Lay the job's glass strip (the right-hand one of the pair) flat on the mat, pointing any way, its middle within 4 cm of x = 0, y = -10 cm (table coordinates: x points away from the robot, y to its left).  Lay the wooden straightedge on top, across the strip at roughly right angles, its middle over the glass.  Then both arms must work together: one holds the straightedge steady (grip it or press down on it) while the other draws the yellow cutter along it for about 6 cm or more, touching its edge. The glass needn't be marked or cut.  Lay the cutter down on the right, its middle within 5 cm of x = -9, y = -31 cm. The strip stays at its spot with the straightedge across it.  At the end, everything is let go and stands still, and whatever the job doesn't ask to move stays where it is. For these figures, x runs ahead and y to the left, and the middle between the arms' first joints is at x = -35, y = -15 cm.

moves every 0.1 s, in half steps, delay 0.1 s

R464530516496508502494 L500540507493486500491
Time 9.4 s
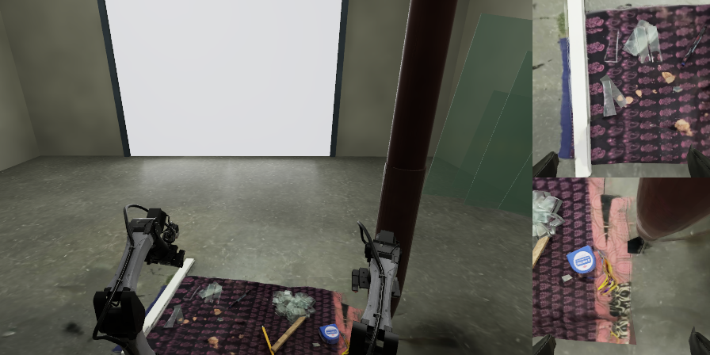C520 R585670442509589544598501479092 L411667478509587549598502478092

R428560532493516503494 L499578514486472502491
R402580540492526504490 L497608515479458502486
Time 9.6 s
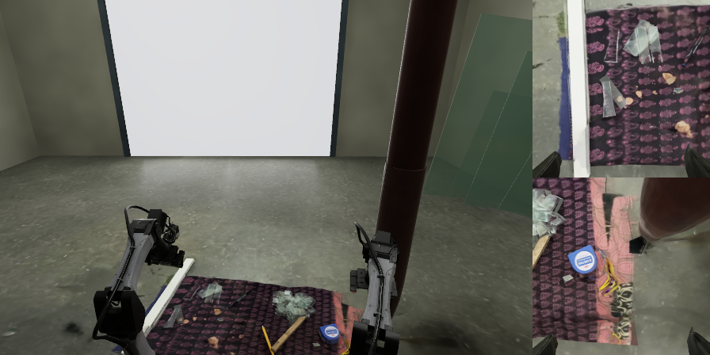C520 R581673445508590543598501480088 L412671479508588548598501481086

R405576535493538503492 L494610515479450502490
R411574535496544502490 L490612517479446502487
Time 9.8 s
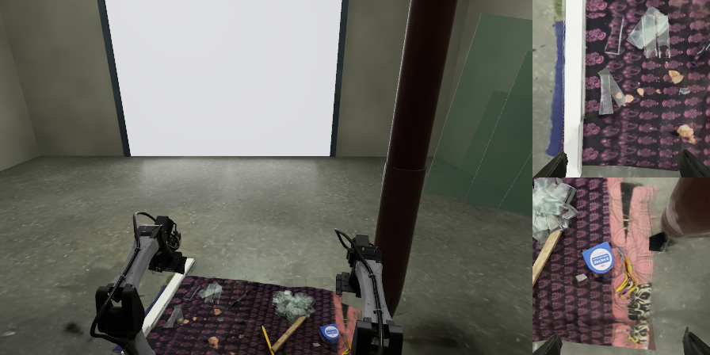C520 R571681449507592539598501479082 L412680481504590543599501489077

R415578540493548503493 L490614517478444504491
R414588544490548503490 L490614517478444504486
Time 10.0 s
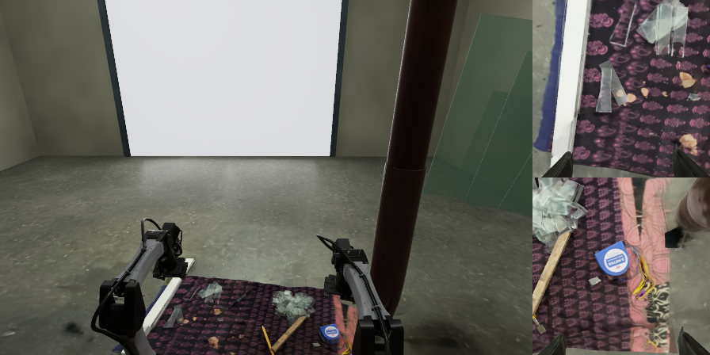C520 R562687452509593537596502473075 L412690482498593537600501501068

R413588546493548503493 L490614517479444505490
R411586545494546501490 L491614516479446505487
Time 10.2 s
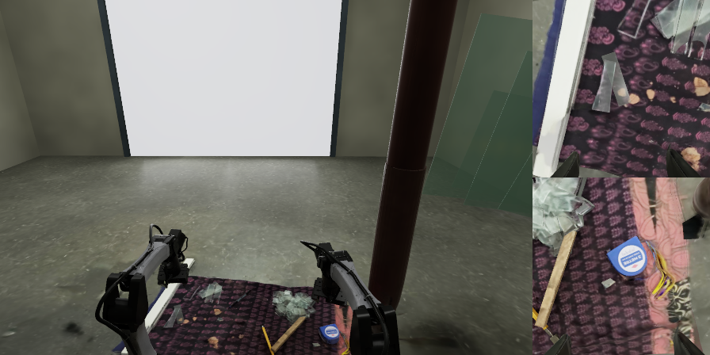C520 R553695456511594532594501465068 L412700484493595530599503514059

R410584543496544502493 L492612514481446506491
R406582548496542502490 L493600510482456504492
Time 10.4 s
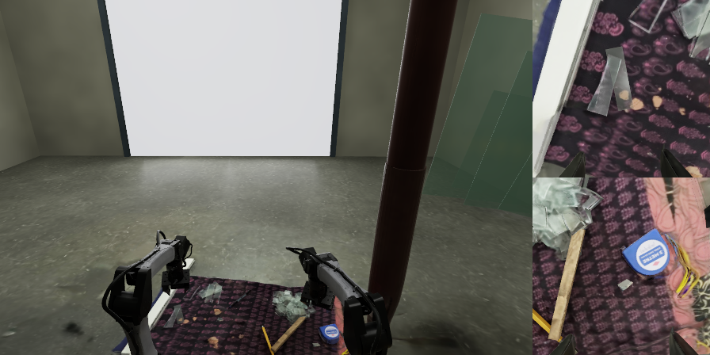C520 R544703459514595527590500457062 L412710486489597522596505526050

R403576553498542503493 L494586505484464501500
R410568556502538504492 L494570501486478499500
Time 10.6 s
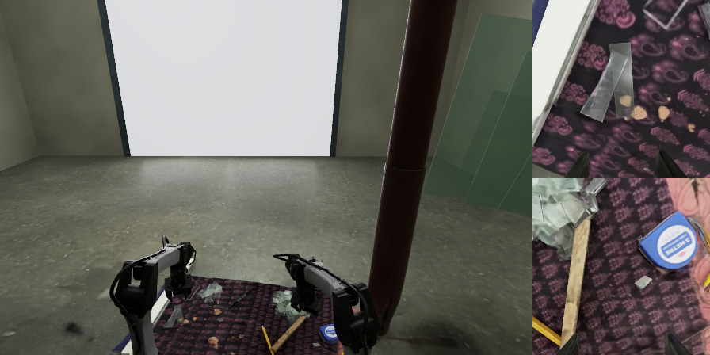C520 R536712461516596521586496450055 L412718487486598515593507536046

R417568554504536505495 L496562499487486498500
R448562539504526505500 L498540496491492499500
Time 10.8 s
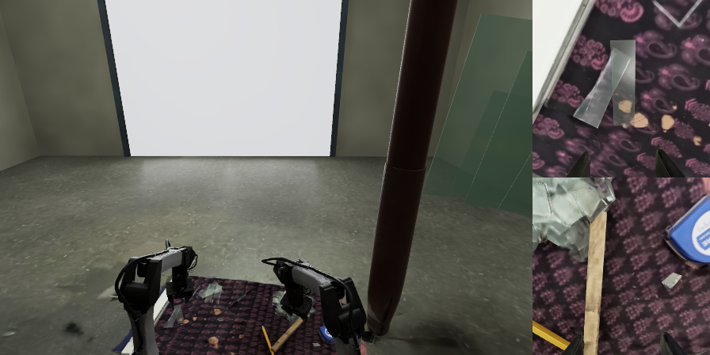C520 R529720465517597517582496443050 L412724487486598511591509540045

R470558528503518507500 L498520496497494498500
R487532515504510505500 L498508499
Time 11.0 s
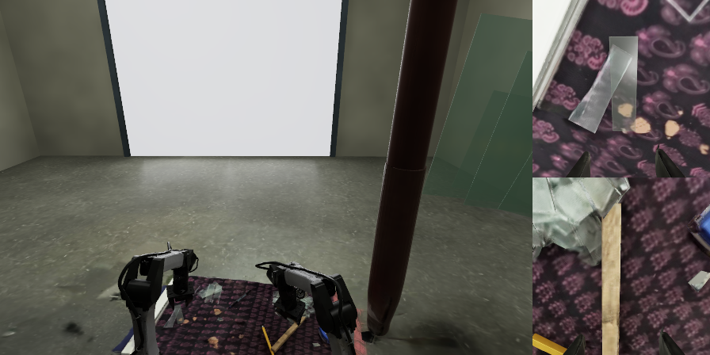C520 R525726468517597516579496438049 L412727487486599508591510540045

R495518504500506503500 L498504499
R498512499 L498504499
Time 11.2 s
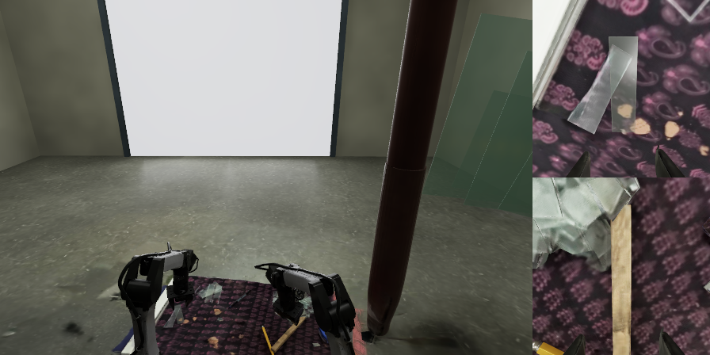C520 R524727469516597517577499436049 L412727487486599509591510541045

R498510499 L498504499
R498508499 L498504499
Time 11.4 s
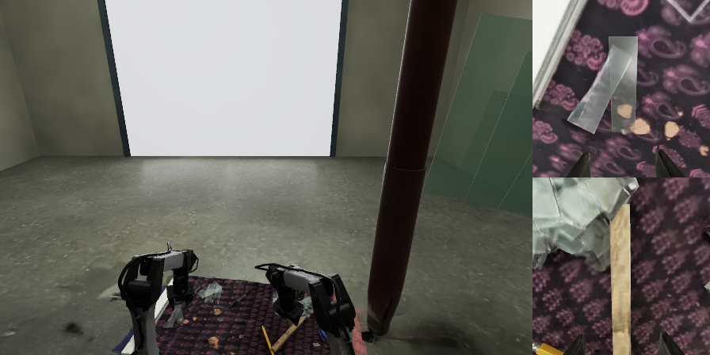C520 R524727469516597517577499436049 L412727487486599509591509541045

R498510499 L498504499
R498510499 L498504499
R498510499 L497504498
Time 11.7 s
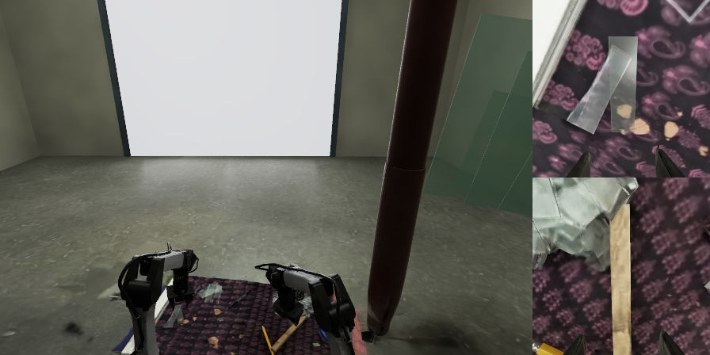C520 R524727469516597517577499436049 L412727487486599509591509541045

R498508499 L497502498
R498508499
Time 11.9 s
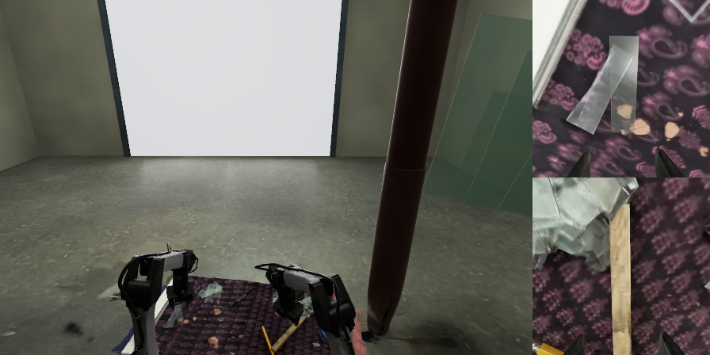C520 R524728469516597517577499436049 L412728487486599509590509542045

R498508499
R498508499
R498508499
R498508499
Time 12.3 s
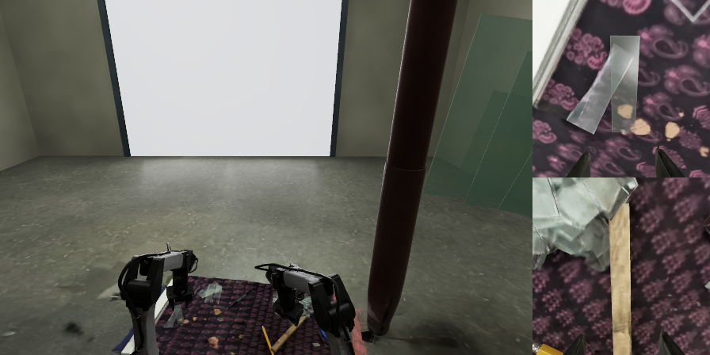C520 R524728469516597517576499435049 L412728487486599508590509542045

R498504499
hold
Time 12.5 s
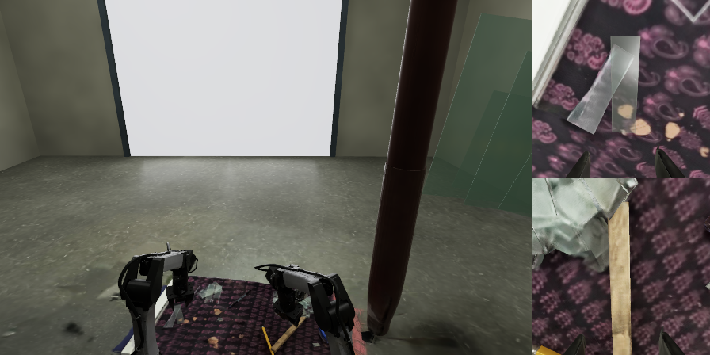C520 R524729469516597517576498435049 L411728487486599508590509542045

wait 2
R484516481 L497528493
R472534460 L495556486
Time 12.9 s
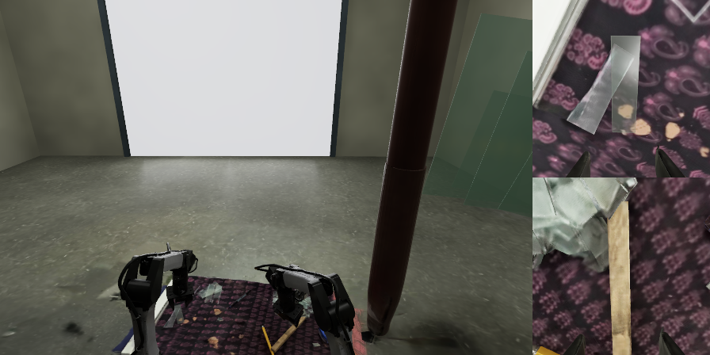C520 R523729469516597517576498435049 L411728487487599509590508542045

R462544443500496500500 L494564481
R460538442 L496558485
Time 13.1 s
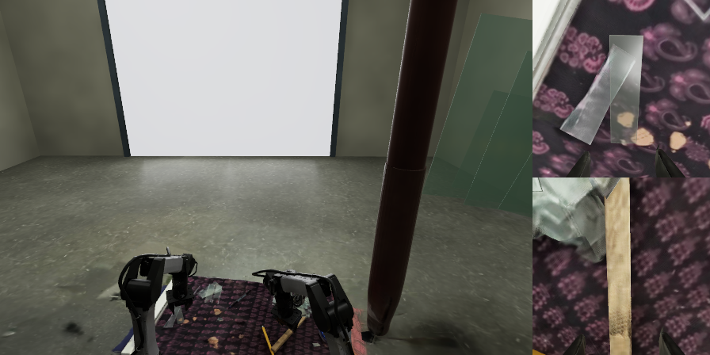C520 R521734465517597515577497436049 L411733486487599510590508543045

R470526456 L499544492
R478518469506502502500 L499536494
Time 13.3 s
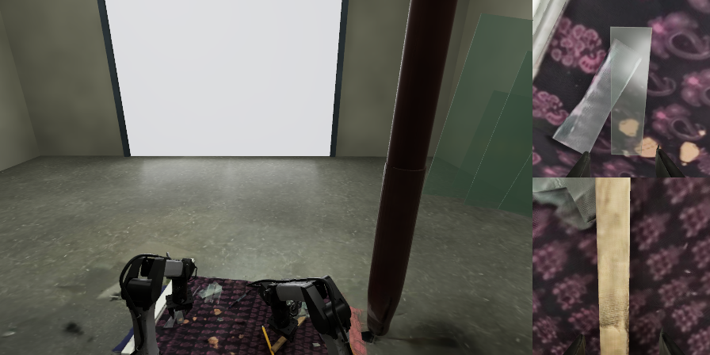C520 R518740459517597514578495438049 L411738485487599510590508543045

R487508488508504503500 L500526497
R493516490 L500520497
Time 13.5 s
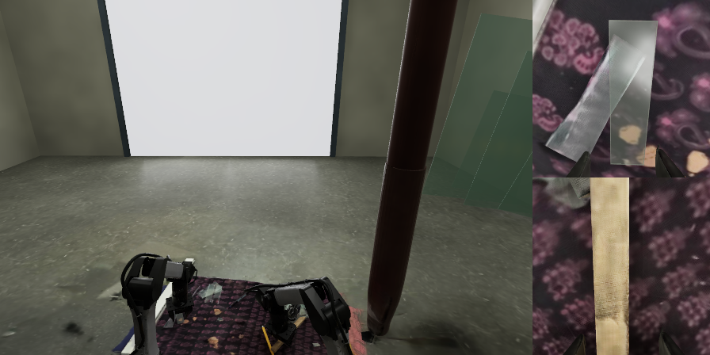C520 R517741458517597517577497437049 L411740485487599509590508543045

R493520490 L500520497
R493524490 L501520498
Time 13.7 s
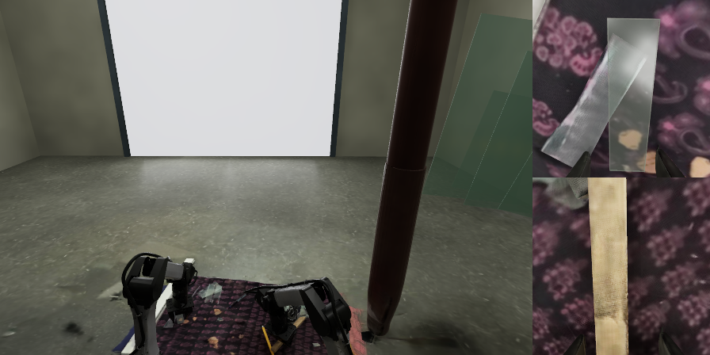C520 R516741458517597518577498436049 L411742485487599509590508543045

R494530488 L500522497
R494534488494498501500 L500526497
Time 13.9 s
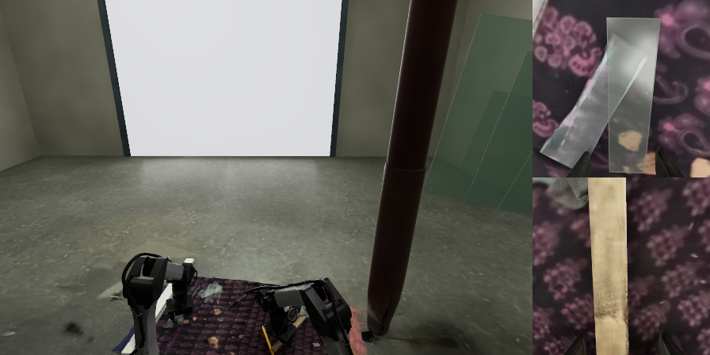C520 R516741458518597519577499436049 L411742485487599510590508543045

R495538489493498503500 L499526494
R495544489493498503500 L499526492493502500500
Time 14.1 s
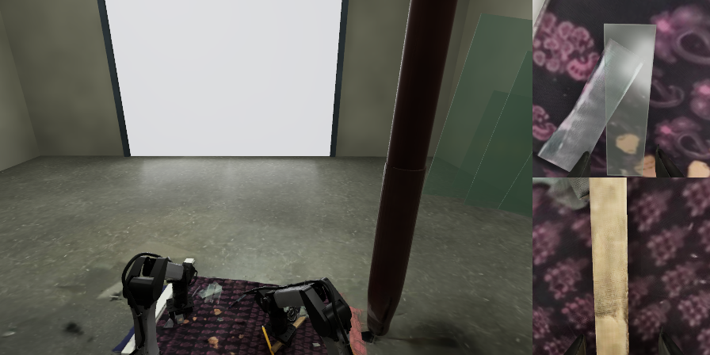C520 R516741458518596520577499436049 L411742486487599511590507543045

R495548489493498503500 L500526490492502501500
R495554489492498501500 L500526490492502501500
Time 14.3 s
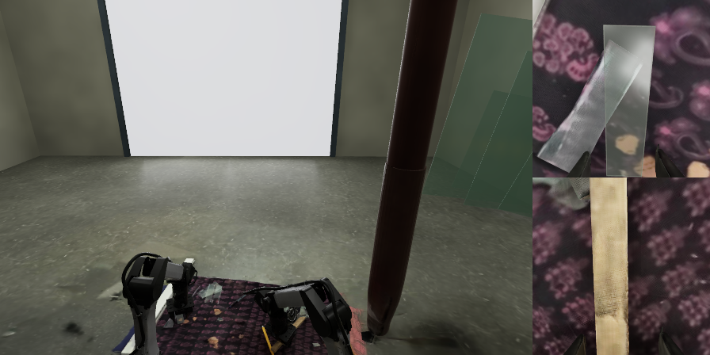C520 R516741458518596521577500436049 L411742486487599511590507543044

R495552489490498503460 L499526492493502503466
R497552488490498503460 L499526492493502503466
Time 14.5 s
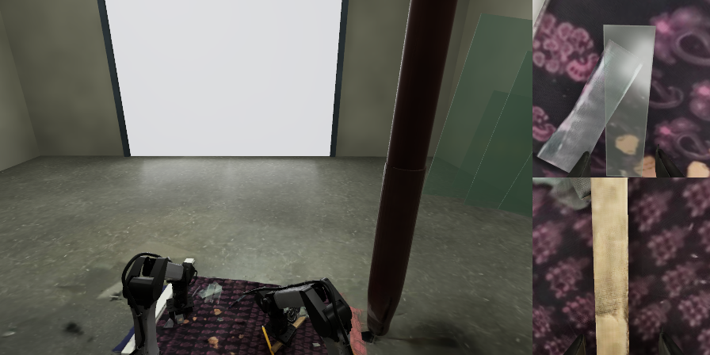C520 R517741458519596521577499436038 L411742486488599512590506543035

R491552491491498506481 L494524484489502505485
R491550489488498506489 L493524483489502505485
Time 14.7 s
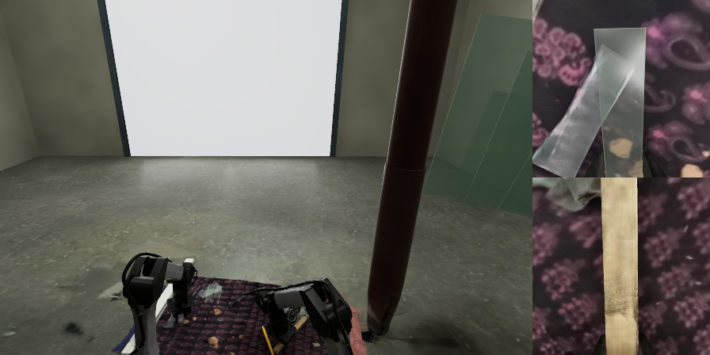C520 R517741458519596522577499436019 L411742487489599512590505543027

R488548489490498507489 L493524483489502505485
R492546487488498506489 L493524483489502505490
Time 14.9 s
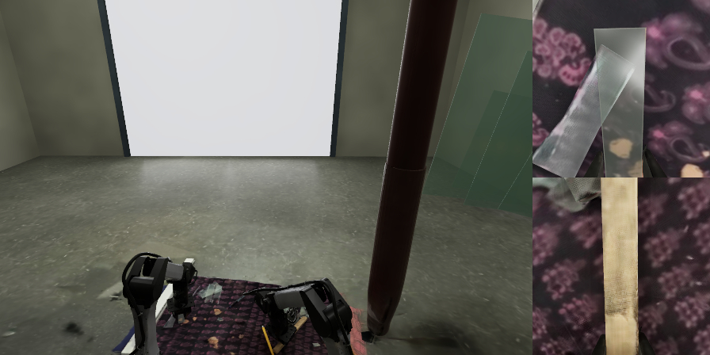C520 R517741458519596522577499436019 L411742487489599512590505543027

R492546487488498506490 L493524483489502505490
R492546487489498505490 L493524483489502505490
R492546487489498505490 L493524483489502505490
R492546487488498506490 L493524483489502505490
R492546487488498506490 L493524483489502505490
R492546487489498505490 L493524483489502505490
R492546487488498506490 L493524483489502505490
R492546487488500506490 L493524483489502505490
R491536489489498505490 L497476498489502505490
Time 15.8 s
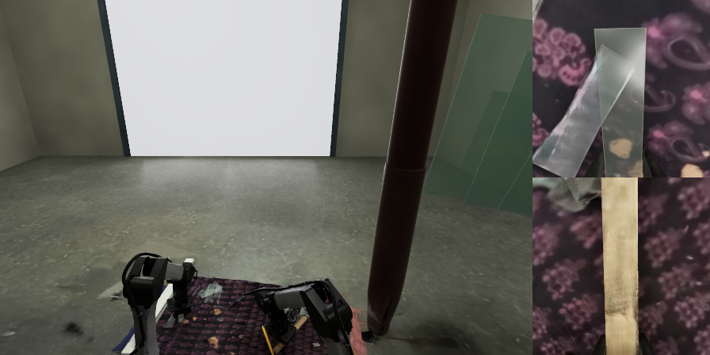C520 R517741458519596522577499436019 L411742487489599512590505543027

R489526487489498505490 L501426516489502505490
R489516487488498506490 L506398529498526503490
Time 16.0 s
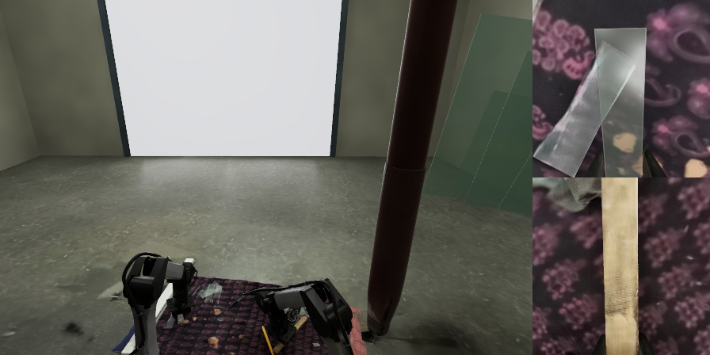C520 R517741458519596522577499436019 L411740484488599506590508543027

R488506489488498506490 L515388548511550498490
R485496489488498506490 L546420528510572497490
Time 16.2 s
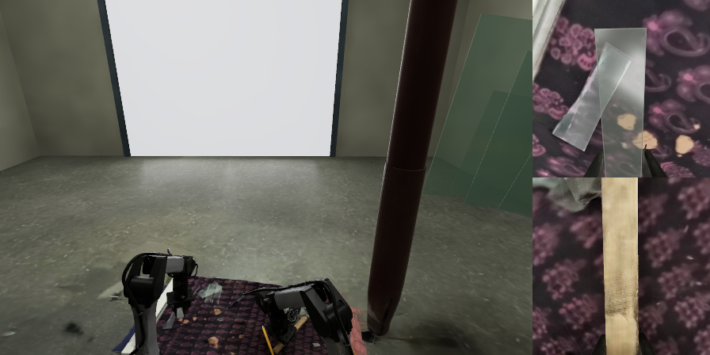C520 R517741458519596522577499436019 L411734486488599504592510539027

R484488491491500506490 L579444520508586496490
R485478494493500507490 L606466514506592495490
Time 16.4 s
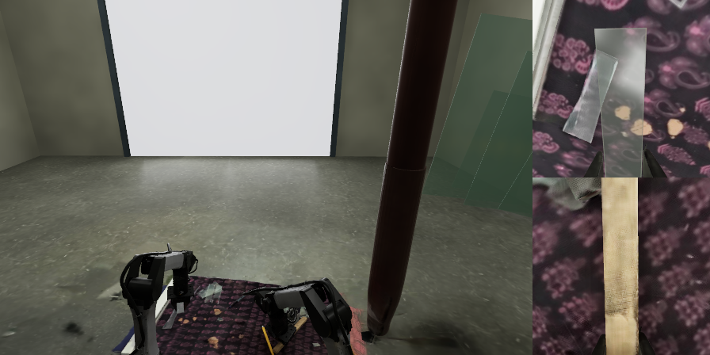C520 R517741457519596521577498436019 L414729487489599507597509524027

R484470496495500506490 L615474511505594494490
R482464502497500508490 L617478513505592494490
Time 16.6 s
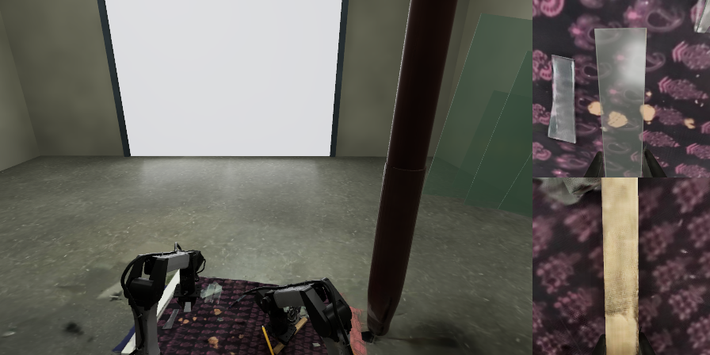C520 R517740456520596518577496436019 L422728487492599508600508501027

R481458506501500508490 L618482511505592494490
R481452509504498508490 L619488509502592494490
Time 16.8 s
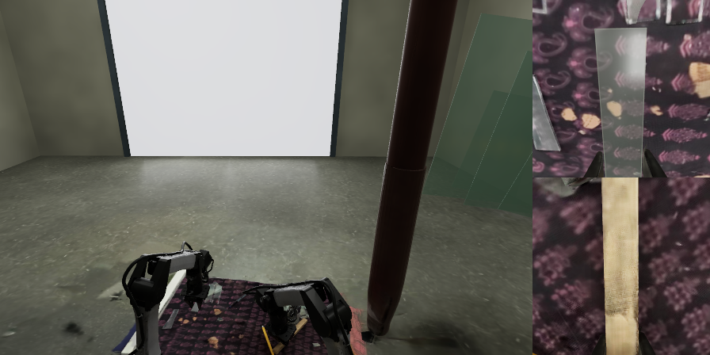C520 R517739455519597515577495436019 L430727487495599510598507479027

R482446512505498506490 L620494508501592496490
R485442514508496506490 L622494509502592494490
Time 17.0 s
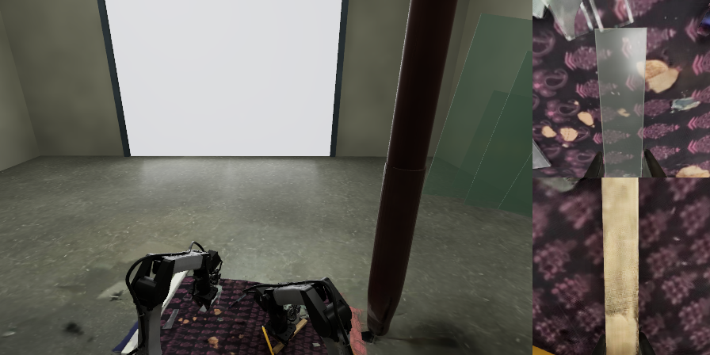C520 R516738454519597513577494436019 L439728487499599510591505458027

R486442517510494507490 L621494506500592493490
R491444516510490507490 L623494504500592493490
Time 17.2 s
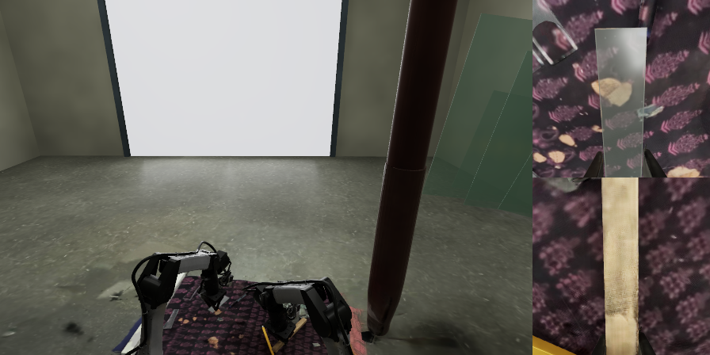C520 R516737454519597513577493437019 L448728487502600509579504439027

R493442517511484508490 L624492503500594493490
R496440519511482508490 L624494498500594493490
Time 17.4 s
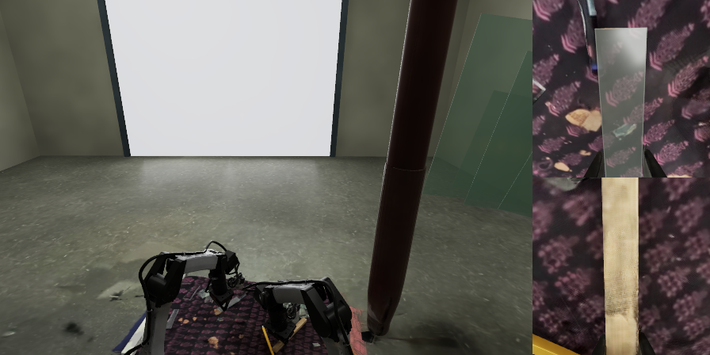C520 R516736454519597513578493438019 L457729487505600508564503423027

R499440519511480508490 L624494498500594493490
R503442517510480507490 L611506496499594492490
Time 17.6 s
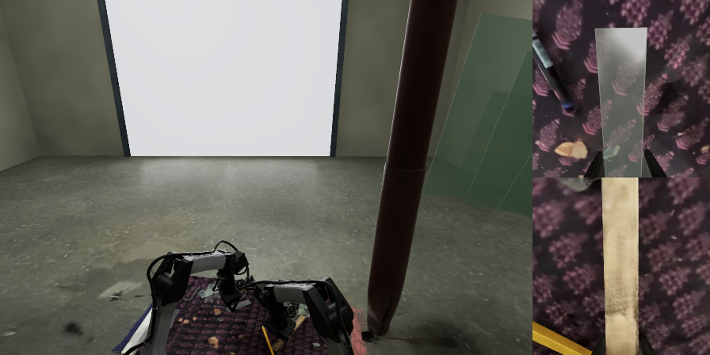C520 R516735454517598514581494441019 L466729487508600506546502411027

R506444516508480506490 L602516495499594492490
R508446516508480506490 L567538492499588492490
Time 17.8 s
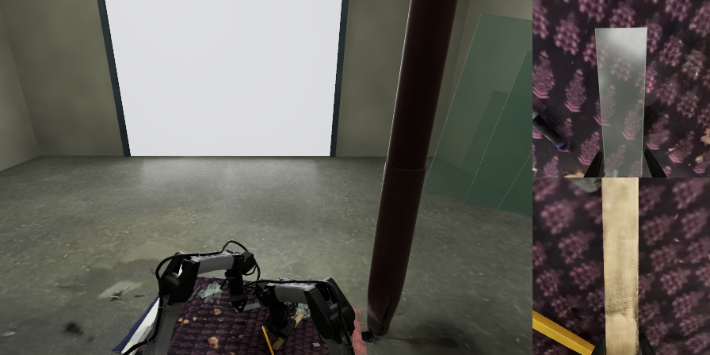C520 R516733455516598515583495445019 L474730487510599503525500403027

R509446514509480504490 L540556492499582492490
R509446514509478504490 L523552492500558493490
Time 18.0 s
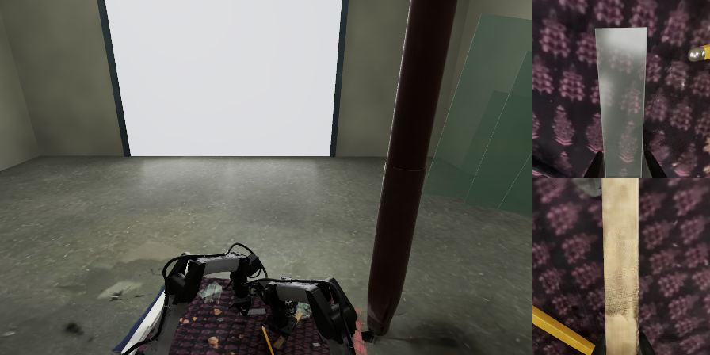C520 R516732455515598515586495448019 L478734487511599500506499400027

R511448513509480504490 L512550487498538496490
R512450511506480505490 L511538485496524499490
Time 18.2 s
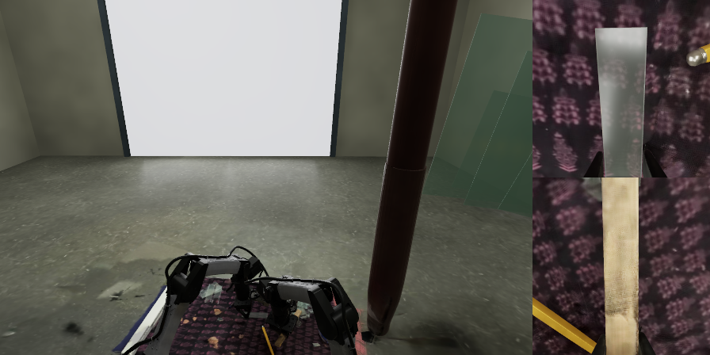C520 R517730456514598517588496452019 L479738487512599499493500400026

R513452509506480505490 L509530487496516499490
R514454508506480505490 L510524490497512498490
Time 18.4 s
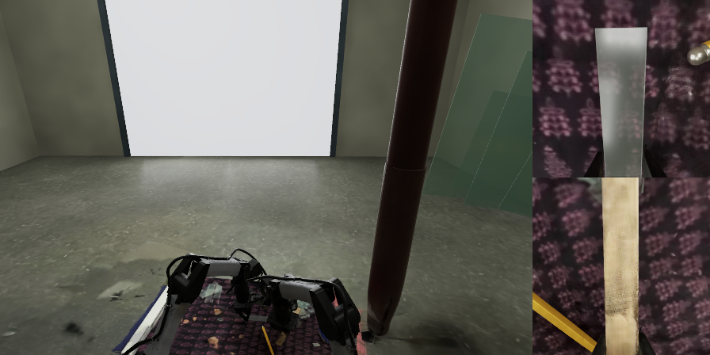C520 R517729456513598517590496456019 L479740487512599499489500401027

R514456505506478505490 L508526489497510498490
R516458502508478503490 L505530486496508499490
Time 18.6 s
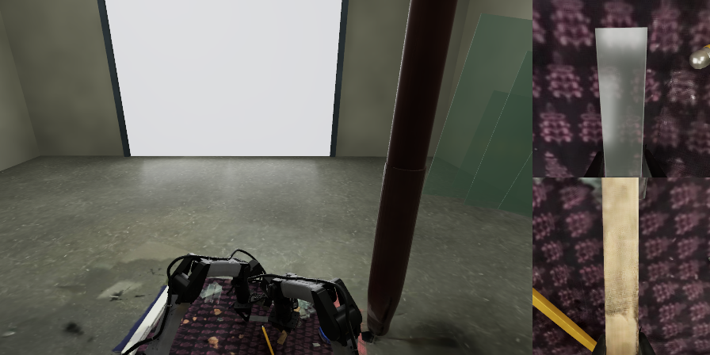C520 R518728456511598518592497460019 L480741487513599499488501401026

R520464500506478502490 L505534486494508501490
R520466500506480502490 L507524487493508503514
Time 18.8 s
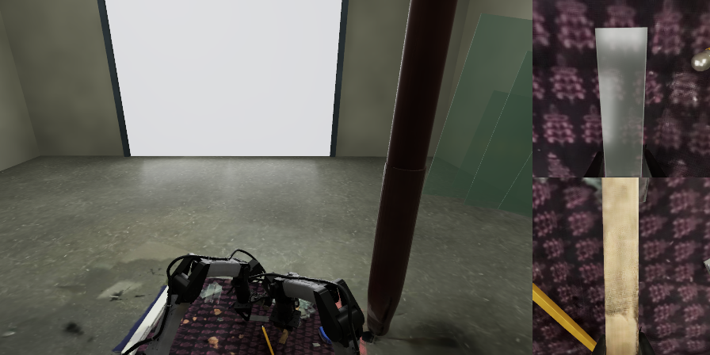C520 R519727456510598518593497464019 L480741487514599500487502401026

R520466502505480504490 L510510490493508503511
R513468502506484505490 L512500494493508503518
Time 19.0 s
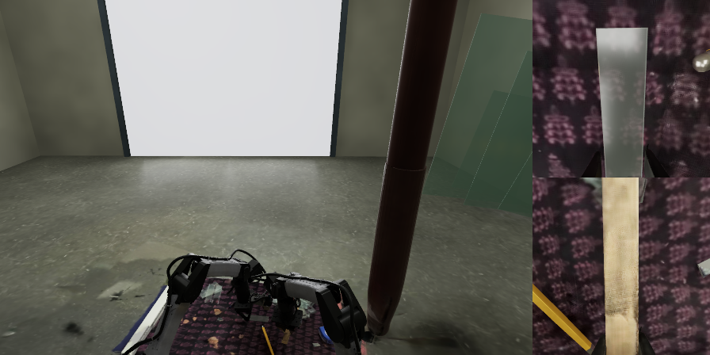C520 R521726456510598518595496468019 L480741488514599500487502401033

R508468506508490506490 L514490498494508501510
R504470505509494504490 L518480503498508499516
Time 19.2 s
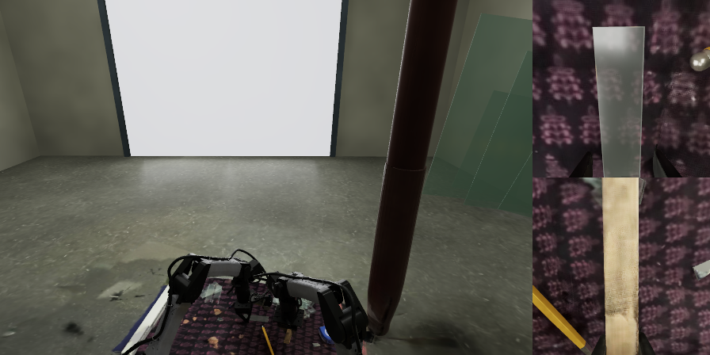C520 R522726455509598518596496472019 L480741487513599498487499401044

R504472505508496503490 L523470506502508497512
R504472505508496503490 L509436504504494491500
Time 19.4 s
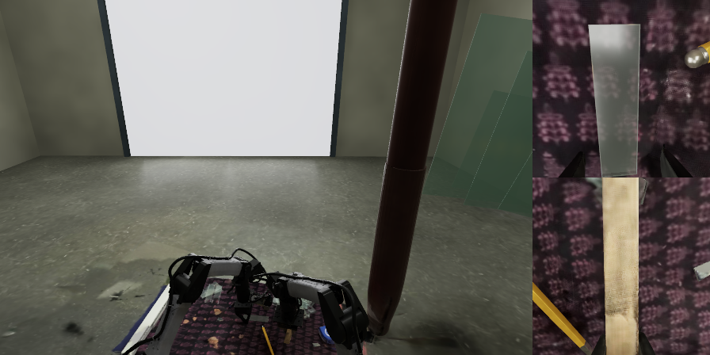C520 R522726455509598518596496473019 L480740487512599497487498401055

R504470505508496503490 L493408500506482485500
R504472505508498503490 L467390488510462475500
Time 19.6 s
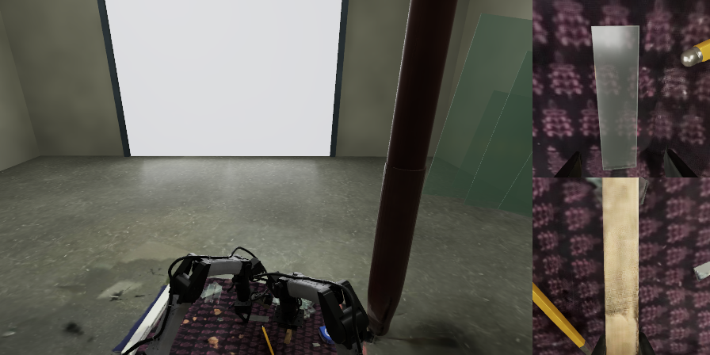C520 R522726455509598518596496473019 L480738487512599496488497401058

R504470505509498504490 L441382480513446468500
R504470505509498504490 L419412469511436464500
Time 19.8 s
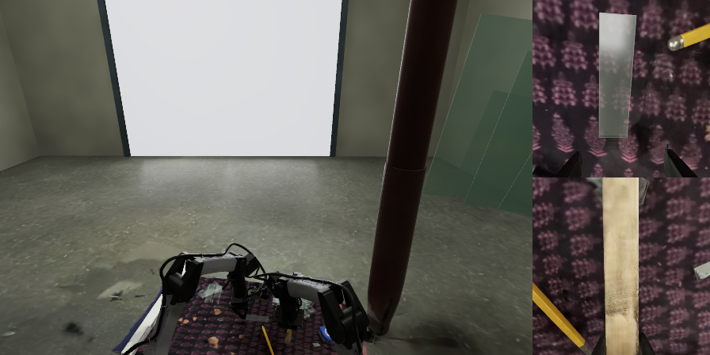C520 R522726455509598518596496473019 L475730485517599500498501400058

R504472505508498503490 L407446458509434464500
R464472526509498504490 L399472449503434465496
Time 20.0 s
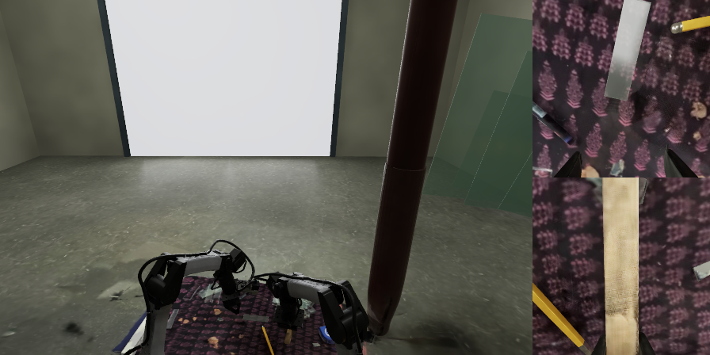C520 R522726455509598518596496473019 L468724484525596510516506401058

R423474546509498504490 L397476448502434467500
R390478564508498503490 L399474452503434465500
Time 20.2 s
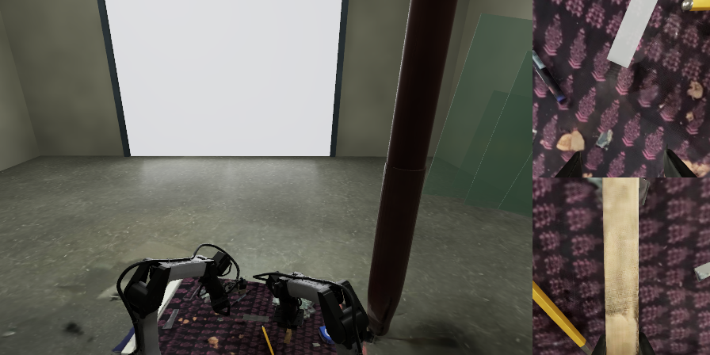C520 R520725457508598519596497474019 L457723479530594517535506406056

R380488564506500502490 L401472456506436465500
R384490565506504502490 L441478470504458474500
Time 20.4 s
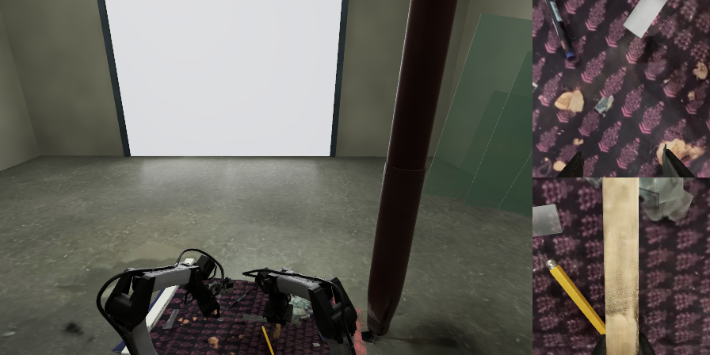C520 R509725462507598519597498476019 L447722475534591525552504415055

R385484567508506503490 L482484484500480483500
R400494561510506503490 L508490496500494490500
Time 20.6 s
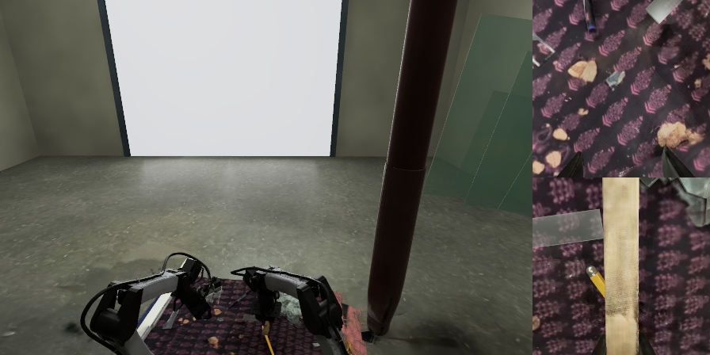C520 R499726466507598518597497476019 L442720473535588531563502422055

R414506554510504503490 L508494499500498493500
R451518534507504500490 L508494499
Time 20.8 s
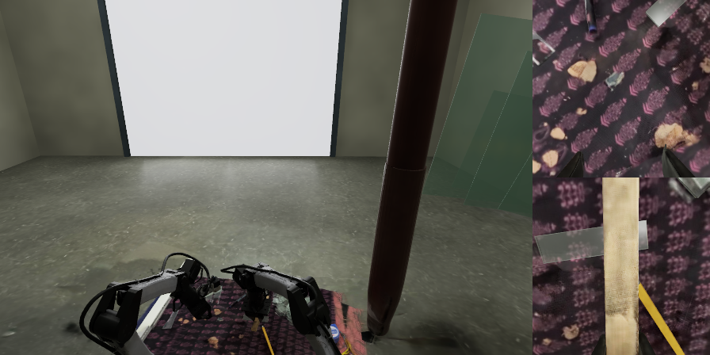C520 R490728470506598519597499475019 L442720473536588531564501423055

R478524524507504500490 L508492499
R494508515508504499490 L507492497
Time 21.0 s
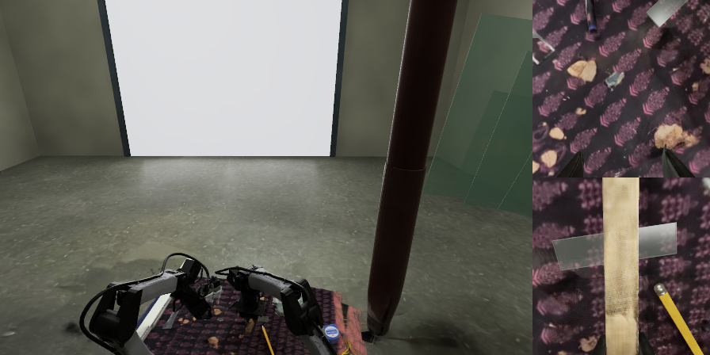C520 R487731472507598518597498475019 L442720473536588531565500424055

R499496512508502499490 L507492497
R504496505 L507492500
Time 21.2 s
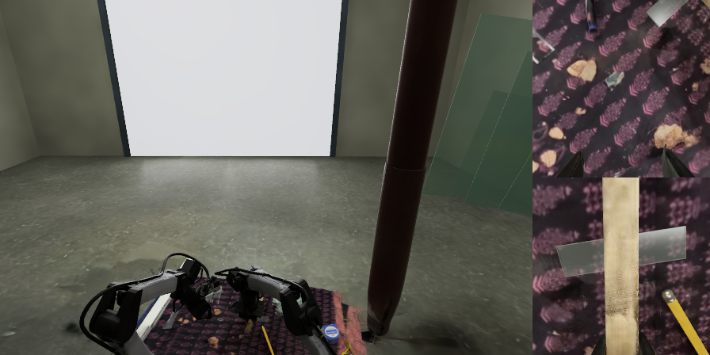C520 R486732473506598520597500474019 L442720473536588531565500424055

R504496505 L507490500
R504494505 L507490500
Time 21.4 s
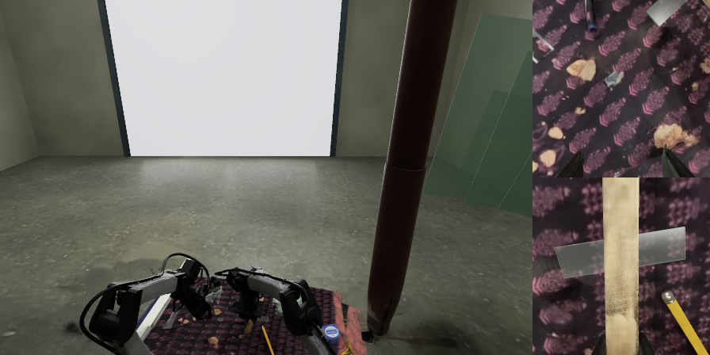C520 R486733473506598520596499474019 L442720473536588531565500424055

R504494505 L507490500
R502494504 L507490500
R504492505 L507490500
R502492504 L507490500
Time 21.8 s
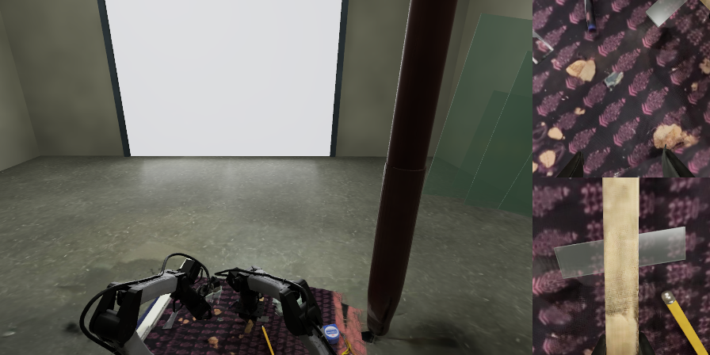C520 R486733473506598520596499474019 L442720472537588530565500424055

R501492506 L504492501
R503492507 L503494500
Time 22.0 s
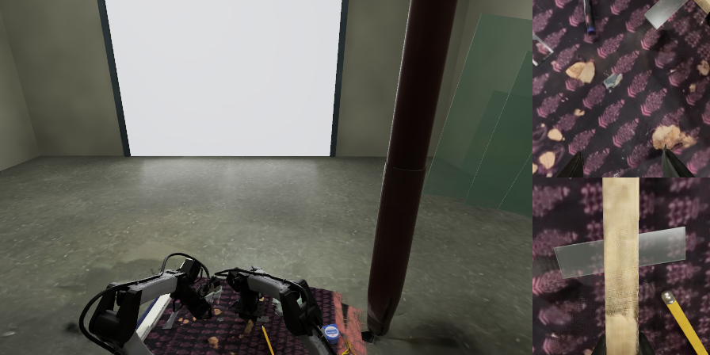C520 R486733473506598520596499474019 L442720473537587531564499423055

R501492506 L503496500
R501492506 L502496501
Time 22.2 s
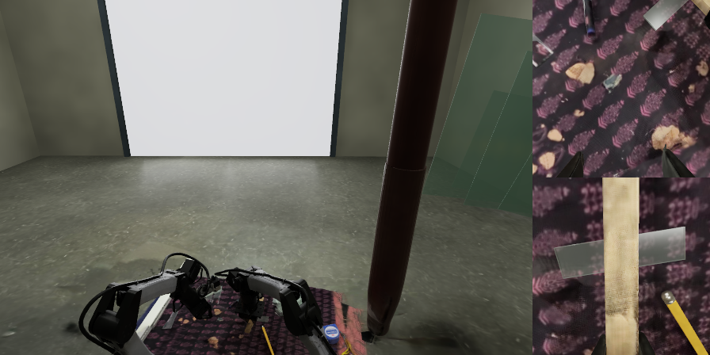C520 R486733473506598520596499474019 L442720472538587531564499423055

R501492506
R501492506
R501492506
R501492506
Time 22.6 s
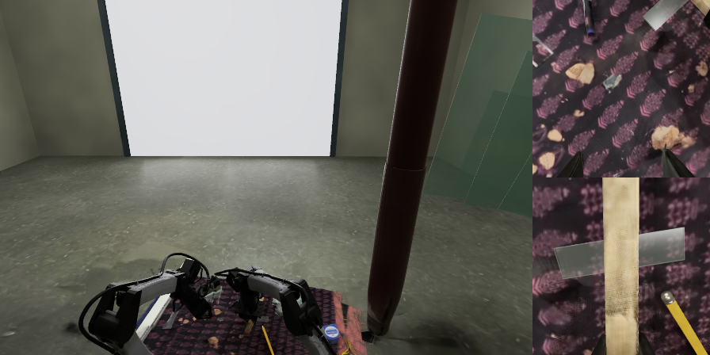C520 R486733473507598520596499474019 L442719472538587531564499423055

R502492504
R500494503
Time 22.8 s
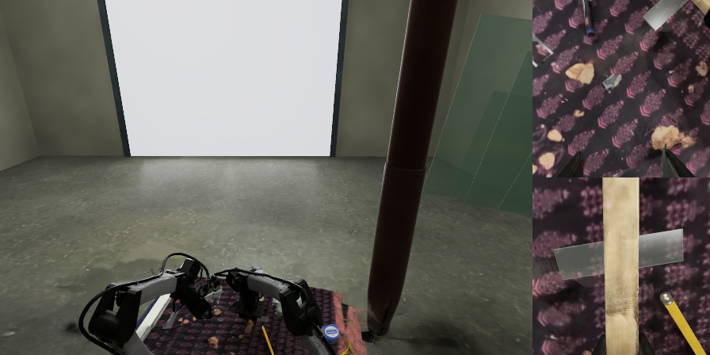C520 R486733473507598521596498474019 L442719472538587531564499423055

R500494503
R499494502
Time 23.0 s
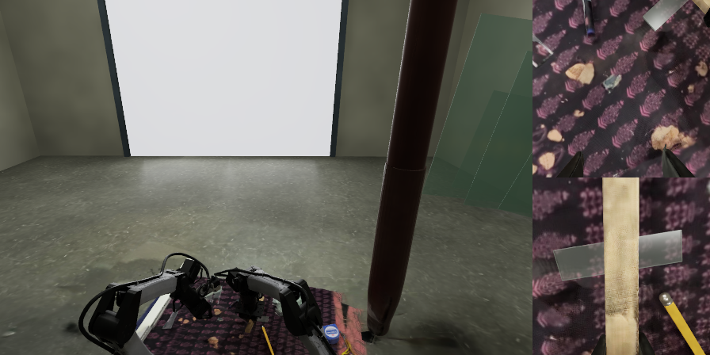C520 R486732473508597521596498474019 L443719472538587531564499423055

R499494502
R499494502
R499494502
R499494502
R505514506506494499490
R511534508511488498490
R516538499508488496490
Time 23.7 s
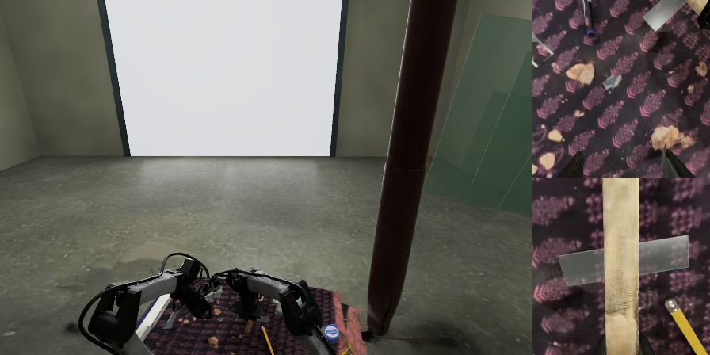C520 R486735475507597524597500474019 L443719472538587531564499423055

R516518494504490495490
R509502494500494500490
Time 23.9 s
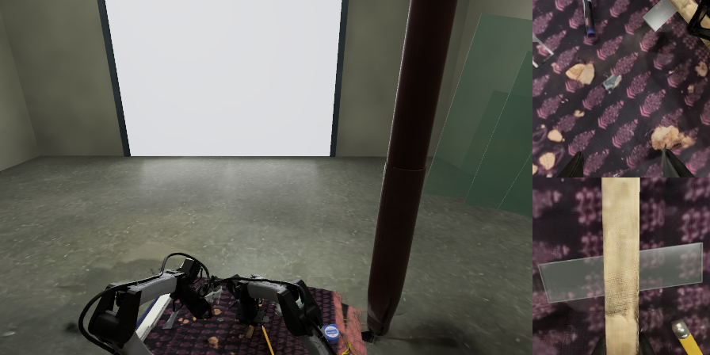C520 R487740475508596527597498476019 L443719472538587531564499423055

R507504493
R506504492
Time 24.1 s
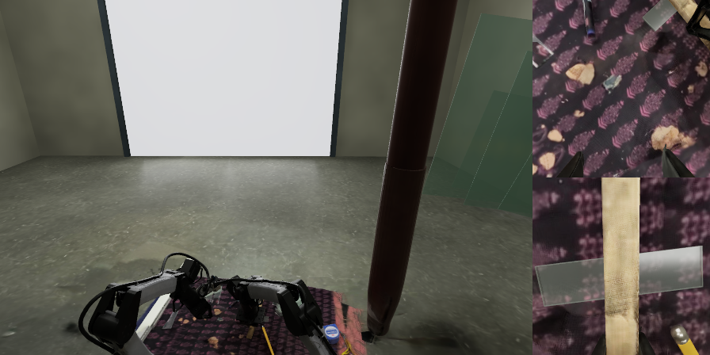C520 R487741476509596528597498477019 L443719472538587531564499423055

R507508490496496502490
R505512489494496501490
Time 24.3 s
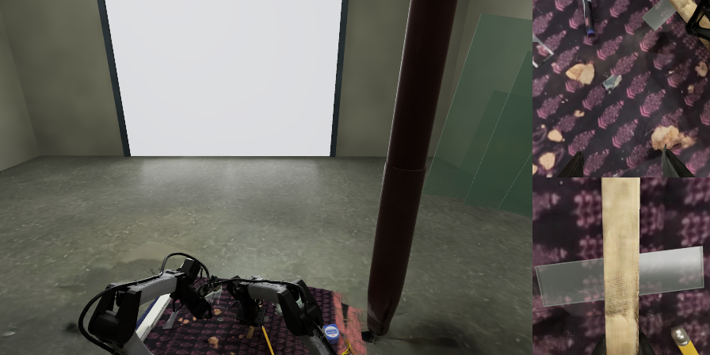C520 R487741476508595529597499477019 L443719472538587531564499423055

R507516487494496501490
R507520487493496500490
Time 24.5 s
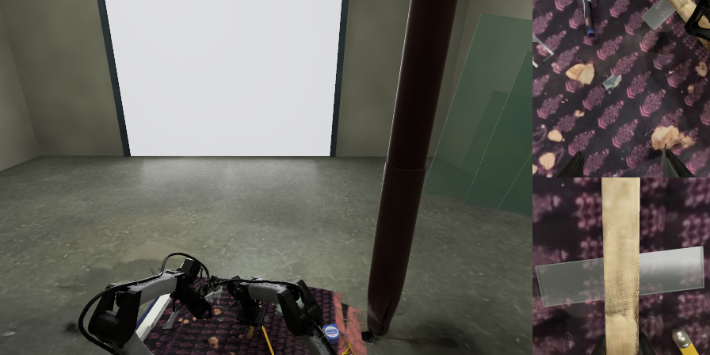C520 R487741476508595530597499477019 L443719472538587531564499423055

R508526486492496501490
R503512490490496500514
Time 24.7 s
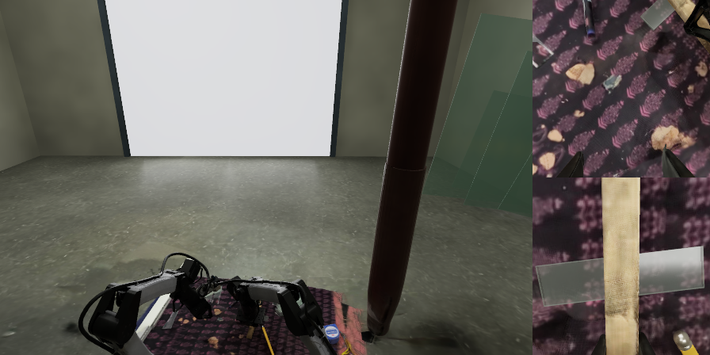C520 R487741476508595531597500477019 L443719472538587531564499423055

R501500491490496500500
R499488494490496500510
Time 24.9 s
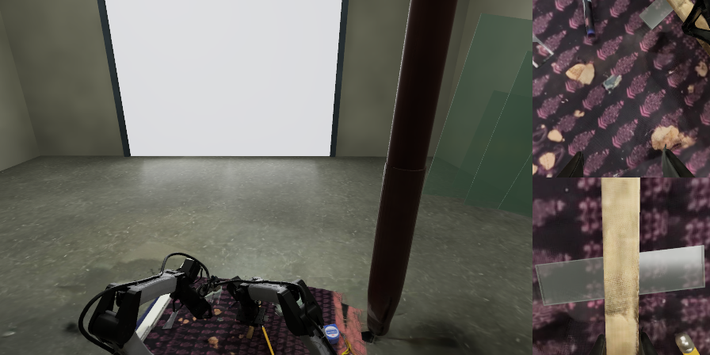C520 R487741476508595530597499477027 L443719472538587531564499423055

R491478506495496504500
R489472512496498505511
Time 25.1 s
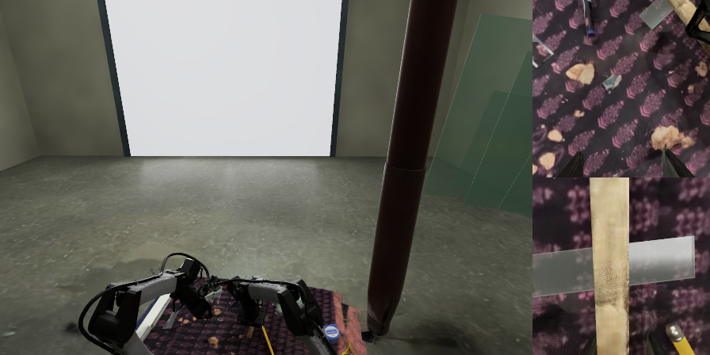C520 R488740475509595528597497477032 L443719472538587531564499423055

R490472510496498505511
R490438510492488504505
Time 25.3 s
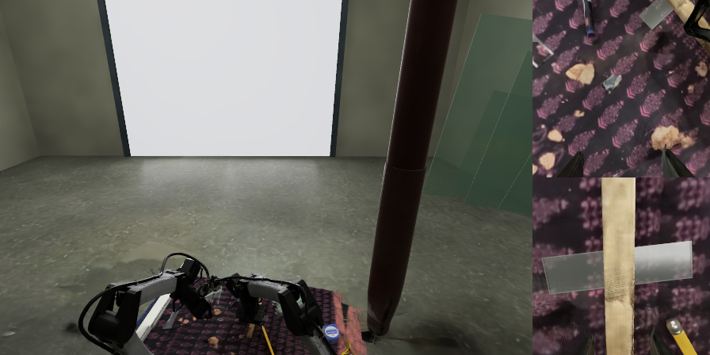C520 R487737476509595529597498477040 L443719472538587531564499423055

R491402509488478503500
R510406483484460506500
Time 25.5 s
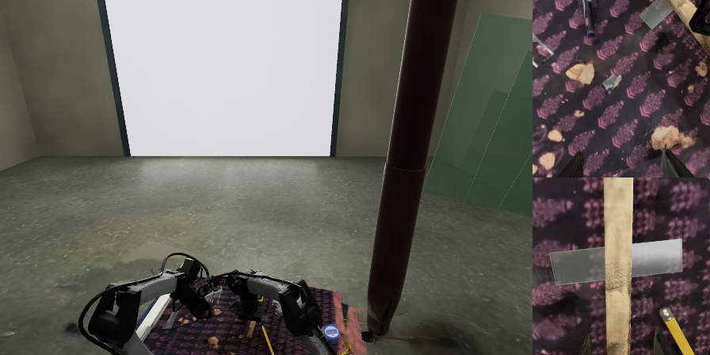C520 R487732475510596525598495480042 L443719472538587531564499423055

R531430453481446509500
R565460414472436505500
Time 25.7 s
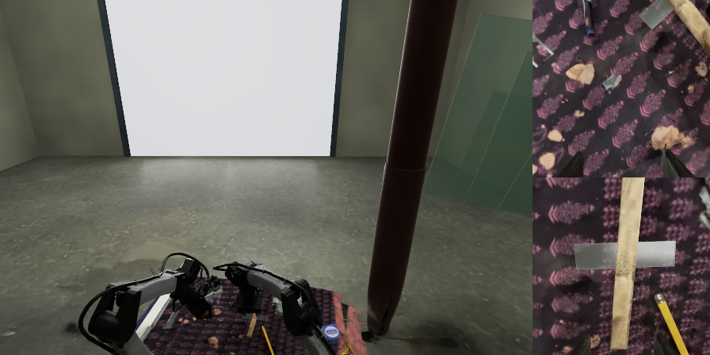C520 R487726474507597523599495489042 L443719472538587531564499423055

R576458394473432507500
R565468404477436511500
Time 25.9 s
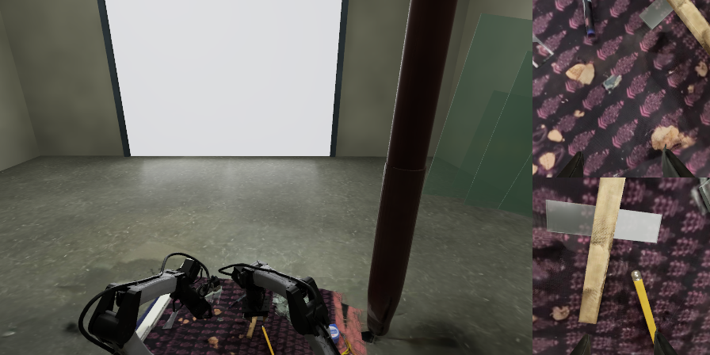C520 R494725466507599514600492504042 L443719472538587531564499423055

R551486419482442512500
R529514449487460511500
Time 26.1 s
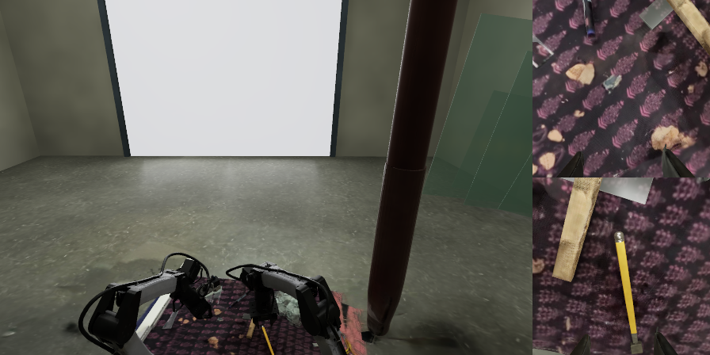C520 R500723458504599509598494519042 L443719472538587531564499423055

R514530471491476509500
R505518486496488509500
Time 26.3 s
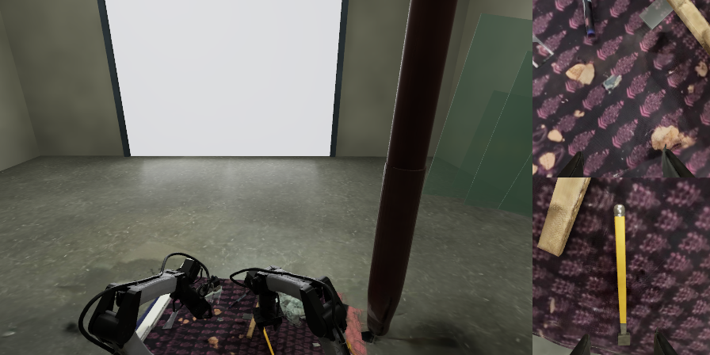C520 R502726455503600507596495528042 L443719472538587531564499423055

R503500490497494508500
R501486496499496509500
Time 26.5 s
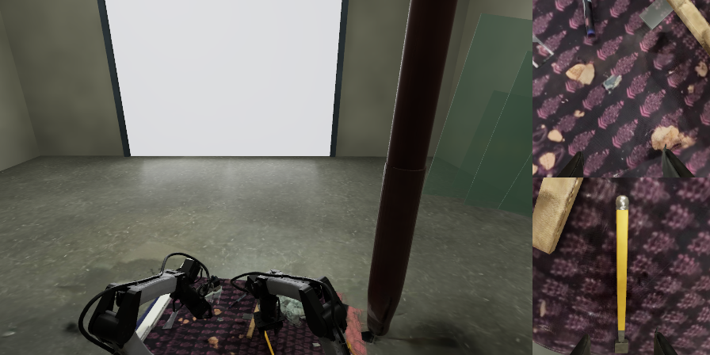C520 R503729454503600506595495531042 L443719473538587531564499423055

R500482497499496509500
R500482497499498509500
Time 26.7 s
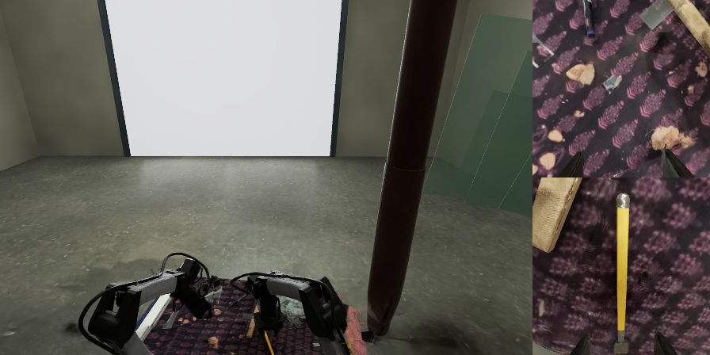C520 R503729454503600505595495531042 L443719473538587531564499423055

R500484497499498509500
R501482498499498509500
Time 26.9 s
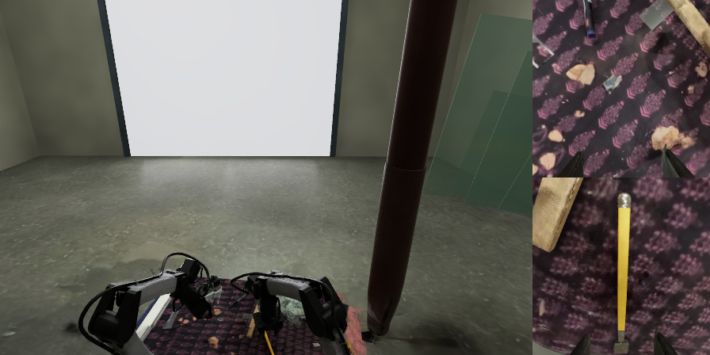C520 R503729453503600505595495532042 L443719473538587531564499423055

R501482498499498509500
R501482498499498509500
R501482498499500509500
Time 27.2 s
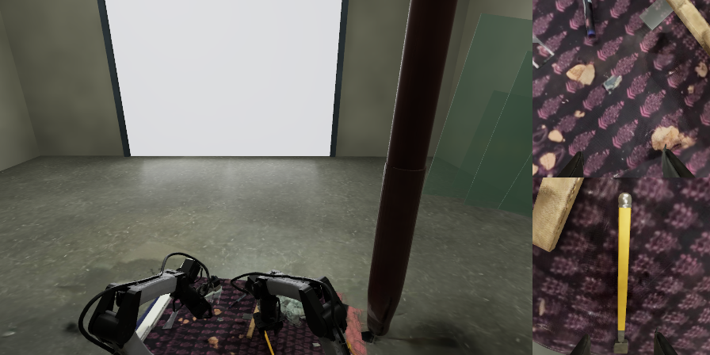C520 R503729453503600505595496532042 L443719473538587531564499423055

R500484497499500509500
R501482498501500508500
R501482498500500507500
R501482498500500507500
R500482497499500509500
R500482497499500509500
R500482497499500509500
R501482498500500507500
R501482498500500507500
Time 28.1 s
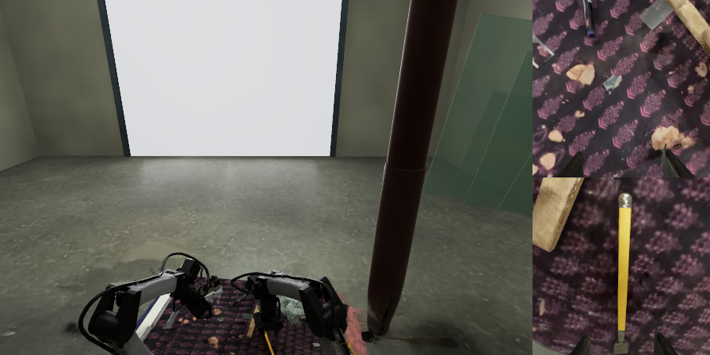C520 R503729453503600505595496532042 L443719473538587531564499423055

R501484498500500507500
R500484497500498507500
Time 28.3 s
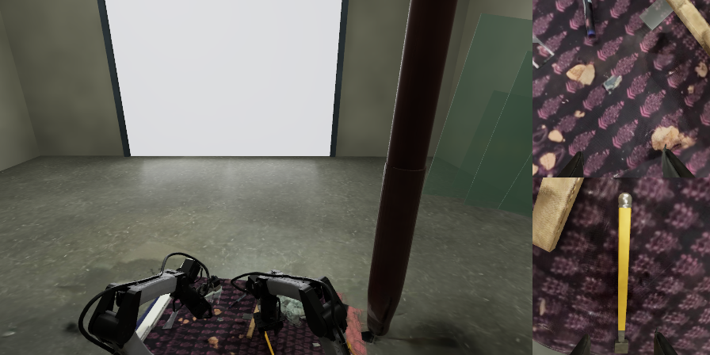C520 R503729453502600505595496532042 L443719473538587531564499423055

R501482498500498507500
R501482498501498506500
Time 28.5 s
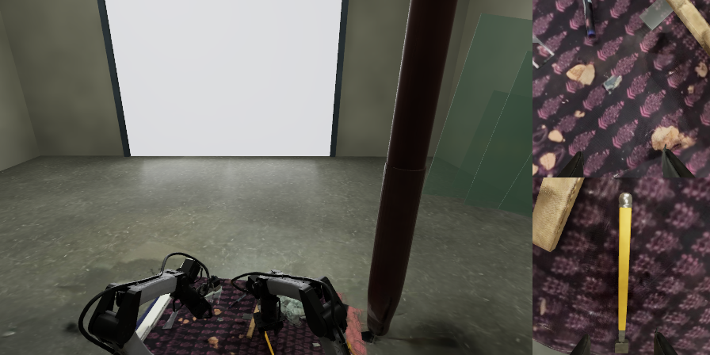C520 R503729453502600505595497532042 L443719473538587531564499423055

R501484498503500507500
R501484498503500507500
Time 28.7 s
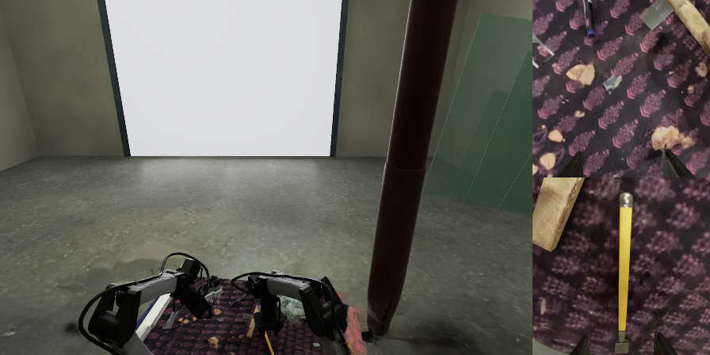C520 R503729453502600504595497532042 L443719473538587531564499423055

R507512487495502504500
R510542475489504502500
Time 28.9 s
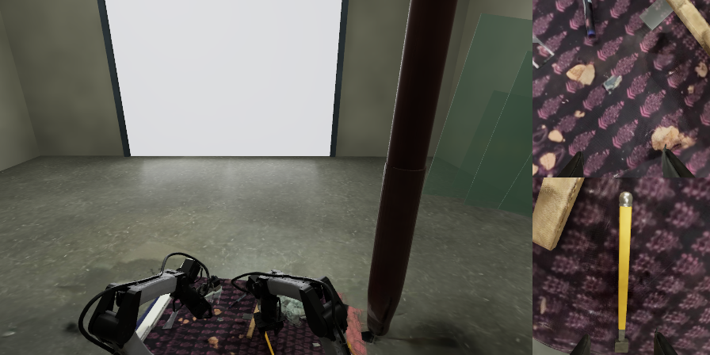C520 R503729453502600505595497532042 L443719473538587531564499423055

R511554474487504501500
R511556478489504502500
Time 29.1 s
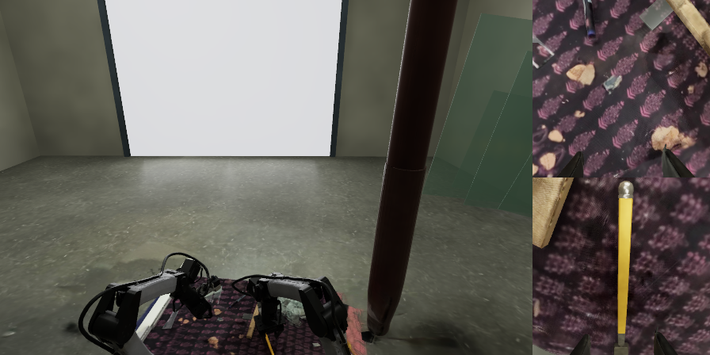C520 R504733452502600503595497532042 L443719473538587531564499423055

R507546487492504501500
R507542487492504501500
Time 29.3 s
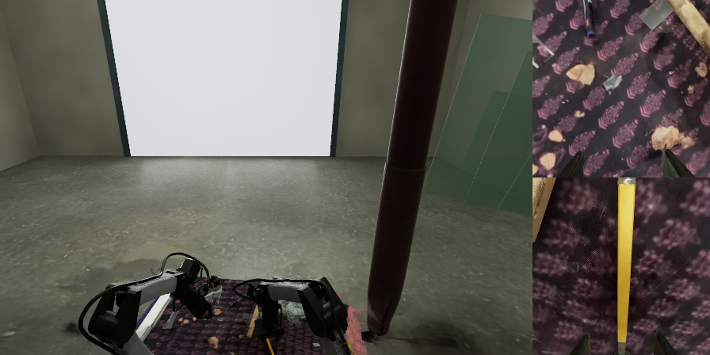C520 R504736451502600502595498532042 L443719473538587531564499423055

R504536491492504501500
R506536492490504500500
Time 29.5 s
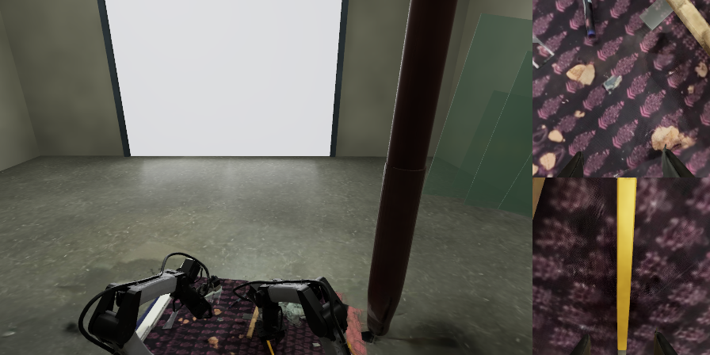C520 R504738451501600502595498532042 L443719473538587531564499423055

R506536492491504499500
R506536492493504500500
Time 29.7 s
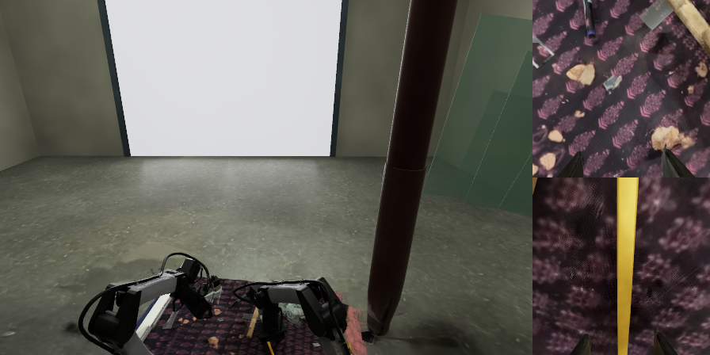C520 R504739451501600502595498531042 L443719473538587531564499423055

R506534492493504500500
R507534490493502500500
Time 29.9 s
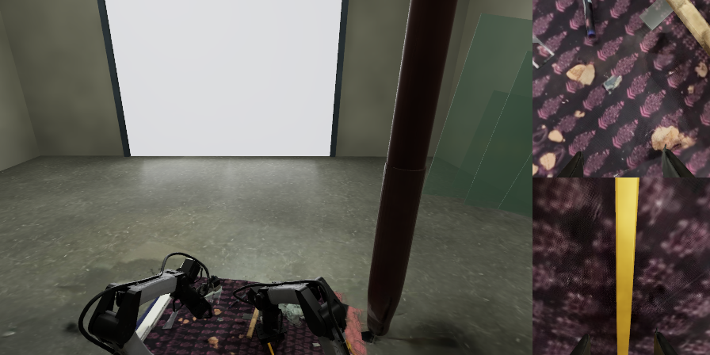C520 R504740451501600502595498531042 L443719473538587531564499423055

R506534492493502500500
R507534490493502500500
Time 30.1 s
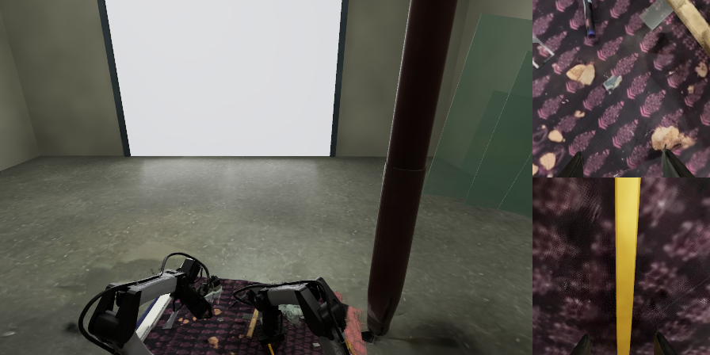C520 R504742451501600502595498531042 L443719473538587531564499423055

R507528490493502500460
R507528490491502499460
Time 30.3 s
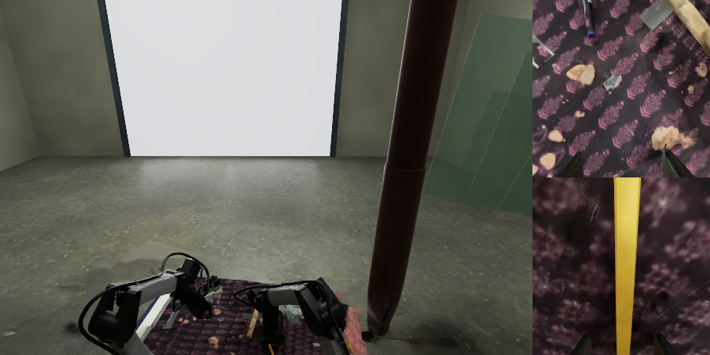C520 R504742451501600503595498531030 L443719473538587531564499423055

R503528485490502500483
R502528484490502500493
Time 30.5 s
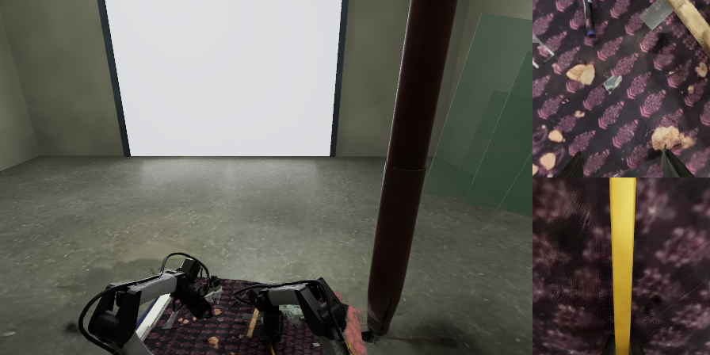C520 R505742452501600504595498530008 L443719473538587531564499423055

R503528485490502500493
R503528485488502499493
R504528484488502499493
R502528484490500500493
R502528484490502500493
R503528485488502499493
R503528485488502499493
R503528485490502500493
R503528485490500500493
R503528485490500500493
R499484494488500499493
R492440504488500499493
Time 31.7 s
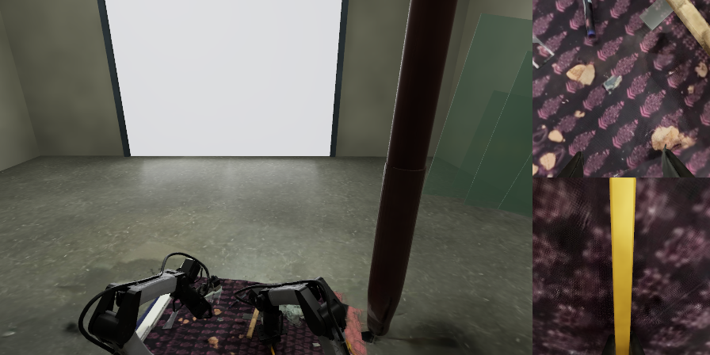C520 R505742451502600503595497530008 L443719473538587531564499423055

R486398517504508505493
R475374534522516514493
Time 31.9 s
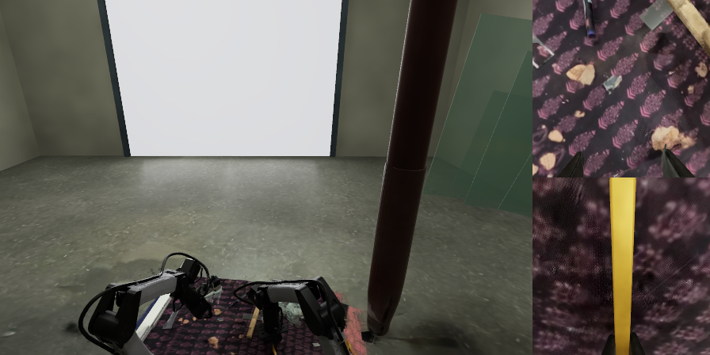C520 R505737450505600498595496530008 L443719473538587531564499423055

R488386558537528514493
R494392594550536516493
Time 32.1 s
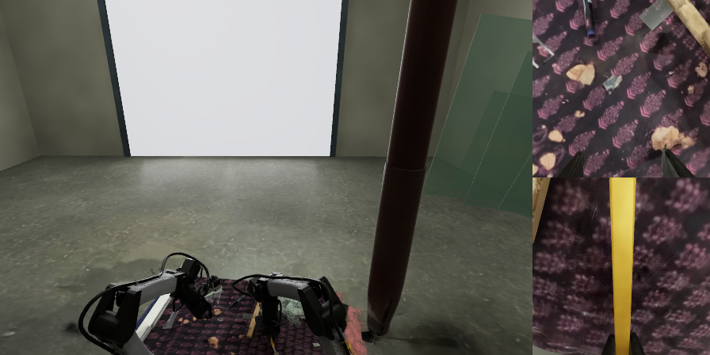C520 R504730452503600501596497526008 L443719473538587531564499423055

R503420626554540514493
R516442639550542509493
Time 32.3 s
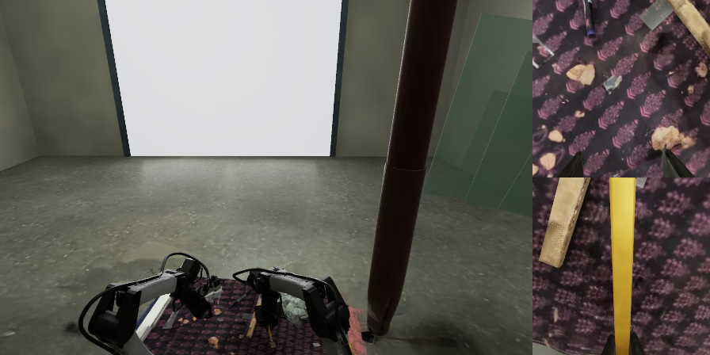C520 R502724459498599514598499519008 L443719473538587531564499423055

R524456645549542508493 L547506497508478496500
R522468647545542506493 L593512493519456491500
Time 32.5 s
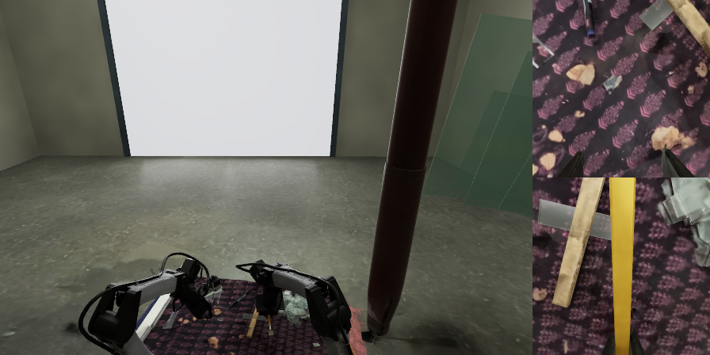C520 R502719471496596529600501508008 L444718474539586533564501423055

R523486642542542503493 L614530479515434489500
R524490641539542504493 L595552475509414491500
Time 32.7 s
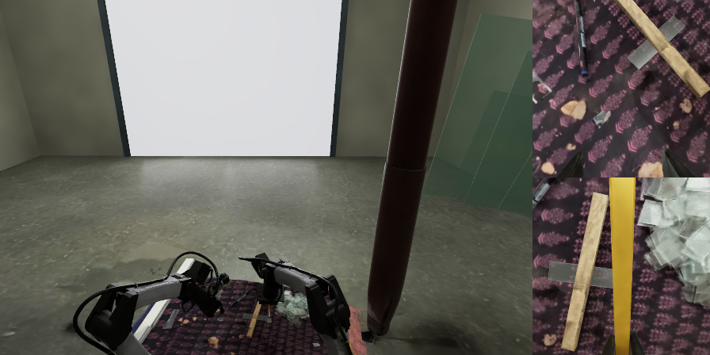C520 R503717482497591541600504499008 L457716473543579543566505425055

R524496628538538502493 L583560488510402493500
R525502616535536503493 L574560499516396492500
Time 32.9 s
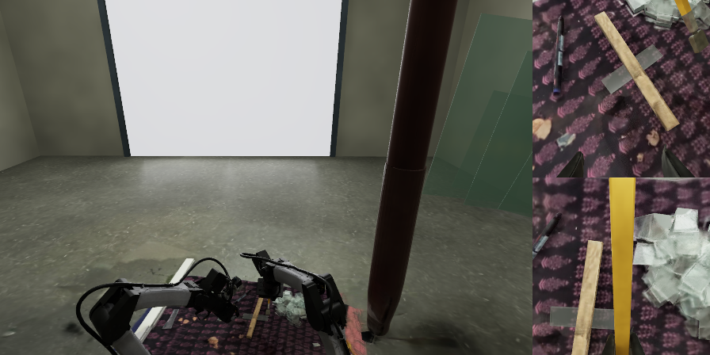C520 R504717494500586551599506490008 L470718470540576551576503435055

R521520577524526500493 L550556519520408492500
R516536543513516499493 L536548536525422489500
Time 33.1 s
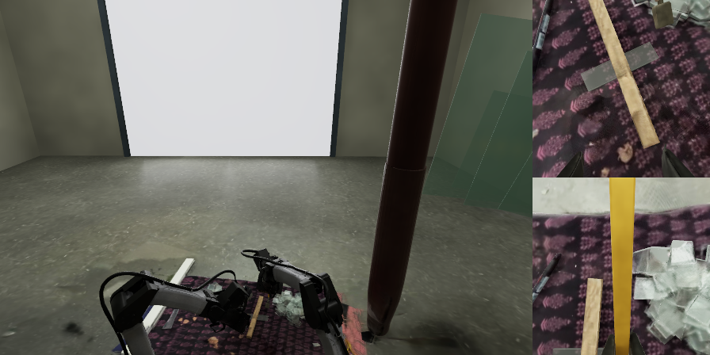C520 R504718502503581559598509483008 L479725467529576558587505450055

R513528519504510498493 L505560538519444491500
R515526506498506496493 L487574535512464497500
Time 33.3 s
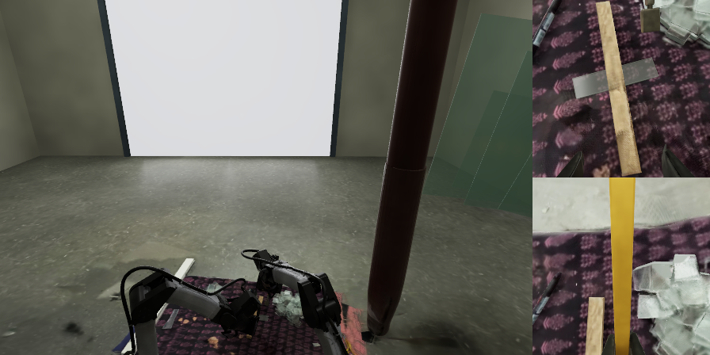C520 R504718505503578562597511480008 L484729469522572566594503466055

R515524503498506496493 L479566519509478501500
R514522505498504496493 L468568507503486510500
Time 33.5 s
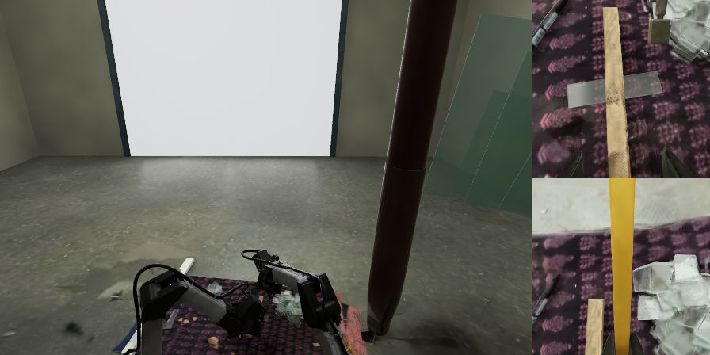C520 R504719506504578562597511480008 L487732473521568570596499472055

R515522503498504496493 L462562498499490514500
R514522505498504496493 L464554496499492514500
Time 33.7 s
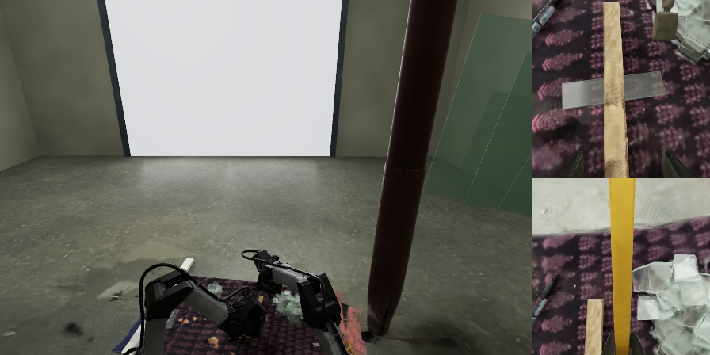C520 R504719506504578562597511480008 L487736473520568571597499474055

R515522503498504496493 L466548495501492513500
R514520505498504496493 L466548495501492513500
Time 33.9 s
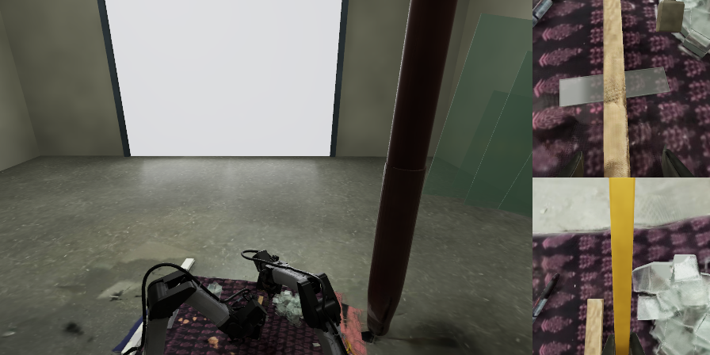C520 R504719506504578562597511480008 L487737473520568571597499474055

R514520505498504496493 L464548496501492513500
R514520505498504496493 L464546496501492513500
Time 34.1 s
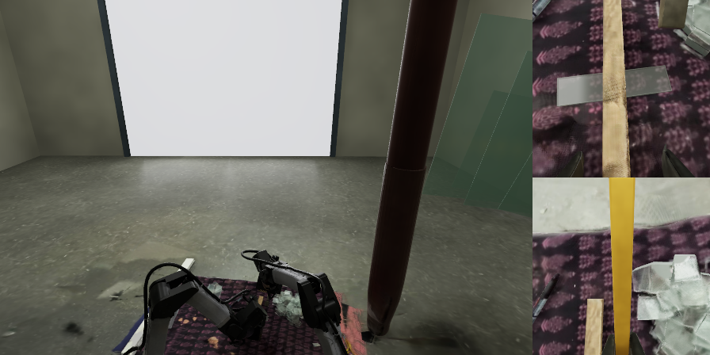C520 R504719506504578562597511480008 L487739473519568571597499474055

R514520505498504496493 L464546496501492513500
R514520505498504496493 L464546496499492512500
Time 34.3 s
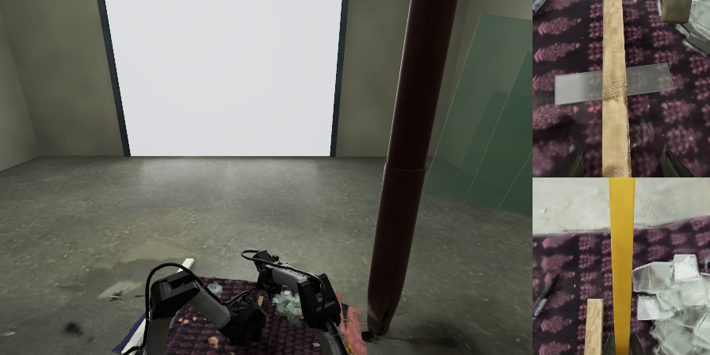C520 R504719506504578562597511480008 L487740473519568571597499475055

R512518504 L462542495498492513460
R508510503 L463540493498494513460
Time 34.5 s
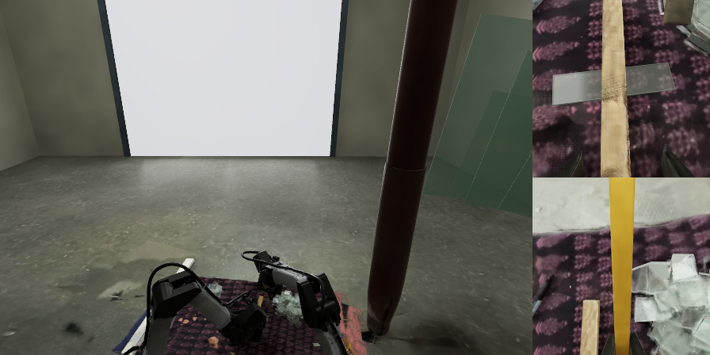C520 R505721506505579562597510479008 L487741474519567571597499475043

R504504501 L464538491498494513476
L464536491498494513488
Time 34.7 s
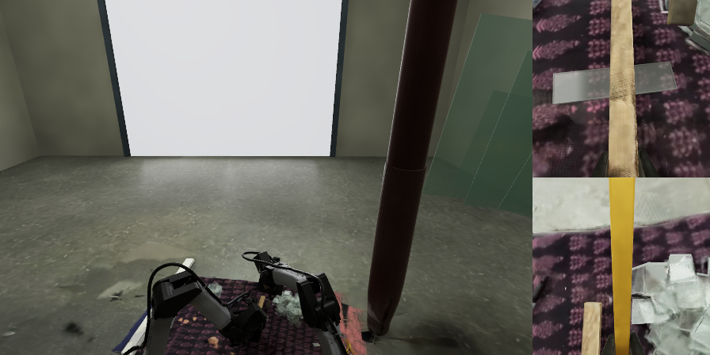C520 R506721506506579561597509478008 L487741474519567571597499475019

L464536491498494513489
L464536491498494513489
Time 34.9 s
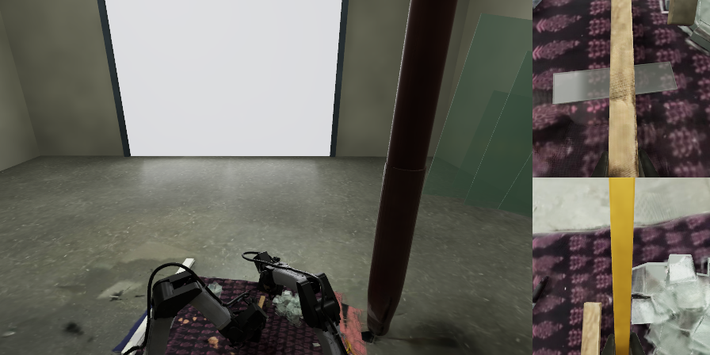C520 R506721506506579561597509478008 L487741474519567571597499475019

L464536491498494513490
L464536491498494513490
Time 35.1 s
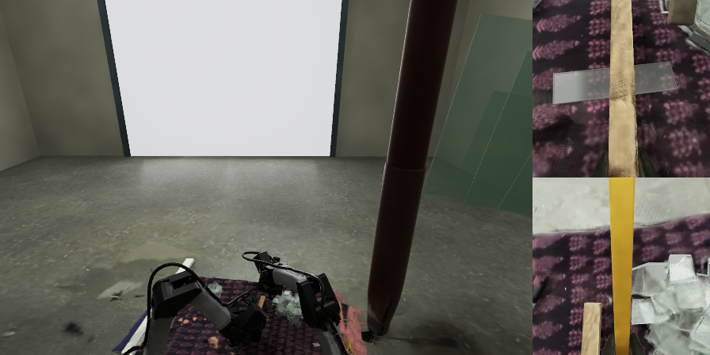C520 R506721506506579561597509478008 L487741474519567571597499475019

L466536493498494513490
L469536492498496513490
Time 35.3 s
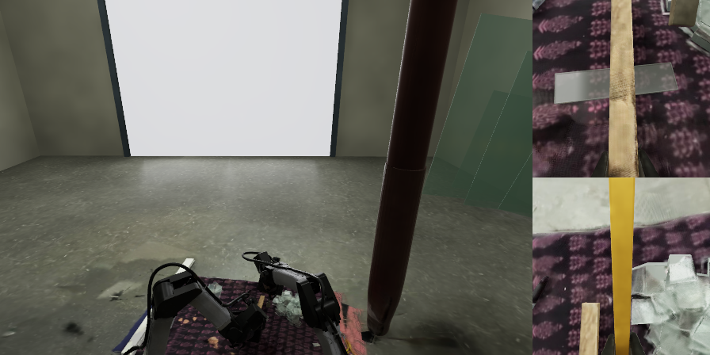C520 R506722506506579561597509478008 L486741474519566572597499476019

L471532492496498512490
L471532492493498513490
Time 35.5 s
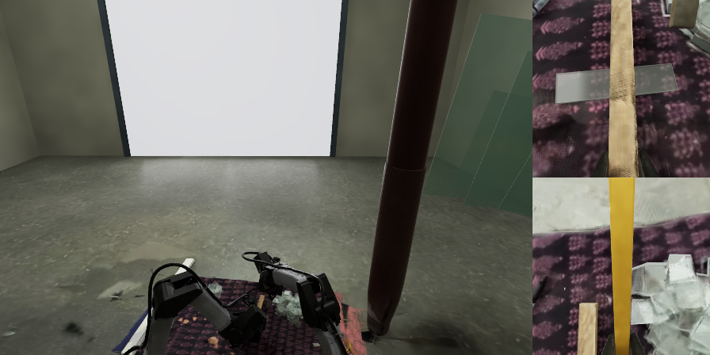C520 R506722506506579561597509478008 L486741474518565573597499476019

L471532492493498513490
L471532492493498513490
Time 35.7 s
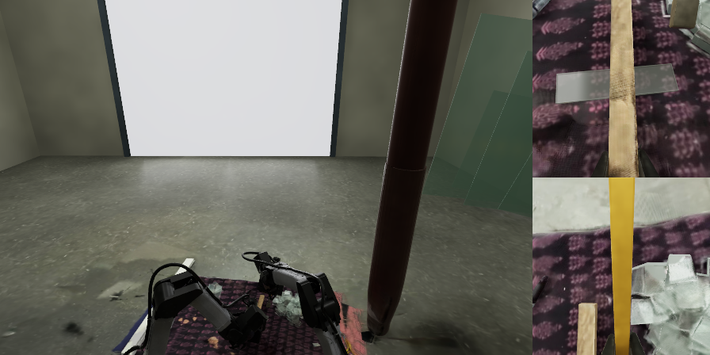C520 R506722506506579561597509478008 L486741474518565574597499476019

R499518494500504500493 L472544485488502513490
R499538487500508500493 L474554479481504516490
R498544486498508499493 L474564471476506517490
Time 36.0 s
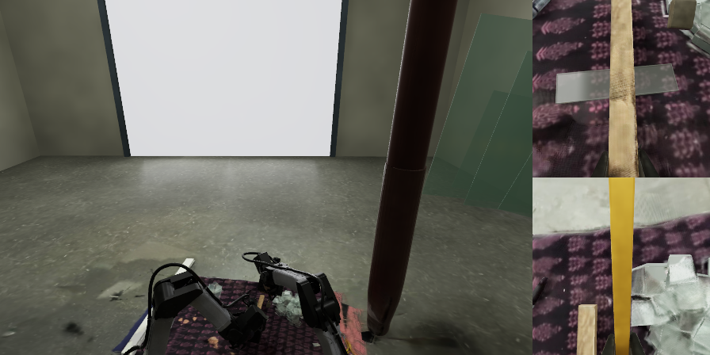C520 R506723506507578562597510477008 L486741474518565574597499476019

R495540489498506499493 L474572464470510518490
R486528495 L474582457464512519490
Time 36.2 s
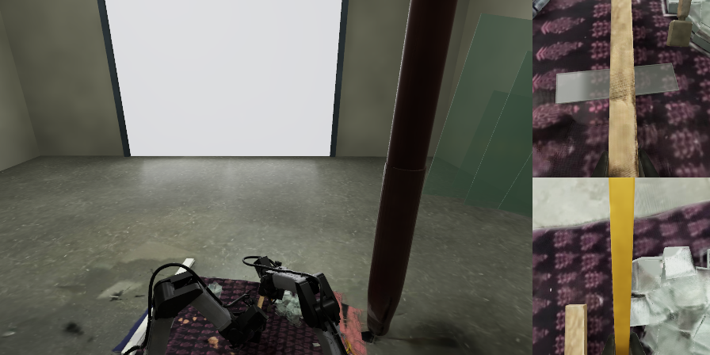C520 R508727505509579561596509474008 L486741474518566573597500476019

R482522497 L475592450460514518490
R472516497 L475602442454518519490
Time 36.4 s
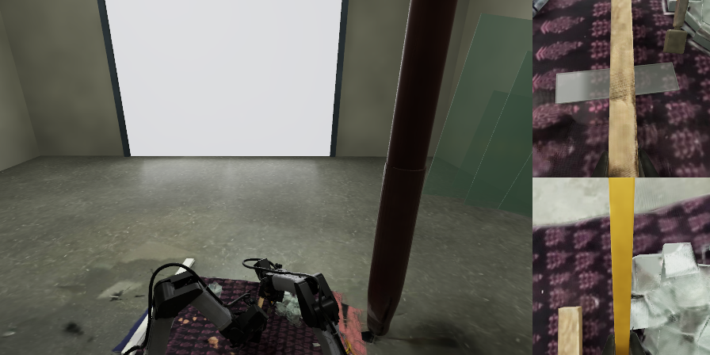C520 R508730506510579561596509472008 L486741474517566573597501476019

R462512498 L475610435450520518490
R453506501 L475610435450520518490
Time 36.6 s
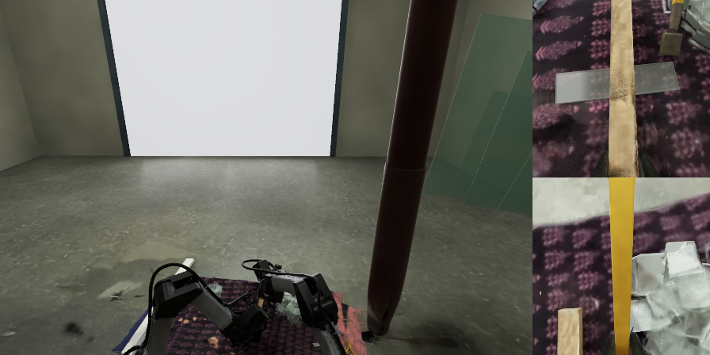C520 R507730506511578561596509472008 L486741474517567572597502476019

R443506504 L475608435451520517490
R446506500 L477606436452518515490
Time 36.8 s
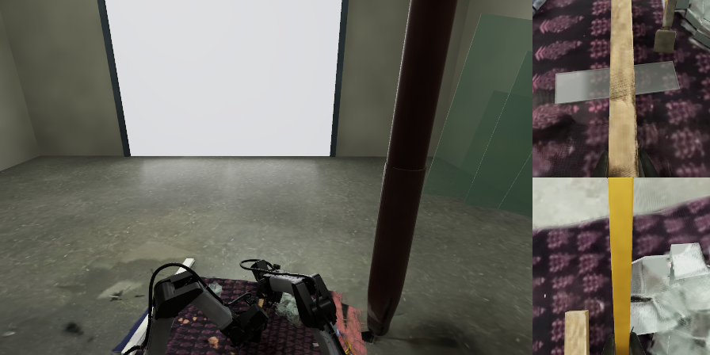C520 R506730507512577562595508471008 L486741474516567572597502476019

R447508499498496503493 L475606435452518515490
R458506507498496503493 L477606436452518515490
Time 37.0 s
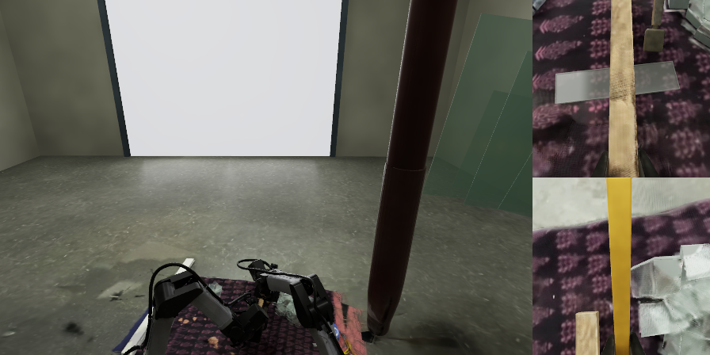C520 R503730508512577562595508471008 L486741474516568572597502476019

R469502515 L477606436452518515490
R480498525500496503493 L477606436452518515490
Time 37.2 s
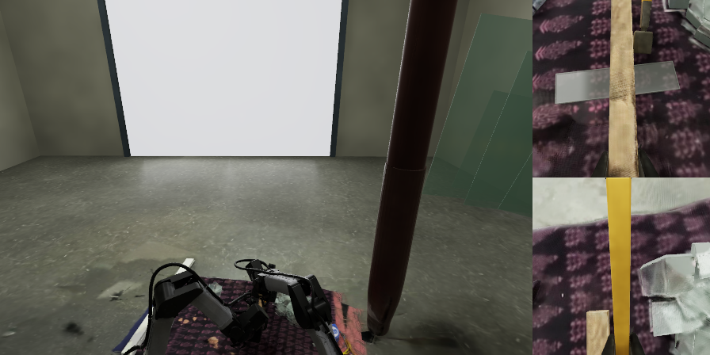C520 R501731508512578562596508472008 L486741474516568572597502476019

R484494533 L477604436452520515490
R485492541505496504493 L477604436452520515490
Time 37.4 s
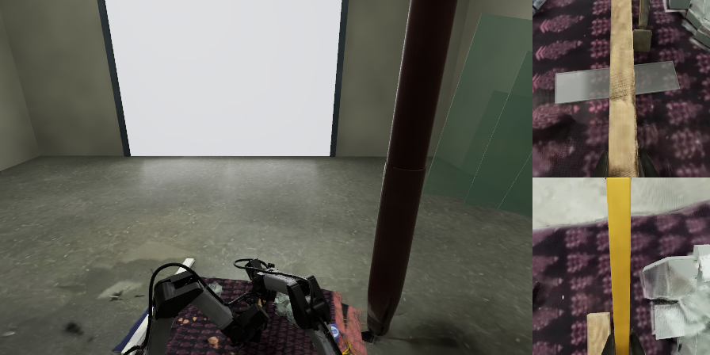C520 R501731509513578561596506472008 L486741474516568572597502477019

R486492544506496505493 L475606435452520515490
R487490545508496506493 L478606435454520516490
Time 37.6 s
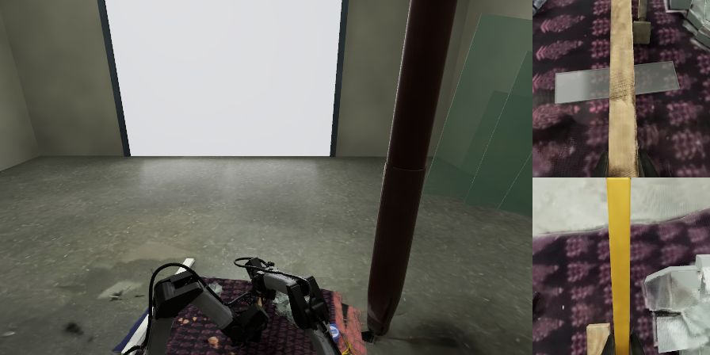C520 R501731512514577562596506472008 L486741474516568572597502477019

R486490544506496505493 L478606435454520516490
R482490532505496504493 L478606435454520516490
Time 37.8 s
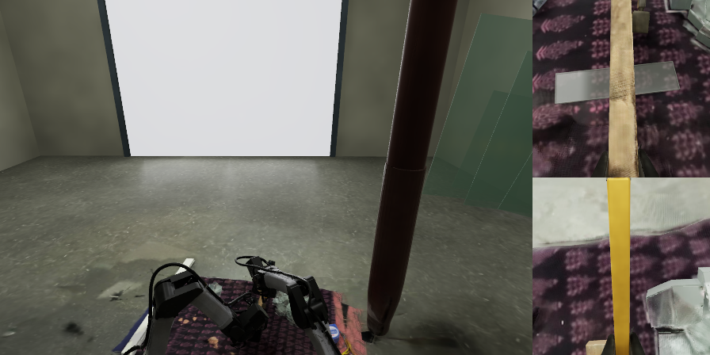C520 R502731515514576563596506471008 L486741474516568572597502477019

R482490529505496506493 L478604435454520516490
R484488526504494505493 L478604435452520515490
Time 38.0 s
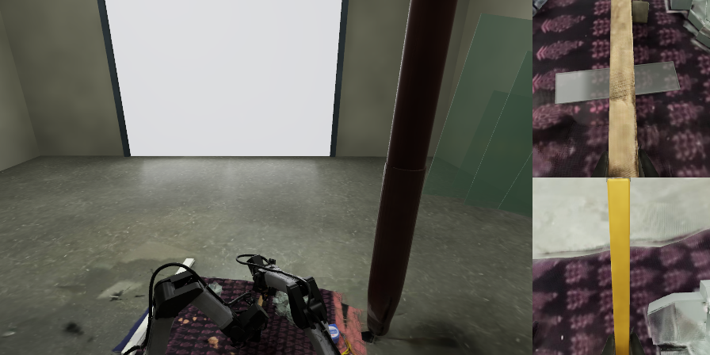C520 R503731518515575564595506471008 L486741474516568572597502477019

R483488527505494504493 L478604435452522515490
R480490520504494505493 L476606434454522516490
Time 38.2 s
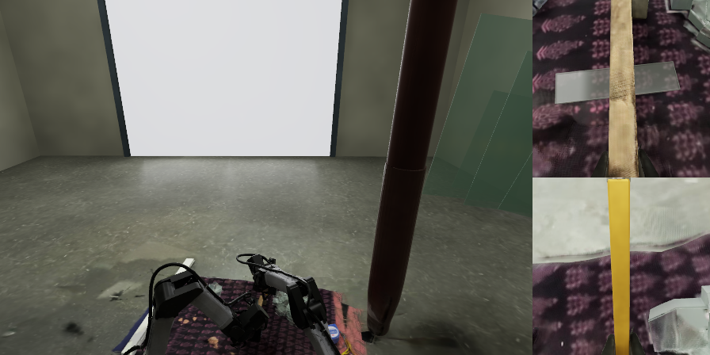C520 R503731519515575565596506471008 L486741474516568572597501477019

R480488520504494505493 L478606435454522516490
R480490520504494505493 L480606436454522516490
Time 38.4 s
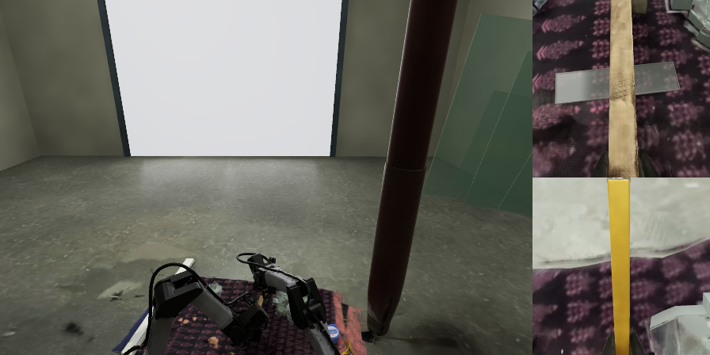C520 R503731521515575565596506471008 L486741474516568572597501477019

R481488523505494506493 L480604436454522516490
R481488523505494506493 L480604436454522516490
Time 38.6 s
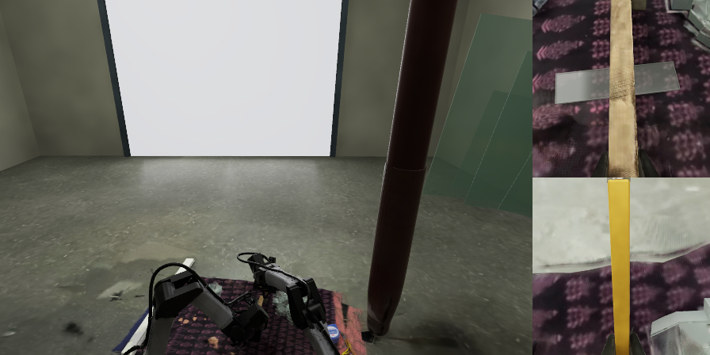C520 R503731522515574565596506471008 L486741474516568572597502477019

R480488520504494505493 L480604436454522516490
R479490515503494507493 L478604435454522516490
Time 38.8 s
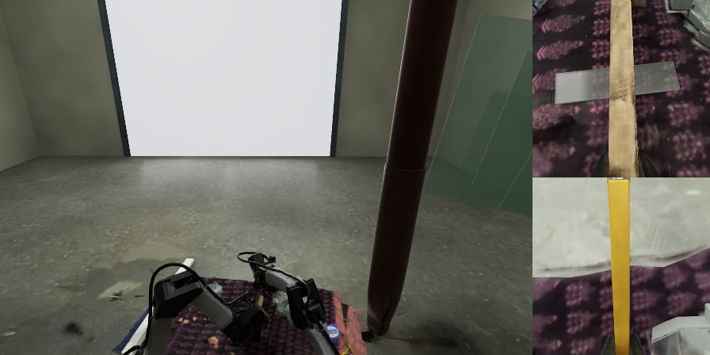C520 R504731523515574566596506471008 L486741474516568572597502477019

R479490509503494507493 L478604435454522516490
R478490506503494507493 L478604435452520515490
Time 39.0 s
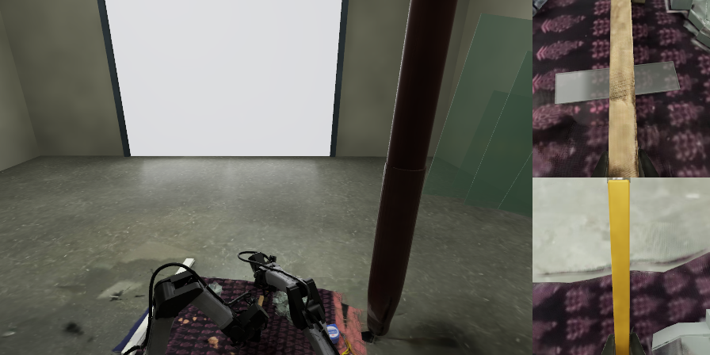C520 R504731524516573566596506471008 L486741474516568572597502477019

R476490505503494507493 L480604436454520516490
R476490505503494507493 L478606435454520516490
R476490505503494507493 L476606434454520516490
R478490506501494506493 L478606435452520515490
R479490505503494507493 L478604435453520513490
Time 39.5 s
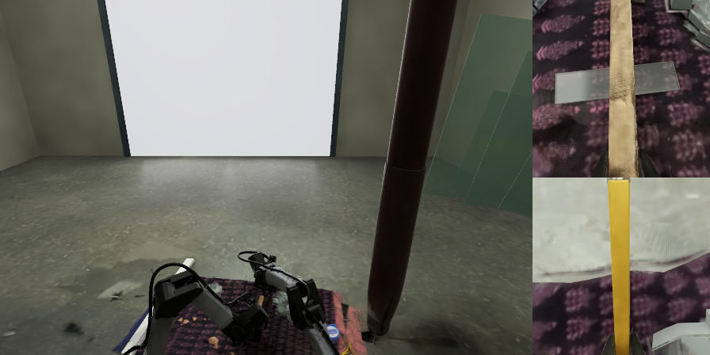C520 R504731524516573566596506471008 L486741474516568572597502477019

R481490506503496507493 L478604435454522516490
R482490504501496506493 L478604435454522516490
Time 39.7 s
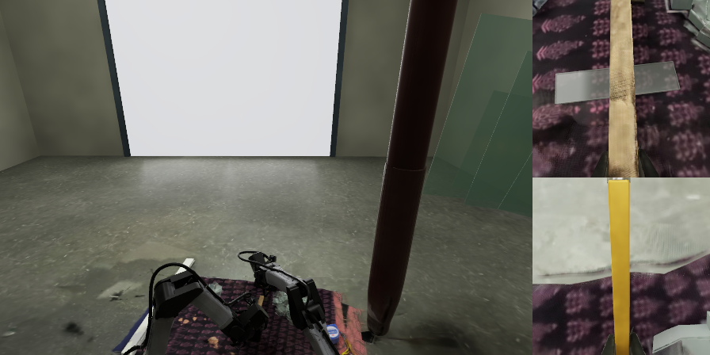C520 R504731525515573566596506471008 L486741474516568572597502477019

R482490502501496506493 L480606436454522516490
R480490503501496506493 L480606436454522516490
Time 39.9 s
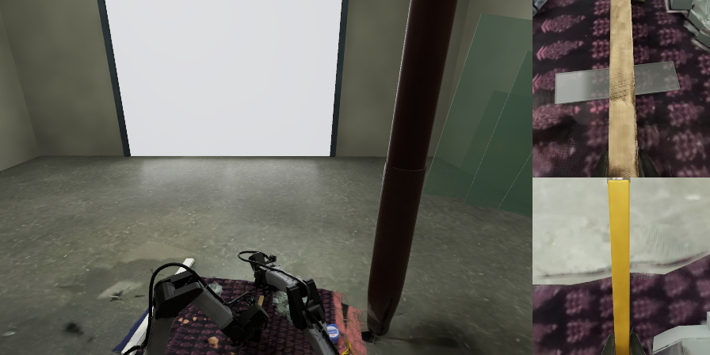C520 R504731525515573566596506471008 L486741474516568572597502477019

R482490502501496506493 L480604436455520514490
R482490502501496506493 L480604436453520513490
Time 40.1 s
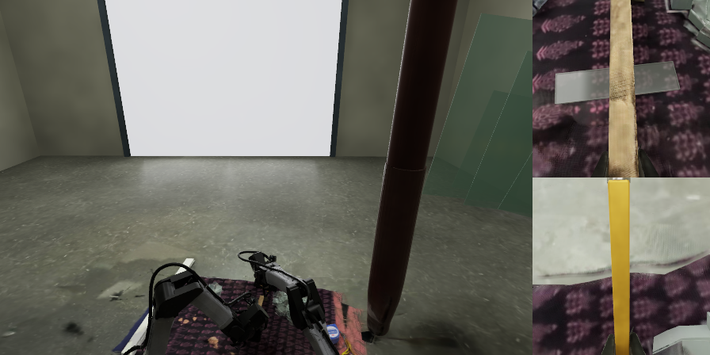C520 R504731525515573566596506471008 L486741474516568572597502477019

R482490502503496507493 L480604436453520513490
R482490502501496506493 L480604436455522514490
R482490502501496506493 L480604436455522514490
R482490502503496507493 L480604436453520513490
R482490502501496506493 L478604435454520516490
R482492502501496506493 L480604436455520514490
R482490502501496506493 L480604436453520513490
R482490502501496506493 L480604436453520513490
R482490502501496506493 L480604436455520514490
R482490502501496506493 L481604434455522514490
R482490502501496506493 L480604436453520513490
R506450492503496507493 L477584449466516513490
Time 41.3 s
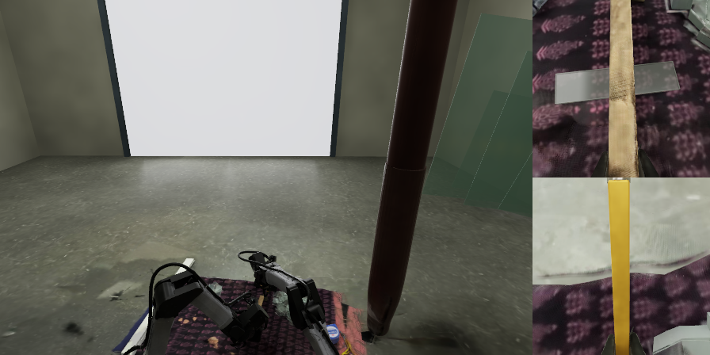C520 R504731525516573566596506471008 L486741474516568572597502477019

R531410481503496507493 L477564464479510509490
R552408439492492504493 L475546480490504507490
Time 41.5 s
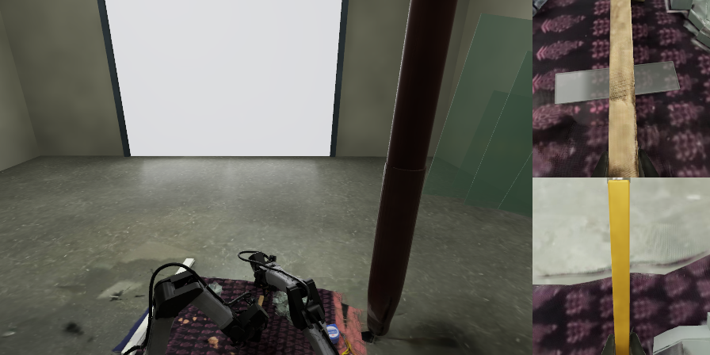C520 R504731524514574566596506472008 L486741474516568572597501477019

R563406402486490502493 L475526494501498506490
R569420380483488503493 L476518495497498508514
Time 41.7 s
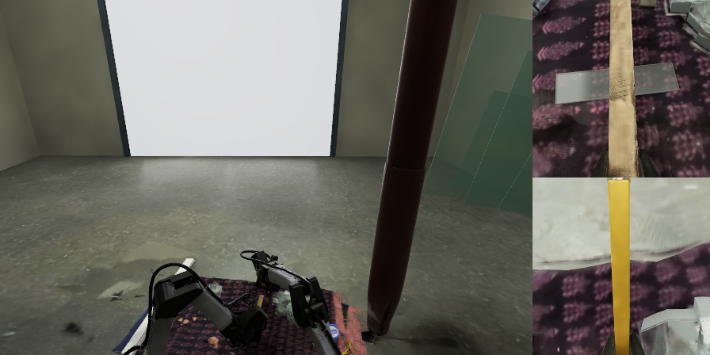C520 R507728519512578562596507473008 L486741474517566573597500477019

R565444369482488502493 L480508498495500511512
R562470362477486501493 L484500498493500510520
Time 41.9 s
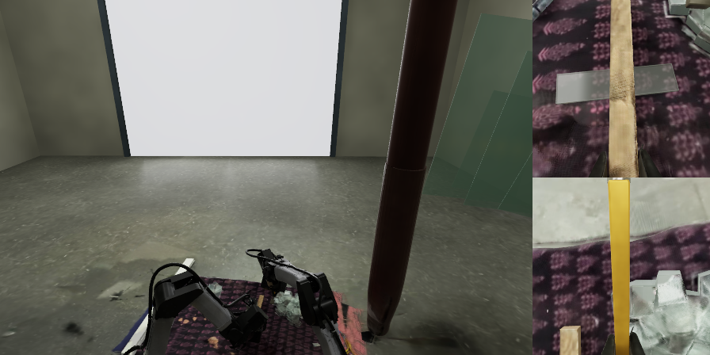C520 R512723509510581558597507475008 L486741474517565574597500477026

R559486360476484500493 L487490501494500508511
R560488358474484499493 L492480504495500504516
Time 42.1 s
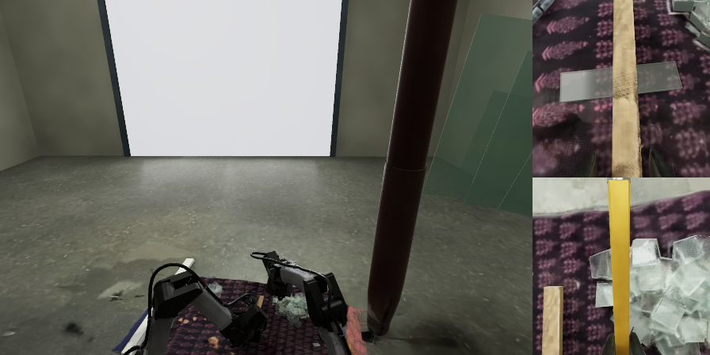C520 R516722498507585552597505478008 L485741474515567573597503478038

R560484358476484500493 L498472506497500500512
R559482360477484501493 L511430508497502498514
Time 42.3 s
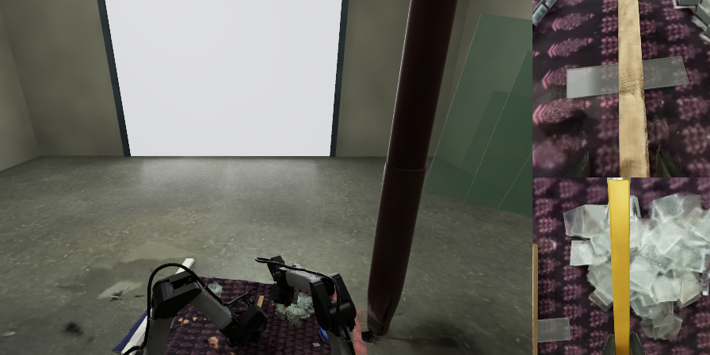C520 R520723486506589544598503481008 L484741473512568572597506478049

R559486360477484501493 L522390511499502494509
R559492360477484501493 L510358507496514485500
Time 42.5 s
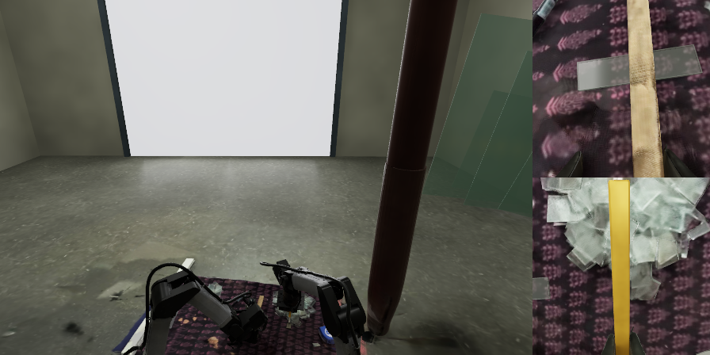C520 R525723475504593538599502483008 L481740472507572569597512477058

R558496357476484500493 L496342502492524477500
R555508362476484500493 L470348491487534481500
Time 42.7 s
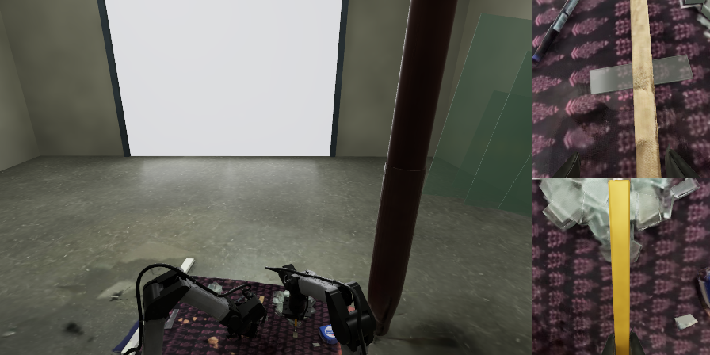C520 R529722463503595531599501486008 L479731471509574567596510476059

R551518367474482501493 L462364480483542486500
R538544402476484500493 L486406485489534487500
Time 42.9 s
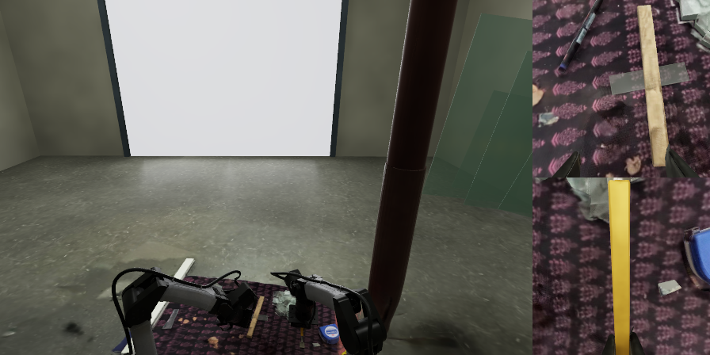C520 R533723453502597524599500489008 L474721470514577563595507470059

R527564435477484501493 L515436493498526486500
R516574460483486500493 L527458500501518488500
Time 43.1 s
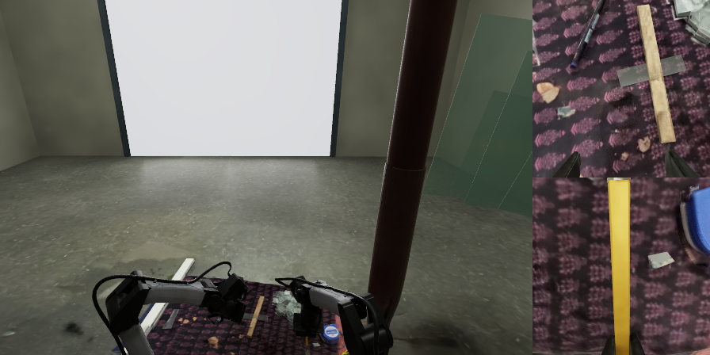C520 R536726446501598518600500492008 L471716469519579558593504464059

R514578471484488498493 L520462502503512490500
R514566471485492497493 L517460507504508491500
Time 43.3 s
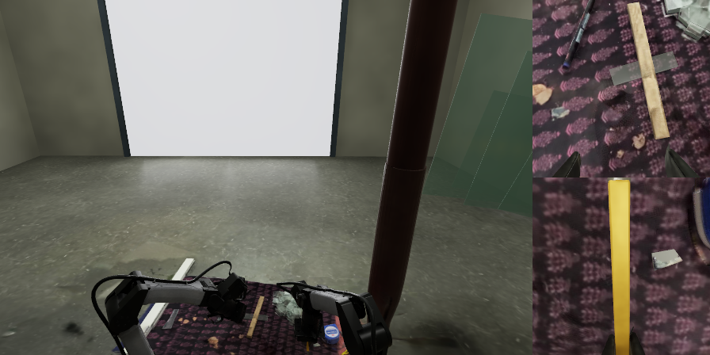C520 R536732445500599515600501495008 L472716468522580557592503461059

R514552473490494497493 L514460508505506489500
R514536478494496498493 L514460508507506490500
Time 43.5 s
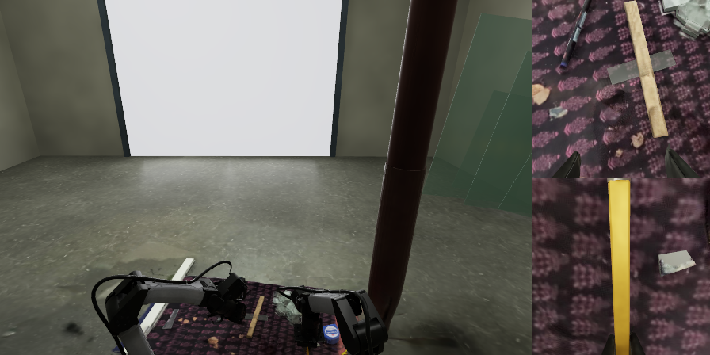C520 R536737444500599512600500496008 L472716468522580556591503460059

R514530478494496498493 L513460509507504490500
R514528478492496497493 L513460509507504490500
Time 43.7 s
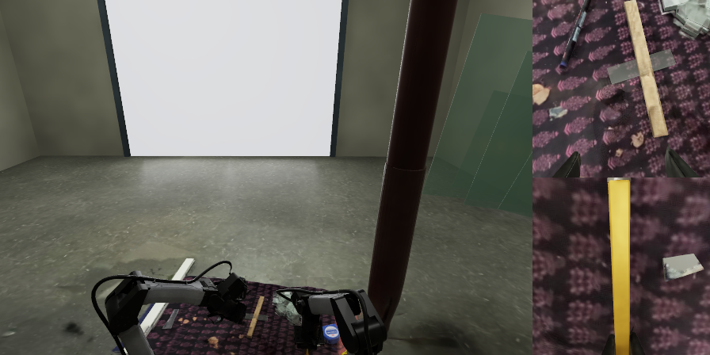C520 R536738444500599512600501497008 L472716468522580556591503459059

R515528479495498496493 L513460509507504490500
R515526479495498496493 L513458509507504490500
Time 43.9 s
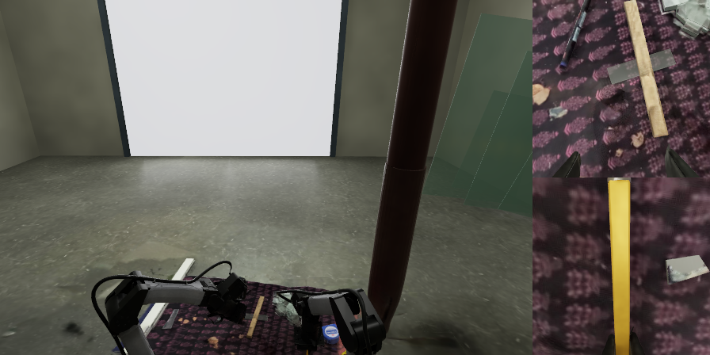C520 R536740444499599512600501497008 L472716468522580556591503459059

R515526476494498495493 L513458509507504490500
R514510481494498495514 L513460509507504490500
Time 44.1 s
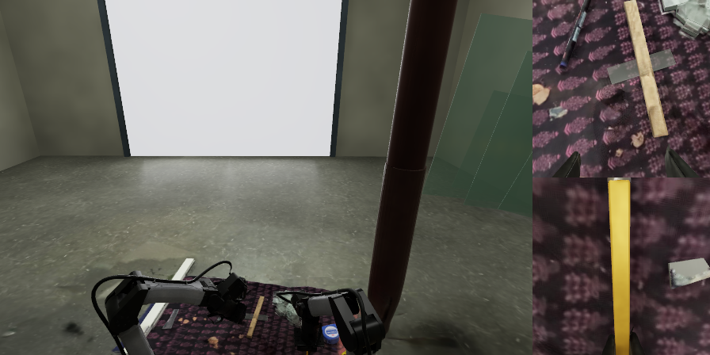C520 R536741444499599512600501497008 L472716468522580556591503459059

R512494487495498496511 L515458511507504490500
R511482491495498496519 L513458509507504490500
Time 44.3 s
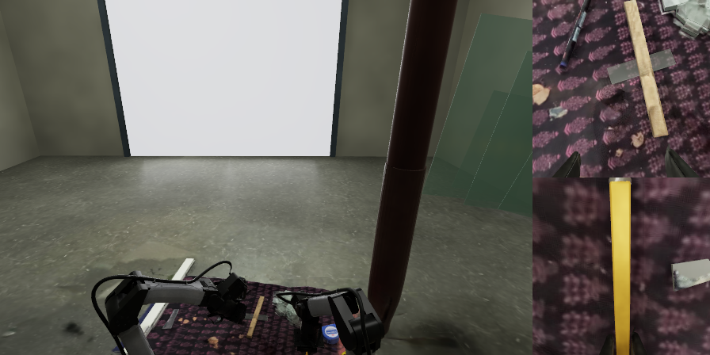C520 R536741444499599511600501497015 L472716468522580556591503459059

R510472500498498496511 L513458509507504490500
R507466507501498498516 L513460509507504490500
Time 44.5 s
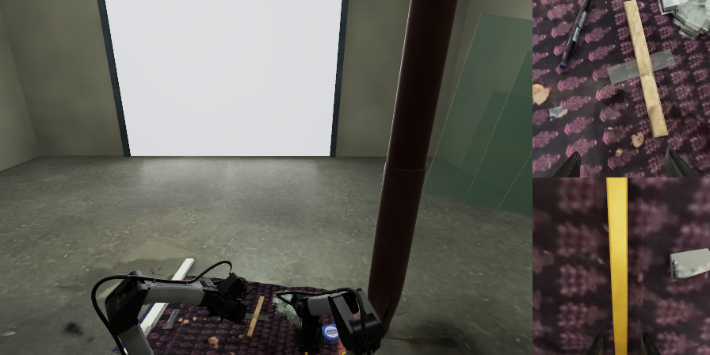C520 R536740443500600509600501497027 L472716468522580556591503459059

R506466505501498498511 L515458511507504490500
R509428501507498497505 L513458509507504490500
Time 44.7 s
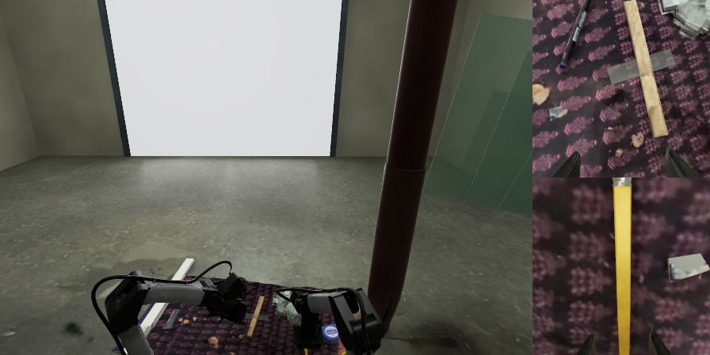C520 R536738444500600509600501497037 L472716468522580556591503459059

R509388501514498498500 L513458509507504490500
R509354501524498500500 L513458509507504490500
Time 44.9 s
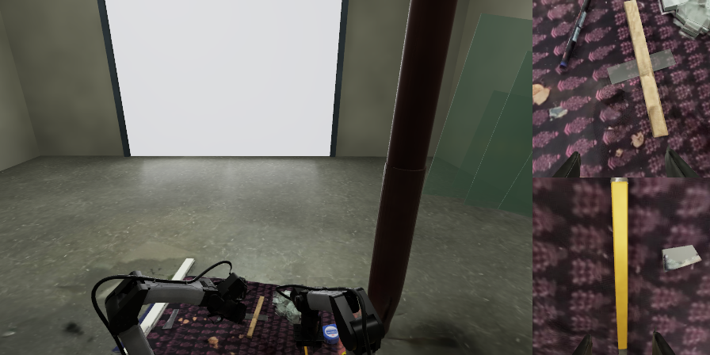C520 R536734443501600506600500497040 L472716468522580556591503459059

R510342500530498499500 L515458511507504490500
R512394497521498498500 L515458511507504490500
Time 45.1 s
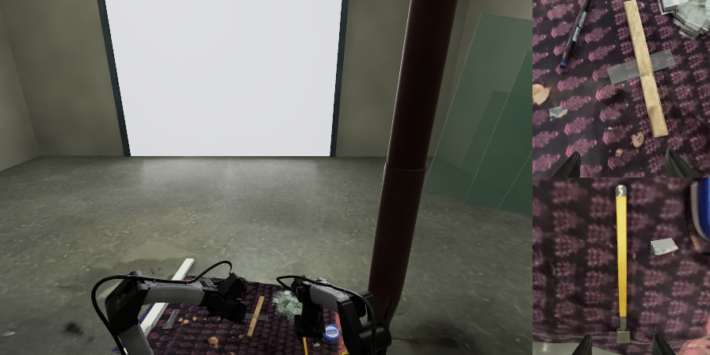C520 R536722444499599512600501497040 L472716468522580556591503459059

R511448498515498496500 L513462509505504489500
R512486494505500494500 L511464508504504491500
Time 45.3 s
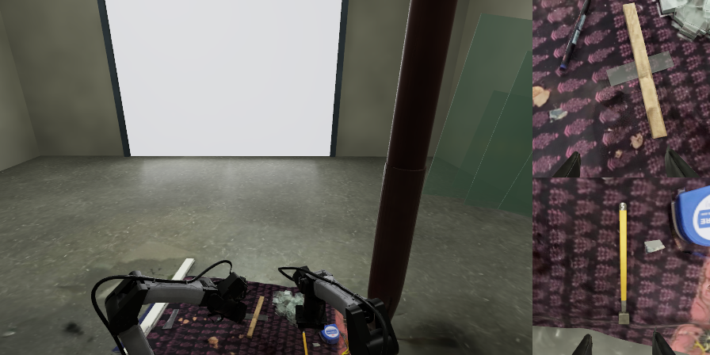C520 R536713444498598518600502497040 L472715468523580556591503459059

R513494489502500494500 L511464508504502491500
R513494489502498494500 L513466507506502492500
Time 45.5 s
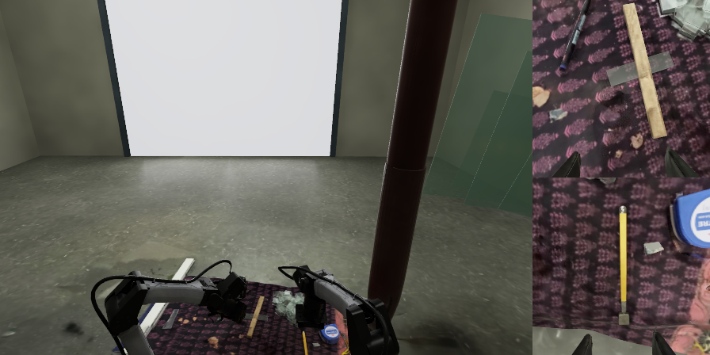C520 R536713445498598518600502497040 L472715468523580556591503459059

R511494491502498494500 L511466505506502492500
R510494490502498494500 L511466505506502492500
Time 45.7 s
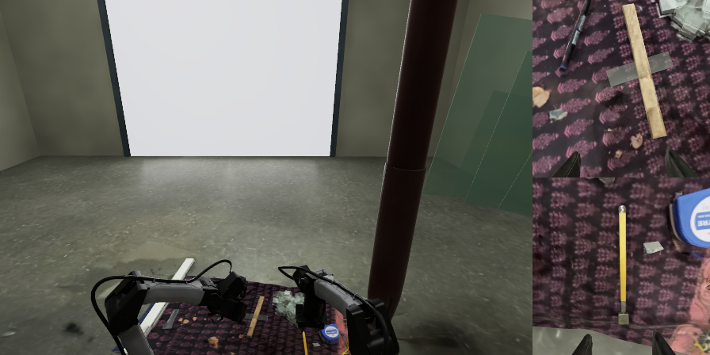C520 R536713444498598518600502497040 L472715468523580556591503459059

R511492491 L511466505506502492500
R511492491 L511466505506502492500
R511492491504498495500 L511466505506502492500
R510492493504498495500 L510472507506502492500
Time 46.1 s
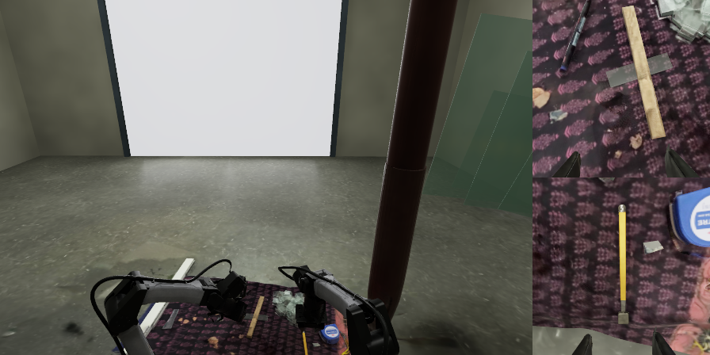C520 R536713444498598518600502497040 L473714468524579557591502459059

R511492491504498495500 L506484505504502495500
R511494491 L503494502
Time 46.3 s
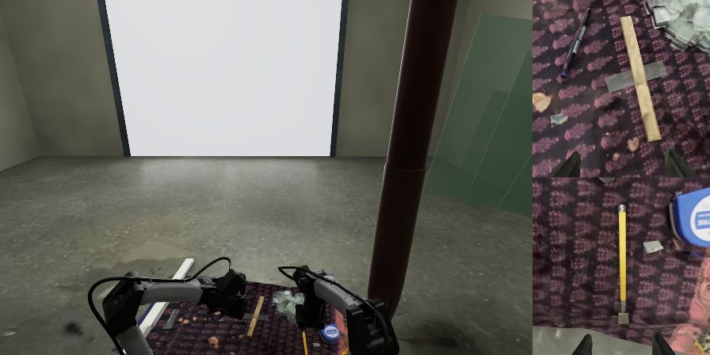C520 R536713444498598518600502497040 L473712469525578558591501459059

R511494491504498495500 L503496502
R511494491504498495500 L503496502
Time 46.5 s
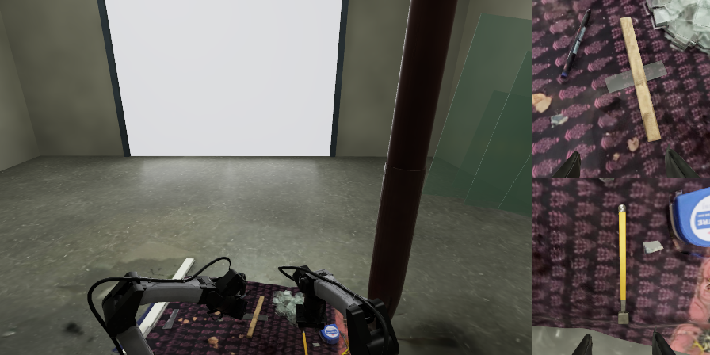C520 R536713444499598518600502497040 L473712469526578558591501458059

R511492491504498495500 L503496502
R511494491504498495500 L504496501
R509494491 L504496501
R509494491 L503496502
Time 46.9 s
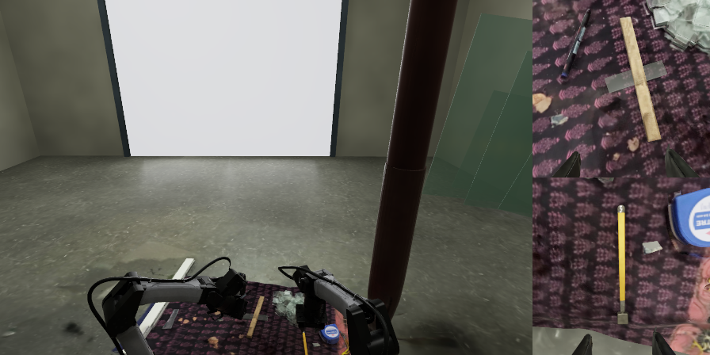C520 R537713444499598518600502497040 L473712469526578558591501458059

R509494491 L503496502
R509494491 L503496502
R509494491 L503496502
R509494491 L503496502
R507496490
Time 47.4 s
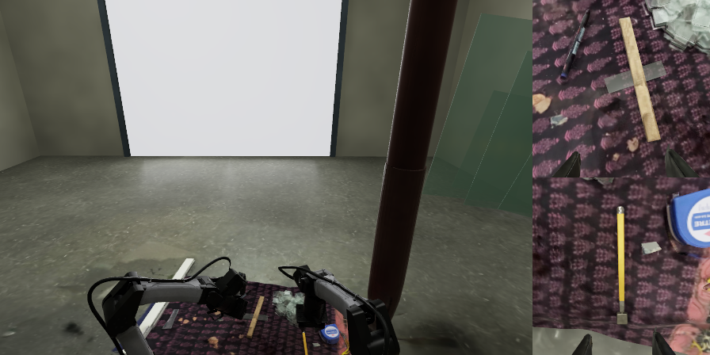C520 R537712444499598519600501497040 L473711469526577558591501458059

R507502490
R504506491
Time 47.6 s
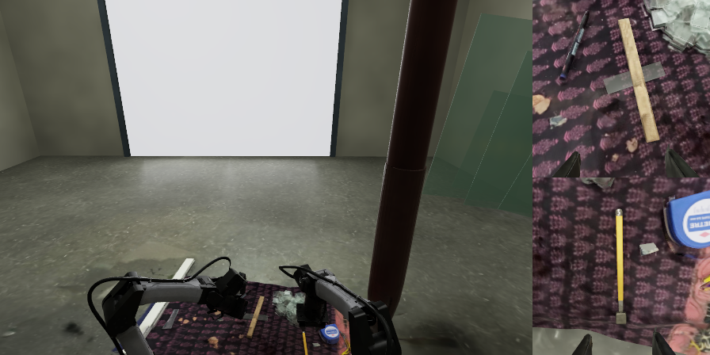C520 R537711444499598521600501497040 L474711469526577558591501458059

R503508492
R503508492
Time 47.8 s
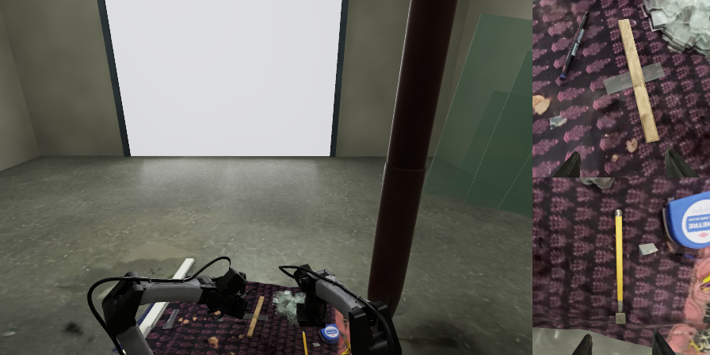C520 R537711444500598521600501497040 L474711469526577558591501458059

R501508491
R501508491
R501508491
R503508492
R503508492
R503508492
R502508494
R502506494
R502506494
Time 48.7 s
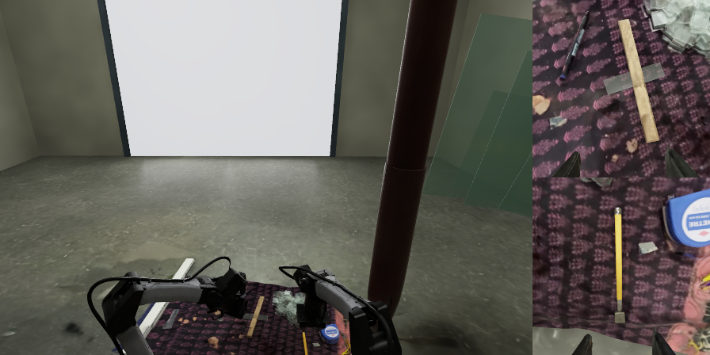C520 R537711444500598520600501497040 L474711469526577558591500458059

R502506494
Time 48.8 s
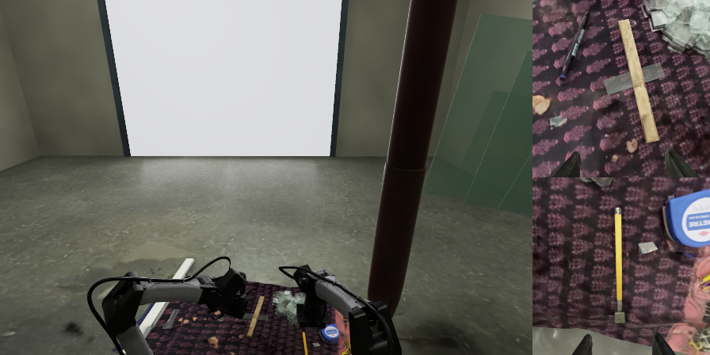C520 R537711444500598520600501497040 L474711469526577558591500458059

done
